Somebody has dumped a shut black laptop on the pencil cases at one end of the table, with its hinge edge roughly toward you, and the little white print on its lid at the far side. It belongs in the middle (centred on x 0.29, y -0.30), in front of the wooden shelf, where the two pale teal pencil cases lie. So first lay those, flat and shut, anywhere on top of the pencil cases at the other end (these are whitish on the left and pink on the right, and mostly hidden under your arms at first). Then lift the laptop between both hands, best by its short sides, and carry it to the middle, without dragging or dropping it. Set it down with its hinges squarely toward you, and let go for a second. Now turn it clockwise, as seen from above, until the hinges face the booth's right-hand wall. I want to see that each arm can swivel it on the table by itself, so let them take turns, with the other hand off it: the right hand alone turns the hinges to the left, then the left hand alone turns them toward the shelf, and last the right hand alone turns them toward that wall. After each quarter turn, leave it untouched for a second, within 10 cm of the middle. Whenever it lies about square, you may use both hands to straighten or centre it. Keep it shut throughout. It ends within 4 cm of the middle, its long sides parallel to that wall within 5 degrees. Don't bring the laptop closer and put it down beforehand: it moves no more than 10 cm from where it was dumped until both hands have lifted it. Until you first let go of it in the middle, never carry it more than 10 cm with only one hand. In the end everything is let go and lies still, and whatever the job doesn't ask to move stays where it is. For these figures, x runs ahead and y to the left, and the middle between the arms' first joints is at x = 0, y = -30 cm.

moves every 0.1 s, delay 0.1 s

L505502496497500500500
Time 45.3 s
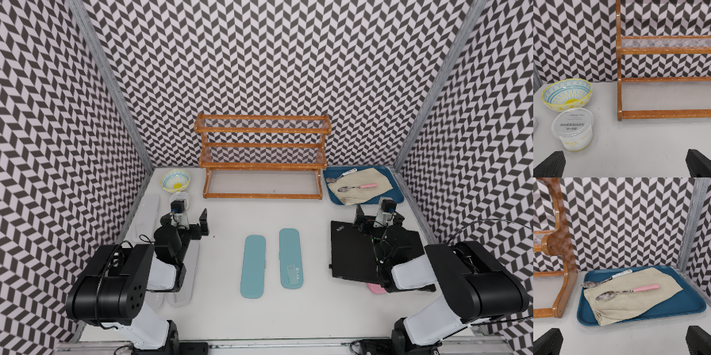C546 R589668382512506599599499489094 L439673383503512599600498497093

L510504492494500500500
L523510481485500501500
L535517471477499502500
L548530457465498502500
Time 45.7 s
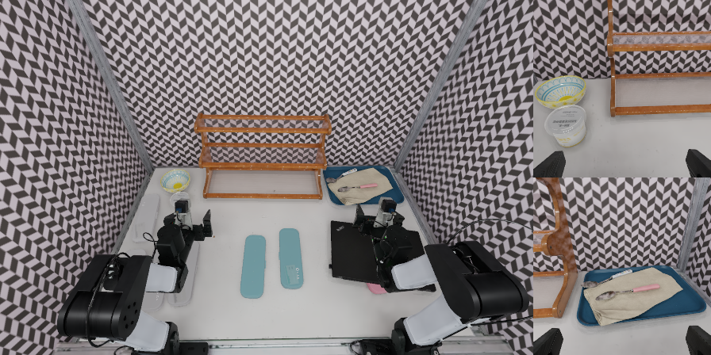C546 R589668382511506599599499489094 L445672380506517598600499495093

L552545448454496504500
L552553442447493506500
L547557437444491509500
L539557433445489512500
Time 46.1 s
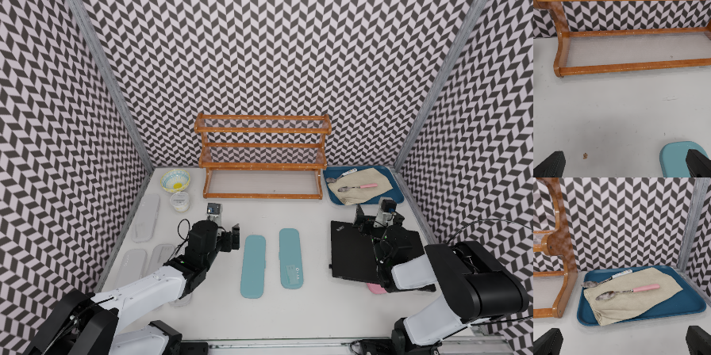C546 R589668382512506599599499489094 L470677367514549586599495486093

L533554432447489513500
L522542440456489512500
L517531448463490510500
L508520460473491507500
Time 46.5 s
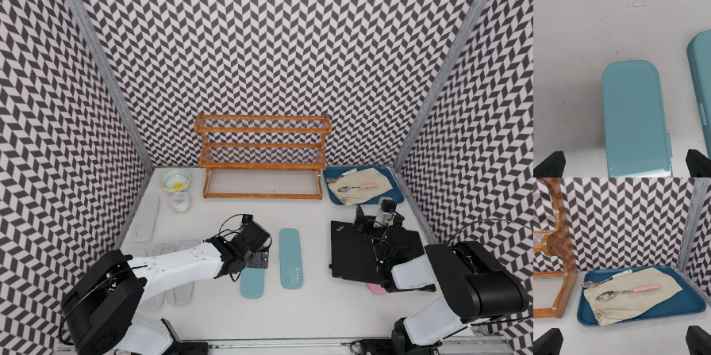C546 R589668382511506599599499489094 L488691351507585553599498490093

L504513469480493505500
L498507479488495504500
L496503487493496503500
L496501493496497502500
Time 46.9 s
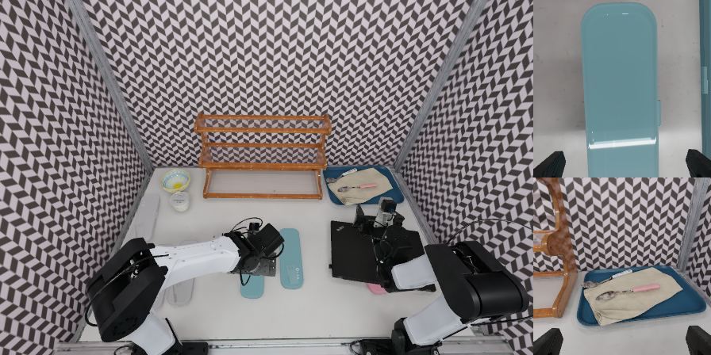C546 R589668382512506599599499489094 L491695343502593537600500495093

L496500496497498502500
L497499497497499502500
L497499497498499502500
L497499498
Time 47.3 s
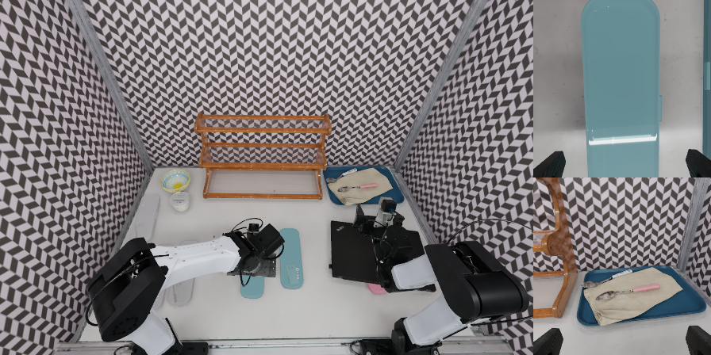C546 R589668382511506599599499489094 L491695342502594535600500496093

L497500498
hold
hold
hold
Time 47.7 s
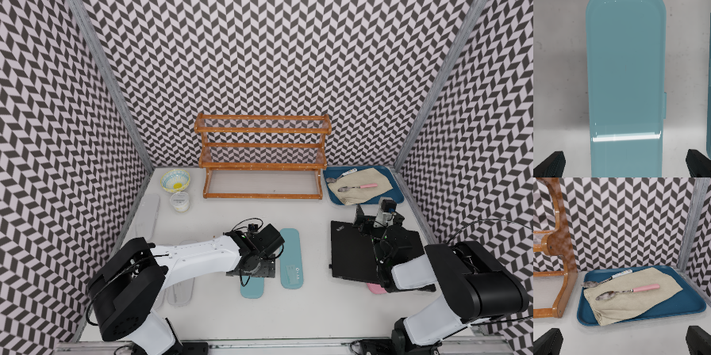C546 R589668382511506599599499489094 L490695341500594534600501497093

hold
L502509502
L503519503500501500500
L502526503
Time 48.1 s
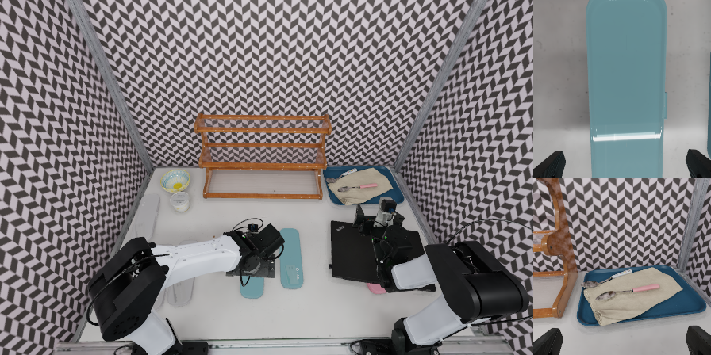C546 R589668382512506599599499489094 L491696341500594534600501497093

L500528501
L499524500
L500518500
L500513501
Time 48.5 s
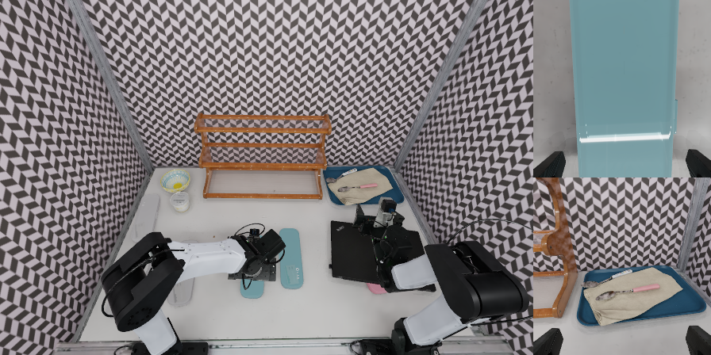C546 R589668382512506599599499489094 L491703341499594533600502497093

L499510500
L497508498
L497507497
L496507497
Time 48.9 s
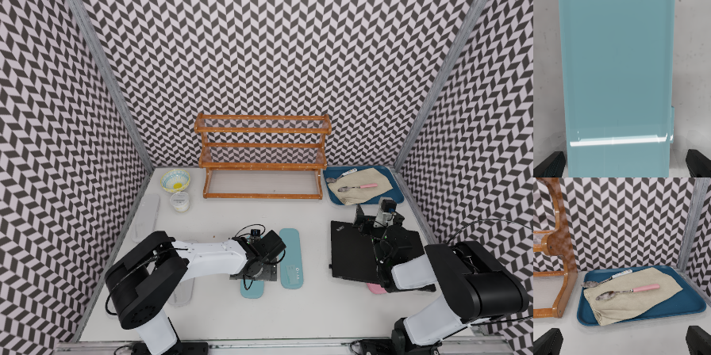C546 R589668382512506599599499489094 L492704342501594534600500497093

L495507497
L495507497
L496506497
L499503499
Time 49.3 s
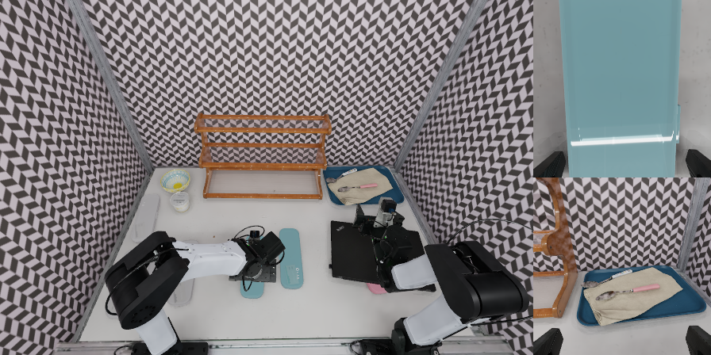C546 R589668382511506599599499489094 L491706341500594534600501497093

hold
hold
hold
hold
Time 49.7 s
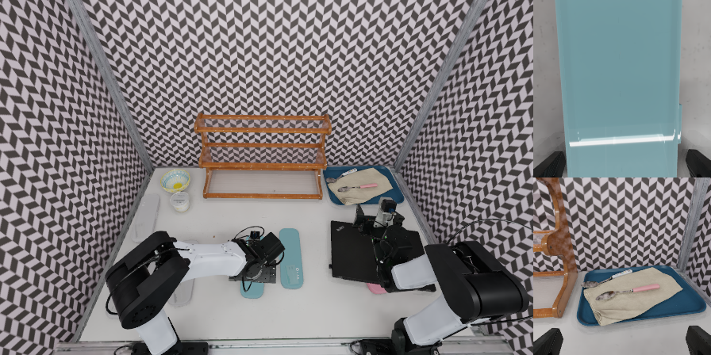C546 R589668382512506599599499489094 L491706342501594534600501496093

hold
L499500499500500501484
L499499499500500501484
L499500499500500500477
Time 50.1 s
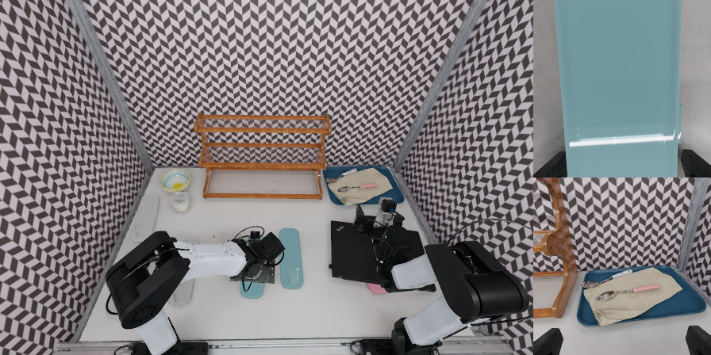C546 R589668382512506599599499489094 L491706341501594534600501496082

L499501500500500500485
L499500500500500500490
L499500499500500501490
L499500499500500500491
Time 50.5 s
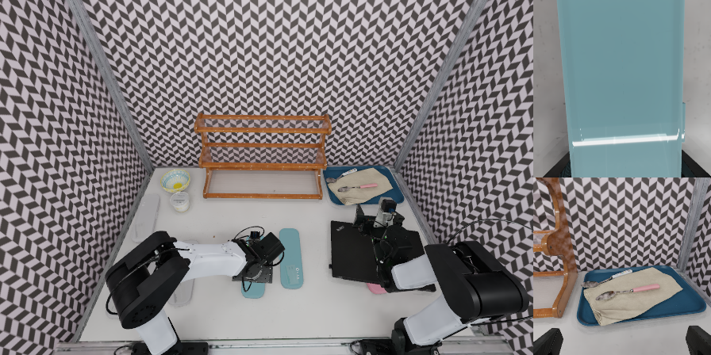C546 R589668382512506599599499489094 L491706341501594534600501496073

L499499500
L499497500
L499494500
L499485500
L500476500
L500465500
L503457503
L506456505503500498490
L505461504
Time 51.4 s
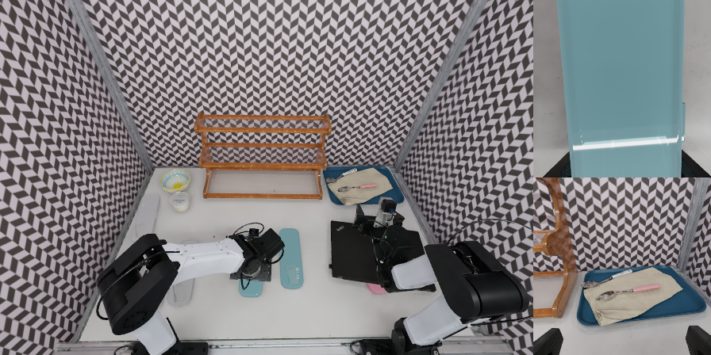C546 R589668382512506599599499489094 L491698341500594533600502496073

L502473502
L500481502
L502485503
L504484505503499497490
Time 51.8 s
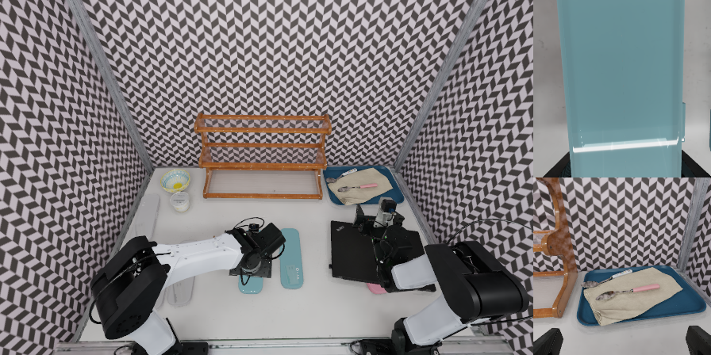C546 R589668382512506599599499489094 L490695340498595532600504495073

L506484506503499496490
L506486506503499496490
L505491504503499498490
L502497502
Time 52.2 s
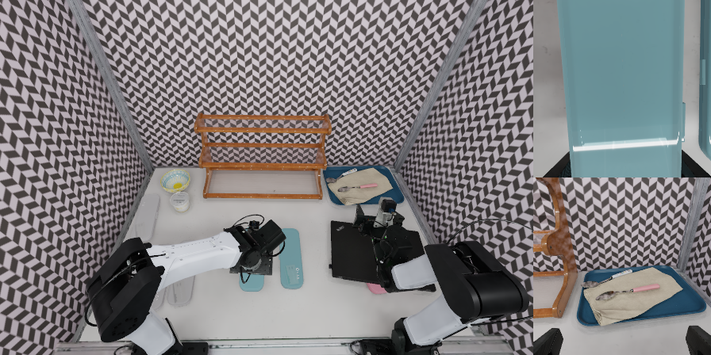C546 R589668382512506599599499489094 L491691341500594534600501496073

hold
hold
hold
hold
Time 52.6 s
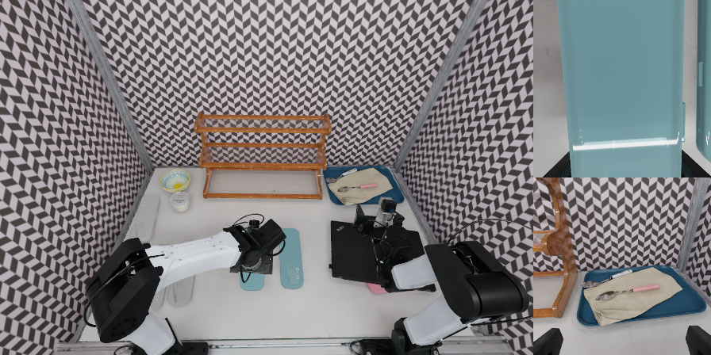C546 R589668382512506599599499489094 L491691342500594534600501496073

hold
hold
hold
L494501499
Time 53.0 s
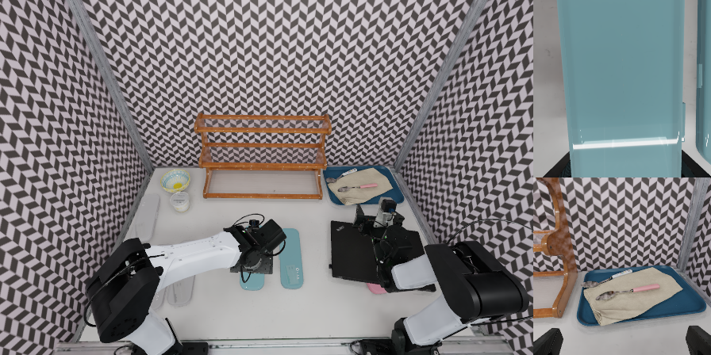C546 R589668382512506599599499489094 L491691342500594535600501497073

L488501498
L469502496
L452503493
L428505491498499501490
L418505488
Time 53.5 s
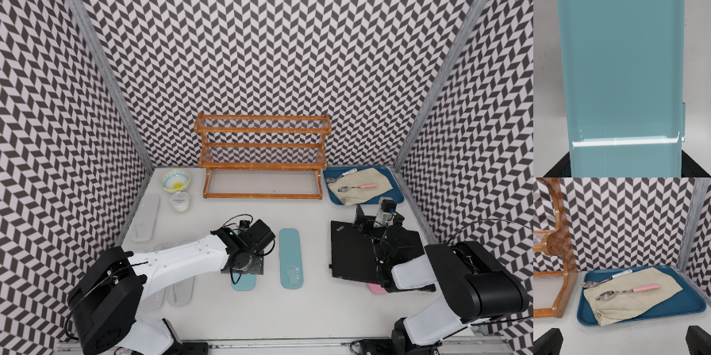C546 R589668382512506599599499489094 L481690341499593536600501500073

L410507485497502500490
L409508482497505500490
L411510481496507501490
L414511480495510500490
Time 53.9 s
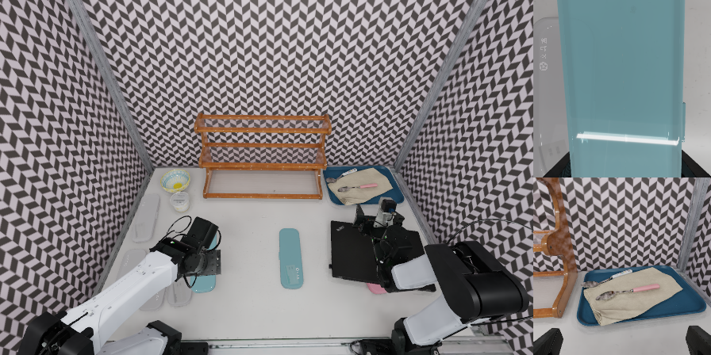C546 R589668382512506599599499489094 L449689339495592538599501512073

L425512481495514500490
L436512483496517498490
L455513488498519497490
L466513495500519496490
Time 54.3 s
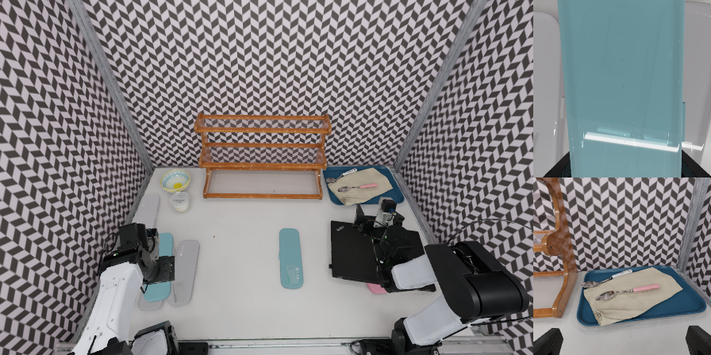C546 R589668382512506599599499489094 L418691332490594532598504519073

L480516503503517497490
L486517510507515498490
L494516512508511499490
L500517510507509498490
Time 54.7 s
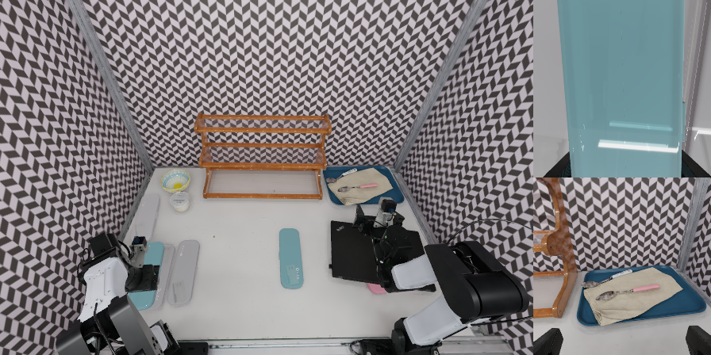C546 R589668382512506599599499489094 L409696330495596528599503510073

L505515507506507497490
L506511506505505497490
L506508505505503497490
L506506503504503496490
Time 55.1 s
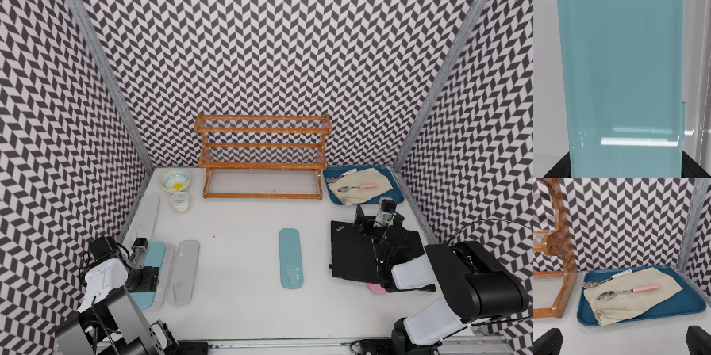C546 R589668382512506599599499489094 L408699331495595531600504506073

L507506502503503496490
L508506502503503496490
L508506502503503496490
L507505501503502496490
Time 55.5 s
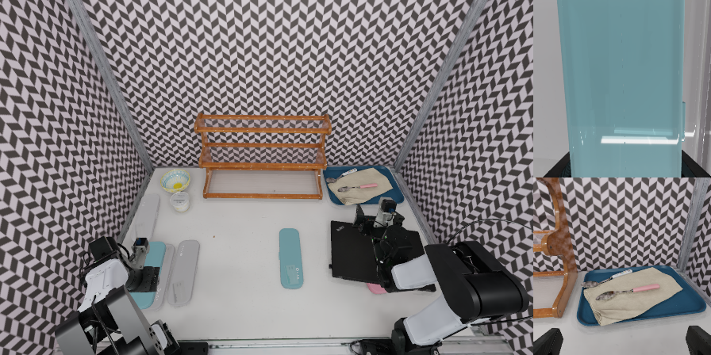C546 R589668382512506599599499489094 L409700331495595532600503505073

L504503501502502497490
L502501501
hold
hold
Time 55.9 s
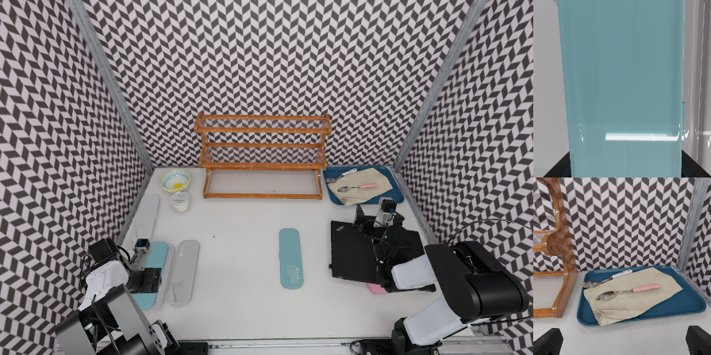C546 R589668382512506599599499489094 L410701332499594534600500503073

hold
hold
L500499499500499500521
L500499499500499500521
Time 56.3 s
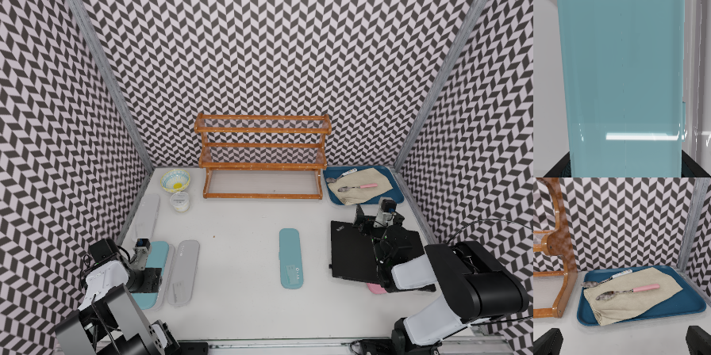C546 R589668382512506599599499489094 L410701332499594534600500503075

L500497499500499500515
L500496499
L500485499
L500475499
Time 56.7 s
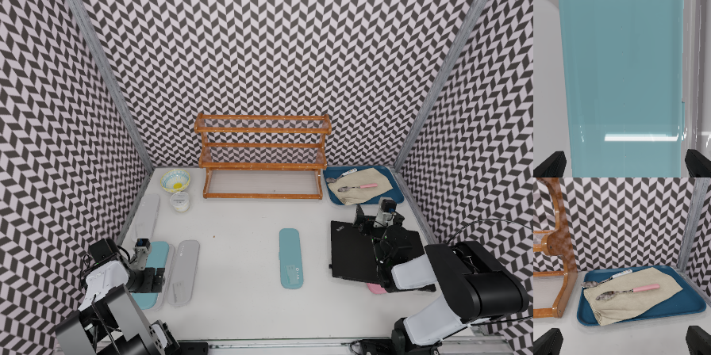C546 R589668382512506599599499489094 L410701332499594534600500503092

L505467501
L510464502
L528475501
L541484500497499498500
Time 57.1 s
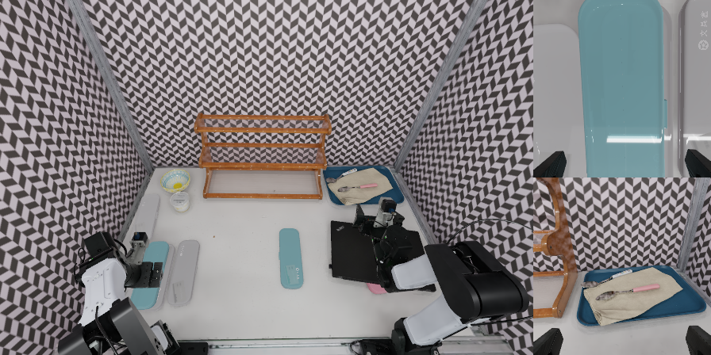C546 R589668382512506599599499489094 L411692333498593537600501502092

L558494501496498499500
L567500502496494499500
L582507502495491500500
L587509504495487501500
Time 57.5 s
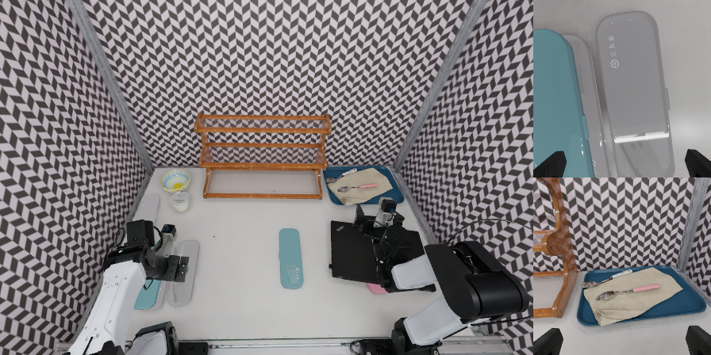C546 R589668382512506599599499489094 L434689337504593537599500489092

L588509509498483502500
L586505518502480502500
L590498529507479501500
L596493534510481499500
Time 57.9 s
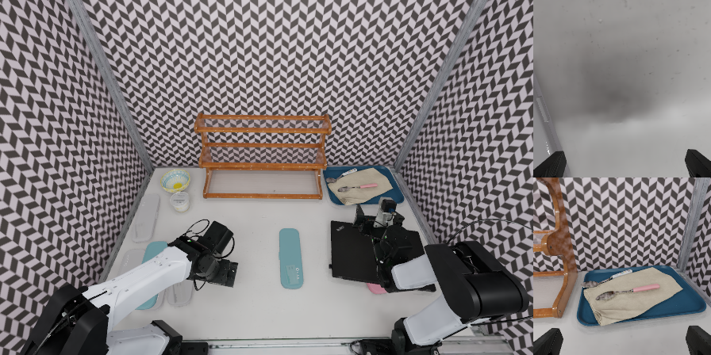C546 R589668382512506599599499489094 L467695335503597525599501485092

L595494532510483499500
L591496527508486499500
L577497522507488500500
L566498518506490501500
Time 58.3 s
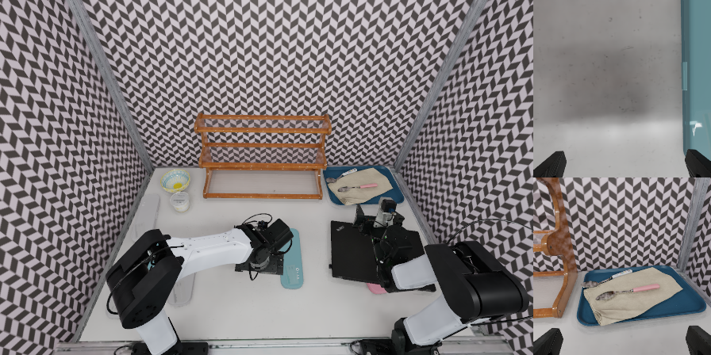C546 R589668382512506599599499489094 L501695344503595530600499493092

L549499513504492503500
L537500509503494505500
L522500506503495505500
L511500504503496506500
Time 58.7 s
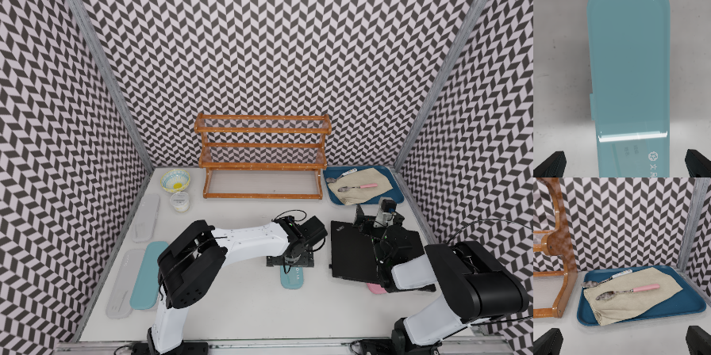C546 R589668382512506599599499489094 L522696349505595532600496497092

L501500502503496506500
L497500502503497506500
L495500502503497505500
L495499502503498505500
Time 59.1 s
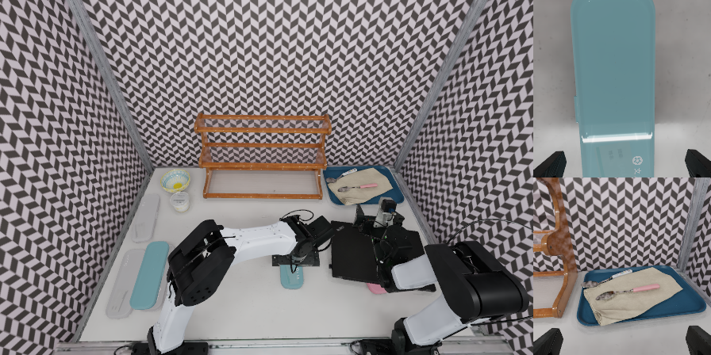C546 R589668382512506599599499489094 L524696349503595532600497499092

L496499502503498505500
L496499502503498505500
L497499502503498504500
L497500501502499503500
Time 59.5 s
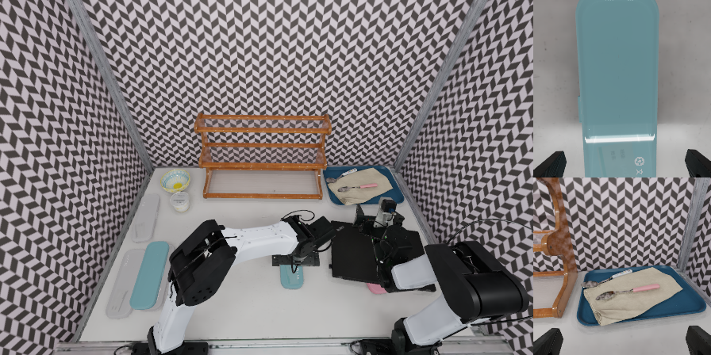C546 R589668382512506599599499489094 L523696349501594533600500500092

L498500501
hold
hold
hold
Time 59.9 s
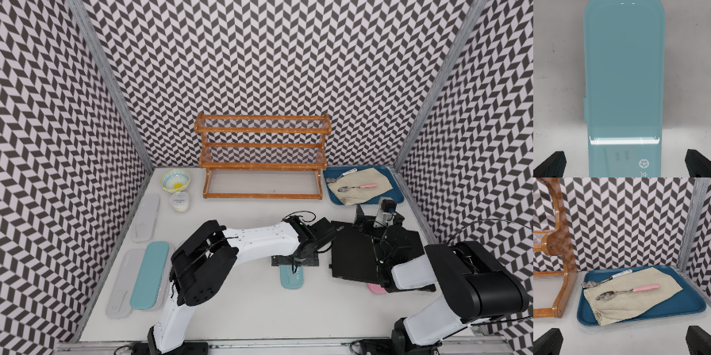C546 R589668382512506599599499489094 L522696349498594534600502501092

hold
L500509499
L500517499500502499500
L500524499
L499529498
L500525499
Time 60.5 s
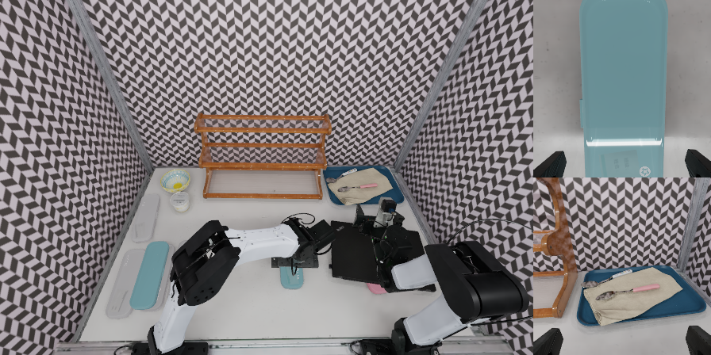C546 R589668382512506599599499489094 L522699349498594535600502501092

L501520499
L501513500
L500510499
L499508499
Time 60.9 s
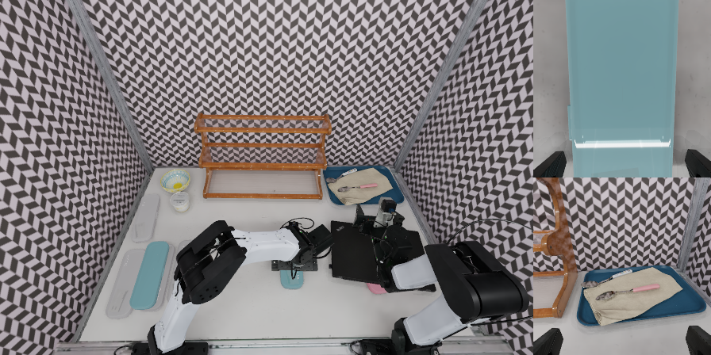C546 R589668382512506599599499489094 L523704350499594535600501501092

L497508498
L496508497
L496508497
L496507497
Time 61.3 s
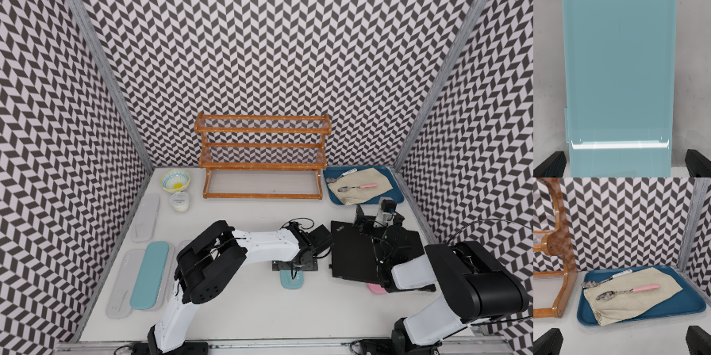C546 R589668382512506599599499489094 L523704350499594535600500501092

L498505498
L499503499
hold
hold
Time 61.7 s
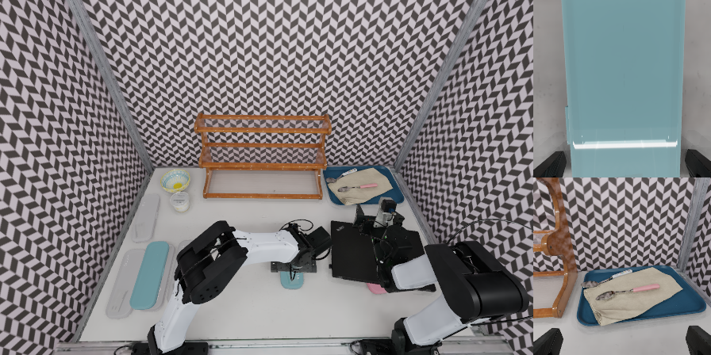C546 R589668382512506599599499489094 L522705349499594535600502499092

hold
hold
L500500499499500500485
L500500499499500500485
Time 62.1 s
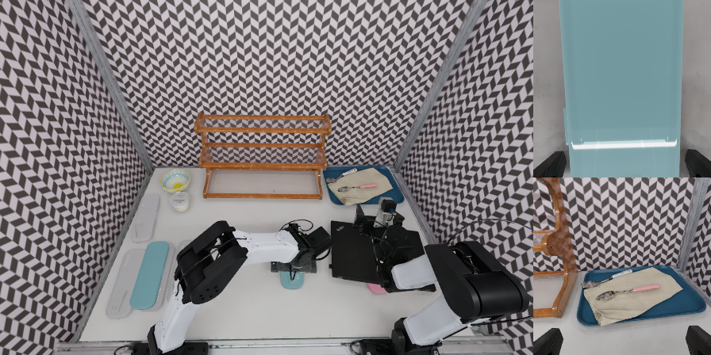C546 R589668382512506599599499489094 L522706349499594535600501499089

L500500499499500500477
L500501500500500500485
L500500500500500500491
L500500500500500500491
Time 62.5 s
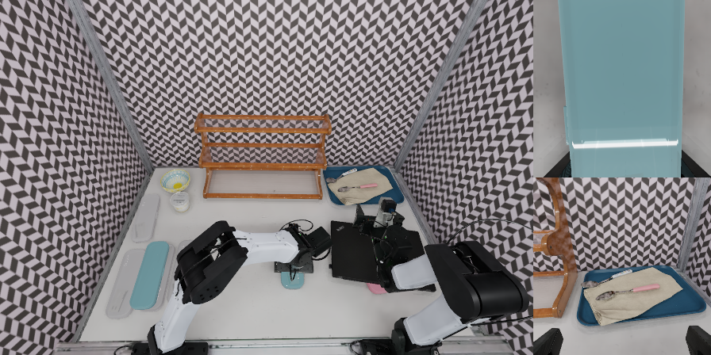C546 R589668382512506599599499489094 L523706349499594534600501499072

L500499500500499500491
hold
L500496500
L500494500
L500485500
L500476500
L500465501
L502456502
L503453503502499497490
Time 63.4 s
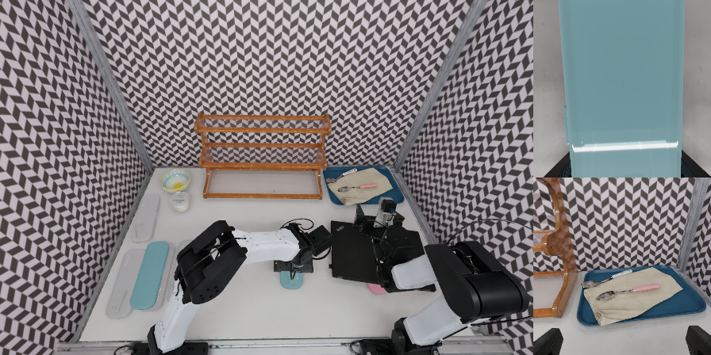C546 R589668382512506599599499489094 L522703348496595532600504499072

L502453503502499497490
L501461502503499497490
L501470502503499497490
L501476502503499497490
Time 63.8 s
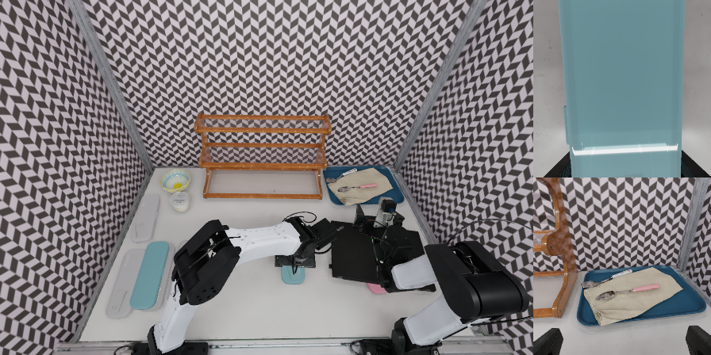C546 R589668382512506599599499489094 L522697348496595532600504499072

L502478503503499496490
L503477503503499496490
L504477504503499495490
L504479504503499496490
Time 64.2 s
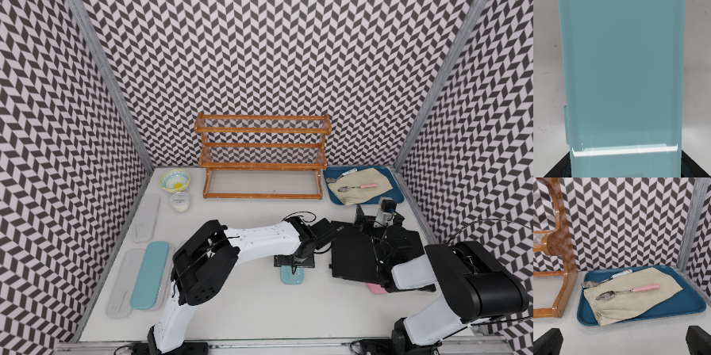C546 R589668382512506599599499489094 L521695348496595532600505498072

L504485503503499496490
L502494502
hold
L499503501
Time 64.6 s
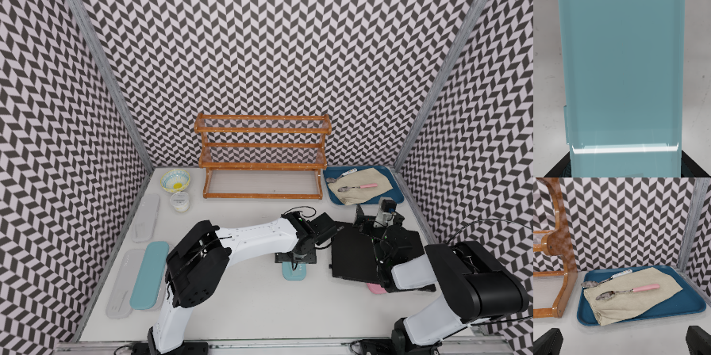C546 R589668382512506599599499489094 L523690349500594534600501499072

L499503501
L500503500
L499503500
L499503500
L499503500
L499503500
L499503500
L499503499
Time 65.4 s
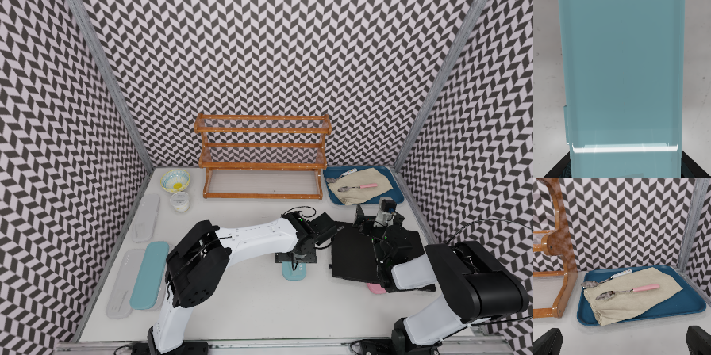C546 R589668382512506599599499489094 L522690349499594534600501500072

L499503499
L499503499
hold
hold
hold
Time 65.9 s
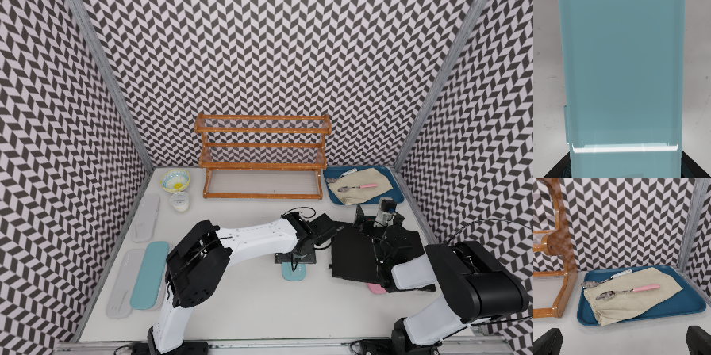C546 R589668382512506599599499489094 L522691349499594534600501500072

hold
L494501499
L487501498
L468500496
L454493496
L433488496502500497490
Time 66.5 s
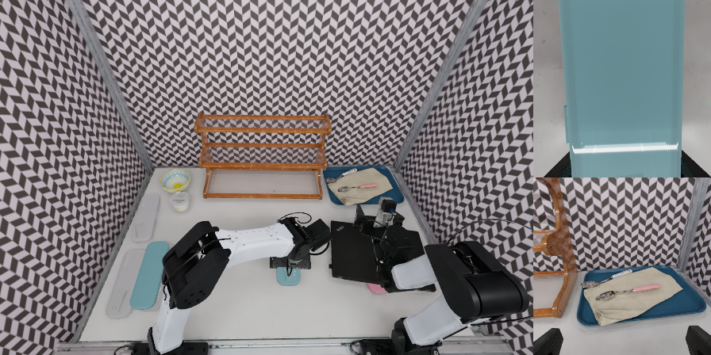C546 R589668382512506599599499489094 L516695346496594533600504499072

L420488498502499496490
L409492495502500496490
L407495493501502496490
L408496491500503496490
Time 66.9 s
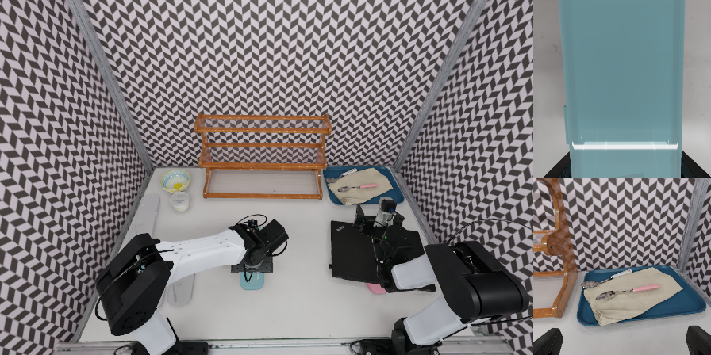C546 R589668382512506599599499489094 L485693342494594533600505505072

L410497491500505496490
L418498491500507497490
L425500489500509498490
L442503490499512499490
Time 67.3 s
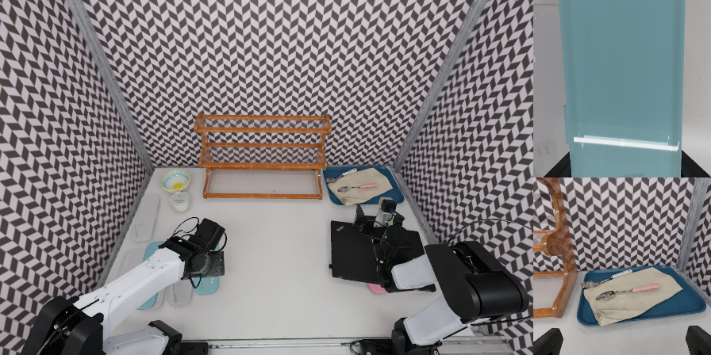C546 R589668382512506599599499489094 L452692339493594535599502513072

L454506490498513498490
L474515493498514498490
L487521497499513497490
L500520502501512497490
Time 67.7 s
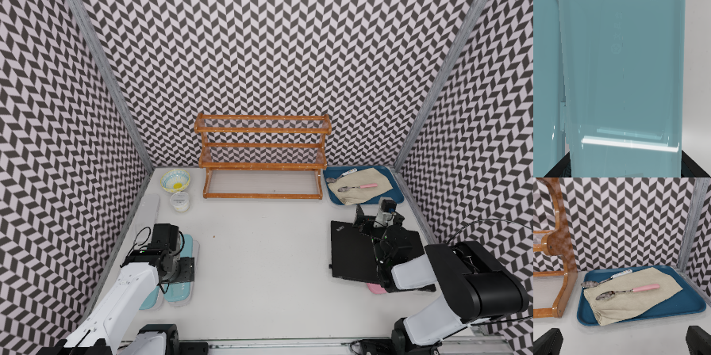C546 R589668382512506599599499489094 L433696335492595531599504513072

L505514507503510496490
L505506511505507496490
L505505507504505496490
L505503504502504496490
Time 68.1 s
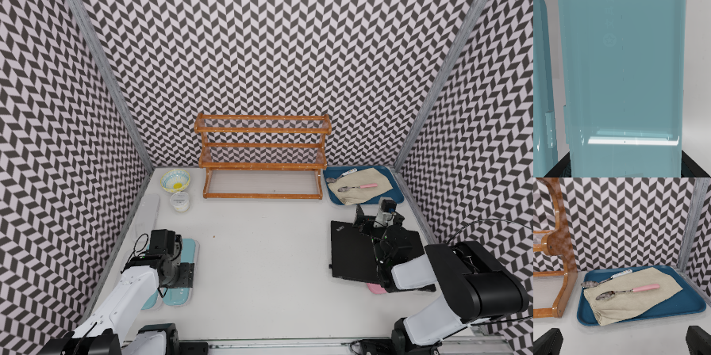C546 R589668382512506599599499489094 L433700335495594532600504505072

L505502503501503497490
L505502501500503497490
L505502501500502496490
L505501501500502496490
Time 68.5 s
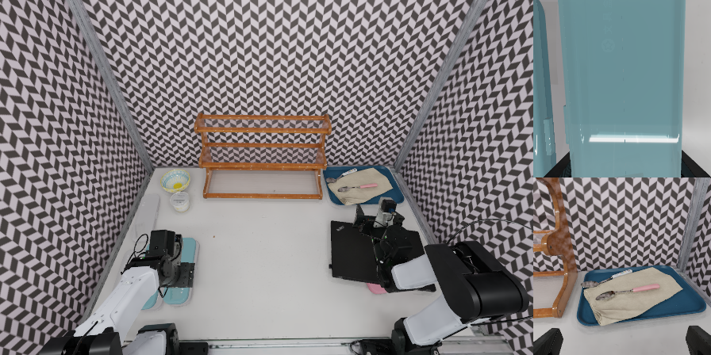C546 R589668382512506599599499489094 L433701335495594534600504505072

L505501500500502497490
L504501500
L503501500
hold
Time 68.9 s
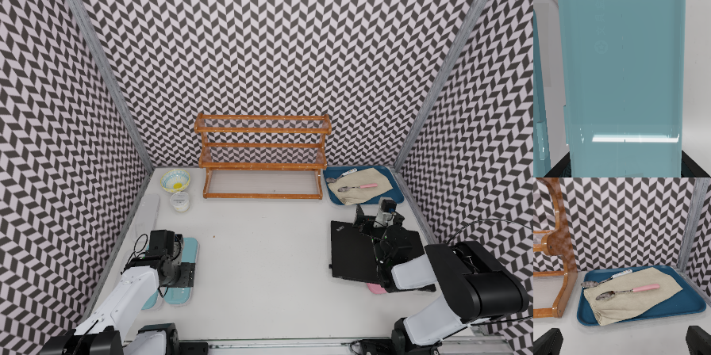C546 R589668382512506599599499489094 L434701336498594534600501503072

hold
hold
L501500499500500499522
L500499499500500499522
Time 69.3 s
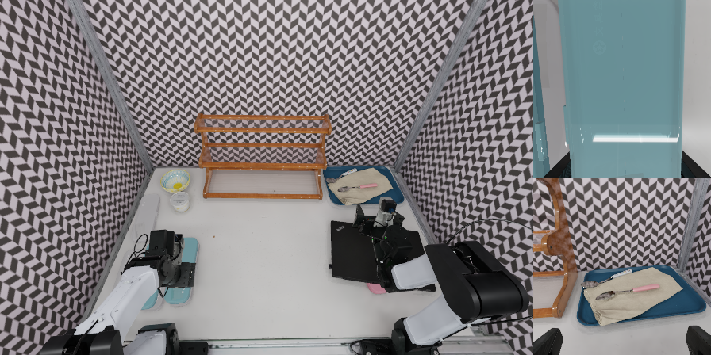C546 R589668382512506599599499489094 L434701336498594534600501503075

L500497500500500500515
L498495501
L497484501
L497473501
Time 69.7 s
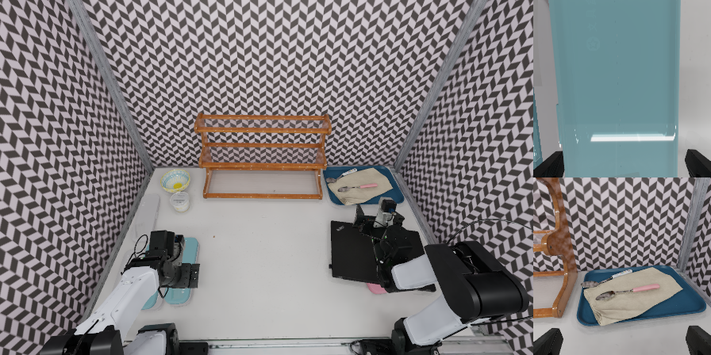C546 R589668382512506599599499489094 L435701335500594533600500502092

L502461504
L507455507502500500500
L522464506500500498500
L534474505498499496500
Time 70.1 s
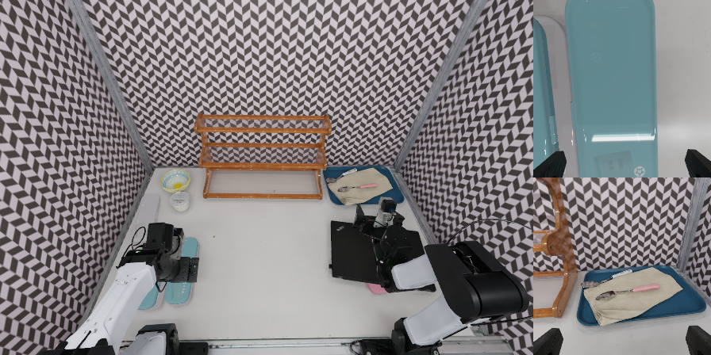C546 R589668382512506599599499489094 L437692337501594535600499500092

L552485507497498494500
L561490511498496492500
R503501498497500501500 L578490519499495489500
R506503496494499502500 L590488527501493487500
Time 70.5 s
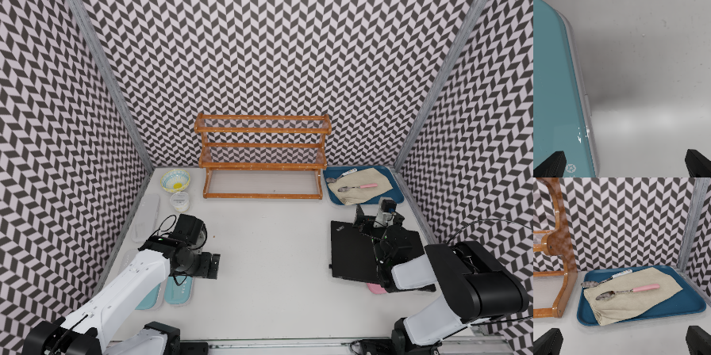C546 R589668382512507599599499489094 L459690337512596526599490490092

R512507489485498505500 L602485535503492485500
R518512484477497508500 L609484537503492483500
R525522477464494512500 L613484538503492481500
R528535472452491516500 L615484537502494480500
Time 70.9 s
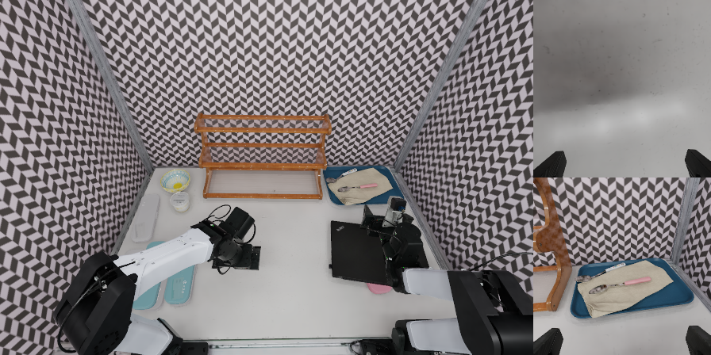C546 R596665379513516598599501487094 L488690343522595523597480488092

R529549463441489519500 L617484535502495479500
R525560453433486523500 L618484533501496479500
R524561444430485525500 L611484529500497480500
R523556438429485528500 L603485526500498482500
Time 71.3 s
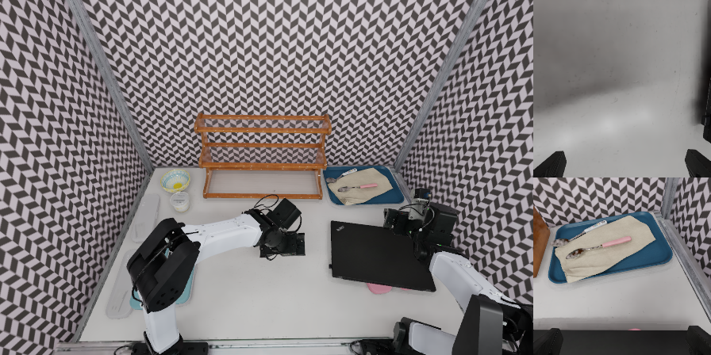C546 R611670375508555583599507486094 L525689353538590522593464488092

R518548435433485528500 L588485522500498484500
R512540435438485528500 L577487519499499486500
R502529439448486525500 L562488515499499489500
R494519445458488521500 L552490512499499491500
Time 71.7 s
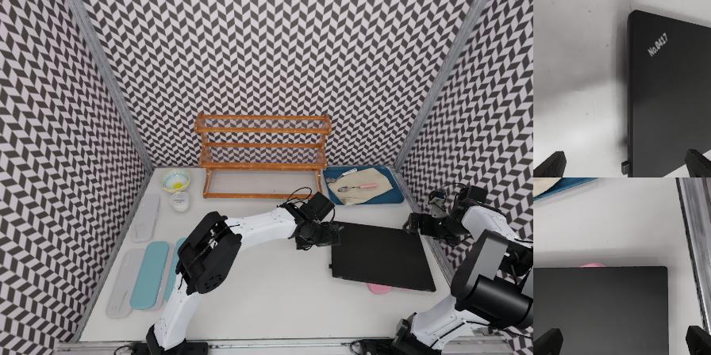C546 R626683365489592538597518484094 L552688360551583521586451487092

R489509454469491515500 L535492507499498494500
R491502465477493511500 L524493503499498496500
R491499473485496508500 L513495501
R492498481490497506500 L509494502
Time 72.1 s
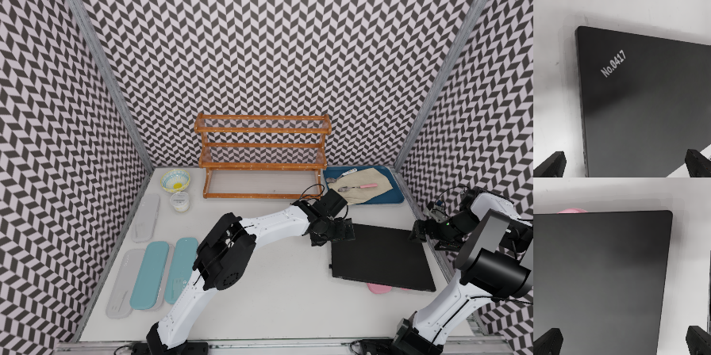C546 R627687356477597511596525485094 L563687363556580519583445487092

R492497485493498505500 L506495502
R493497488494498505500 L506495502
R494498490495499505500 L506495502
R494498491495499504500 L506495502
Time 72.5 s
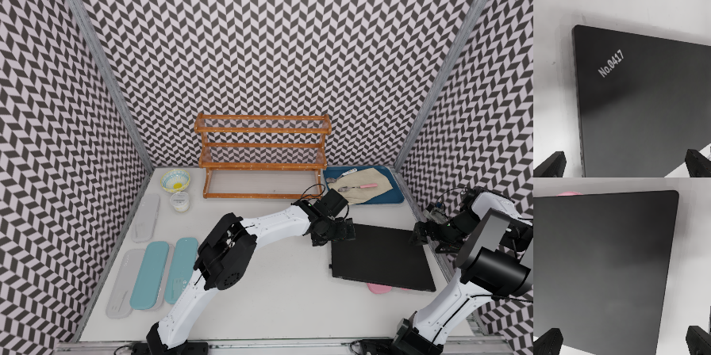C546 R627687354475597507595526485094 L563687363556580519583445488092

R494499492496499504500 L505495502
R495499494497499503500 L503497501
R497499497
R499499499 L499501502
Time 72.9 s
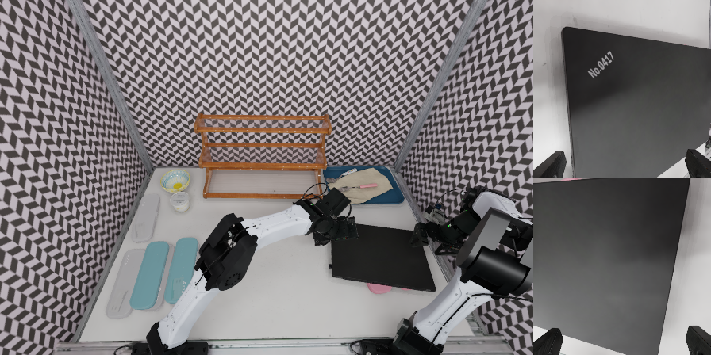C546 R626686352472596503595528485094 L565685362558579519582444488092

R499500500 L499501502
L499500502
hold
hold
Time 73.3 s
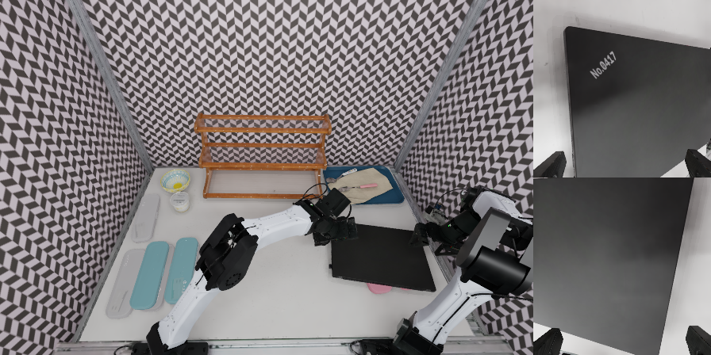C546 R626686352472596502595529485094 L565686363557580520582444489092

hold
hold
R501512501 L500507500
R502524502501502500500 L500515501
R501531501 L501522500
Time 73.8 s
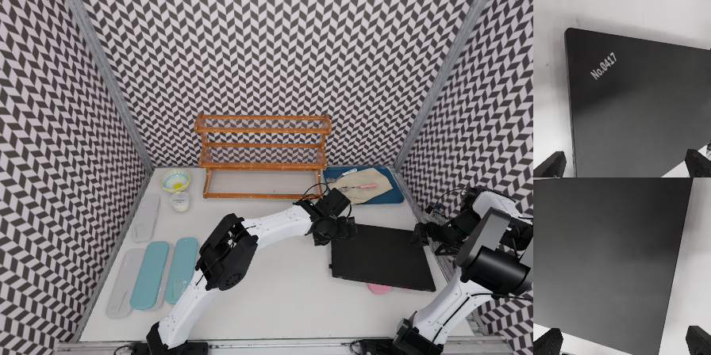C546 R626688352472596503595528485094 L565686363557579520582444489092

R501532501 L499530500
R501524504 L499530499
R501519505 L500525499
R498514505 L505517499
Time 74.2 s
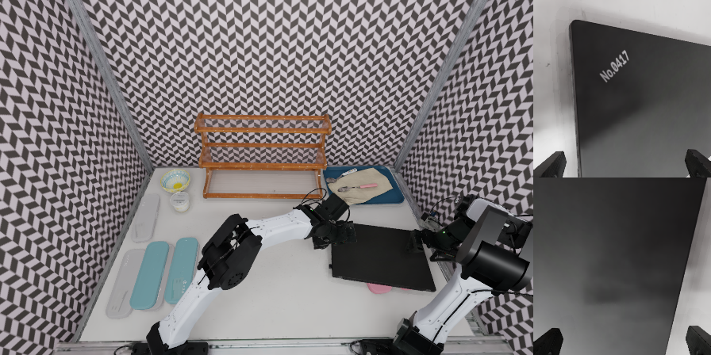C546 R626695351471596502595529485094 L565692363557580520582444489092

R494512504 L510513498
R494509503 L508511497
R495506502 L507506498
R496504503 L505499500
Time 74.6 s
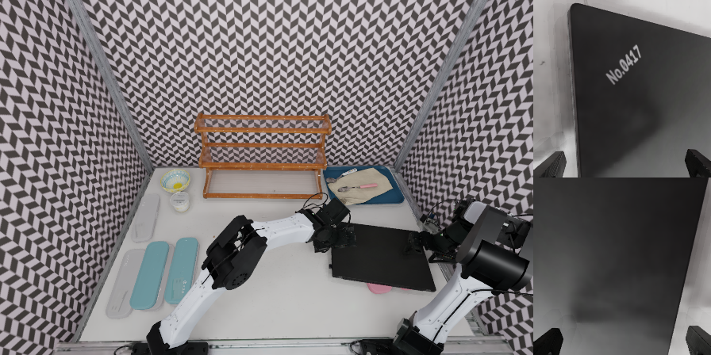C546 R626698352472596503595528484094 L567697362556581519583445489092

R495503502 L504496502
R495503502 L503497502
R495503502 L503497502
R495503501 L502498501
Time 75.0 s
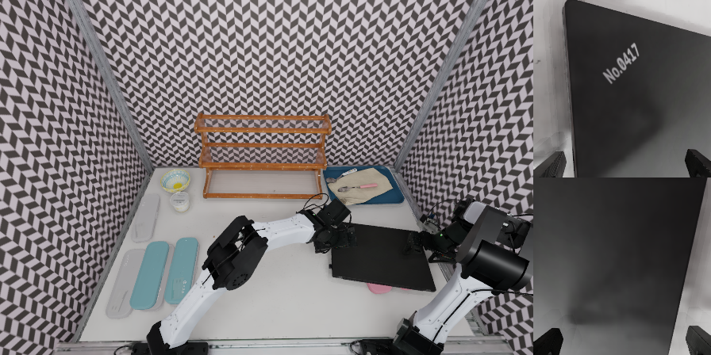C546 R626698352472596503595528484094 L567697362556580520583445489092

R497502501 L501499501
L501499500
hold
hold
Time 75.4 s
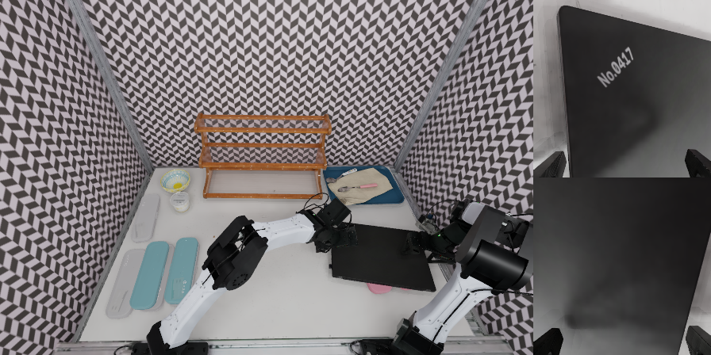C546 R625699352472596504594529483094 L568696363557580520582444489092

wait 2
R495500501 L507501498
R490500502 L514500497
R488500502 L516501496
R489498502 L512503494
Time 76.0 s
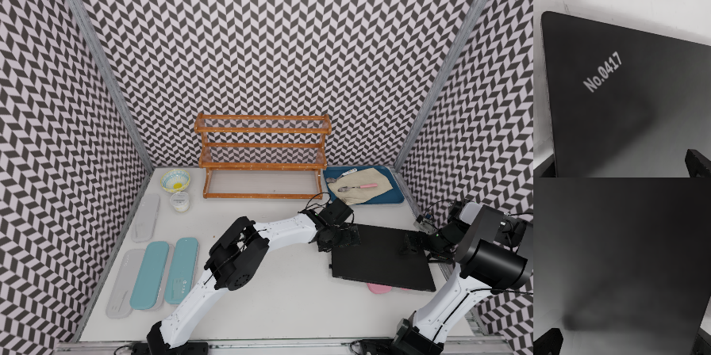C546 R623700352471596503594529484094 L570696363557579522582444489092

R489495501501500502500 L516497491499503497500
R485492500501500505500 L521488488500505493500
R475489499501500510500 L532475483501508487500
R465487498501500515500 L543463478502511481500
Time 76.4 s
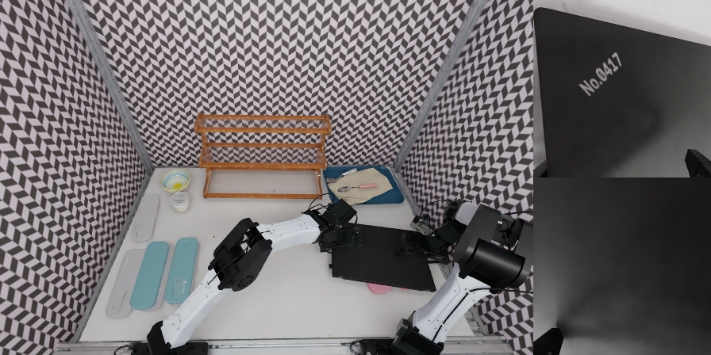C546 R621701353471596502594529484094 L571697363556580522583445489093

R457482497501500519500 L556441474505514473500
R448478497501500523500 L568420470507517466500
R448475498501500523500 L571402471510518461500
R448472499502500523500 L575385472513518457500
R448464499502500523500 L575375472513518456500
R448456500503500523500 L574366472514518456500
R448446500503500523500 L573357472513518456500
R448436499503500523500 L572348471513518456500
R448432499503500523500 L570345470513518456500
R446434496502500524500 L568347468513519457500
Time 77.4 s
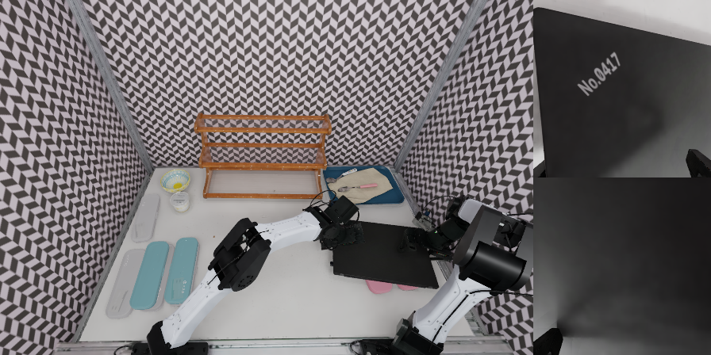C546 R622695354472596504595528484094 L572692364556580523583445489093

R444443493500500525500 L566354465512519458500
R443450491500500525500 L565359464512519458500
R443457492500500525500 L565365464512519458500
R444460492500500525500 L566369464512519457500
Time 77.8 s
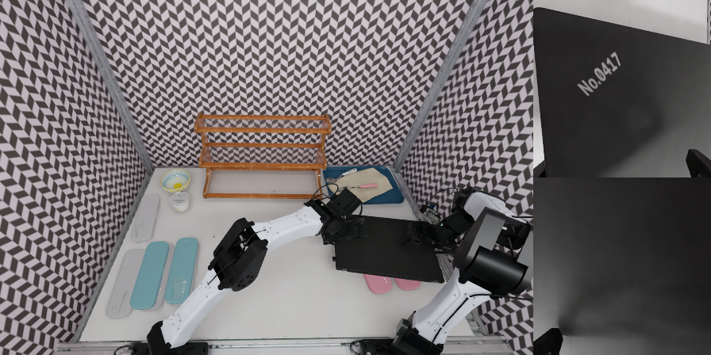C546 R622688354472596504595528484094 L572687365556580523583445489093

R445461494501500524500 L567369465512519457500
R446462495502500524500 L567369465513519456500
R446463496502500524500 L568369466513519456500
R447463496502500523500 L568370466513519456500
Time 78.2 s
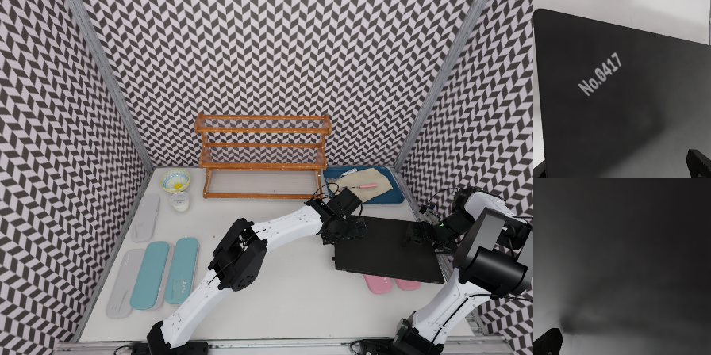C546 R622688354472596503594529484094 L572686364555580523583446490093

R447463496502500523500 L568370466513519456500
R447463496502500523500 L568370466513519456500
R444460497502500523500 L565362466513519456500
R441458497502500523500 L562354466513519456500
R436457497503499523500 L557352467513518456500
R432456498503499523500 L552352468514518455500
R428457498503499523500 L547354469514518455500
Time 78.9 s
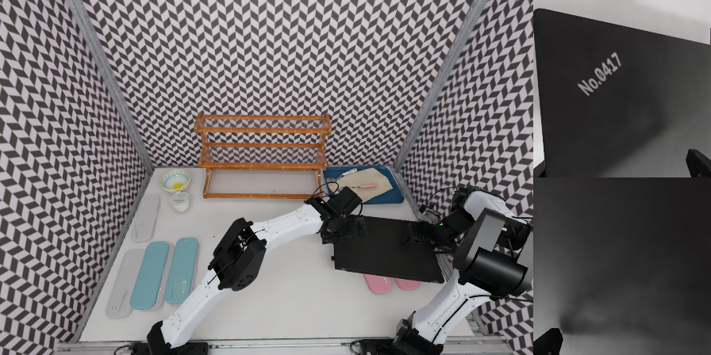C546 R620687354472596503595528484094 L571685364554581522584447490093

R425460496502499524500 L543355468514518455500
R424463495502499524500 L542358469515518454500
R424465495502499524500 L542363471515518454500
R424467497502499524500 L542367473516518454500
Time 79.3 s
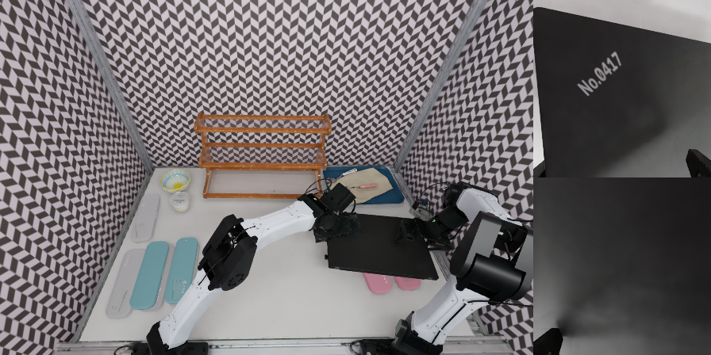C546 R614684354473596503595528487094 L564682364552582522585448493093

R425468498503499524500 L542369476516518454500
R424468499504499524500 L541372477517518454500
R424469500504499524500 L541374479517519454500
R423468502505499523500 L539375481518519453500
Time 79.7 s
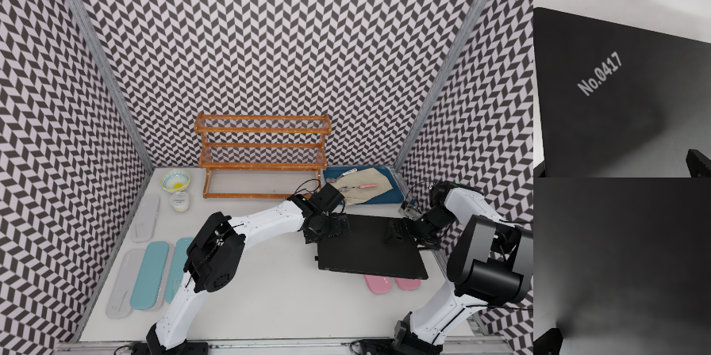C546 R604683354473596501596527489094 L554681362551583523586449495093

R423468503506499524500 L539376483518519454500
R422469503506499524500 L538377484519519454500
R423469504507498524500 L537379485519519454500
R421469505507497524500 L535381486519519454500
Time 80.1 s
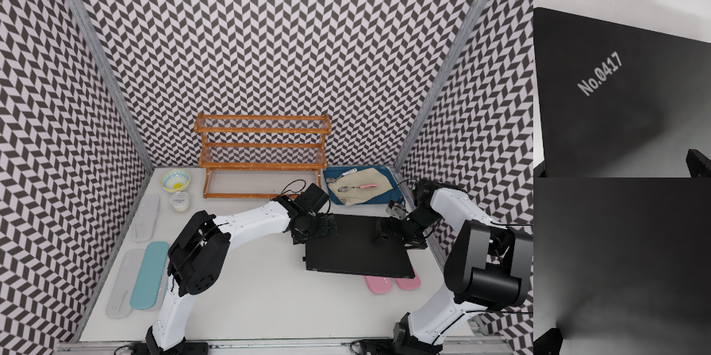C546 R595683355473596500596527491094 L545681362550583524586449497093

R421468506507497524500 L534383487519519455500
R420468508508497524500 L533384489520519456500
R419467509509496524500 L533386490520519456500
R417467509509496524500 L531389491520519456500
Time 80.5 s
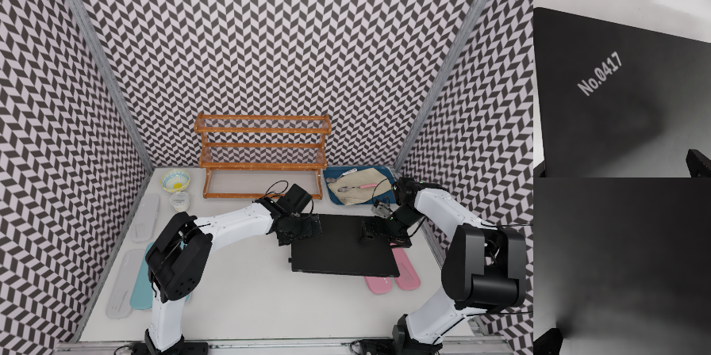C546 R584683356472596500596527493094 L533681361549583525586449499093

R416466510509495524500 L530391492520520457500
R415468511510495524500 L528397493521520457500
R414470512510494525500 L528402495521520458500
R411473513510494525500 L526410496522520459500
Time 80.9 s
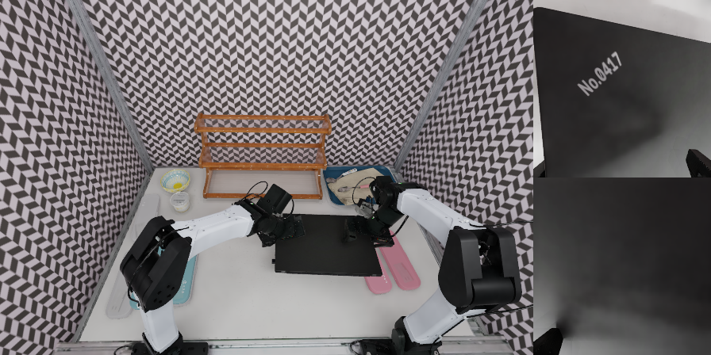C546 R571683356472596499596528495094 L520681361549583526586449501093

R409475515511493525500 L525416498522520460500
R407477517511492526500 L522423500522519461500
R405479519511492526500 L521427502522519462500
R407478520511492526500 L523429504522520463500
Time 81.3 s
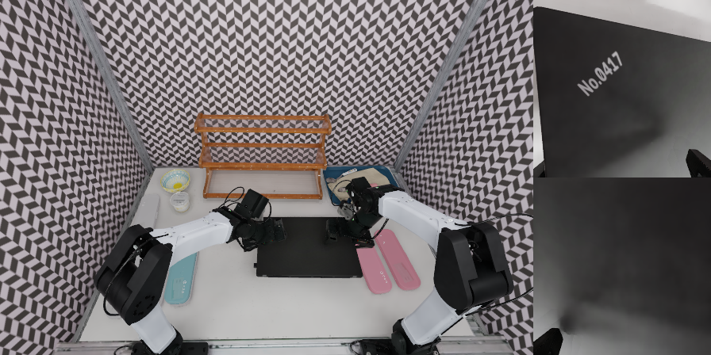C546 R557686356471596499596529497094 L506685359549583527586449503093

R407475521512492526500 L524430506523520464500
R411471522513492526500 L528430507523520464500
R413467524514492527500 L531429508524520465500
R419462526515492527500 L536427510524520465500
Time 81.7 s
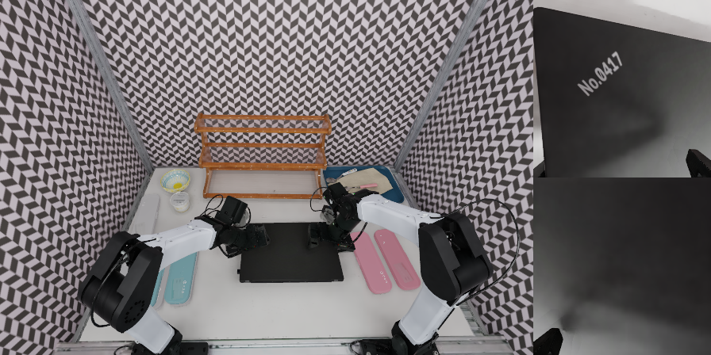C546 R544692355471596496596529498094 L493691358548583527586449505093

R422458528516492527500 L540426511524520466500
R428455528516492527500 L545425512524520466500
R431454527517492527500 L549424511524520466500
R436453527517492527500 L553423509523520466500
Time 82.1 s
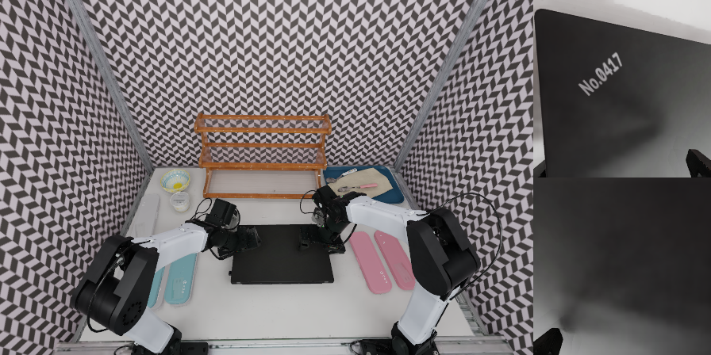C546 R538694355471595495596529498094 L488693358548583528585448505093

R438452526517491527500 L556422508522520466500
R439452526516491527500 L557422508522520467500
R439452526516491527500 L557422508522520467500
R439452526516491527500 L557422508522520467500
R439452526516491527500 L557422508522520467500
R439452526517491527500 L557422508521520467500
R439452526517491527500 L557422508521521467500
R439457527517491527500 L557427509522520467500
R439462527517491527500 L557433509521520467500
R439467527517491527500 L558438509521520467500
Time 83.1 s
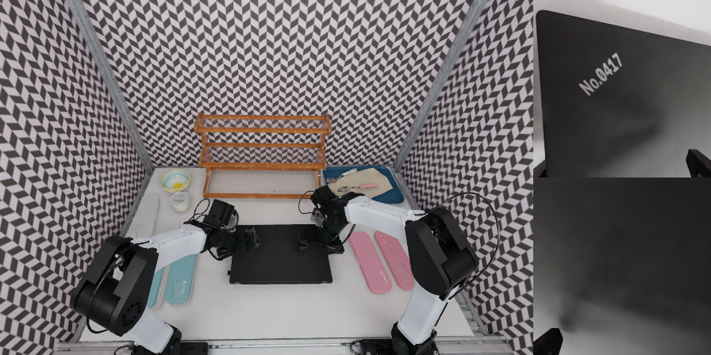C546 R538694355471596495596529498094 L487694358549582529585448505093

R438470527517491527500 L558441509521521467500
R439471527516491527500 L559443509520521468500
R439471527516491528500 L559444508519521468500
R439469527517491528500 L559441508519521468500
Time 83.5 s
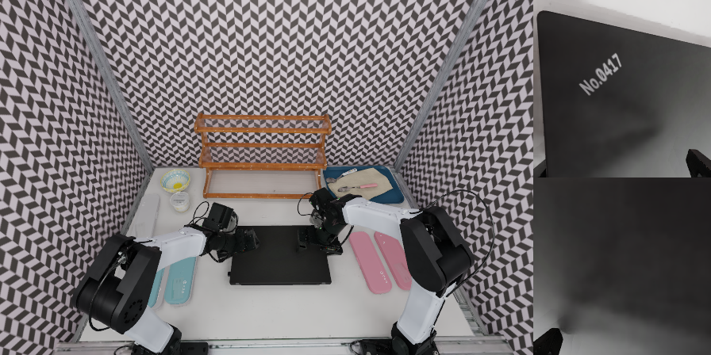C546 R537698355471596495596529498094 L487696359549581531585447504093

R439467527517492528500 L559439508520521468500
R443469525516492526500 L555445506517520470500
R446472524514493524500 L551453504514518473500
R453477521513494521500 L545462501510516476500
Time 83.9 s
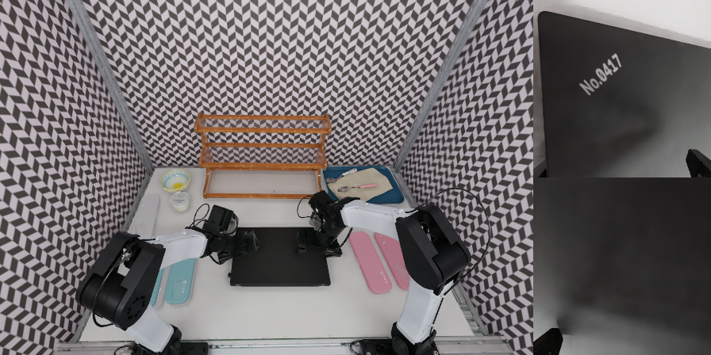C546 R537701355471596495596529498094 L487699359550581531585447504093

R460481519511495517500 L539469499508514479500
R468484518510496514500 L531476497505512483500
R476488516508497510500 L524486495503509487500
R487491514507498506500 L514491495501507490500
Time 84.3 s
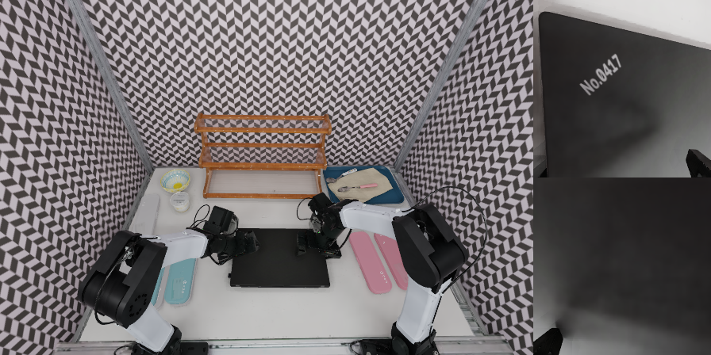C546 R537703355472596494596528498094 L487699359550581531585447504093

R499495512506499502500 L505496495500505493500
R506496511506500500500 L497498495500504494500
R513497509505500498500 L489500495500503497500
R517494509505500498500 L484497494500503497500
R519491508505500498500 L479495494
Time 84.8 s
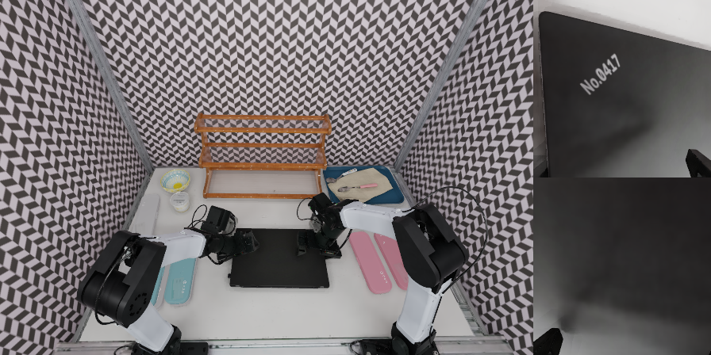C546 R538703355472596495596528498094 L485699359553579530583444503093

R519481507505500498500 L480485493
R518472506505499499500 L483476492
R514467506505499499500 L491472490499504499500
R511466507505499499500 L495471493499504499500
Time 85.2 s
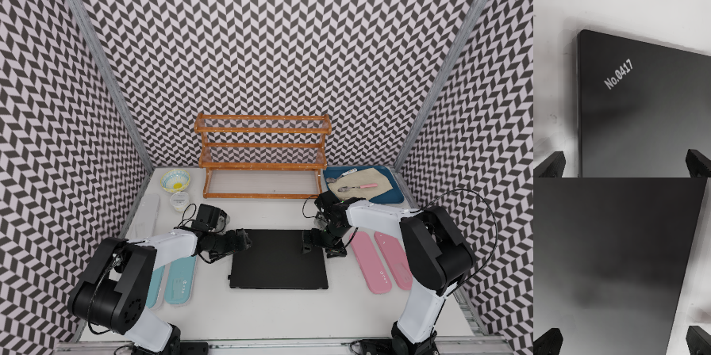C546 R542700355472596496596528497094 L480696359552580531583444504093

R507474508505499499500 L497480493499503499500
R506482507504499499500 L498489492498503499500
R506487507504499499500 L498495491498502499500
R505488508504499499500 L498495494
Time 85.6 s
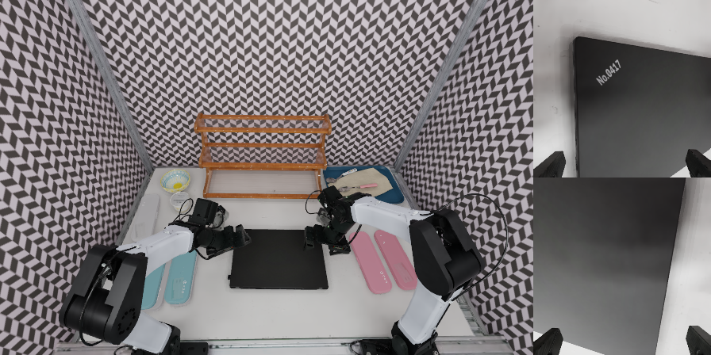C546 R543695355472596495596528497094 L479691358552580530583445503093

R504488510505499499500 L499494496
R504488511506499499500 L499493497
R504490509505499499500 L500494498
R503493506504500499500 L500495498
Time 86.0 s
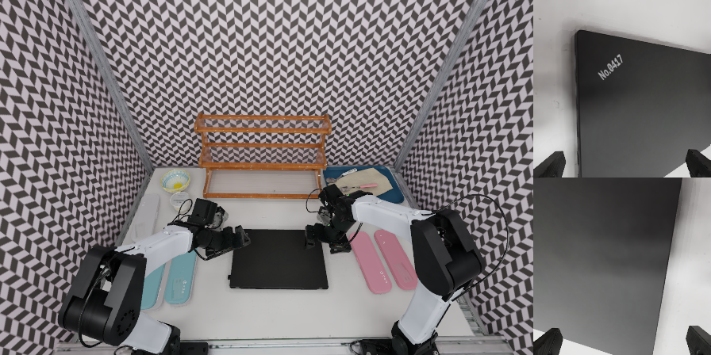C546 R544693356472596497596528499094 L479691357552580529583445503093

R502497503 L501497499
hold
hold
hold
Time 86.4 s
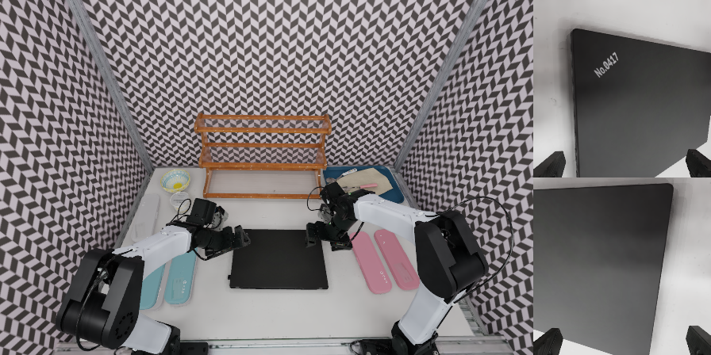C546 R544692357473596499596527499094 L479690357553579529583444502093

hold
hold
R500497501501497501500 L492492499499500502500
R500493502501494502500 L484485498498501504500
R500492506504486505500 L463481493495502511500
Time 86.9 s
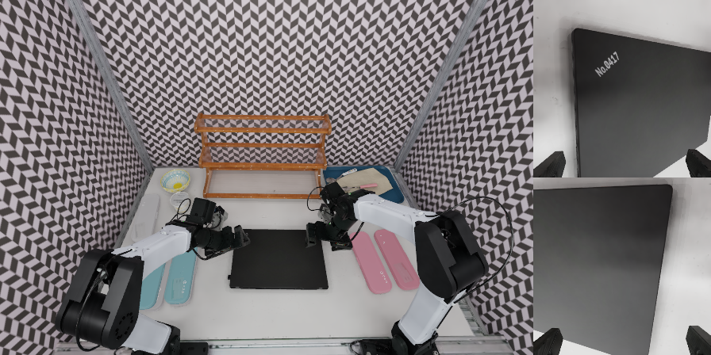C546 R544692357473596499596527501094 L478688357553580529583444502093

R499491510507480508500 L446483486492503517500
R497494514510469513500 L425490475487504524500
R495496517512460516500 L413496466482506529500
R493498520514452518500 L407498461479507532500
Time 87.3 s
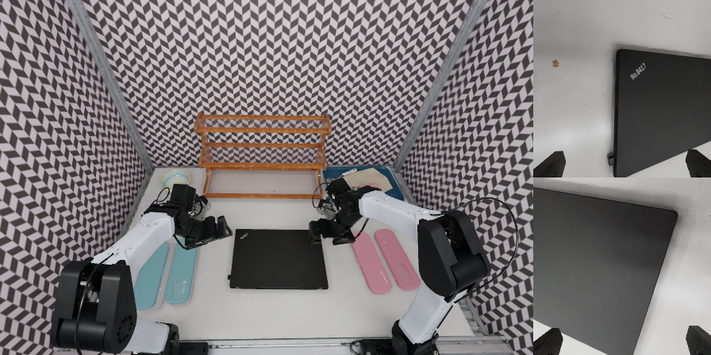C546 R546689361467594501593532520094 L460680358541587528590456505093

R492503519514447519500 L406498458478509533500
R492505516514445520500 L417502459477510530500
R492504513514444520500 L428503461478509527500
R492503510513447520500 L449504468481509520500
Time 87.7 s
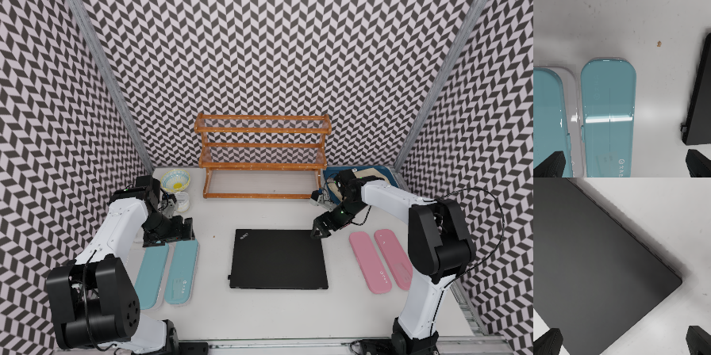C546 R546689370454589496567538564094 L432676352514598516598484508093

R492502506512450520500 L464504475485507515500
R492505500508458517500 L479505482489505509500
R493509496505464515500 L489506487491503506500
R494519492501474512500 L494506490493502503500
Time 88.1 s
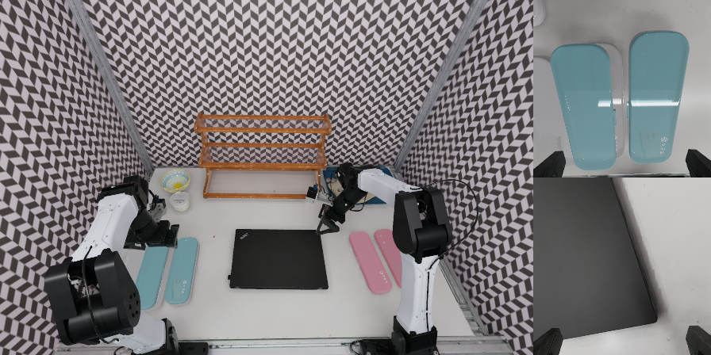C546 R546689377446583485521531593094 L421676346502600506600498503093

R495528491499481510500 L496506492493501502500
R496529489496489508500 L497506493494500502500
R495526491496494506500 L497505494494500502500
R495519492495497506500 L498505494495500501500
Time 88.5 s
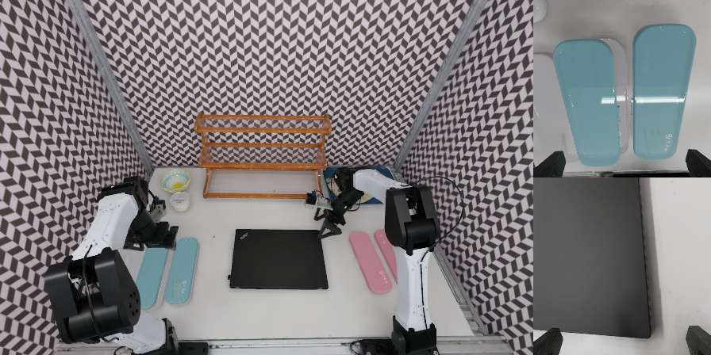C546 R546695377445581479505529596094 L421676346501600504600499502093

R495517492495499505500 L499503496497500501500
R495515492494500505500 L500501498
R495513492494500504500
R495512492493501504500
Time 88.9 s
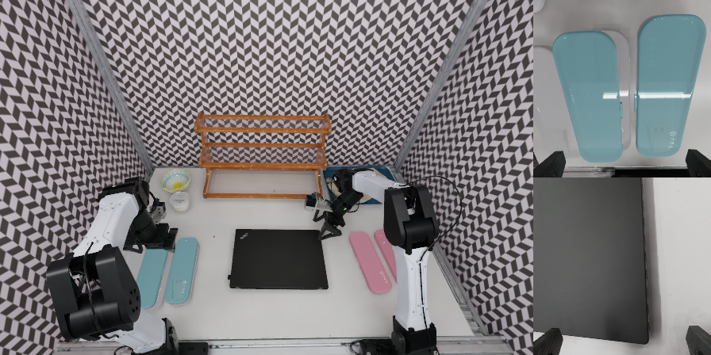C546 R546697377445581479503527596094 L420677344499600500600501502093

R495512491493501504500
R495512491493501504500
R495512491493501504500
R496510492493501503500
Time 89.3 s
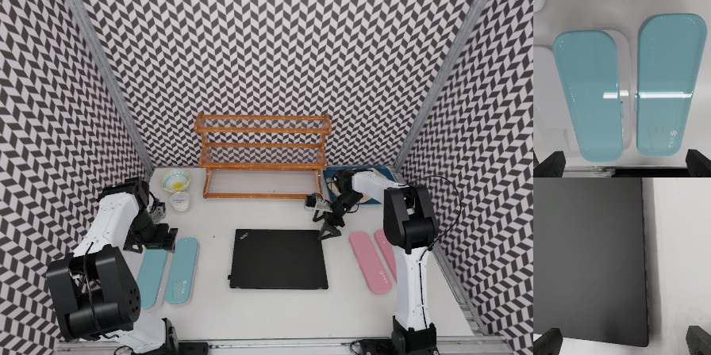C546 R545698377444580478503528596094 L420677344499600500600501502093

R498505495496500502500
R499500497
R500498498
R500498498
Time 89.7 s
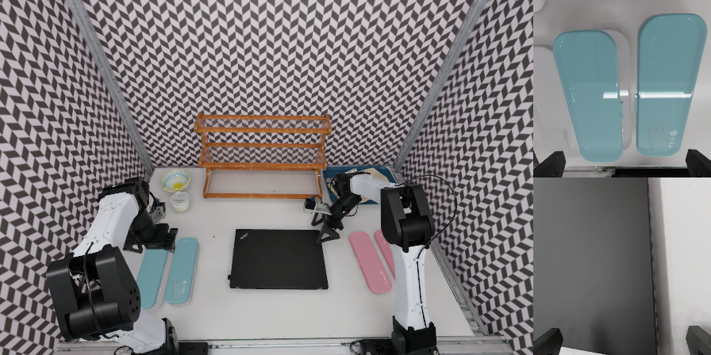C546 R544700375442577475502532595094 L420677344499600500600501502093

R501499498
R501499498
R501499498
hold
hold
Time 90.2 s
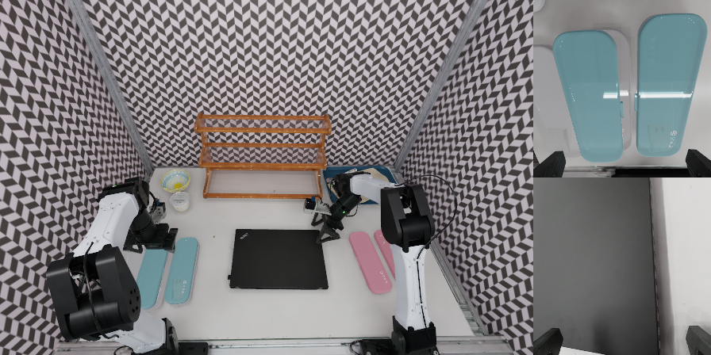C546 R544700375442577474502533594094 L420677344499600500600501502093

hold
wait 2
R500501495500501500500
R500503490
R499502486
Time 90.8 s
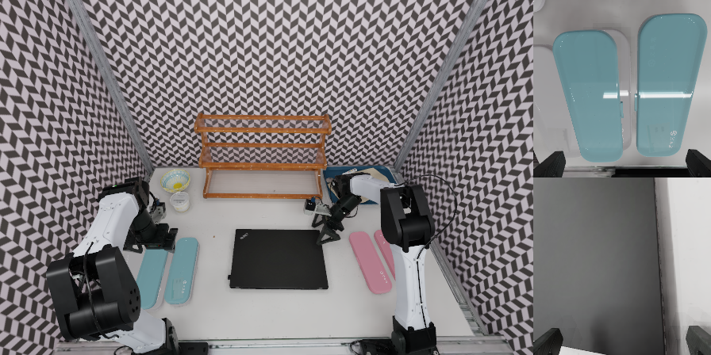C546 R545701373442577473502535594094 L420677344499600500600501502093

R499498487503501500500
R499498490
R499498493502502499500
R499497490497502498500
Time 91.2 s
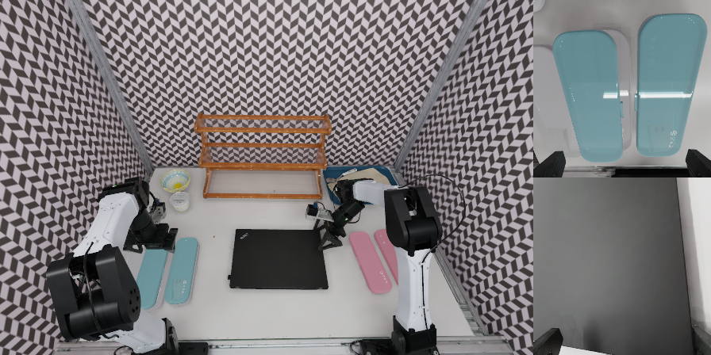C546 R545701369441576475502532595094 L420677344499600500600501502093

R498496486494501498500
R498495477490502498500
R498494468488504498500
R498493454485507498500
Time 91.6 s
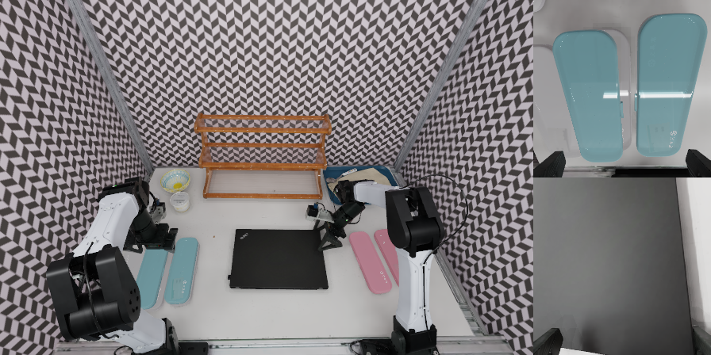C546 R545702369440577477502530595094 L420677344499600500600501502093

R497492440481510498500
R495491436480512499500
R493492438481513500500
R489493444483513501500
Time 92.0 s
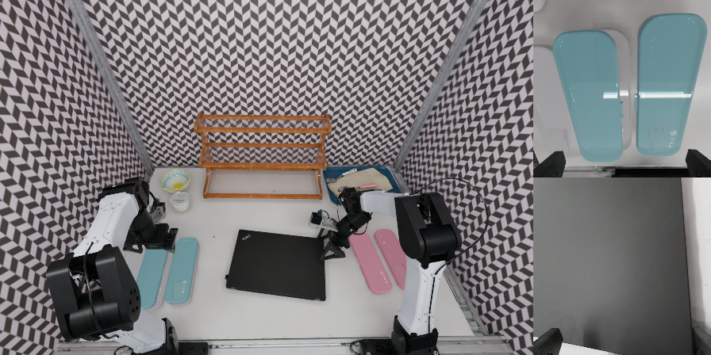C546 R547701359439577480512534593094 L420677344499600500600501502093

R487493449484512502500
R486493457485510503500
R486493463486507504500
R489494483492504503500
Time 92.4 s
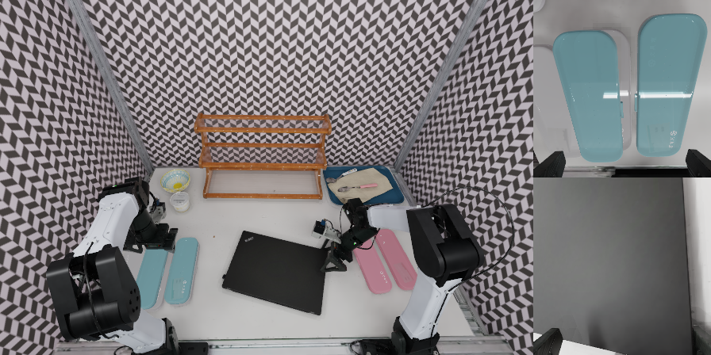C546 R547701350438577485524537590094 L420677344499600500600501502093

R493495499497503502500
R497493512498501502500
R500491525500501501500
R492478522502501500500
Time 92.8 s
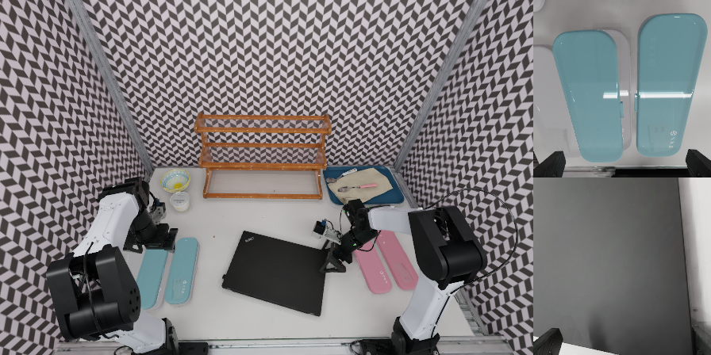C546 R546700351437577485526539588094 L420677344499600500600501502093

R484468513506501499500
R464469497510501496500
R445470490516502492500
R422481485523503488500
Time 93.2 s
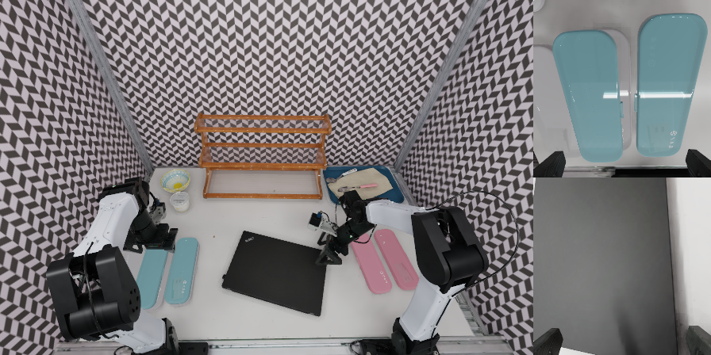C546 R537691350439579489524531592094 L420677344499600500600501502093

R409491488529507485500
R401495495534512485500
R398493503537516487500
R399488511539518490500
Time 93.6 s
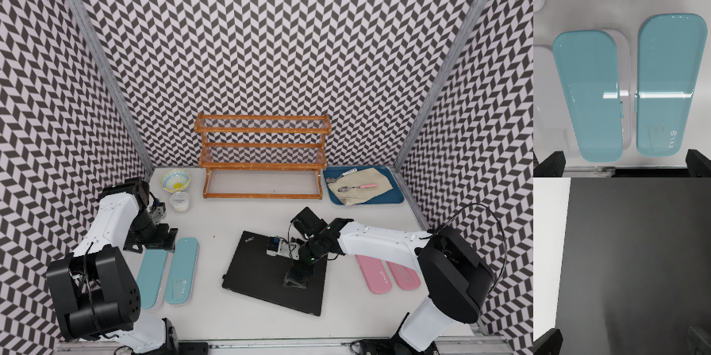C546 R512692336454589501517508598094 L420677344499600500600501502093

R398484515539519492500
R414485515535517495500
R430488513531516496500
R457496514524514497500
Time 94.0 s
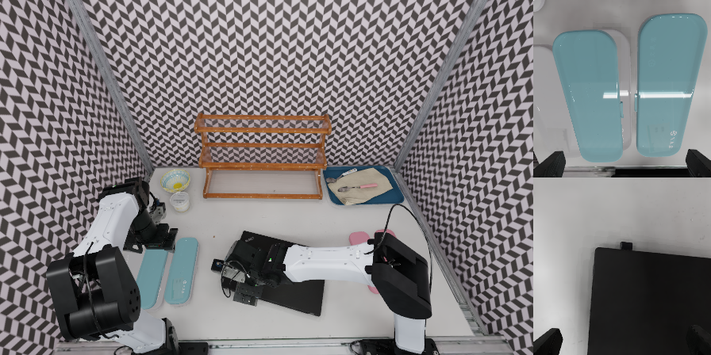C546 R480692331465589530519475595094 L420677344499600500600501502093

R472500513519512498500
R486505513513510501500
R489507512510508503500
R488505510508506505500
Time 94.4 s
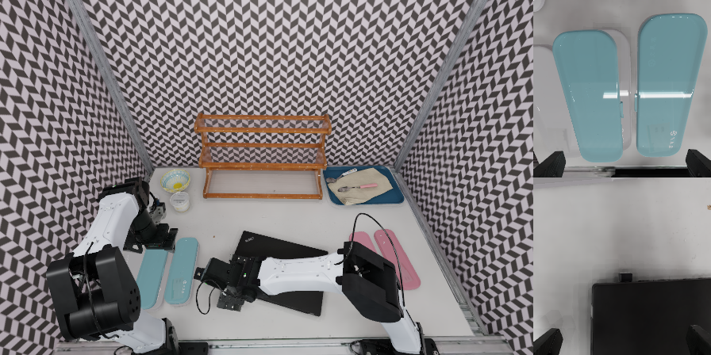C546 R474696332474586544523461589094 L420677344499600500600501502093

R487506509507505506500
R487504507506504507500
R487503506506504507500
R487499506505504507500
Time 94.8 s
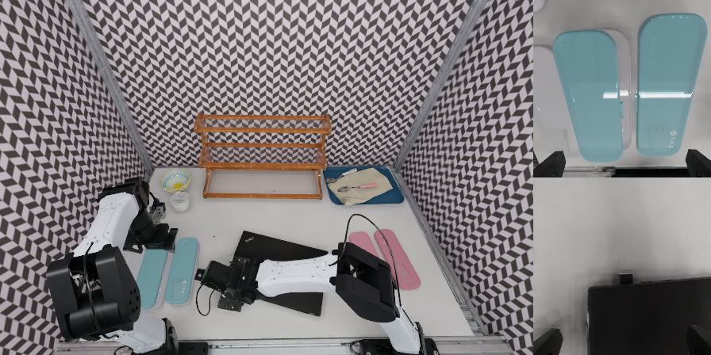C546 R474699333475585546524460588094 L420677344499600500600501502093

R486497506505503507500
R487496506505503506500
R487497506505503506500
R487497506505503506500
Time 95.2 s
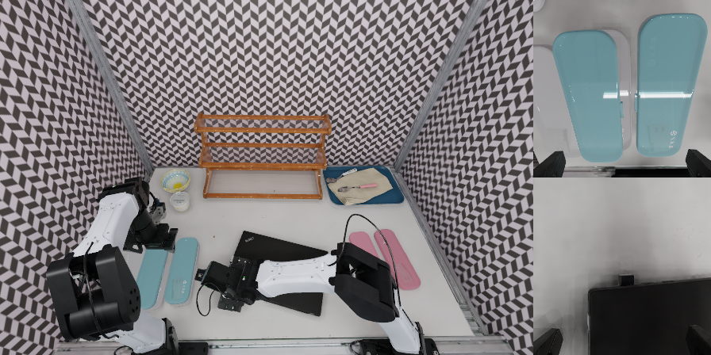C546 R474699333474585546524459588094 L420677344499600500600501502093

R488496505505503506500
R490495503504502505500
R493494502503501504500
R496496502
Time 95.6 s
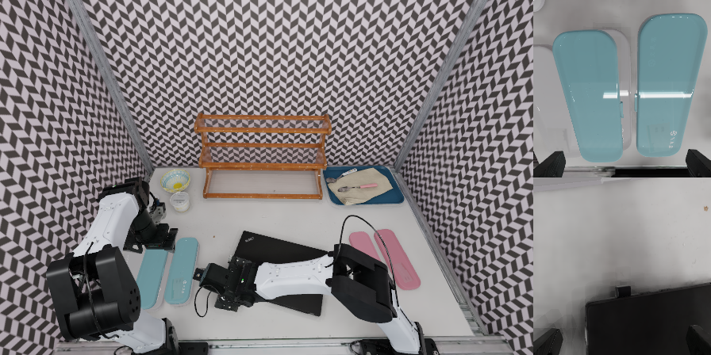C546 R471699334472582550528457586094 L420677344499600500600501502093

R499498501
hold
hold
hold
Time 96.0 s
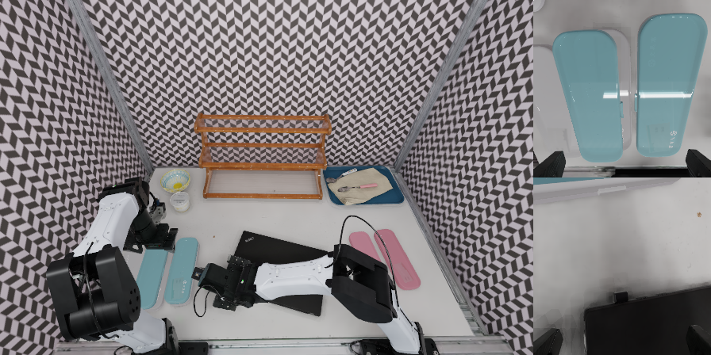C546 R471698334471581551529457585094 L420677344499600500600501502093

R503501504499497499500
R505501509499495499500
R507503513499495499500
R508502514499495500500
R506498515499497501500
R505497512
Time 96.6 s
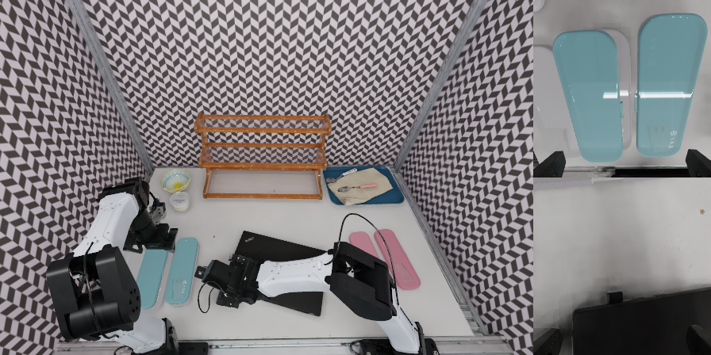C546 R472700337470581550527457586094 L420677344499600500600501502093

R507497513501499499500
R509496514502500499500
R512494520504503498500
R516493530506506498500
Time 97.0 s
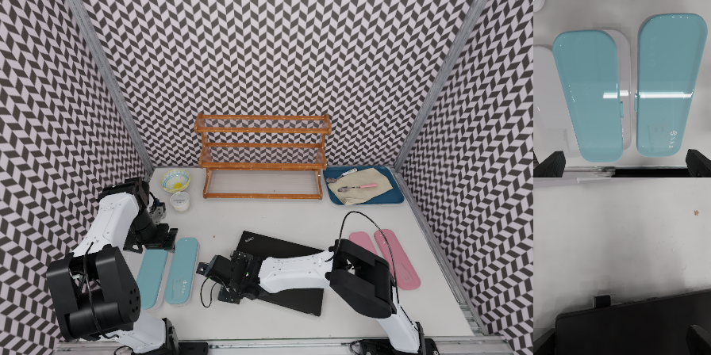C546 R472700339470581550526456586094 L420677344499600500600501502093

R521492542508511497500
R526491553510515497500
R528491560510517498500
R530491567510519498500
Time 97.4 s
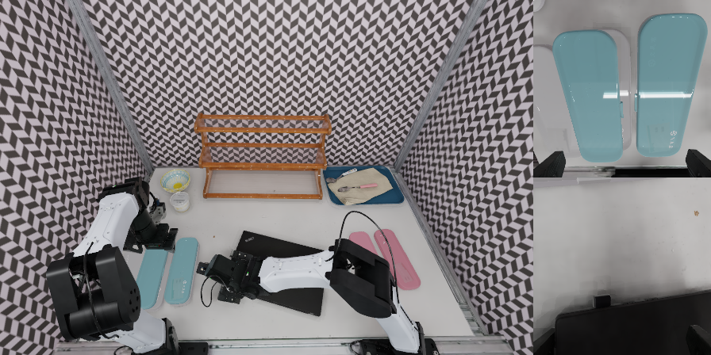C546 R472700340469581550527457586094 L420677344499600500600501502093

R532492567510520497500
R533492562510520496500
R533492557510519495500
R534493555510519495500
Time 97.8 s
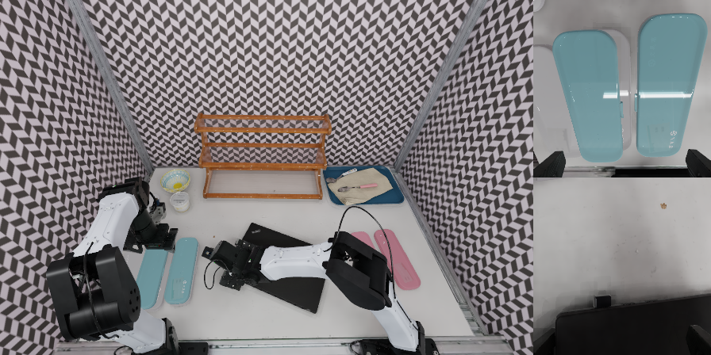C546 R474700350472580554537457583094 L420677344499600500600501502093

R537493557510520494500
R539493559510520494500
R541493559510521494500
R543494558510521494500
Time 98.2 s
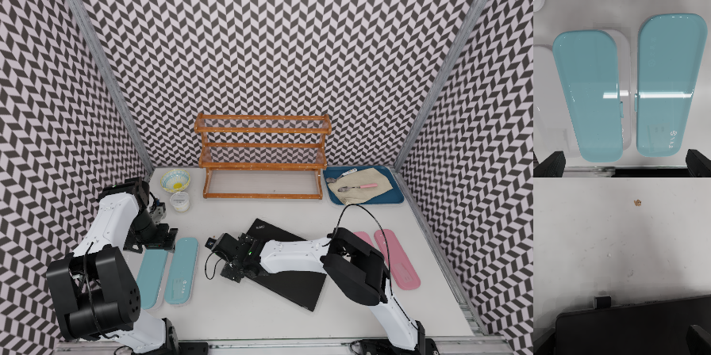C546 R476700357475579556544457579094 L420677344499600500600501502093

R544494556509521493500
R545494555509520493500
R546495554509520493500
R548495552509520492500
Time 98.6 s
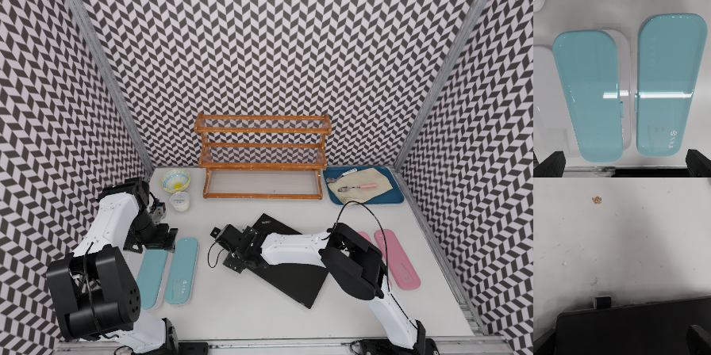C546 R478700364479578559552457574094 L420677344499600500600501502093

R549495551509520492500
R550495550509520492500
R552496550508521491500
R553496550508521491500
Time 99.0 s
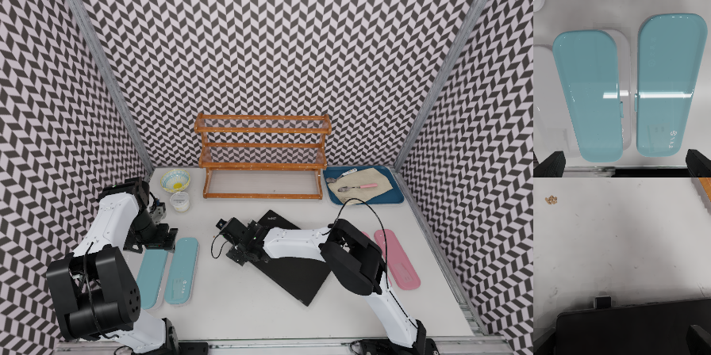C546 R482700372483577562559458569094 L420677344499600500600501502093

R554496549508521491500
R555496547508521490500
R556496545508520490500
R557497544508520490500
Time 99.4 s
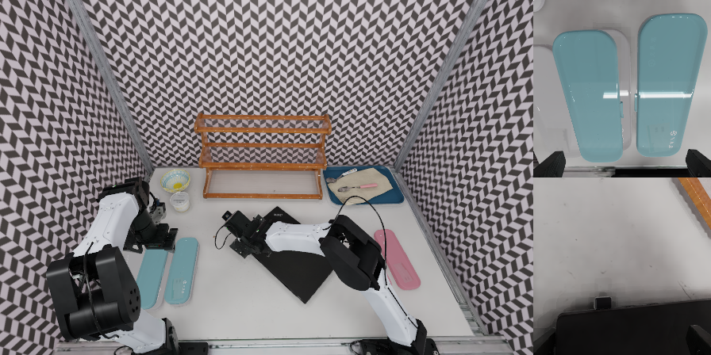C546 R486700378488576564565458563094 L420677344499600500600501502093

R558497543508520490500
R558497541507520489500
R556497538507519489500
R554497535506518488500
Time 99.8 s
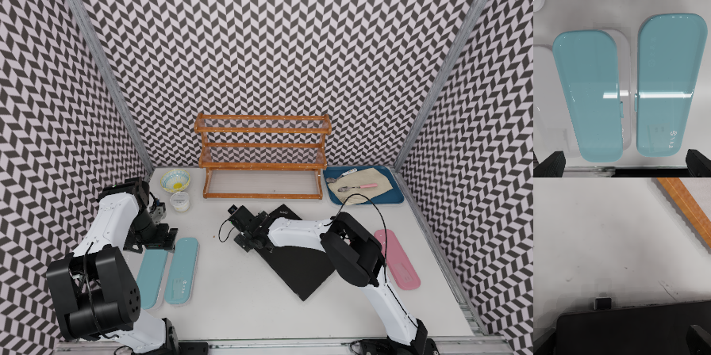C546 R489700383491575566570458558094 L420677344499600500600501502093

R533498521504512492500
R511498508502506496500
R497496499501504498500
R485494491501502499500
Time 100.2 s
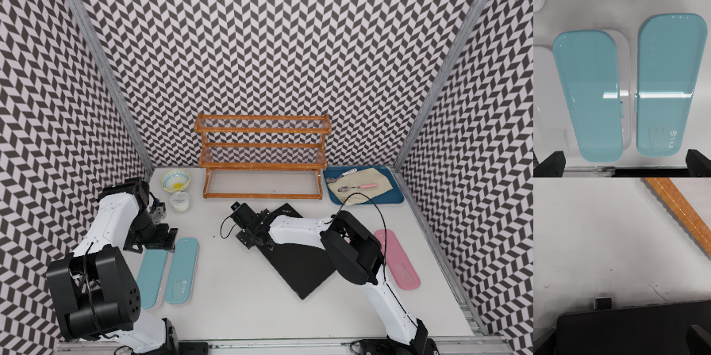C546 R491700385494575566572458555094 L420677344499600500600501502093

R484483491
R486474491
R493475494
R501479498
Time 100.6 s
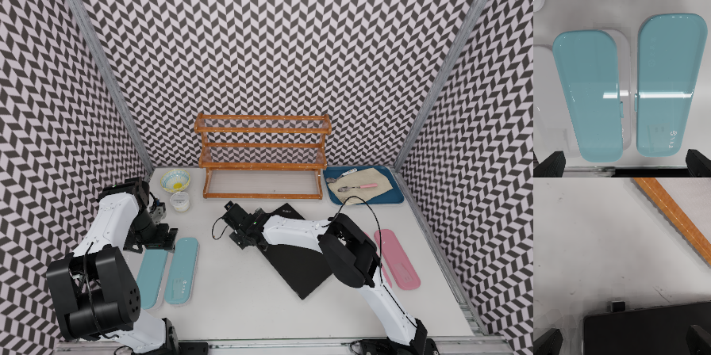C546 R485695382493573568573457553094 L420677344499600500600501502093

R505487499499502498500
R504489499
R503489500
R501489501
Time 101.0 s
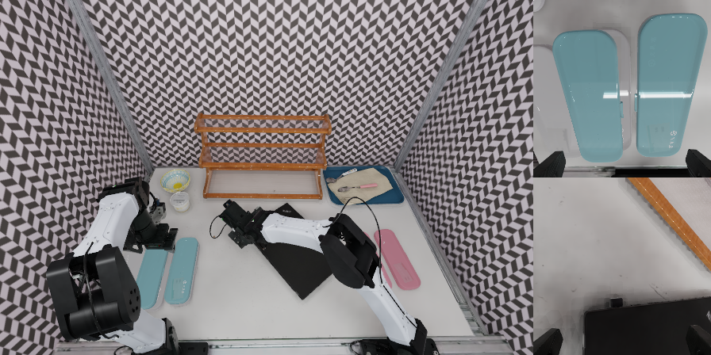C546 R486694382496574567573457553094 L420677344499600500600501502093

R501489501
R500489501
R500490502
R500492501
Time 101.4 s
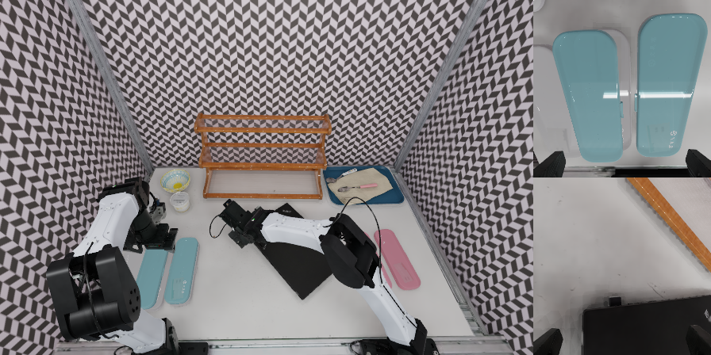C546 R487693382496575567573456553094 L420677344499600500600501502093

R500493501
R500494501
R500494501
R500494501
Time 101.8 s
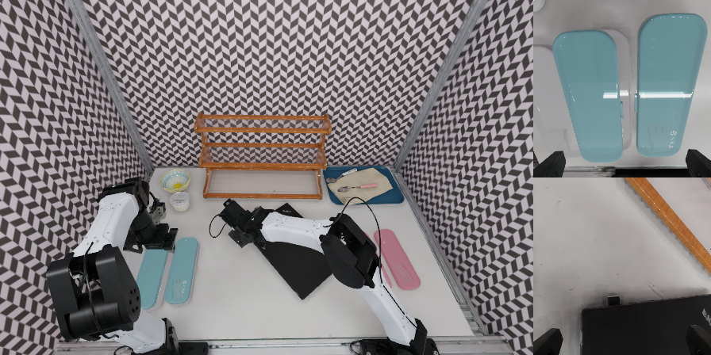C546 R487693382497575566573456553094 L420677344499600500600501502093

R500495501
R500496501
hold
hold
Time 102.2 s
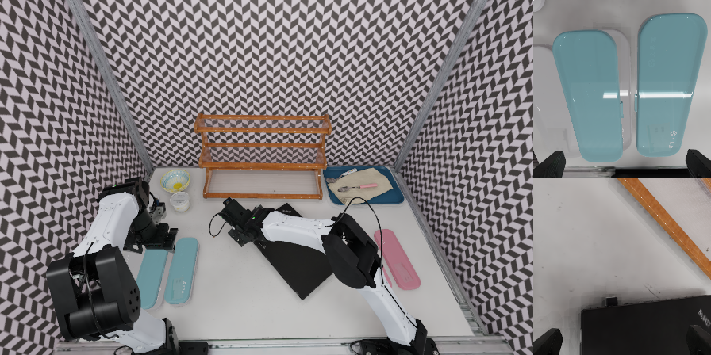C546 R486691382496574567573457553094 L420677344499600500600501502093

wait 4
R506489498498500500500
R511477496496500501500
R527474489489499503500
R539476482484499505500
R562493474475499506500
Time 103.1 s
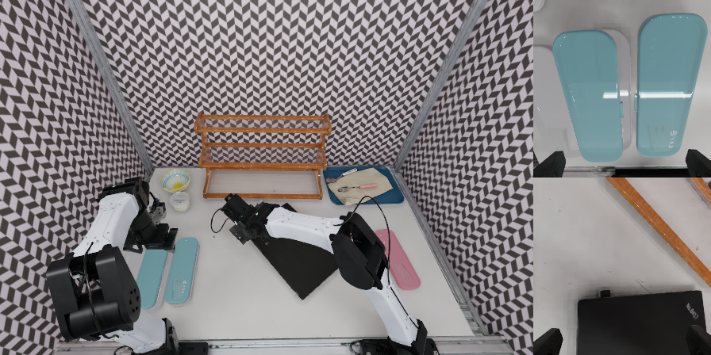C546 R492682381493577564574461554094 L420677344499600500600501502093

R576513465467498506500
R584529456461497507500
R584534451458495508500
R580532448457493510500
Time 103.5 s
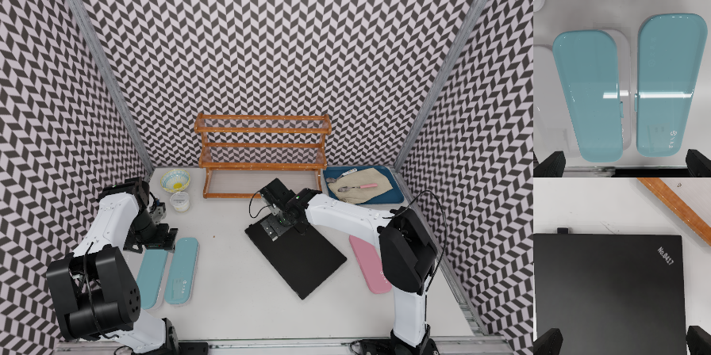C546 R517682375491590543579480558094 L420677344499600500600501502093

R577527446457492512500
R570521445459491513500
R563516444461490513500
R548513448466490513500
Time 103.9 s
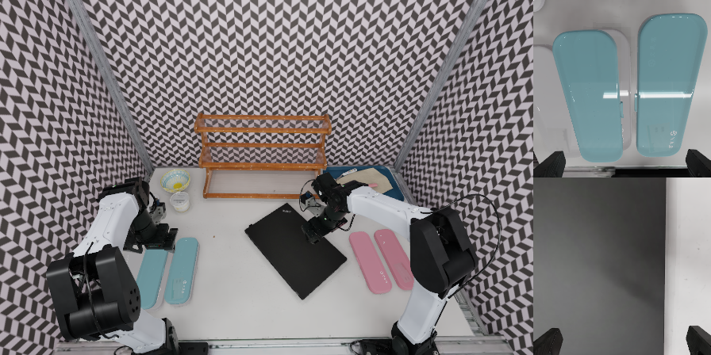C546 R547688367484598510582508557094 L420677344499600500600501502093

R538512452470490512500
R522521459476491510500
R512532463479491509500
R502535469482493507500
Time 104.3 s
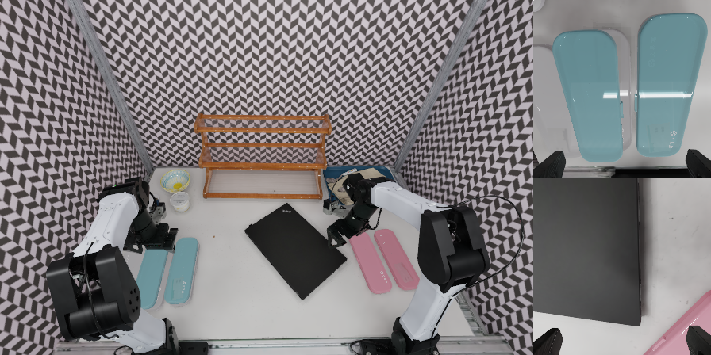C546 R562690360477597491579524556094 L420677344499600500600501502093

R497531476486495506500
R495521483491497506500
R494516487493498506500
R495513487492498505500
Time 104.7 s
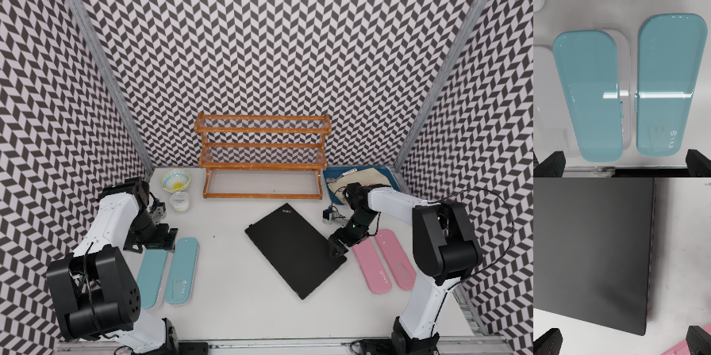C546 R562697356476596483576530558094 L420677344499600500600501502093

R495510487492498505500
R495510486491498505500
R495509486491499504500
R495509486491499504500
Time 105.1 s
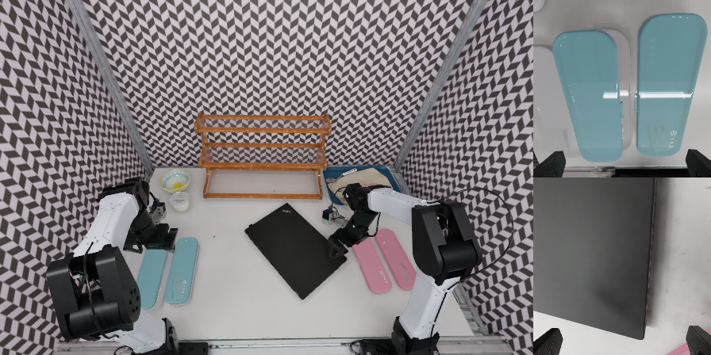C546 R562698356475595483575531558094 L420677344499600500600501502093

R496507487492499504500
R498503488494499503500
R499501491496500501500
R500500494
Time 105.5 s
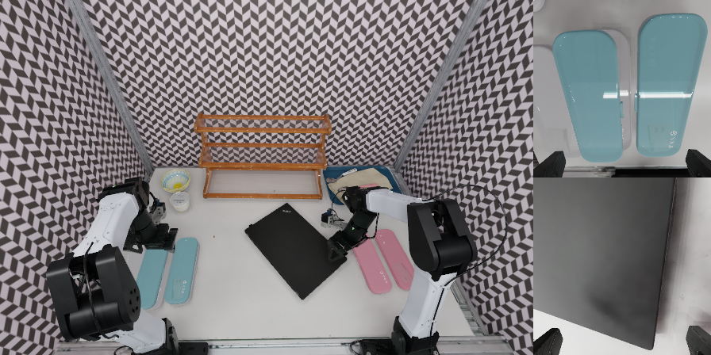C546 R561700354472593478574536557094 L420677344499600500600501502093

R500500497
hold
hold
hold
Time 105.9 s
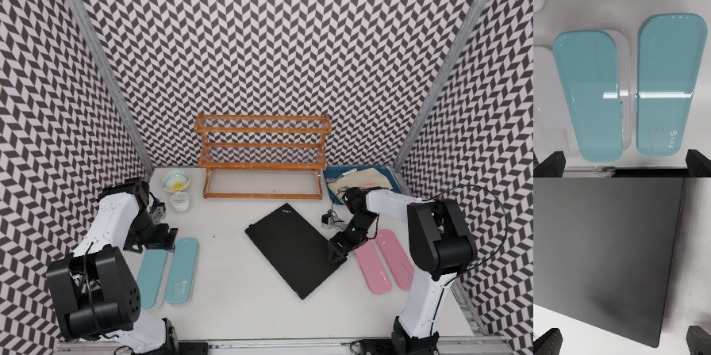C546 R561700353472593476574537556094 L420677344499600500600501502093

hold
R497502497
R493504493
R490503492
R486500494
R486497498504501501500
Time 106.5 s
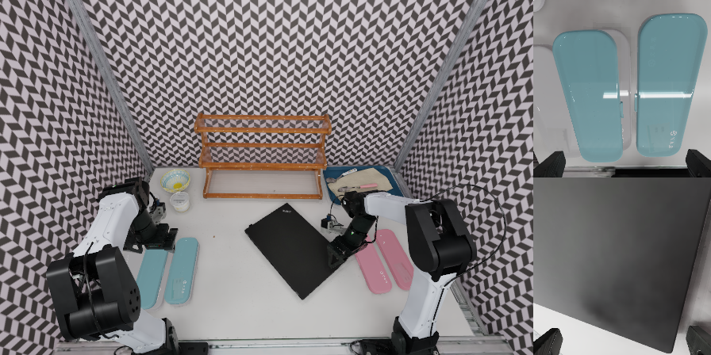C546 R560701350473592473574538555094 L420677344499600500600501502093

R487497498503501502500
R487496497502501504500
R486494496500501505500
R480492490498501507500
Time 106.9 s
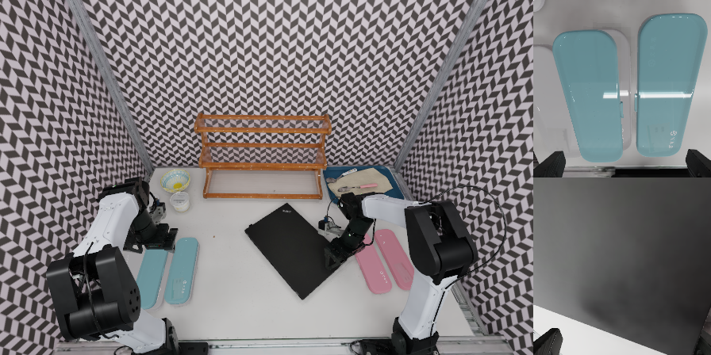C546 R558702348473593474575537555094 L420677344499600500600501502093

R472490484496502509500
R461488476496505512500
R449486469495508514500
R443485469495510515500
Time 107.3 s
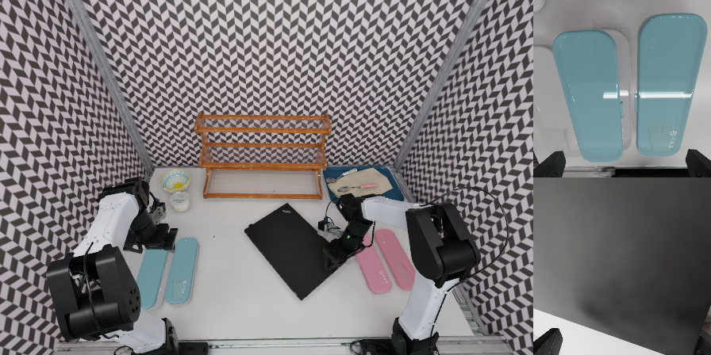C546 R557702346473593476577536553094 L420677344499600500600501502093

R441484475496512516500
R442484482498513516500
R441483487500513517500
R438482489501512518500
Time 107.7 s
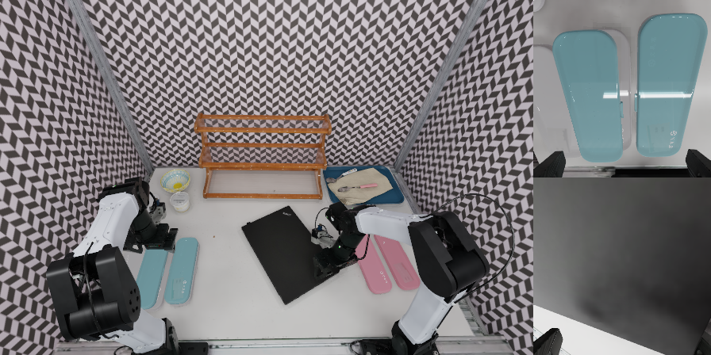C546 R548702339472593478582536544094 L420677344499600500600501502093

R436481492502512518500
R435480495503511519500
R434478499505511519500
R433477502506511520500
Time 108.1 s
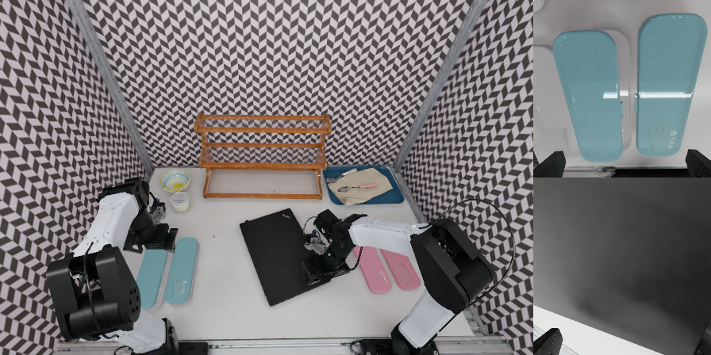C546 R539702333470593481588535533094 L420677344499600500600501502093

R431476505507511521500
R429474508507510522500
R428473511508510522500
R427471514509510523500
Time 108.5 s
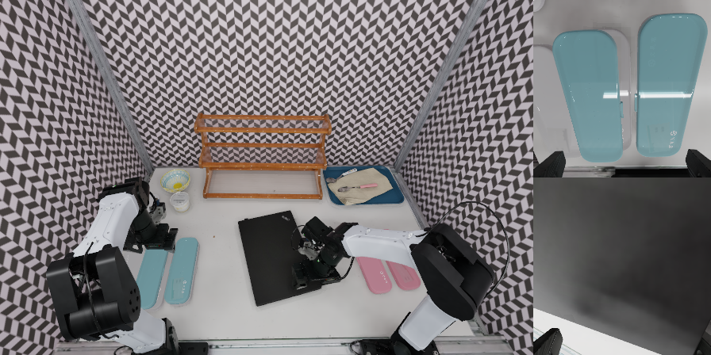C546 R531702329469594485591534522094 L420677344499600500600501502093

R427470516510510523500
R427469520511510523500
R426468522512510523500
R424467524512509523500
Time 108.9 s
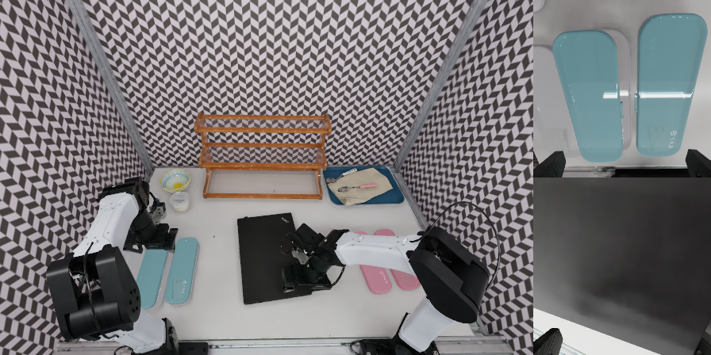C546 R523702326468594488593534512094 L420677344499600500600501502093

R422466525512509524500
R425465526512507525500
R500500500500500500500
R500500500
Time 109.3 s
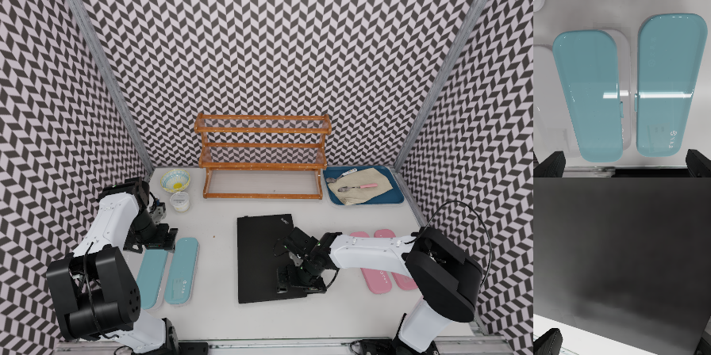C546 R520702326470595491595531506094 L420677344499600500600501502093

hold
R497499499
R497499500
R502495503504500506500
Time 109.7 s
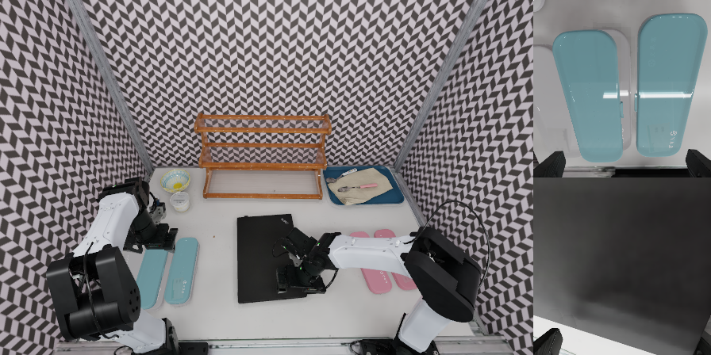C546 R520702326470595491595530506094 L420677344499600500600501502093

R506492505507500509500
R501492505507500508500
R493493508506500505500
R484493510506500505500
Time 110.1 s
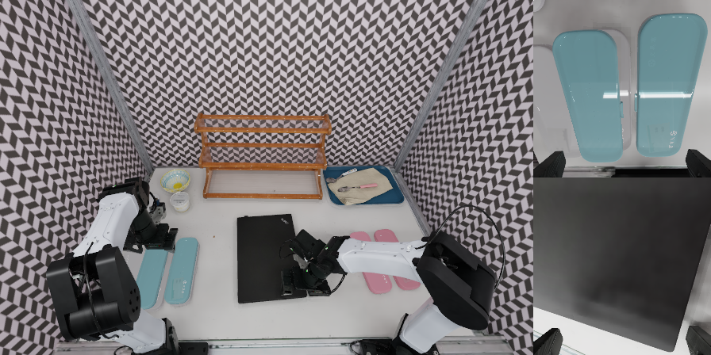C546 R523702324467594491594534506094 L420677344499600500600501502093

R481492512506500505500
R475489513506500508500
R470486514507499511500
R462480515508499515500
R455475516509500517500
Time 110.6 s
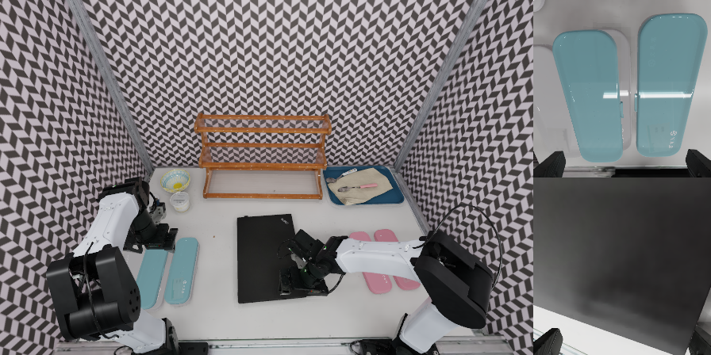C546 R521702324465593492593536507094 L420677344499600500600501502093

R446470516509502519500
R434464517510503523500
R432463517510502524500
R433463518510502525500
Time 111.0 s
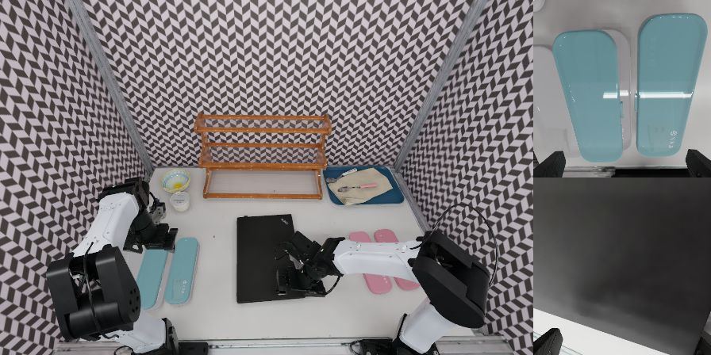C546 R518702324466594493594534505094 L420677344499600500600501502093

R439463520510501525500
R442463521510500524500
R463475517509500516500
R484488514507501508500
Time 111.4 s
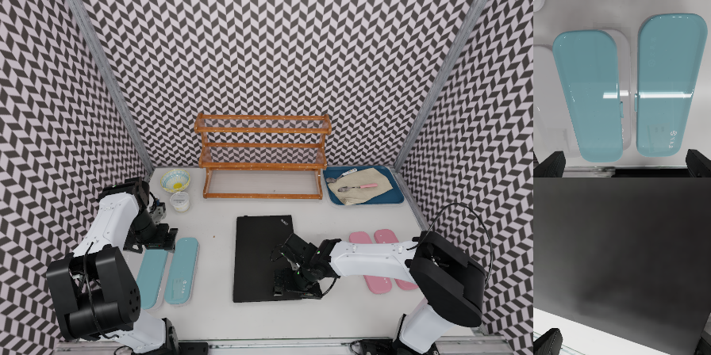C546 R517702323466594494594534501094 L420677344499600500600501502093

R499489512506501506500
R515491511505502503500
R517480509505501503500
R514469509505501502500
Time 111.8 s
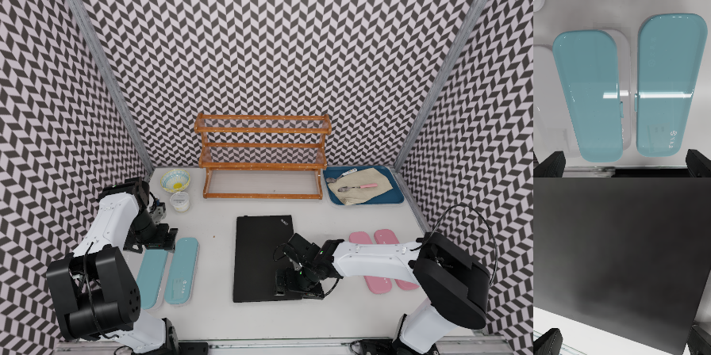C546 R519701323466594494594534500094 L420677344499600500600501502093

R504467508506499503500
R499470508506499504500
R495478510505499504500
R494483511505499504500
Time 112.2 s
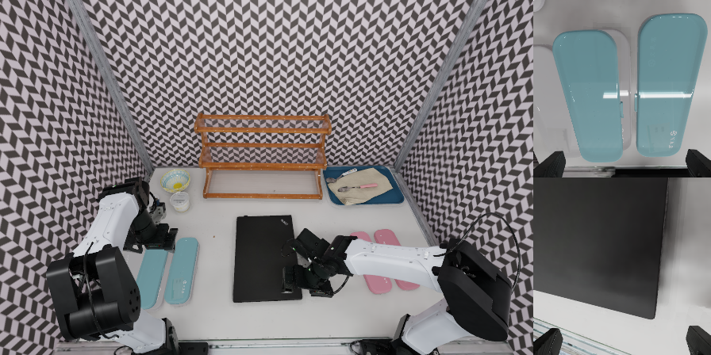C546 R524696323467594494594533500094 L420677344499600500600501502093

R492485512506499504500
R491485512506499505500
R490485512507500505500
R489485513507500505500
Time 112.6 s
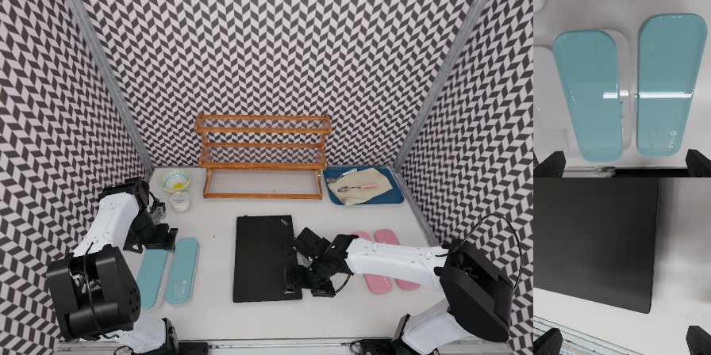C546 R524695322467594493595533500094 L420677344499600500600501502093

R490487512506500505500
R493491510505500504500
R496496506504500502500
R498498504
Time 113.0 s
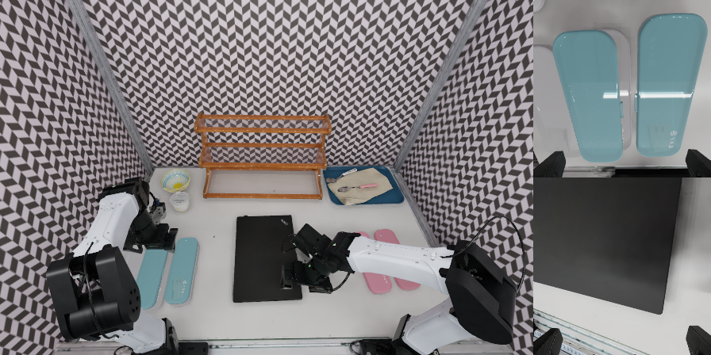C546 R522692325463593496593537502094 L420677344499600500600501502093

R499500502
hold
hold
hold
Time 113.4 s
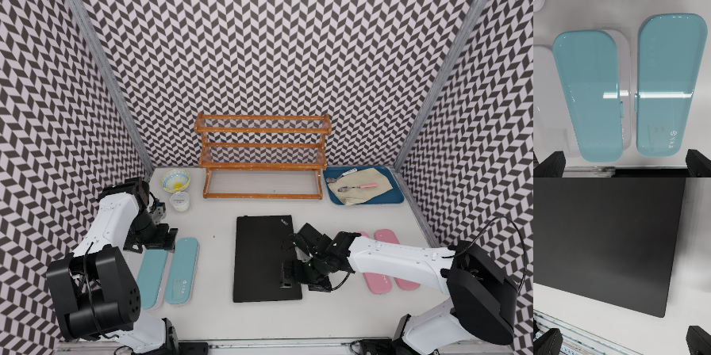C546 R521692326463593498593537502094 L420677344499600500600501502093

hold
hold
R507491500 L505497499
R513481501499501498500 L512493497502500501500
R530478503499501496500 L529495494505500502500
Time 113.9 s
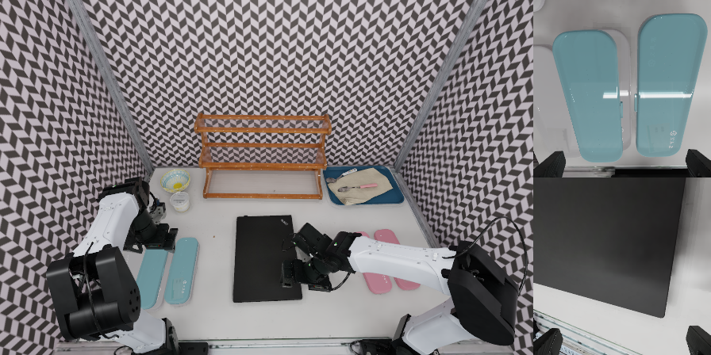C546 R522690326463593499593537502094 L421677345499600501600501502093

R544479506498502494500 L543498489508500504500
R569489506497502490500 L563509485511500506500
R585495504495502487500 L574518486514498508500
R599496503494501485500 L587520486518495509500
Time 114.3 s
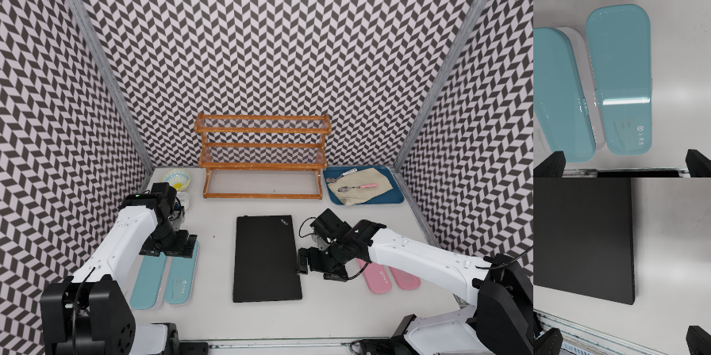C546 R536683332465594504594535497094 L438677340496600508600505493093

R607497499493500484500 L592517489522491509500
R611496497491498483500 L595513492525488509500
R608492497491496484500 L595513494527485508500
R604488500492494486500 L595512496528484508500
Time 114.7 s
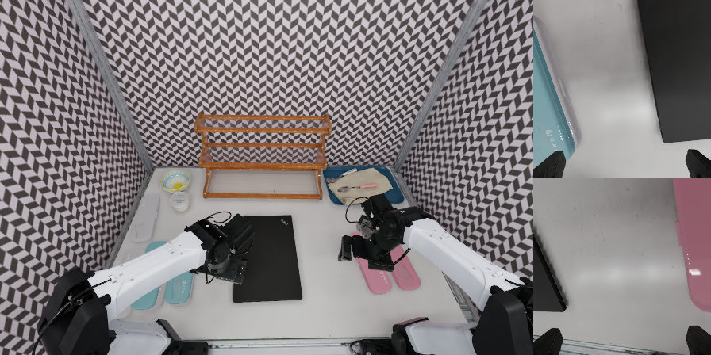C546 R571680339479598506596522483094 L471684331487596523597517484093

R601489500491493487500 L599506499531485505500
R589492498491492489500 L590502500529487503500
R578493498491492491500 L577502499526490504500
R559495497492492493500 L554503500521491506500
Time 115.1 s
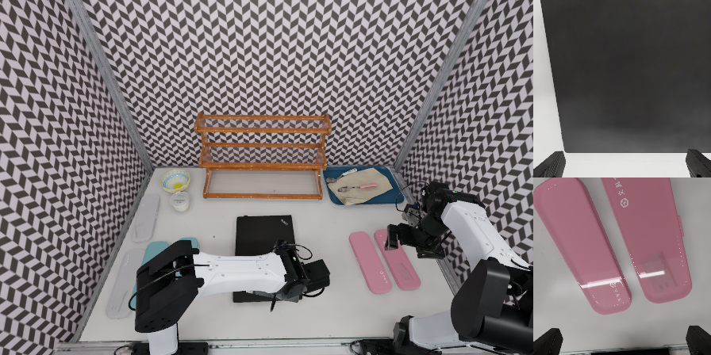C546 R605675345494600506597507478094 L506690326480588543596526492093

R547497498493493495500 L540505501518493507500
R530500496493495498500 L520513502514495508500
R519501495493496500500 L510521503511497508500
R508503493494497501500 L500521503508499507500
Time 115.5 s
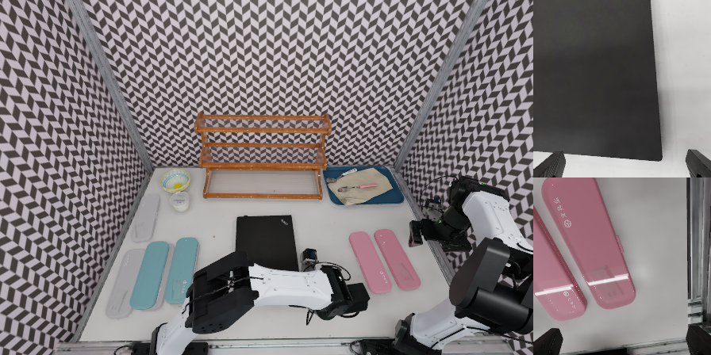C546 R622673347503600503598498482094 L523695325474580554596529502093

R500504493494498502500 L498518504506499505500
R497504493495499503500 L498511505505500503500
R496504493495500504500 L498509505505500503500
R496504494495500504500 L496509504504501504500
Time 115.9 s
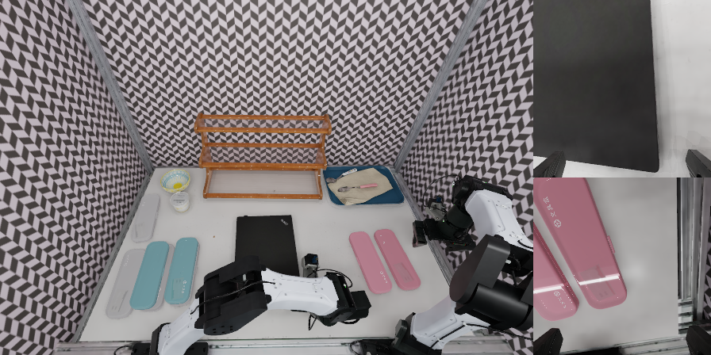C546 R623673347503600503599497484094 L523699325473579555595530504093

R496504494495500504500 L495508504504501505500
R497504495496500503500 L494507503504501505500
R498502496498500502500 L494506503504501505500
R498501497 L494506503504501505500
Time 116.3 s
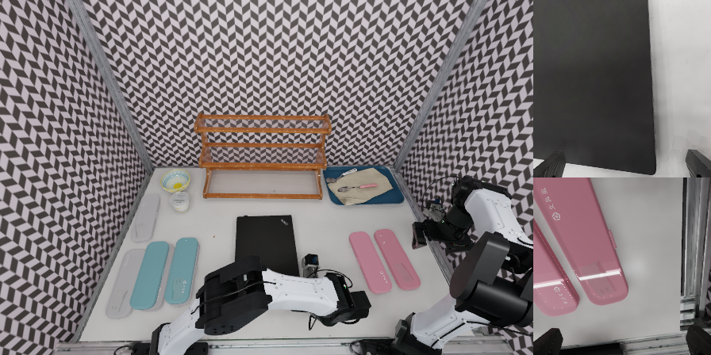C546 R623674345501600499599499484094 L523699326473579555596529504093

L494506503503501505500
L495505502503501505500
L496503502502500503500
L497500501
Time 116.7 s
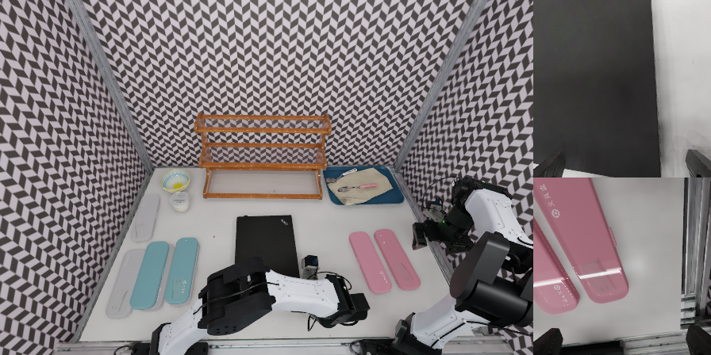C546 R623674345501600498599499484094 L522701326471577557595532504093

L498499500
L498499500
L498499500
hold
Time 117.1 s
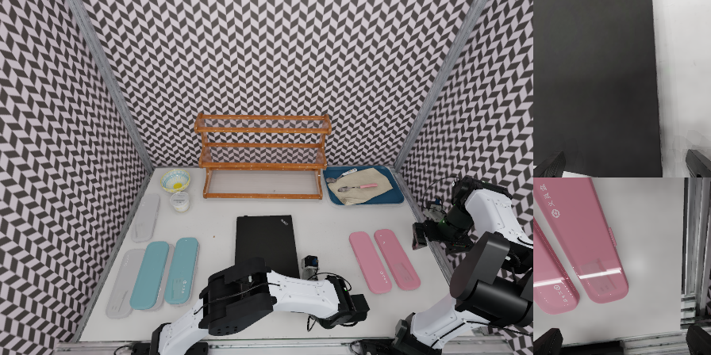C546 R623674345501600498599499484094 L522701327471576558594533505093

hold
hold
hold
hold
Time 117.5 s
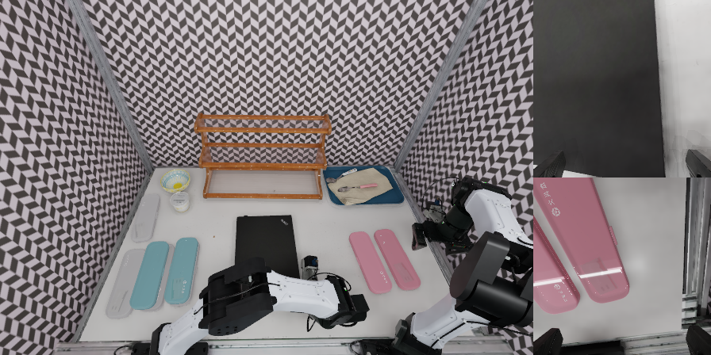C546 R623674345500600498599499484094 L522701326470576558594534505093

hold
L496502499
L491503499499501500500
L487503499
L490498499500501497500
L492497499499501497500
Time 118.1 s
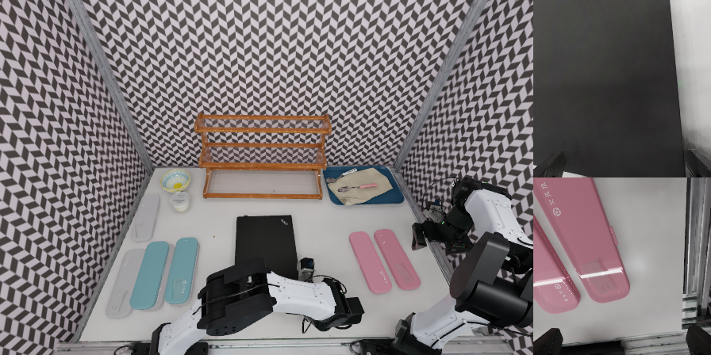C546 R622674345500600498599499484094 L518702326468574559593536505093

L493497499499501497500
L490496500498501501500
L487495499498501504500
L478493499498502508500
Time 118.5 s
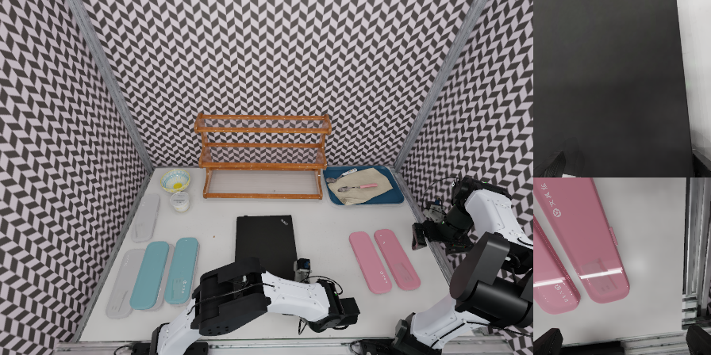C546 R623674345501600499599499484094 L517703326471575559594532505093

L470493499497503511500
L457491499498507514500
L444490499498510518500
L437489500498512520500
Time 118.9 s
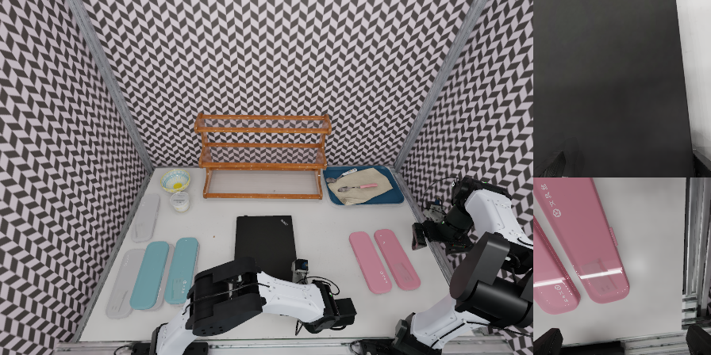C546 R623674345501600499599499484094 L515703325474576560595530502093

L439489503499513519500
L445490506500513517500
L449490508501512516500
L456491509501510515500
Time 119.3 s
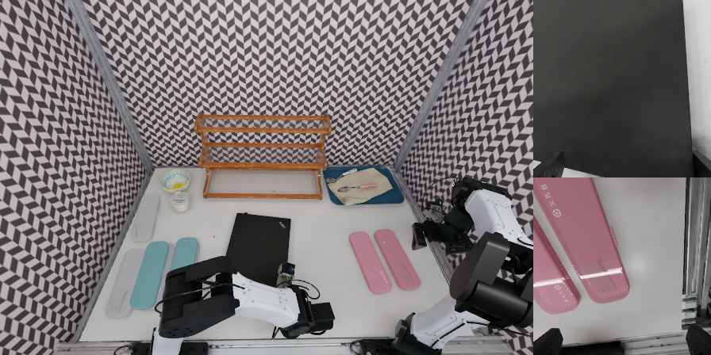C546 R623674345501600499599499484094 L503702323477575562593536490093

L462491510502507514500
L482492508502504508500
L498494506501502503500
L511492503501501501500
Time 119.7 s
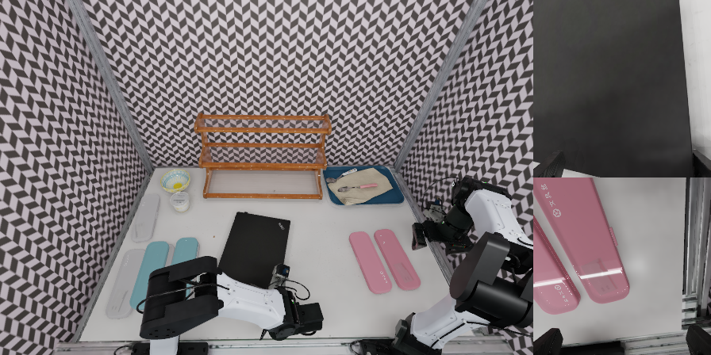C546 R623674345501600499599499484094 L499702323480575563591538483093

L524490501501501499500
L522477506501501497500
L513467512500501494500
L497467528499501491500
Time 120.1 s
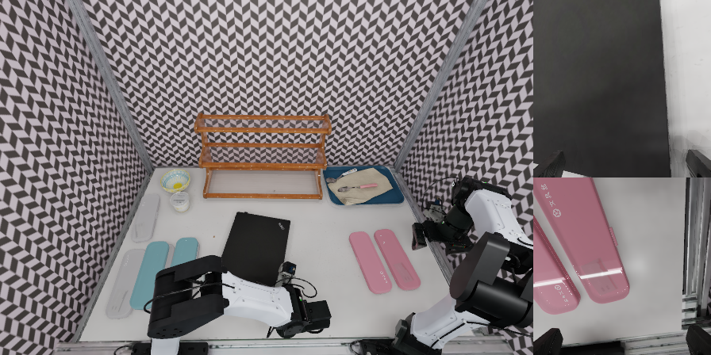C546 R623674345501600499599499484094 L503699324480575563591538482093

L490467542498502486500
L483478563496502479500
L483489574494505475500
L489494584494509470500
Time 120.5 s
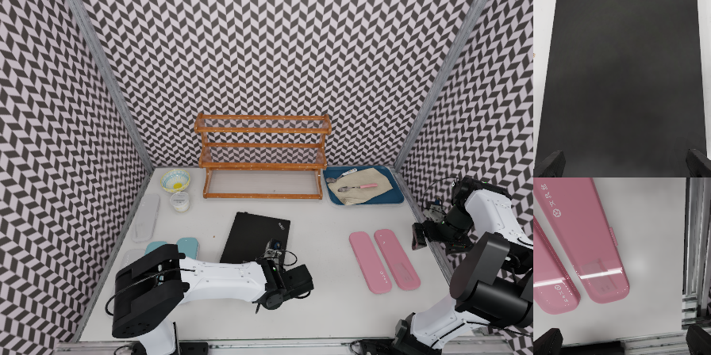C546 R623674345501600499599499484094 L491692341486579559596526489093

L497491589495512465500
L503487592498515462500
L506482594500517461500
L509480590502518463500
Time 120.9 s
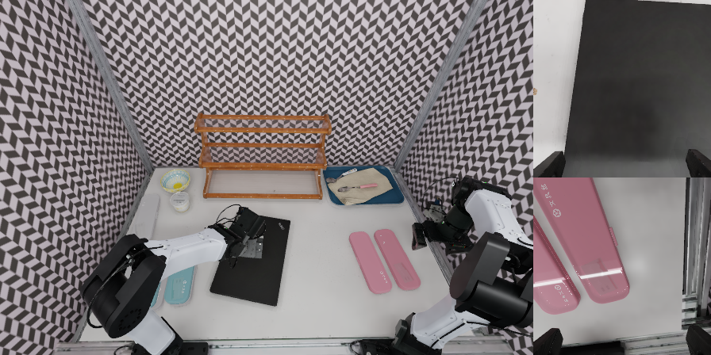C546 R623674345501600499599499484094 L478695367506587549600497493093

L512476588505518464500
L514476573507516469500
L513479562508514473500
L514485545508513479500
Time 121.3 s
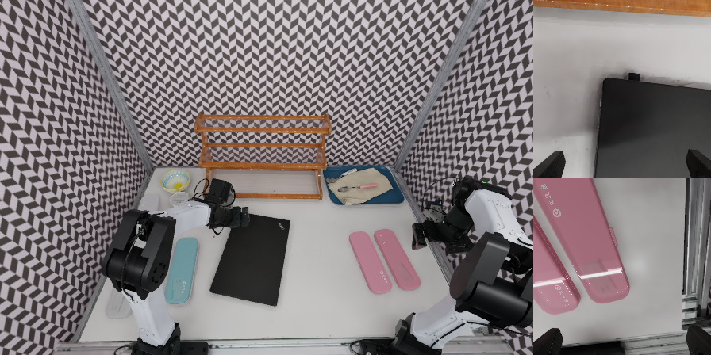C546 R623674345501600499599499484094 L475695389531584545595470489093

L513488535509511483500
L513492525510509488500
L513495521511507491500
L512494520511506493500
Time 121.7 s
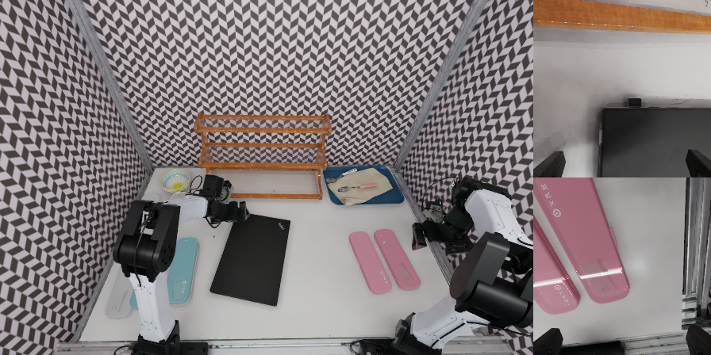C546 R623674345501600499599499484094 L475699393540581542591462487093

L510495518511505494500
L508494515510505494500
L508493514510505495500
L507491513509504495500
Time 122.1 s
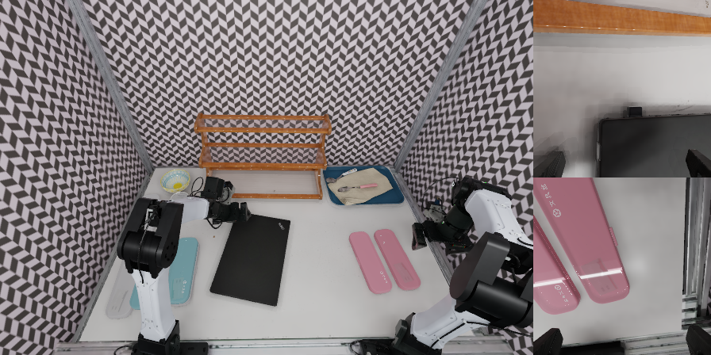C546 R623674345501600499599499484094 L476701395542580543591460485093

L506489513509504495500
L506489512508504495500
L506489511508504495500
L506489511508504496500
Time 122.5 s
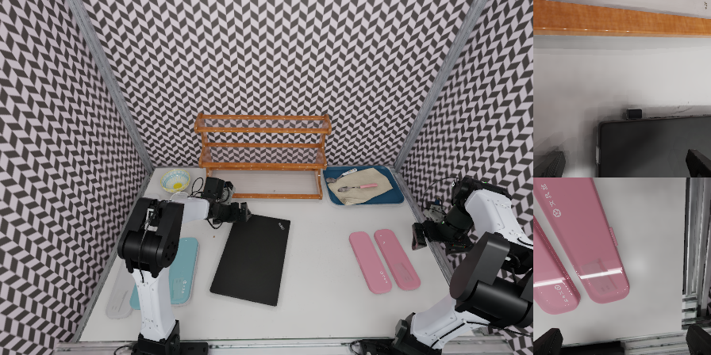C546 R623674345501600499599499484094 L477701395543579544590460484093

L505490511507503496500
L503492509506502497500
L502495506504501498500
L501497503
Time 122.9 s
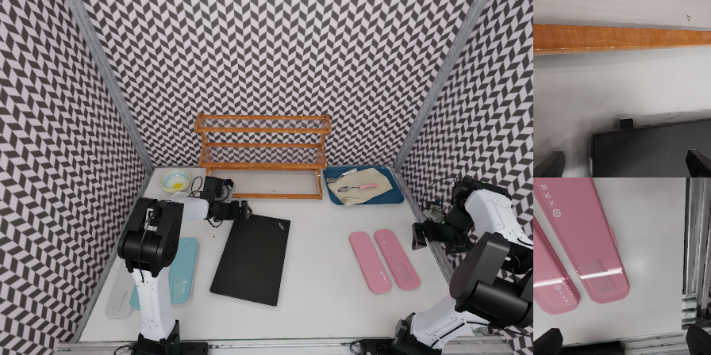C546 R623674345501600499599499484094 L478699397547575547588458479093

hold
hold
hold
hold
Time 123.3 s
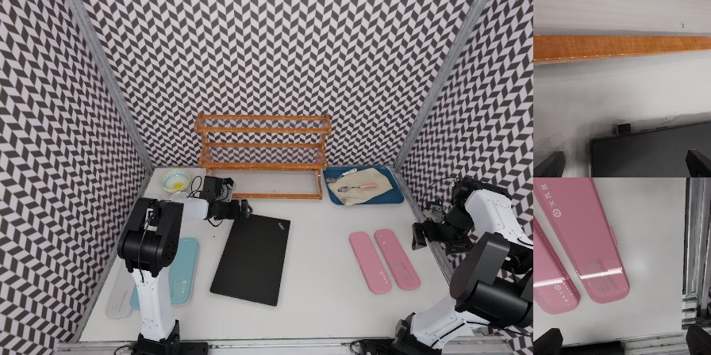C546 R623674345501600499599499484094 L478698398547574548588458478093

L505501496499497501500
L510500494499494501500
L515501492500494501500
L519499492501495500500
L516495496502496499500
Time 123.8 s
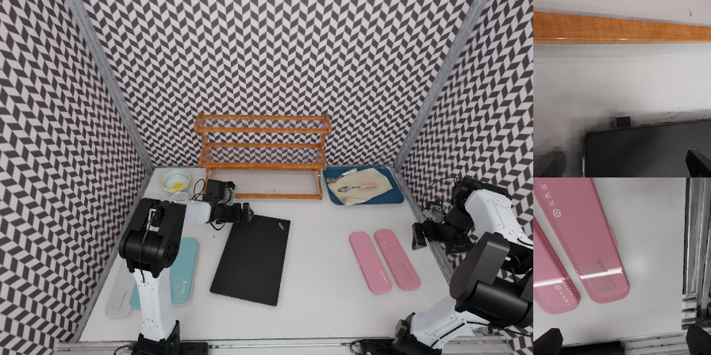C546 R623674345501600499599499484094 L480701396545575548589458481093

L513496495501497499500
L513495494500499498500
L514494493499500497500
L521492491499504495500
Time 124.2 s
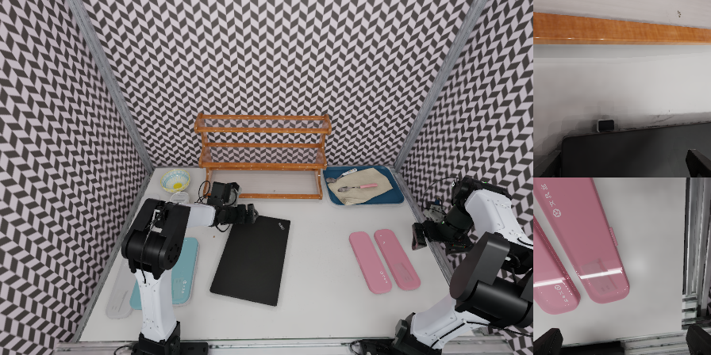C546 R623674345501600499599499484094 L483701396545574550589458481093

L529490490499507494500
L541489488499512492500
L553487486498516491500
L560487485498519491500
L567488484498522491500
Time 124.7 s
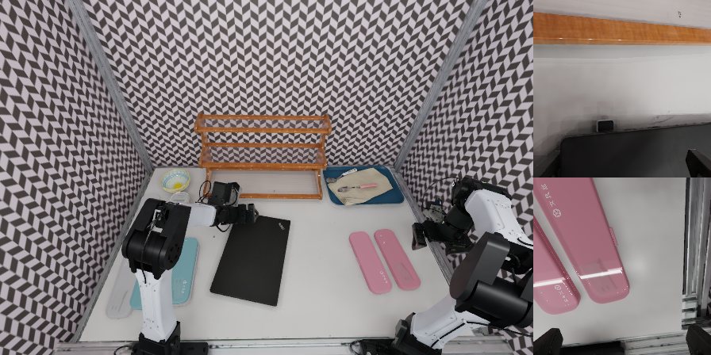C546 R623674345501600499599499484094 L485701396545574550589459481093

L568488482498523490500
L565488480498523490500
L563489478497522490500
L563489476496523491500
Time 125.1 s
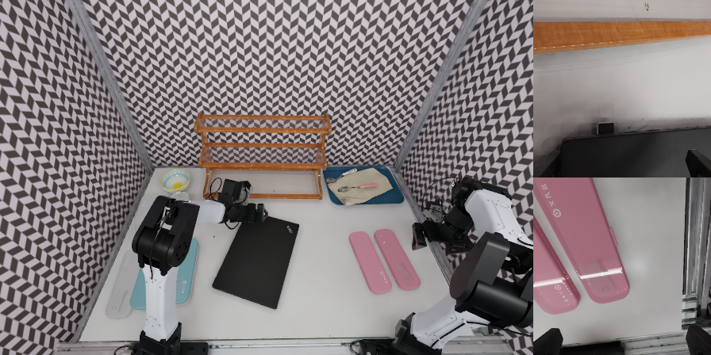C546 R623674345501600499599499484094 L493701396550574545587459472093

L564489474496523491500
L565490472496524490500
L565490470496524490500
L565490468495524490500
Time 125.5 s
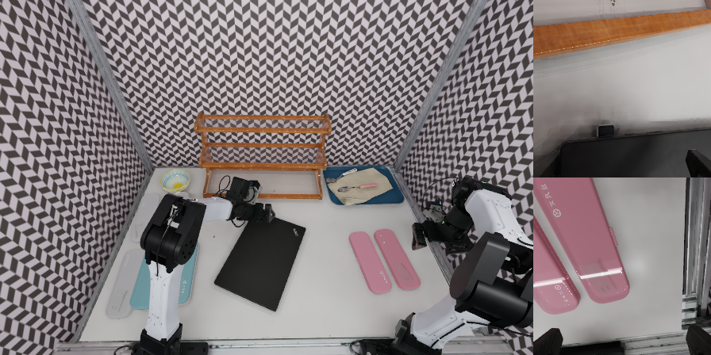C546 R623674345501600499599499484094 L500701396553575541584460464093

L565490466494524490500
L564490465494524490500
L563491462494524490500
L563491461494524490500
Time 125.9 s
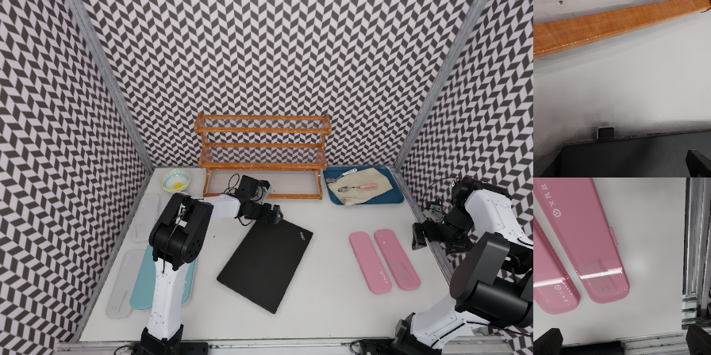C546 R623674345501600499599499484094 L508701395557575535580460456093

L562492459493524491500
L561492457493524491500
L560492455492524491500
L557492454492524492500
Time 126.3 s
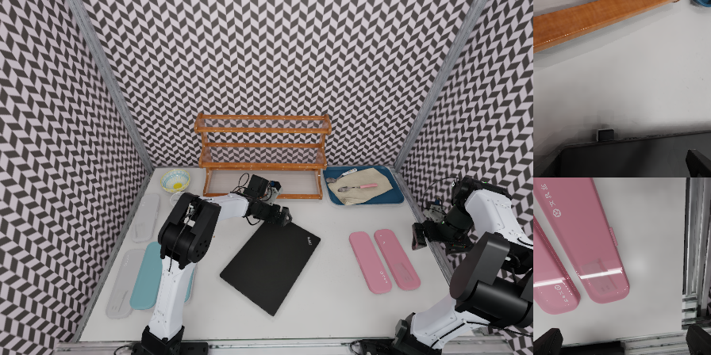C546 R623674345501600499599499484094 L517701393561574529575460447093

L555493453491524492500
L554493452491523492500
L555493449491524492500
L556493447491524492500
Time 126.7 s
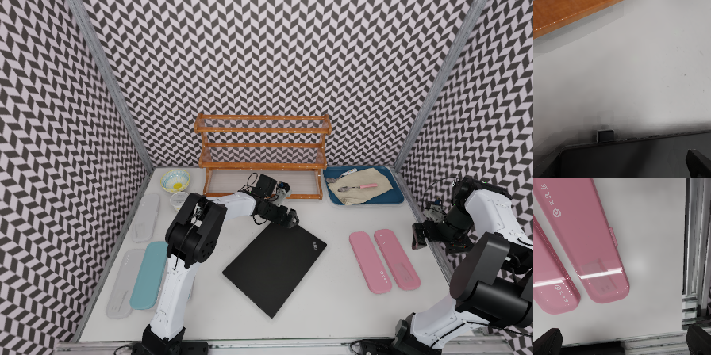C546 R623674345501600499599499484094 L524701390563575522569460440093

L555494445490524492500
L554494443490524492500
L554494441490525492500
L552494440489525493500
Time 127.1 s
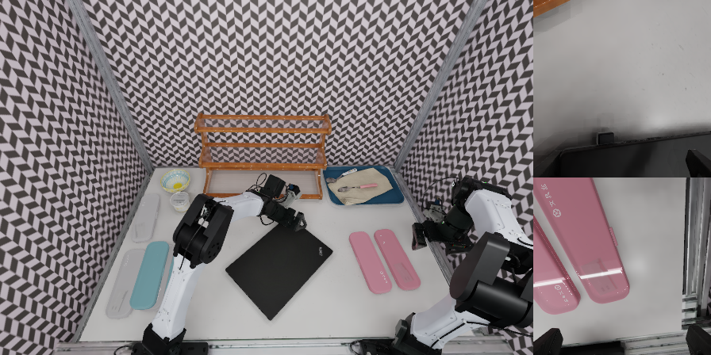C546 R623674345501600499599499484094 L531701387565575517563460434093

L550495439489524493500
L548495439488524494500
L546495438488523494500
L543495438488523494500
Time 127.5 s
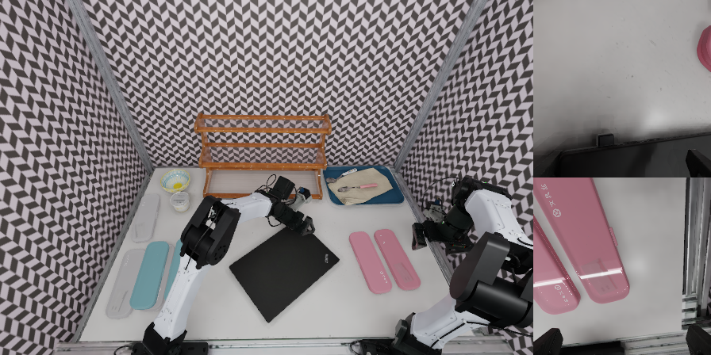C546 R623674345501600499599499484094 L538701382566574509555460427093

L538495441488520494500
L535495443488519494500
L523496463491513497500
L512497483495508499500
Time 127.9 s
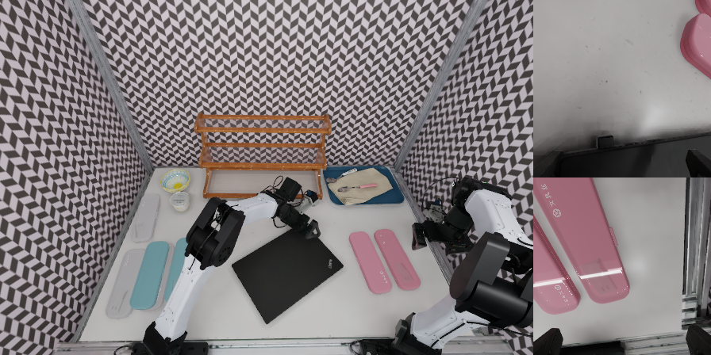C546 R623674345501600499599499484094 L542701379567574505550460423093

L503496497496505499500
L496494510497504499500
L497494509497503499500
L498495505498503499500
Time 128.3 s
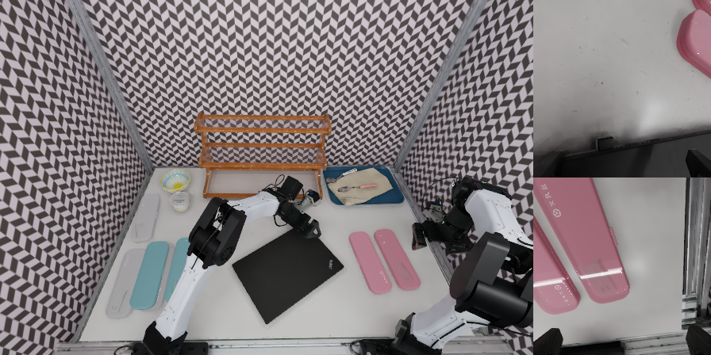C546 R623674345501600499599499484094 L543701380567574501547459422093

L498496499
L501497497
L502496497
L503496498
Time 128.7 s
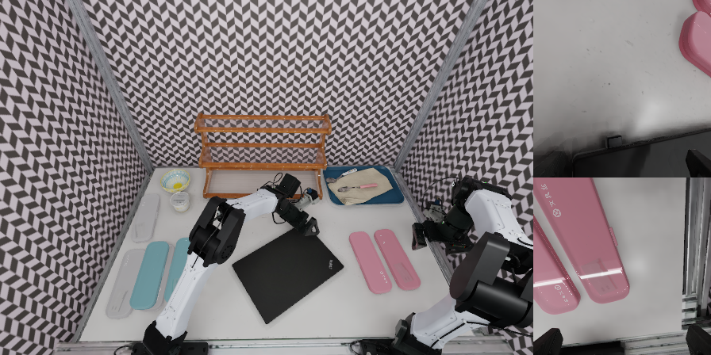C546 R623674345501600499599499484094 L541700381567574500546458422093

L502496499
L502498499
hold
hold
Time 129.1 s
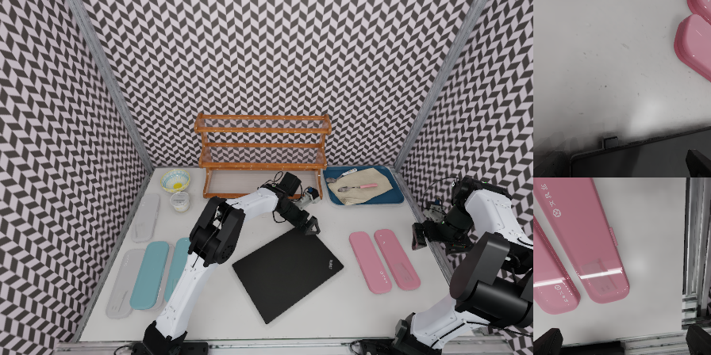C546 R623674345501600499599499484094 L542699381567574499545458422093

hold
hold
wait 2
L498497508
L495495516
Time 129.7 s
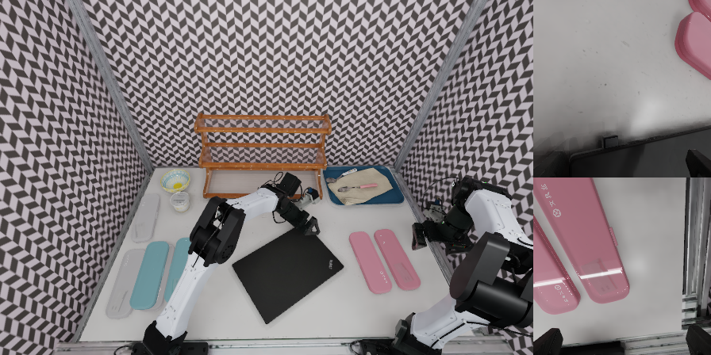C546 R623674345501600499599499484094 L542700381567574499546457422093

L495484514
L493475508
L490464496499499503500
L490455487500499505500
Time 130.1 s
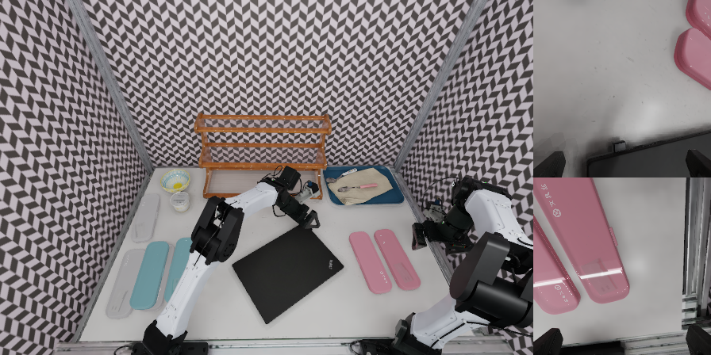C546 R623674345501600499599499484094 L542695385567574499545458421093

L482457471503499511500
L475456461508499515500
L466467439512499522500
L458484425514499528500
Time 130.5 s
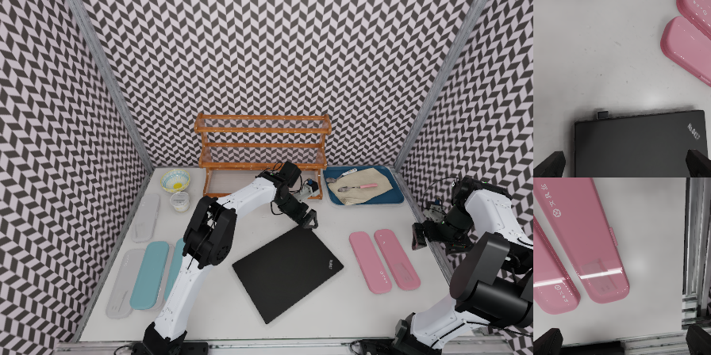C546 R623674345501600499599499484094 L537686377560580500550463421093

L450502418515498534500
L445511420517496536500
L442514424518493537500
L439514426519492537500
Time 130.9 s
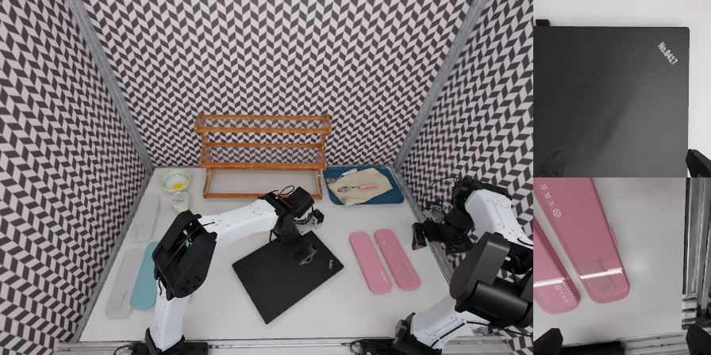C546 R623674345501600499599499484094 L525687346532594506552488415093

L441509434520491534500
L441506441520490532500
L447503455518489527500
L451502465517489523500
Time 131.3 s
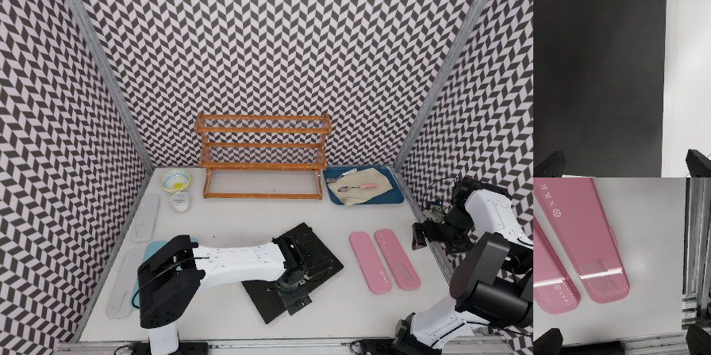C546 R623674345501600499599499484094 L513692320501598519549516414093

L459509480514490517500
L465518489512491514500
L472520499509493510500
L479519504508494507500
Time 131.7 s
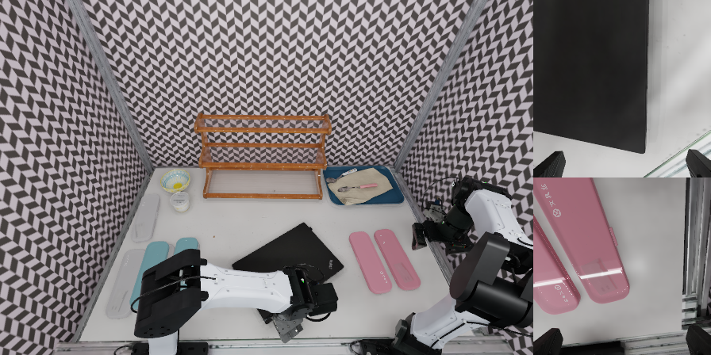C546 R623674345501600499599499484094 L505697310483595527549531419093

L486512506507496504500
L490508507507497502500
L491504506506498502500
L489503505506498503500
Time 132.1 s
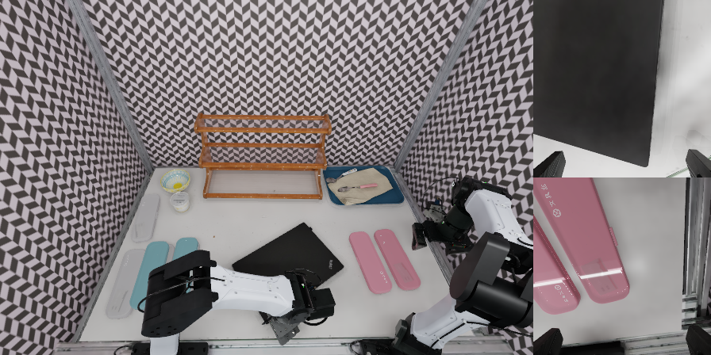C546 R623674345501600499599499484094 L504700310483595528551533420093

L488502505506498504500
L487501505505499504500
L487501505505499504500
L487500505505499504500
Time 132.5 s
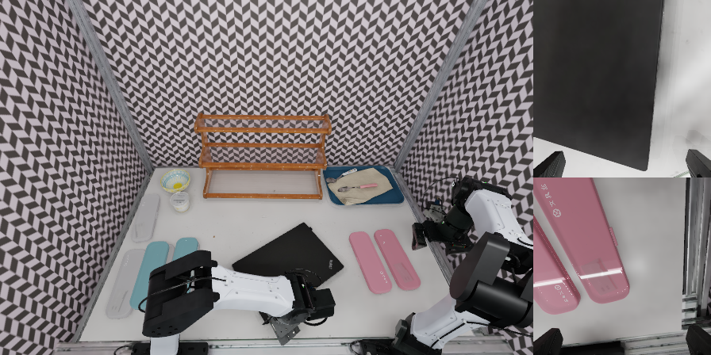C546 R623674345501600499599499484094 L504701310482594528551533421093

L489499504505499503500
L493498503503499502500
L496498501
L497497501
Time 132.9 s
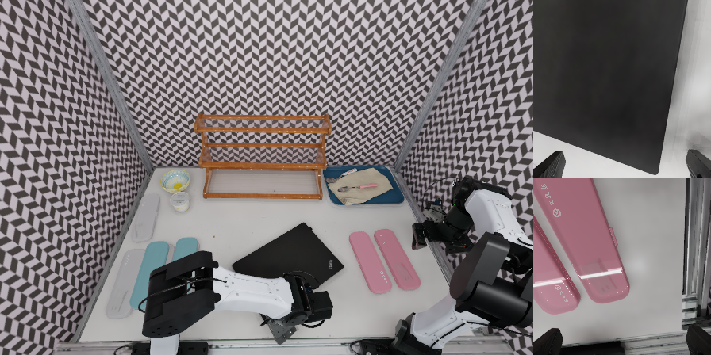C546 R623674345501600499599499484094 L502701311479593532551538422093

L498498500
L499498500
hold
hold
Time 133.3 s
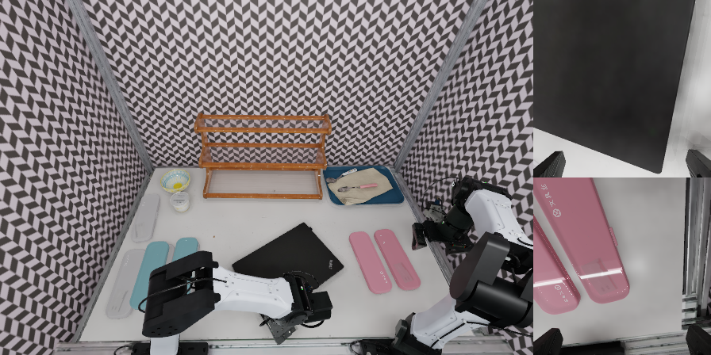C546 R623674345501600499599499484094 L501701311478592532550538423093

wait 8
L498501503
L496502507
L494502510
L492503513
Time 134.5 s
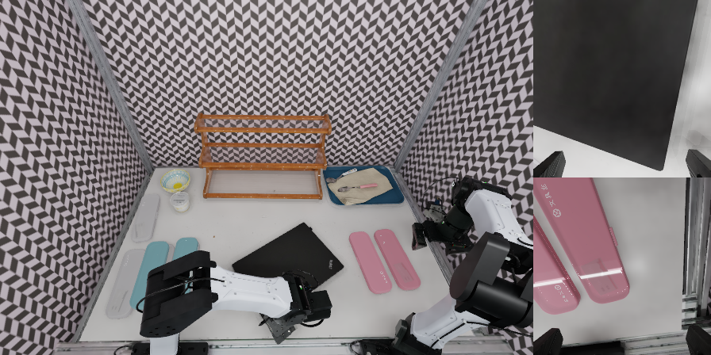C546 R623674345501600499599499484094 L500701312479592532551538423093

L493503512
L494503511501502500500
L493502510502502502500
L491501512504502504500
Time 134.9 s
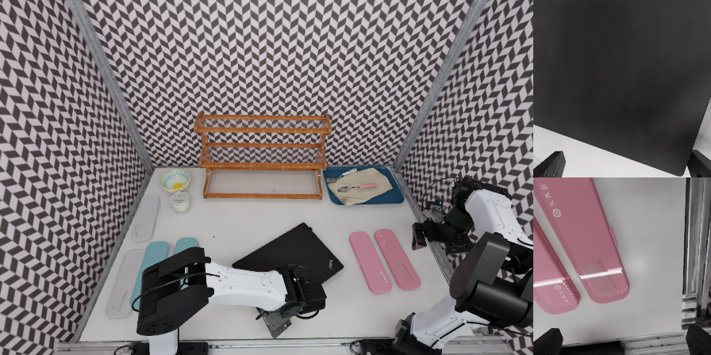C546 R623674345501600499599499484094 L498701314479593531551537422093

L483499517506502506500
L476498523508503508500
L467496533510506509500
L459494543512508512500
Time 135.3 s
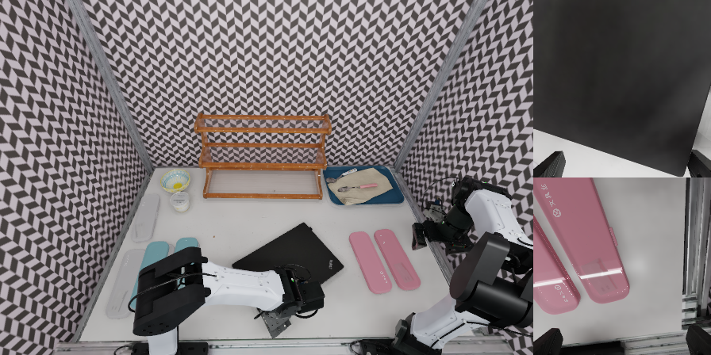C546 R623674345501600499599499484094 L498701315482593531550536421093

L457493549513510512500
L459493551514512511500
L465492551514513509500
L468492552514513509500
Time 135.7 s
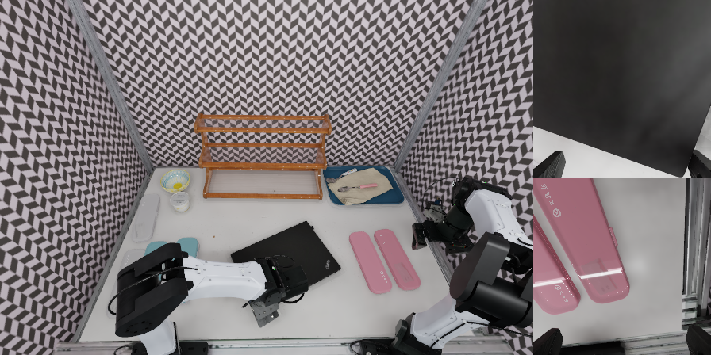C546 R623674345501600499599499484094 L491701322485594532544535417093

L473490553515513508500
L477490553515513506500
L479488555515512505500
L482487556516512504500
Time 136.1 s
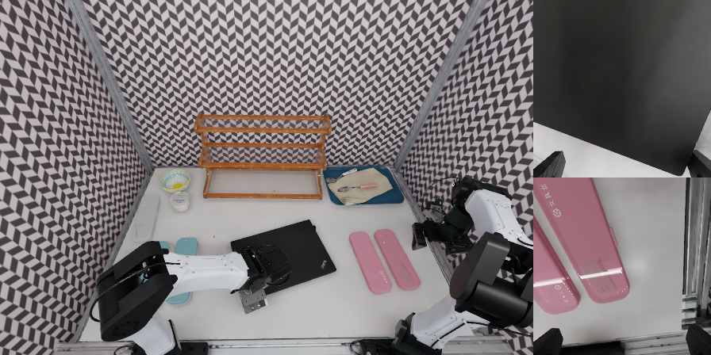C546 R623674345501600499599499484094 L484701331488593535533537413093

L484486557516512503500
L489485558516512502500
L491484561516512501500
L494483562517512500500
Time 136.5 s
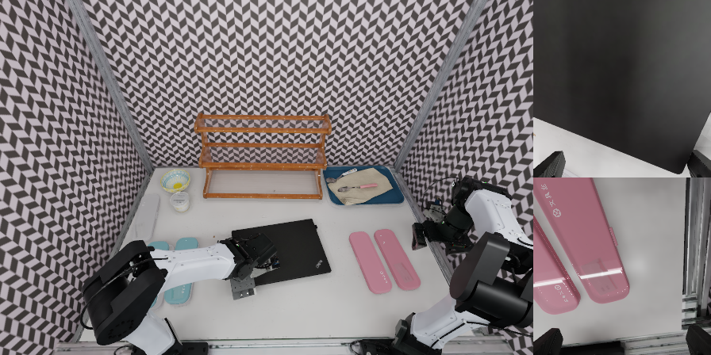C546 R623674345501600499599499484094 L478700340491593537522538410093

L497482562517512498500
L500481562518512498500
L502481558518510497500
L504480554518507497500
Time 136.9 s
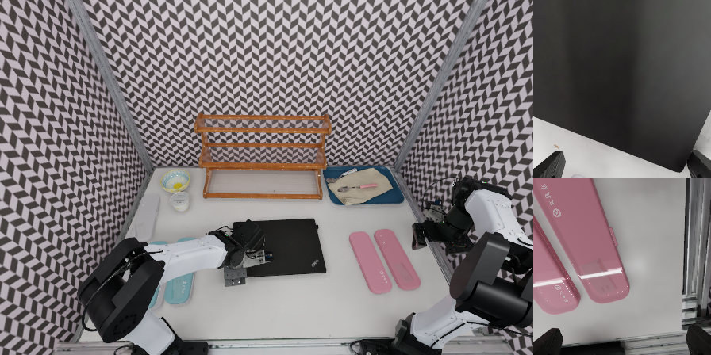C546 R623674345501600499599499484094 L474700348496593537511538408093

L507481547518504497500
L509481542517501497500
L508491522510501497500
L505501504503502498500
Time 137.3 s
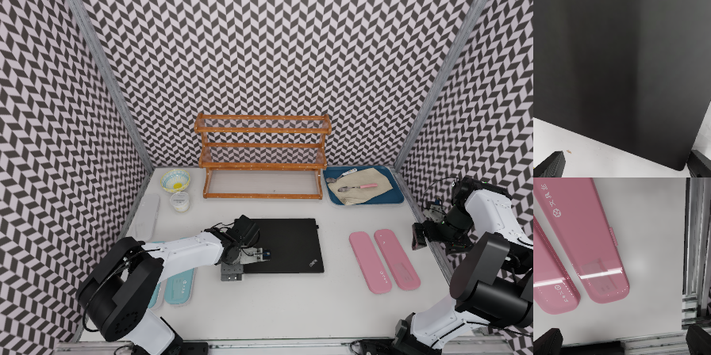C546 R623674345501600499599499484094 L473700351498592538504538408093

L504502489500502499500
L503502474498503499500
L503491474
L502481480
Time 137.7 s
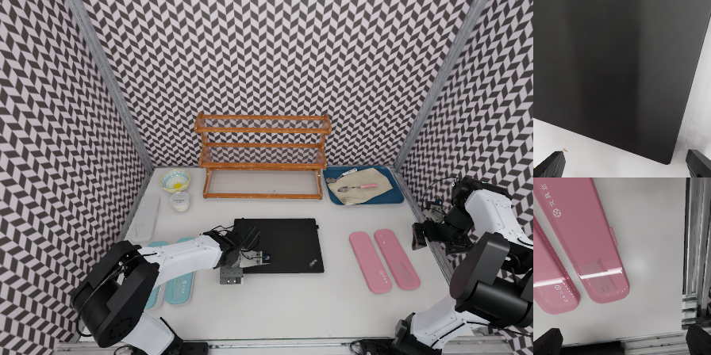C546 R623674345501600499599499484094 L473699347499593538502538407093

L501480490
L503482496
L505489499
L505495501
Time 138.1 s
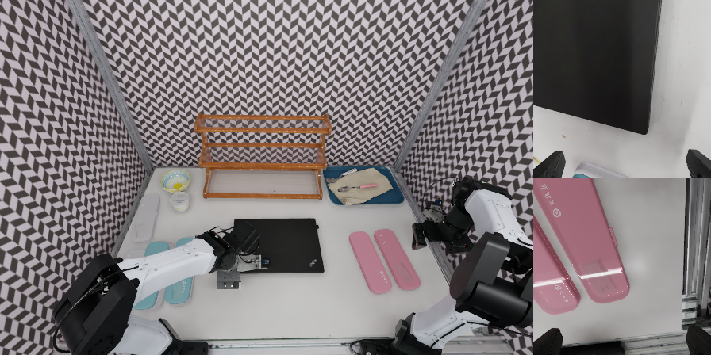C546 R623674345501600499599499484094 L473694342499593536501536407093

L505497502
L506497504
L507496505502499498500
L507496506502499497500
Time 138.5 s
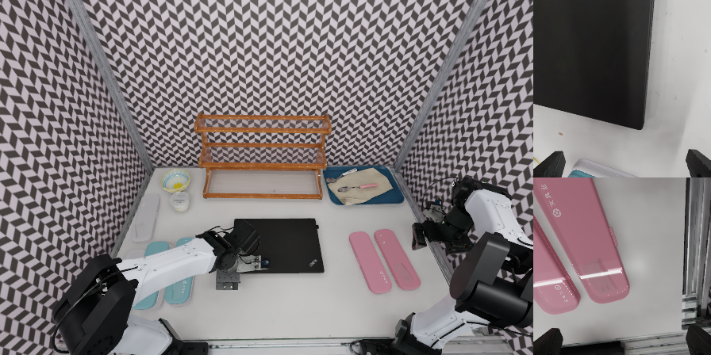C546 R623674345501600499599499484094 L472694341497594535501535406093

L507497506502499498500
L505498504
L504500503
L502501502
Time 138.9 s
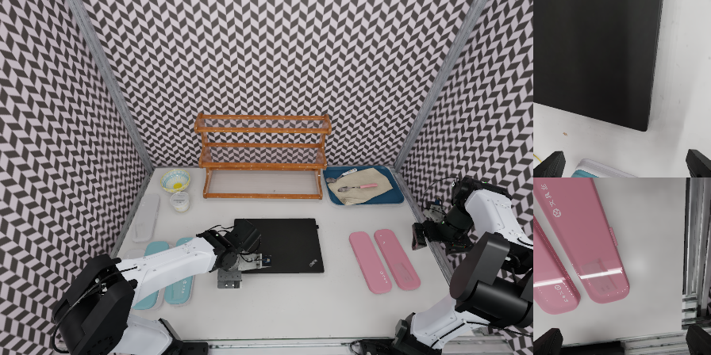C546 R623674345501600499599499484094 L474693342499593536502536407093

L501502502
L500502501
hold
hold
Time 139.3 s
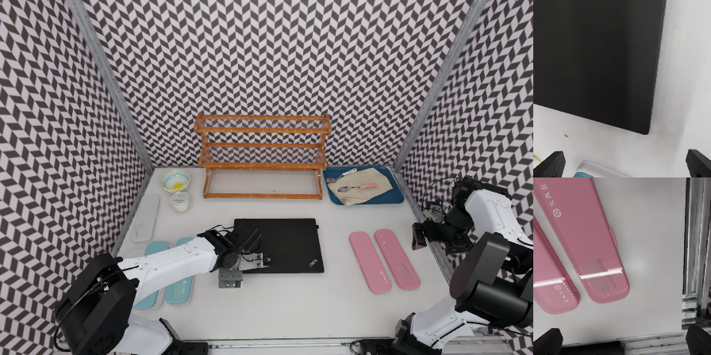C546 R623674345501600499599499484094 L474693343499593537503537407093

hold
R496500503500498501500 L496492500500498499500
R491501506501495503500 L493485500499495499500
R478504513503488507500 L483482500498488497500
R465507521506481511500 L473481499496481496500
R446511531509471516500 L458486497493471494500
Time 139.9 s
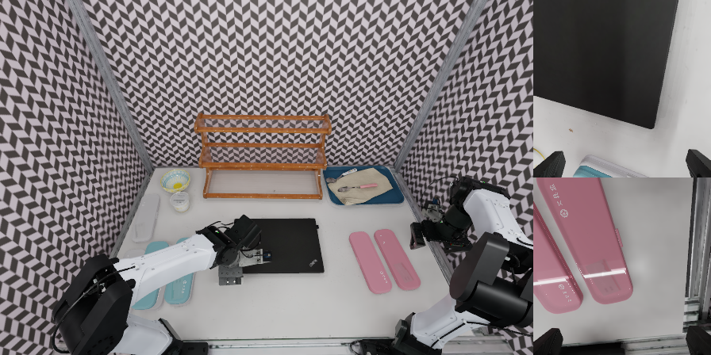C546 R618674347497600501600503491094 L472688345498593538512538408093

R434516538510465521500 L452489494491465493500
R422519546512458525500 L445490493489458491500
R415520551514454528500 L443488492488454490500
R411517554517452530500 L442487491488452488500
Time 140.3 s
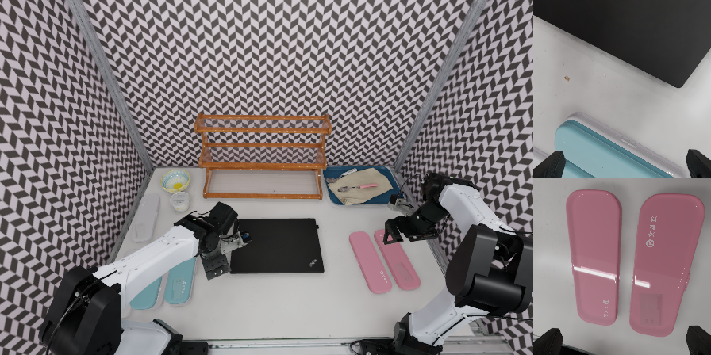C546 R600679356479598502595520525094 L457685346491595530545531416093

R410512557520451531500 L443487489488451487500
R410509558521451532500 L445489487487452487500
R410508556520451532500 L448490487487453487500
R417507549518456531500 L456493488487458487500
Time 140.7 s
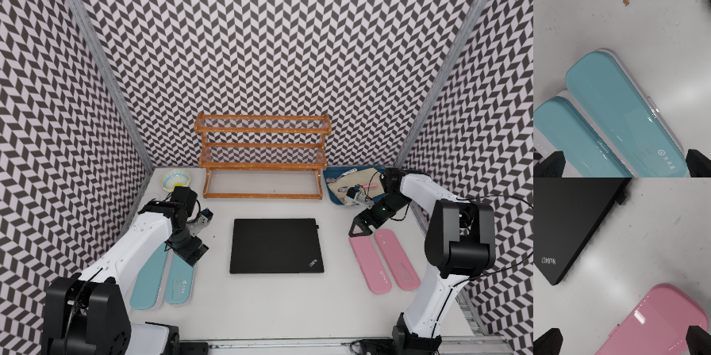C546 R573686372452588496562537569094 L436680347489598518585519451093

R425505539515460529500 L463495487487463488500
R439505525511467524500 L473495487489470489500
R450506517508472521500 L479496488491475490500
R464515506504480516500 L488497488493482492500
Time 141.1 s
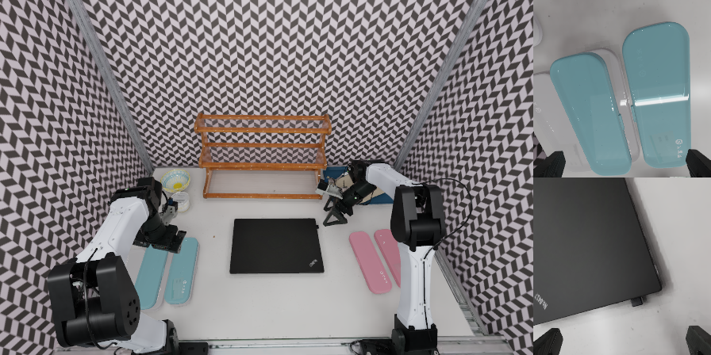C546 R551690387437576486521534592094 L422678347493600506599508487093

R474523501501485513500 L494498489494487493500
R484523495498491509500 L501500490495493494500
R489520496498495507500 L504500491496496495500
R491511497499497505500 L504501491496498496500
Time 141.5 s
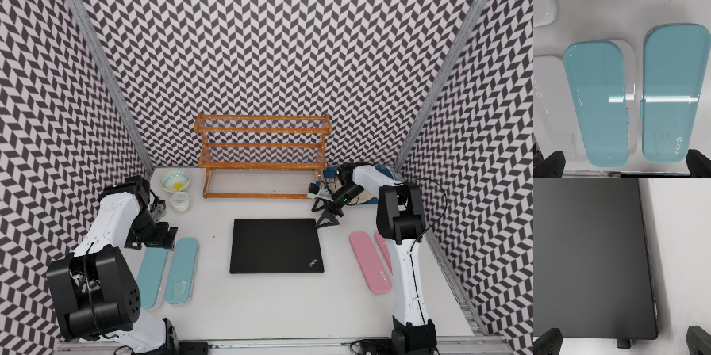C546 R545697388433571479505533594094 L419677346496600503600504500093

R492508498499499505500 L504500492497499497500
R492507497498499504500 L504500492497499497500
R492507496498499504500 L504500493497499497500
R493506496497499504500 L503500494497499497500
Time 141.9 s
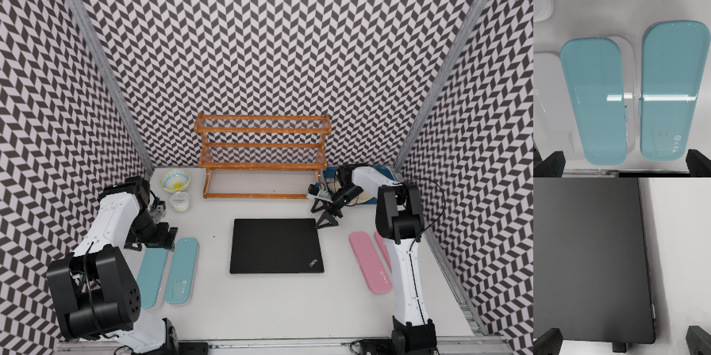C546 R545698389432571479503531595094 L419677346497600502600503501093

R493506495497499504500 L502500496
R493506495497499504500 L501501497
R493506495497499504500
R494506495497499503500
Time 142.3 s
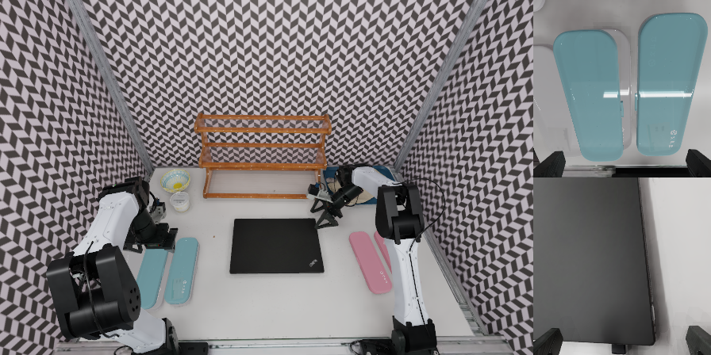C546 R544698389431570479503531595094 L420677344499600500600501502093

R495505496498499502500
R498502498
hold
hold
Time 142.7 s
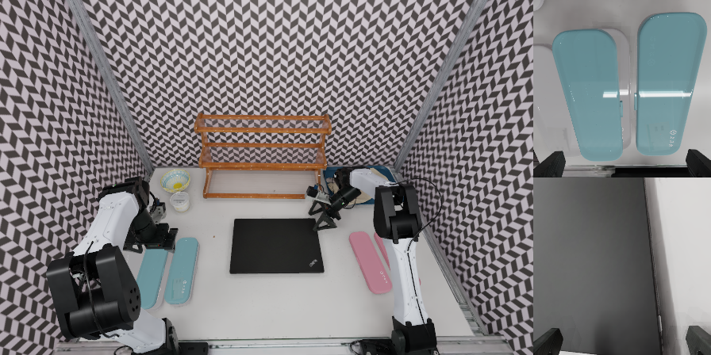C546 R543699388430568477501533594094 L420677344499600500600501502093

hold
hold
R500502495
R499504489
R498503485
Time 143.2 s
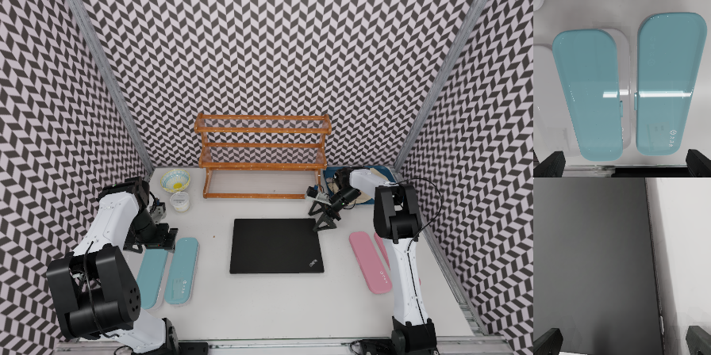C546 R543700387430567476501534594094 L420677344499600500600501502093

R498499485
R499499486501500497500
R500499488500500496500
R501499489498500495500
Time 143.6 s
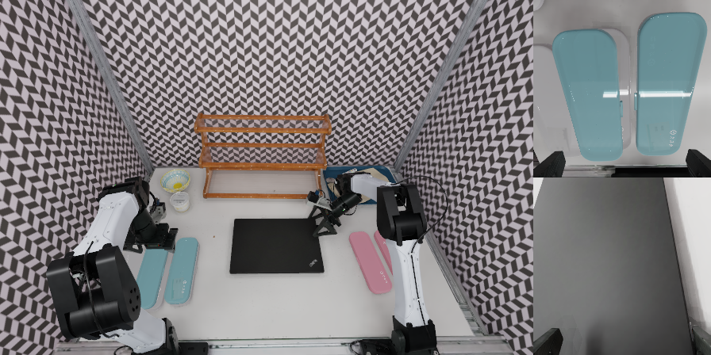C546 R542701383427565477500533594094 L420677344499600500600501502093

R501498485495500495500
R501498476491501494500
R502498468487502493500
R502498454483504492500
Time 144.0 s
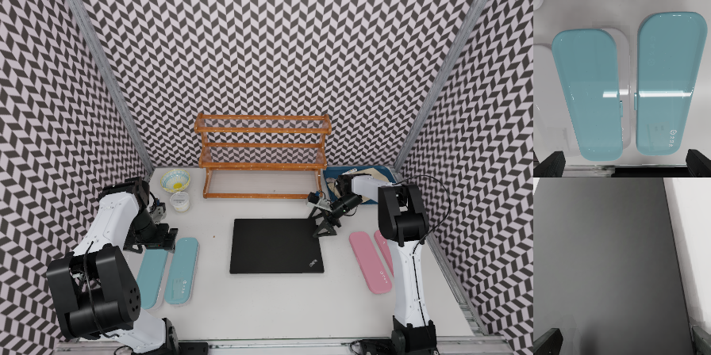C546 R542701382427565480500530595094 L420677344500600499600500502093

R503497441479507491500
R503497434478509491500
R501497434478510491500
R499497439480510491500
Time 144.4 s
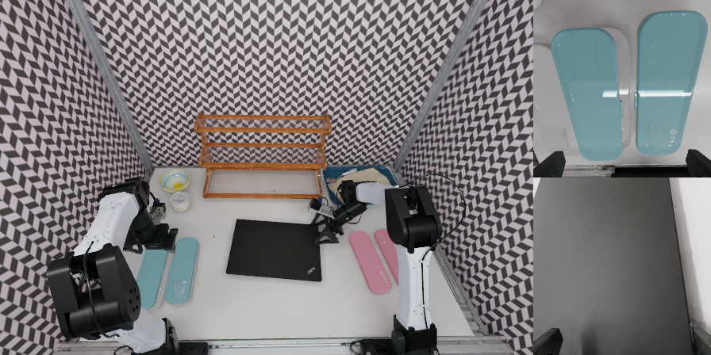C546 R544701372428567483509533594094 L420677344500600499600500502093

R497498443482510492500
R496498444483510493500
R496498444483510494500
R495498445483510494500
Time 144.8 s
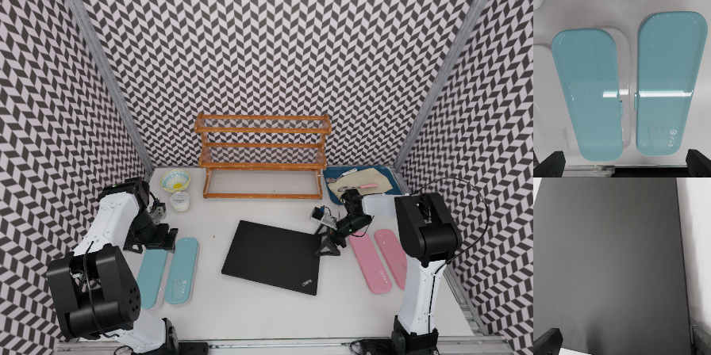C546 R543701363429569488518535592094 L420677344500600499600500502093

R494498446483510494500
R492498446483510495500
R492498447484510496500
R490498448485510497500
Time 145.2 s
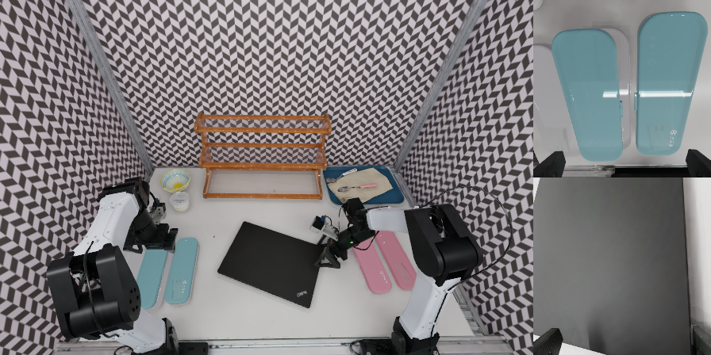C546 R543701353431572492529537588094 L420677344500600499600501502093

R489498449485510497500
R489497451485510498500
R488497454486509498500
R489497462487507499500
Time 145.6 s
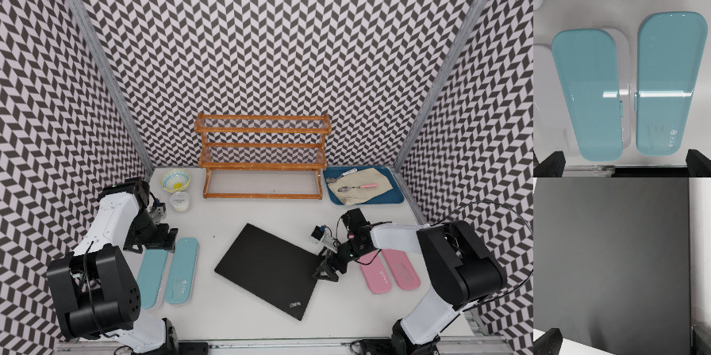C546 R541700343433574496538539584094 L420677344500600499600501502093

R491497467488506500500
R496497488494505500500
R501497504500505499500
R508494517502503499500
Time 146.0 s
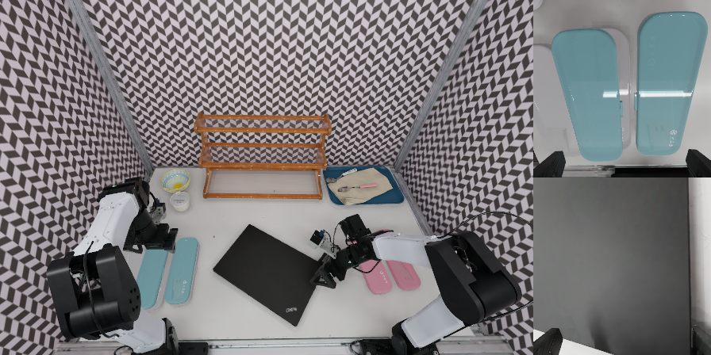C546 R540700340434575499544540580094 L420677344500600499600501502093

R514492529503503499500
R513481530503503499500
R511471525505502499500
R505470515505500499500
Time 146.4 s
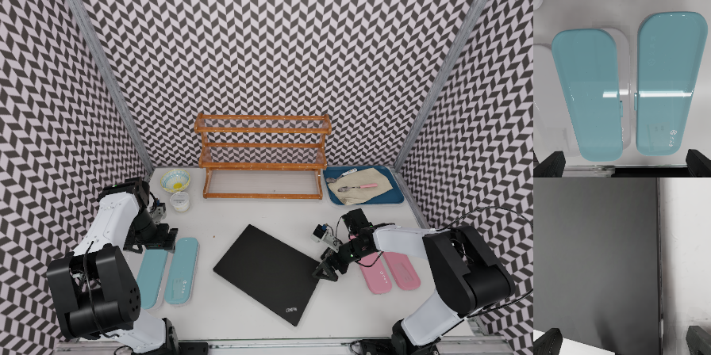C546 R543699345435576499547541578094 L420677344500600499600501502093

R504473510505500499500
R503480508504500500500
R502485508505500500500
R502487509505501500500
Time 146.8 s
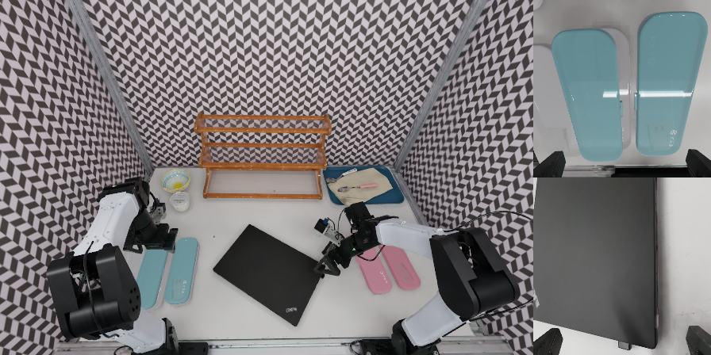C546 R543694346435576498546542578094 L420677344500600499600501502093

R501487511506501500500
R501487512507501500500
R501487513507501501500
R501489512507501500500
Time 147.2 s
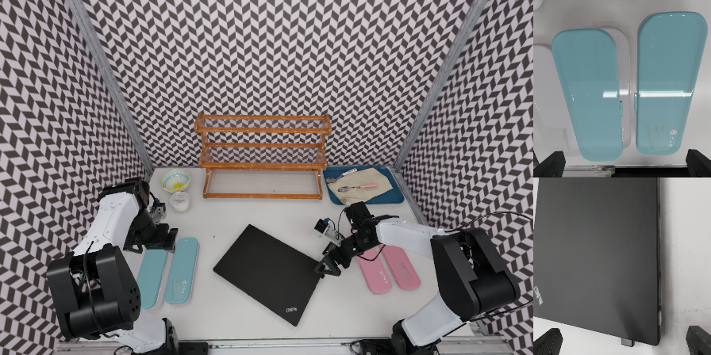C546 R543693345436576497546542578094 L420677344500600499600501502093

R501493509505501500500
R500498505
R501500503
R501501503
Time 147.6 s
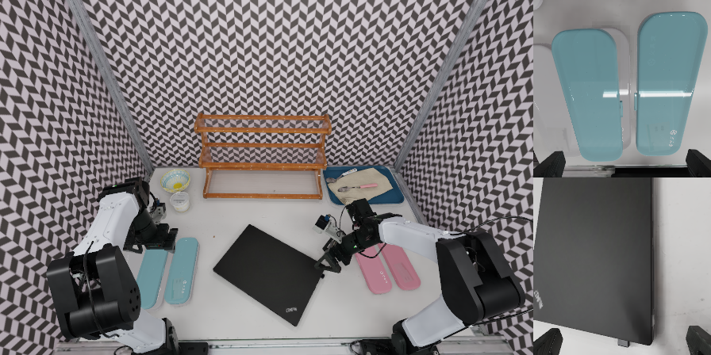C546 R543691347435576501546539580094 L420677344500600499600501502093

R501501502
R501501502
hold
hold
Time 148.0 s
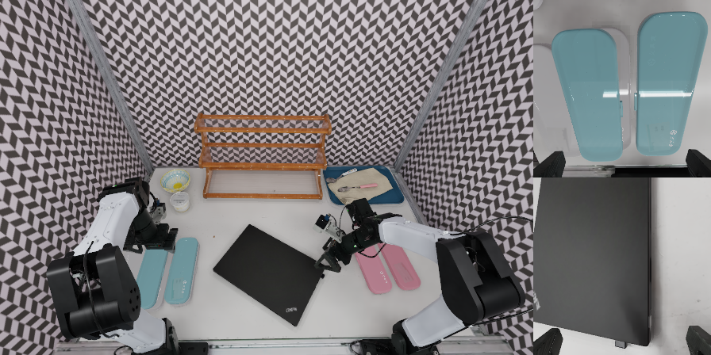C546 R543691348435576502547538580094 L420677344500600499600501502093

hold
hold
R494496499501500499500
R488491499502500498500
R471490499507501496500
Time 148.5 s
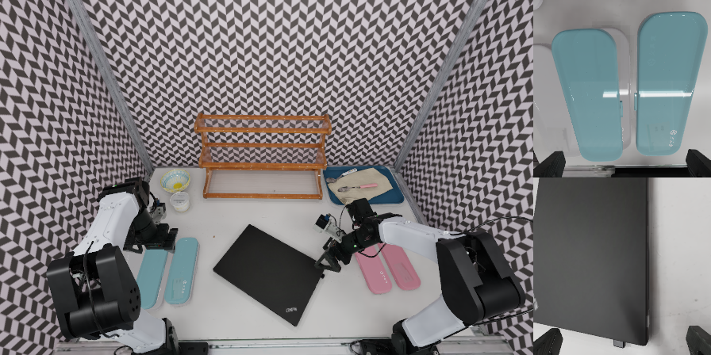C546 R543691348436577503547537580094 L420677344500600499600501502093

R455491499510501494500
R435495500516503491500
R424500503519507488500
R414500507523509486500
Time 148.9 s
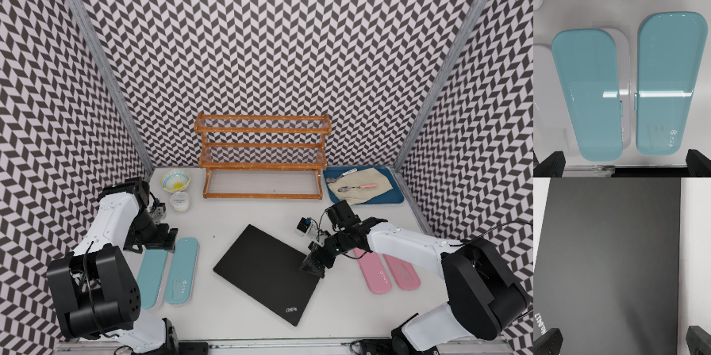C546 R527688345441580508544523587094 L420677344500600499600501502093

R410499515526512486500
R410499519528514487500
R412499519529515487500
R421500517528514487500
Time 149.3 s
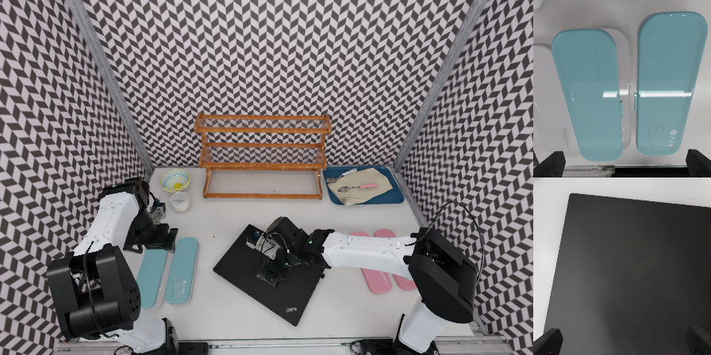C546 R491688343453583531544491590094 L420677344500600499600501502093

R430500514526513487500
R449506511522512487500
R462511509518510487500
R480518506513509489500
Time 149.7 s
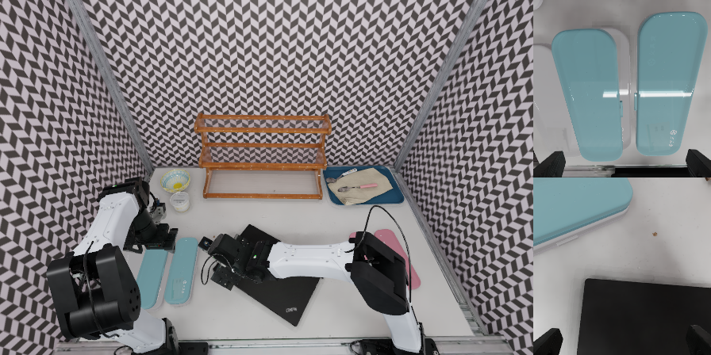C546 R468686344461577550547470583094 L420677344500600499600501502093

R490522505509507490500
R500526503506506493500
R502528502504504495500
R502526500503503497500
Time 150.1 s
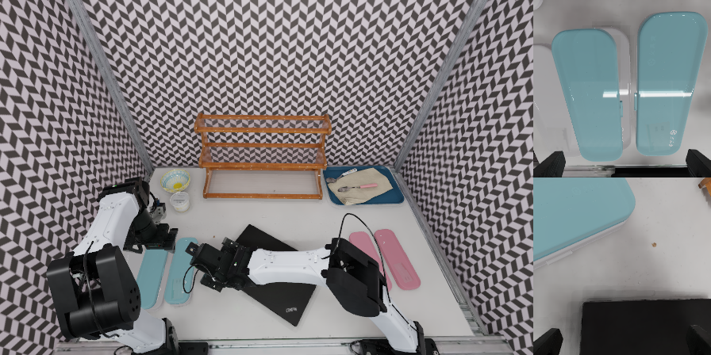C546 R463691346469575559547459578094 L420677344500600499600501502093

R501526498502503499500
R501525498502502499500
R501523497
R501519497
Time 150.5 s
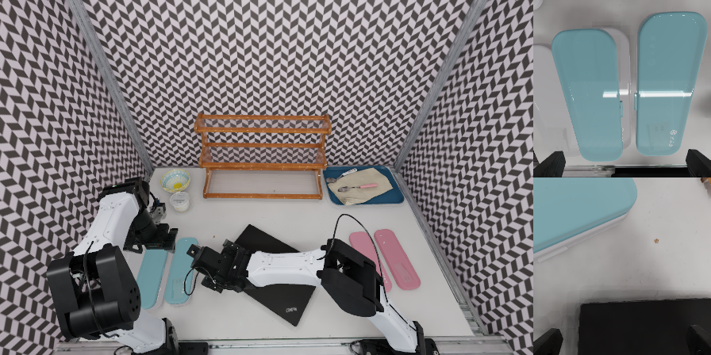C546 R464694346470574559548458577094 L420677344500600499600501502093

R501516497
R501516497
R501516497
R502516497501502498500
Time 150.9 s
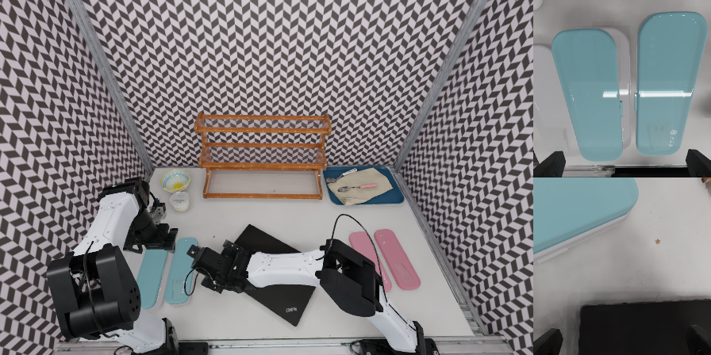C546 R463694347469574560548458577094 L420677344500600499600501502093

R502515496
R502510497
R500503499
R499498501
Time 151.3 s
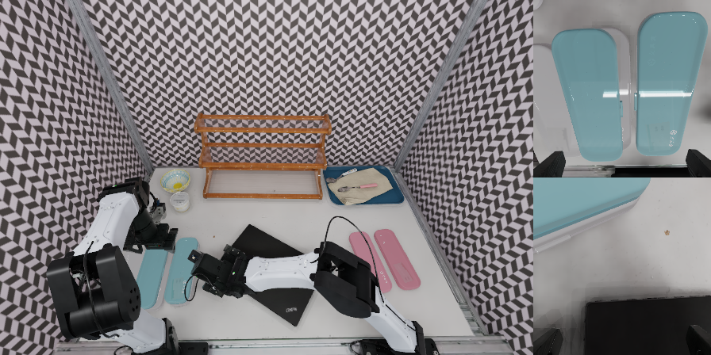C546 R464699345471574560548457576094 L420677344500600499600501502093

R499498502
R499498501
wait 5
R502500505
R505501509
R508502513
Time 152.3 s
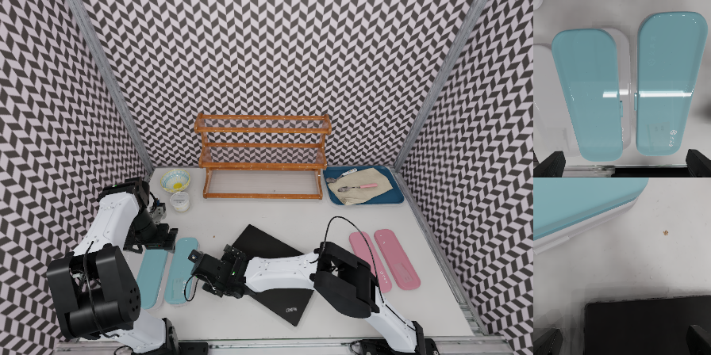C546 R464699346471574561549457576094 L420677344500600499600501502093

R509504514
R511504514
R509501511
R509500509500499499500
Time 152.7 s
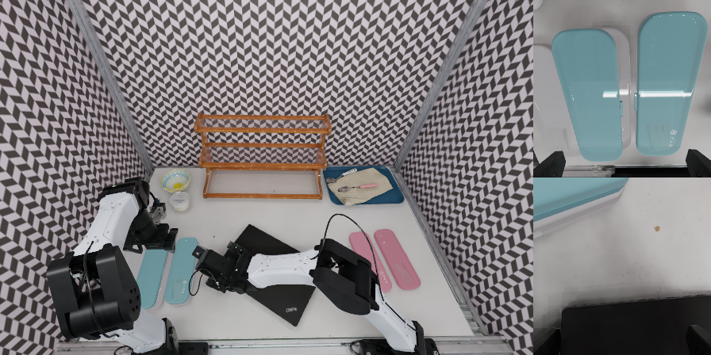C546 R466700350472574562550456575094 L420677344500600499600501502093

R512500510501500497500
R520500517502503495500
R528501524503506493500
R538502534504511491500
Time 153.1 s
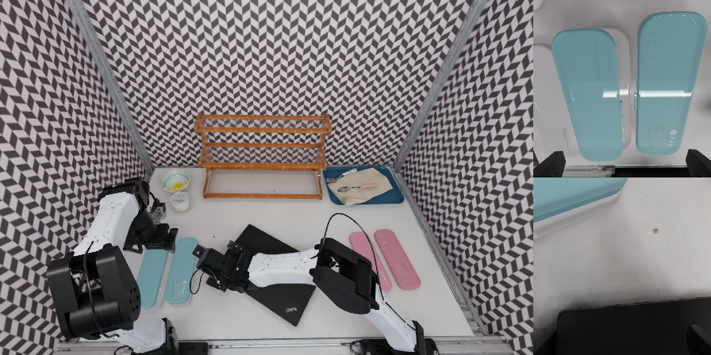C546 R466700350472573562550456575094 L420677344500600499600501502093

R548502543505515489500
R553502549505518489500
R557502554505520489500
R562502557506522488500
R562501553506523487500
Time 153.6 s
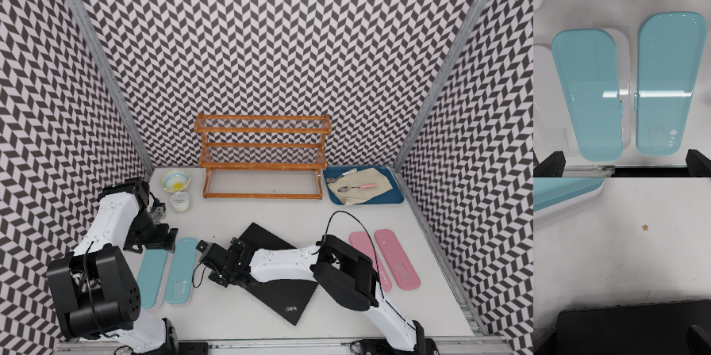C546 R468700355474574562554458573094 L420677344500600499600501502093

R560501547506521486500
R560501543506521486500
R561501541505520486500
R563501541505521485500
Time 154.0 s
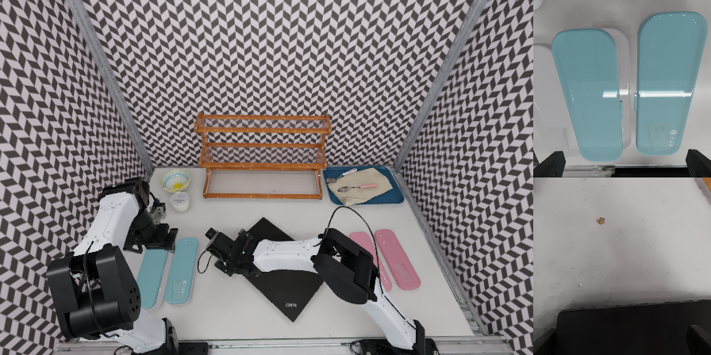C546 R474700363480574565562459566094 L420677344500600499600501502093

R565500541505521485500
R566501539505521484500
R567500538505521484500
R568501535504520484500
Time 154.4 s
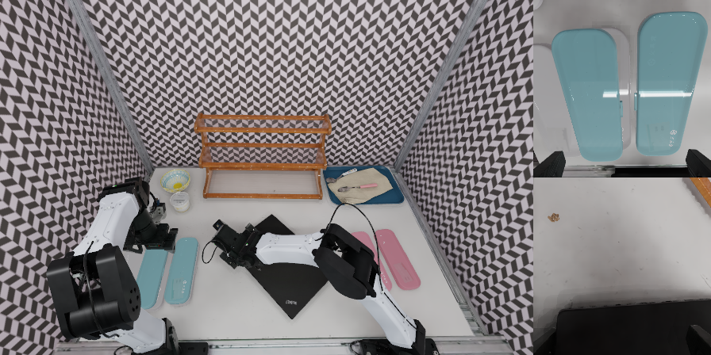C546 R479700369487574566569459560094 L420677344500600499600501502093

R568501534504520484500
R569501532503520483500
R571500530503520483500
R572501529503520483500
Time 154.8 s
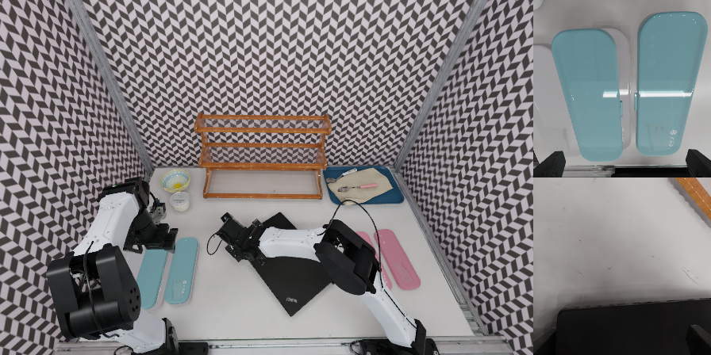C546 R484700374493574567575459553094 L420677344500600499600501502093

R573501527503520482500
R573500525502520482500
R574500523502520482500
R574500522501519482500
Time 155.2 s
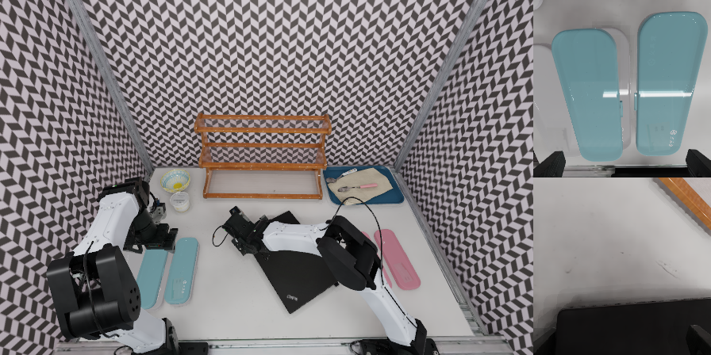C546 R491700379500574567580460545094 L420677344500600499600501502093

R574500520501519481500
R573500517500518481500
R568500513500516481500
R565500511500514481500
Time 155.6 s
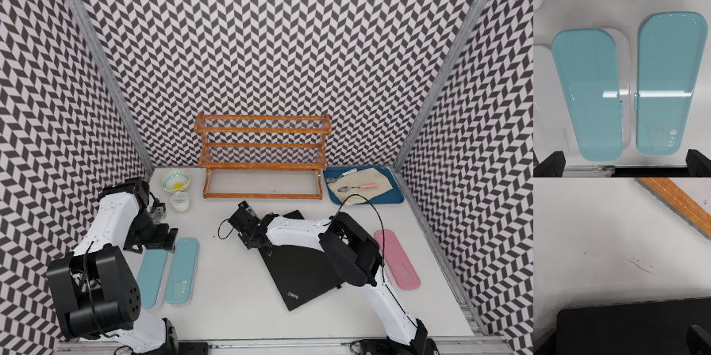C546 R497701383506574567584460537094 L420677344500600499600501502093

R543498506500510487500
R522497502500506492500
R508494498500505494500
R494491495500504495500
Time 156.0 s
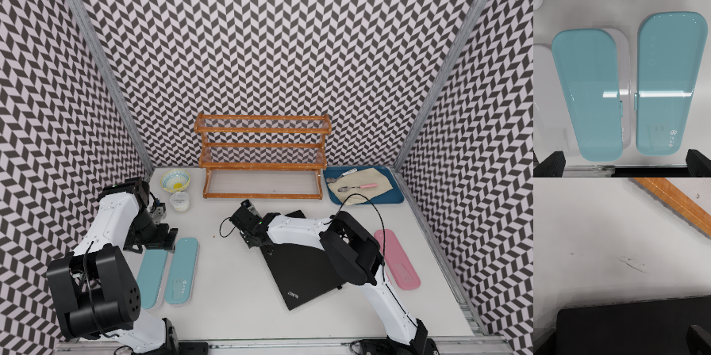C546 R498701383508574566585460534094 L420677344500600499600501502093

R493481494500503495500
R494471495501503496500
R499474493500502496500
R504481493499501496500
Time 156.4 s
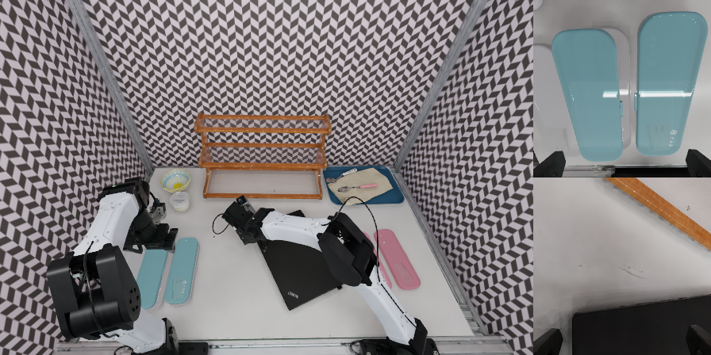C546 R495695384511574567586459531094 L420677344500600499600501502093

R508492494498501495500
R508495495498501496500
R505494497
R504495498
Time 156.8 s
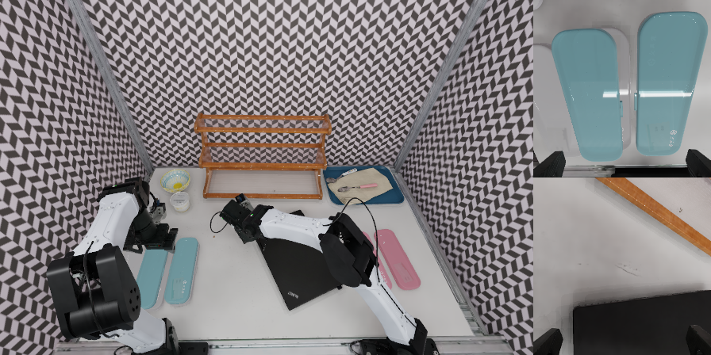C546 R495692383513574566585458531094 L420677344500600499600501502093

R504495498
R503495498
R502495498
R501495499
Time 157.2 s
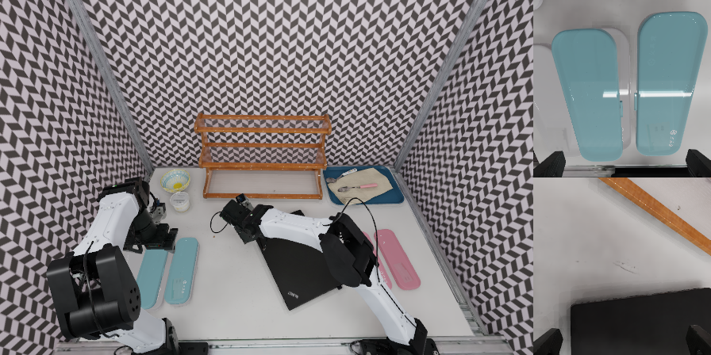C546 R496692383514574565585457531094 L420677344500600499600501502093

R500496499
R500497499
R499497500
R499497500
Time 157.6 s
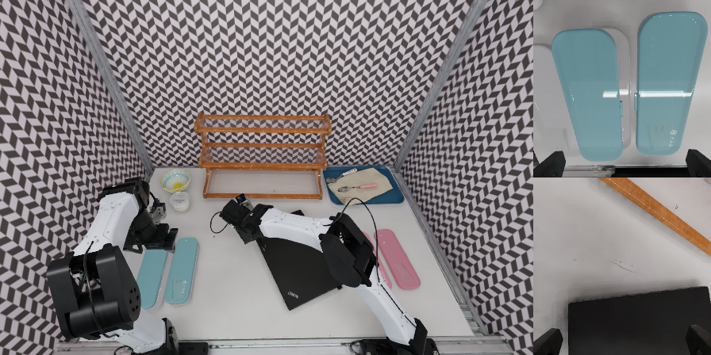C546 R496692382515574565585456531094 L420677344500600499600501502093

R499497500
R499497500
R499497500
R500497501
R500497501
R500497501
R500497501
R500497501
R500498501
R500498501
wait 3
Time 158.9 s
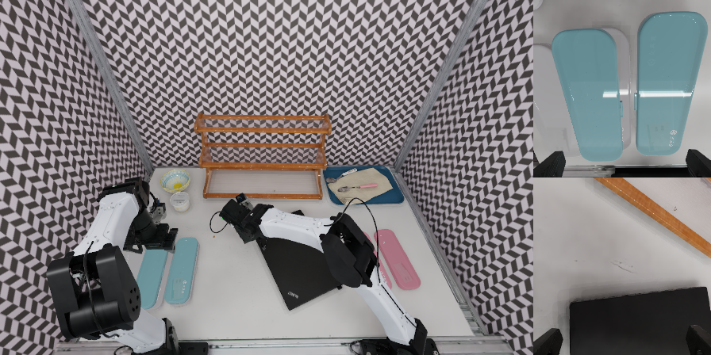C546 R496691382514574566585457530094 L420677344500600499600501502093

hold
R506485496498500501500
R512468491495499502500
R530469478488499506500
R545478465481499510500
R567499449470498513500
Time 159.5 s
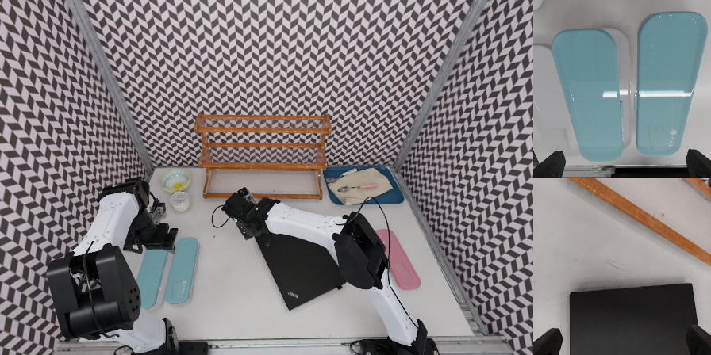C546 R499681379510576564587462532094 L420677344500600499600501502093

R577514440463497516500
R579527432459496519500
R573531427457494522500
R565532426458492524500
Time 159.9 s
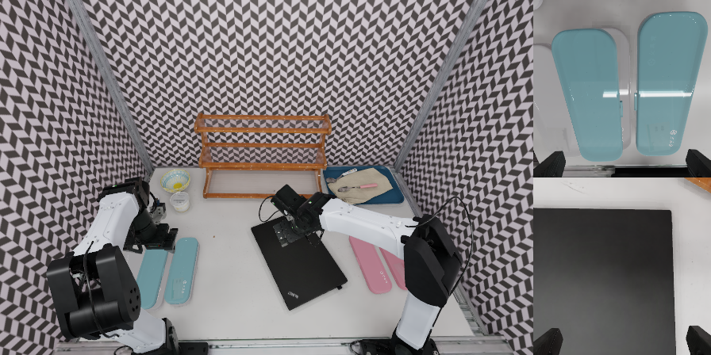C546 R529680364499592538592486536094 L420677344500600499600501502093

R560531427459491525500
R547529434464490522500
R536526440468489521500
R520529452475489517500
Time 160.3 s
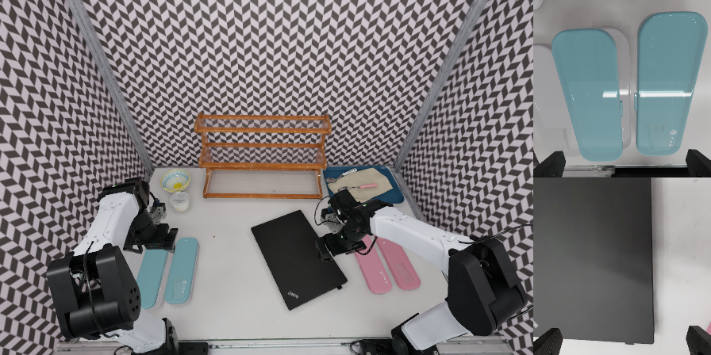C546 R554688348481598506593516533094 L420677344500600499600501502093

R510531461481490515500
R500528472487492511500
R495525481490494508500
R492518488493495507500
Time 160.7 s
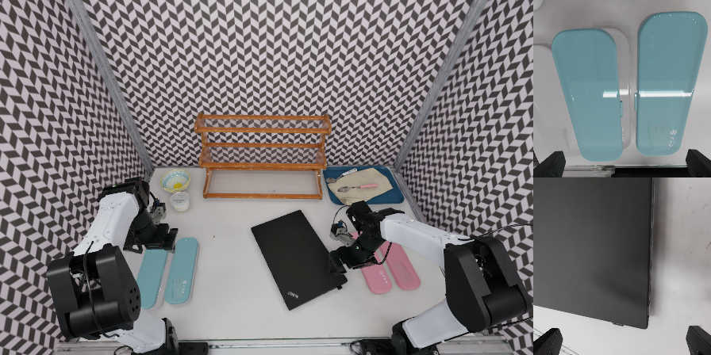C546 R560696339472596490589530535094 L420677344500600499600501502093

R493514490494497506500
R494511490494497505500
R495509488493498504500
R495508487492498504500
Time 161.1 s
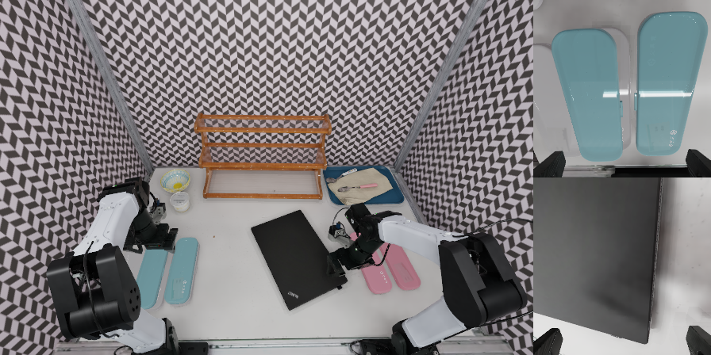C546 R559698340470595492588531537094 L420677344500600499600501502093

R495508486492498504500
R496508486492498504500
R497507487493499503500
R498503491495499502500
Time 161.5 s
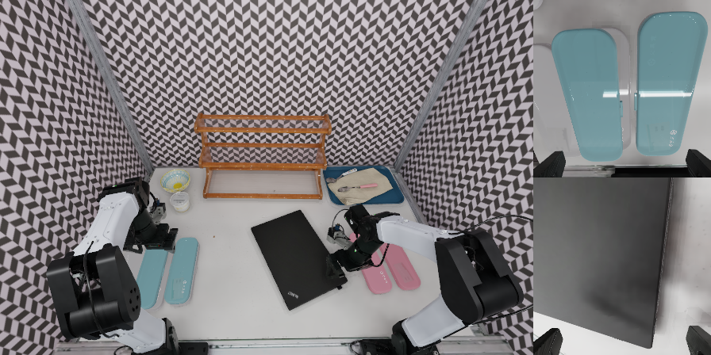C546 R558700338469594488586533537094 L420677344500600499600501502093

R499500495497500502500
R500500497
R501500498
hold
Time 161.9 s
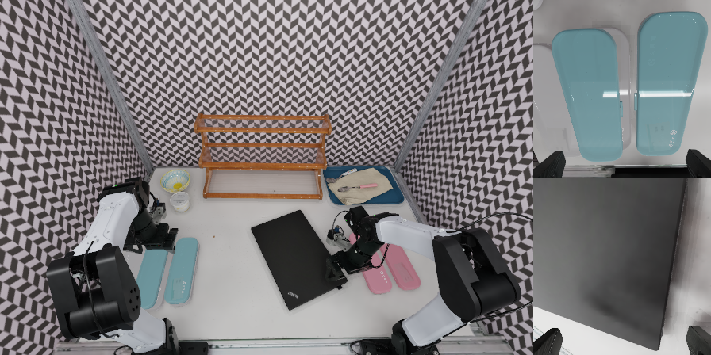C546 R557700337467593485586537537094 L420677344500600499600501502093

hold
hold
hold
hold
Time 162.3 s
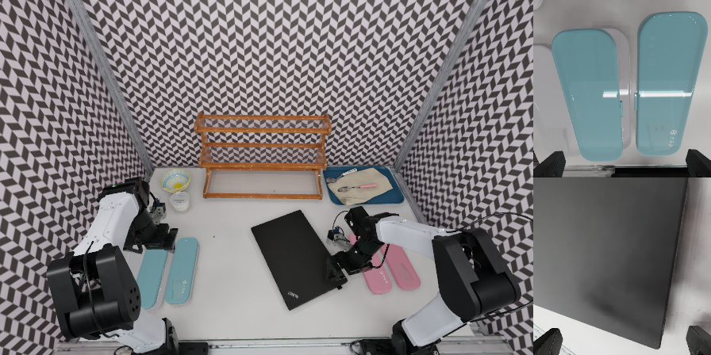C546 R558700336467593484586537536094 L420677344500600499600501502093

R495501499
R491502498500499499500
R487502496
R485501496
R486500497
R487500499
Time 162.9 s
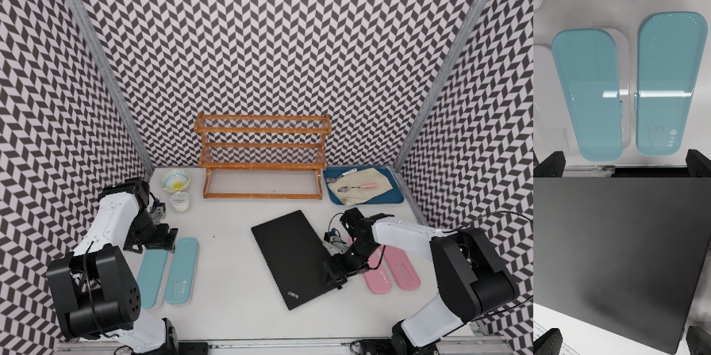C546 R555700334468593482585537538094 L420677344500600499600501502093

R488498500501502502500
R487496500501502505500
R479493496500502508500
R472491493499502511500
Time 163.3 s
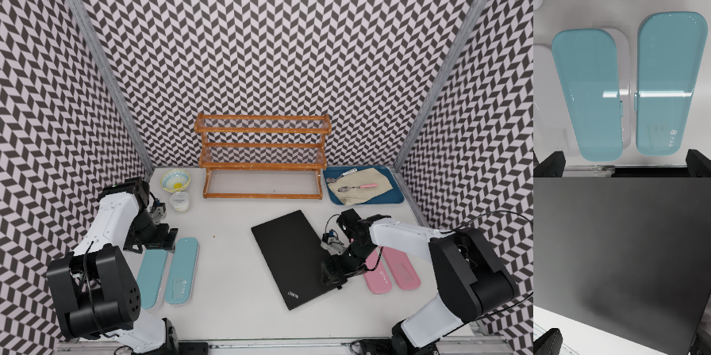C546 R554701334469593482586536536094 L420677344500600499600501502093

R459487489499504514500
R447484486499506517500
R439482485499508518500
R437480489500510519500
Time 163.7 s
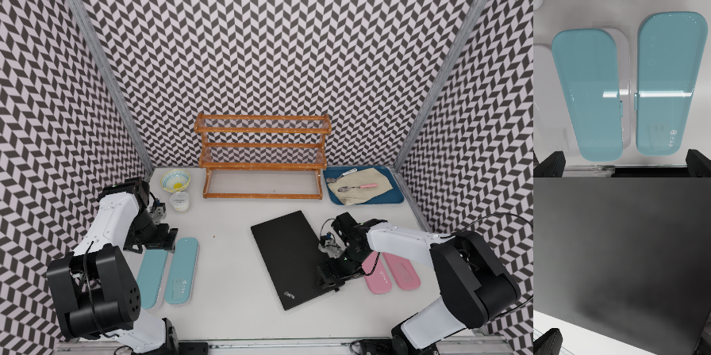C546 R550702331469594484588534533094 L420677344500600499600501502093

R438478495502511519500
R437477500504511519500
R437476504505512519500
R435474507506512519500
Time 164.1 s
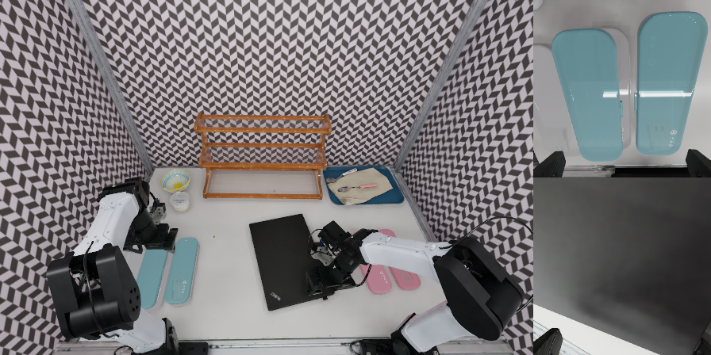C546 R539702325467593486591535522094 L420677344500600499600501502093

R434473509507512520500
R432471512508512520500
R433470516509512520500
R434470519510511520500
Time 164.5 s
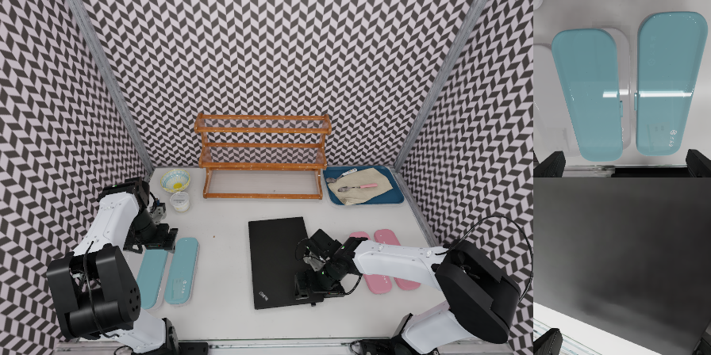C546 R532701321465593488592536513094 L420677344500600499600501502093

R439470522511509520500
R439468523511507521500
R443468523511504522500
R445468524511502522500
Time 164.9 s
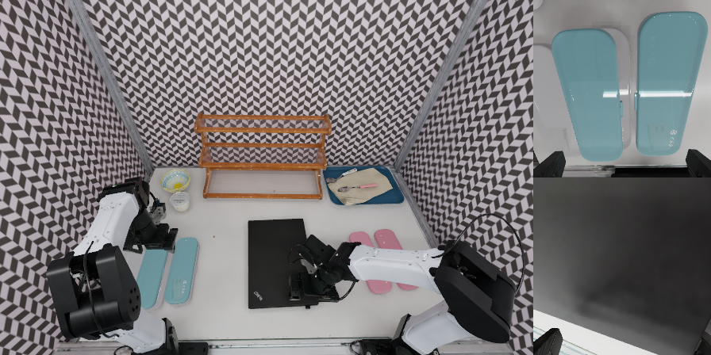C546 R528702320467594492594533504094 L420677344500600499600501502093

R466478520509502515500
R486489516507503507500
R502490514506503505500
R517491513505503502500
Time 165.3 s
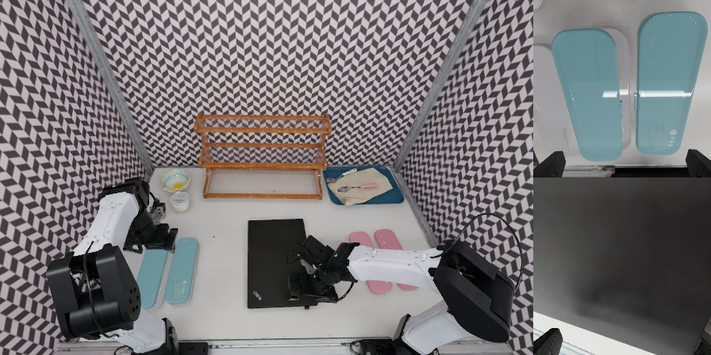C546 R527702320467594493594533502094 L420677344500600499600501502093

R519478510505502502500
R515467506505500501500
R510453503504499501500
R509443505504499501500
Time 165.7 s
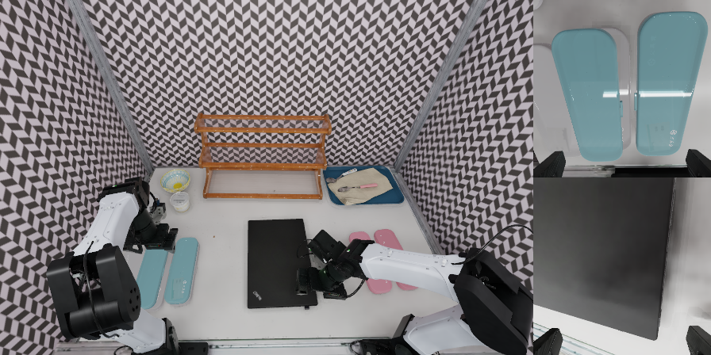C546 R533697322466594495594534500094 L420677344500600499600501502093

R509442505504499502500
R512447502
R512461499
R509471498
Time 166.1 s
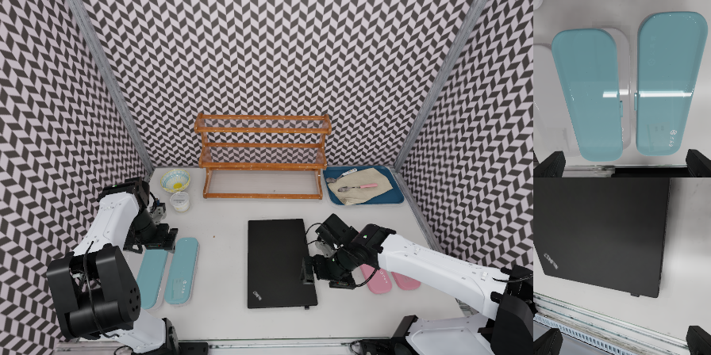C546 R536679324464593497593536501094 L420677344500600499600501502093

R505482499
R501487501
R499489504503500501500
R497488506504500502500
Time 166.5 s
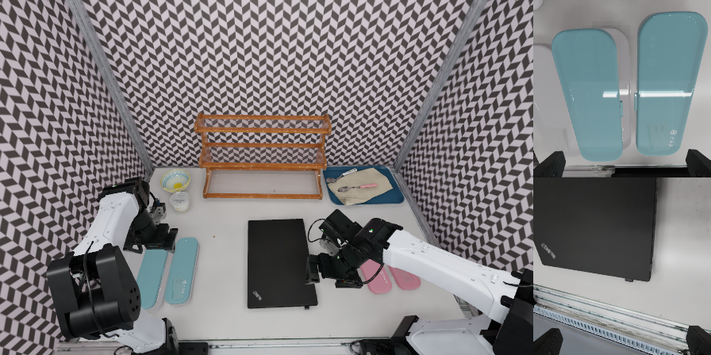C546 R538678322467594494594533500094 L420677344500600499600501502093

R495488508505500503500
R495489508505500503500
R496491507505500503500
R497493506504500502500
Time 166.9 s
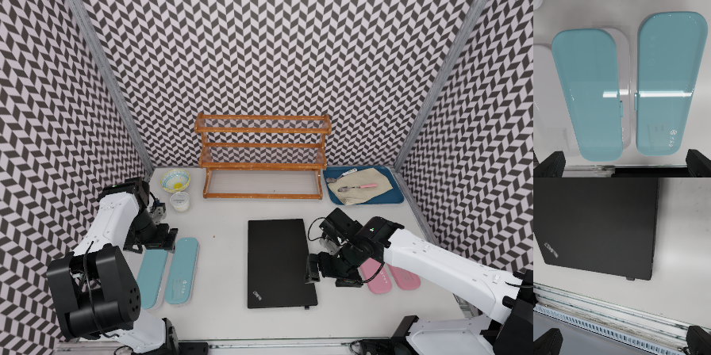C546 R538676322466594495594534501094 L420677344500600499600501502093

R498496505503500501500
R498498504
R499500503
R500501502
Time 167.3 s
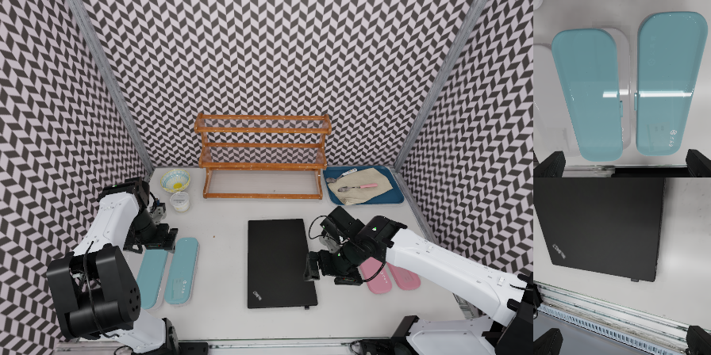C546 R537674323465593497593535502094 L420677344500600499600501502093

hold
hold
hold
hold
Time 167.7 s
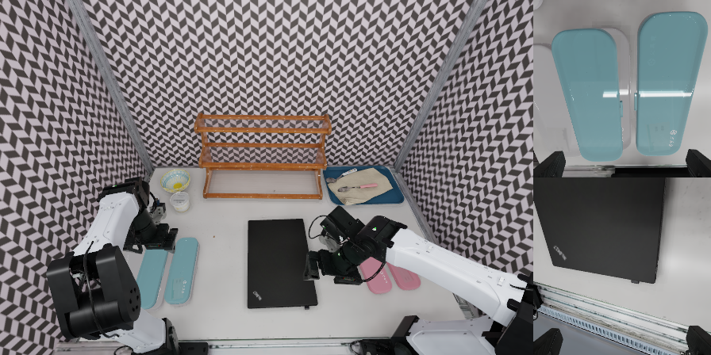C546 R537674324465593497593535502094 L420677344500600499600501502093

hold
hold
hold
hold
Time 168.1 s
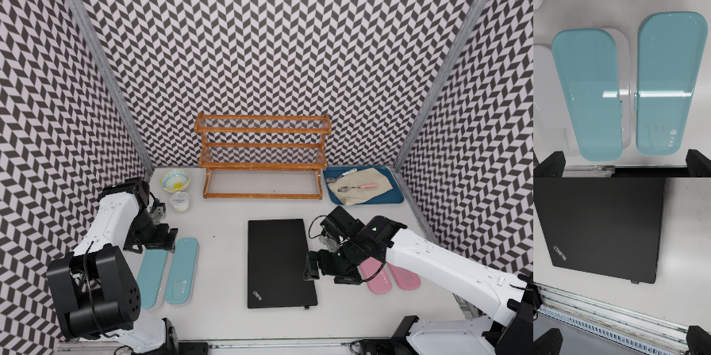C546 R537674324465594497593535502094 L420677344500600499600501502093

hold
hold
hold
hold
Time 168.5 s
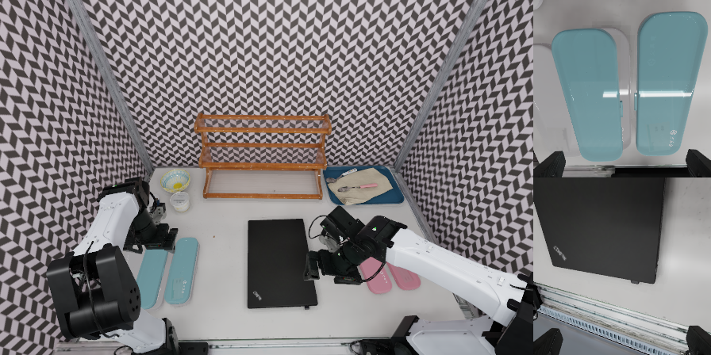C546 R537674324465594497593535502094 L420677344500600499600501502093

hold
hold
hold
hold
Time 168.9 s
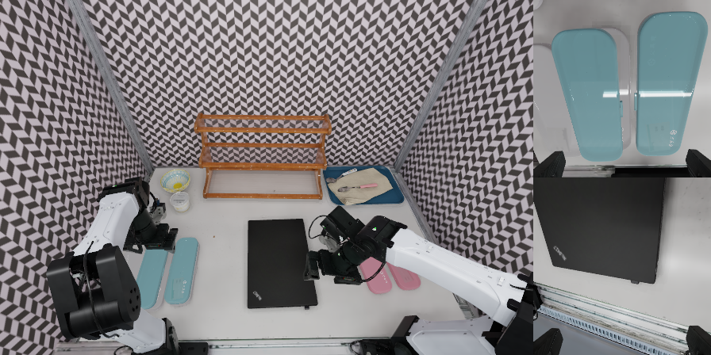C546 R537674324465594497593535502094 L420677344500600499600501502093

done
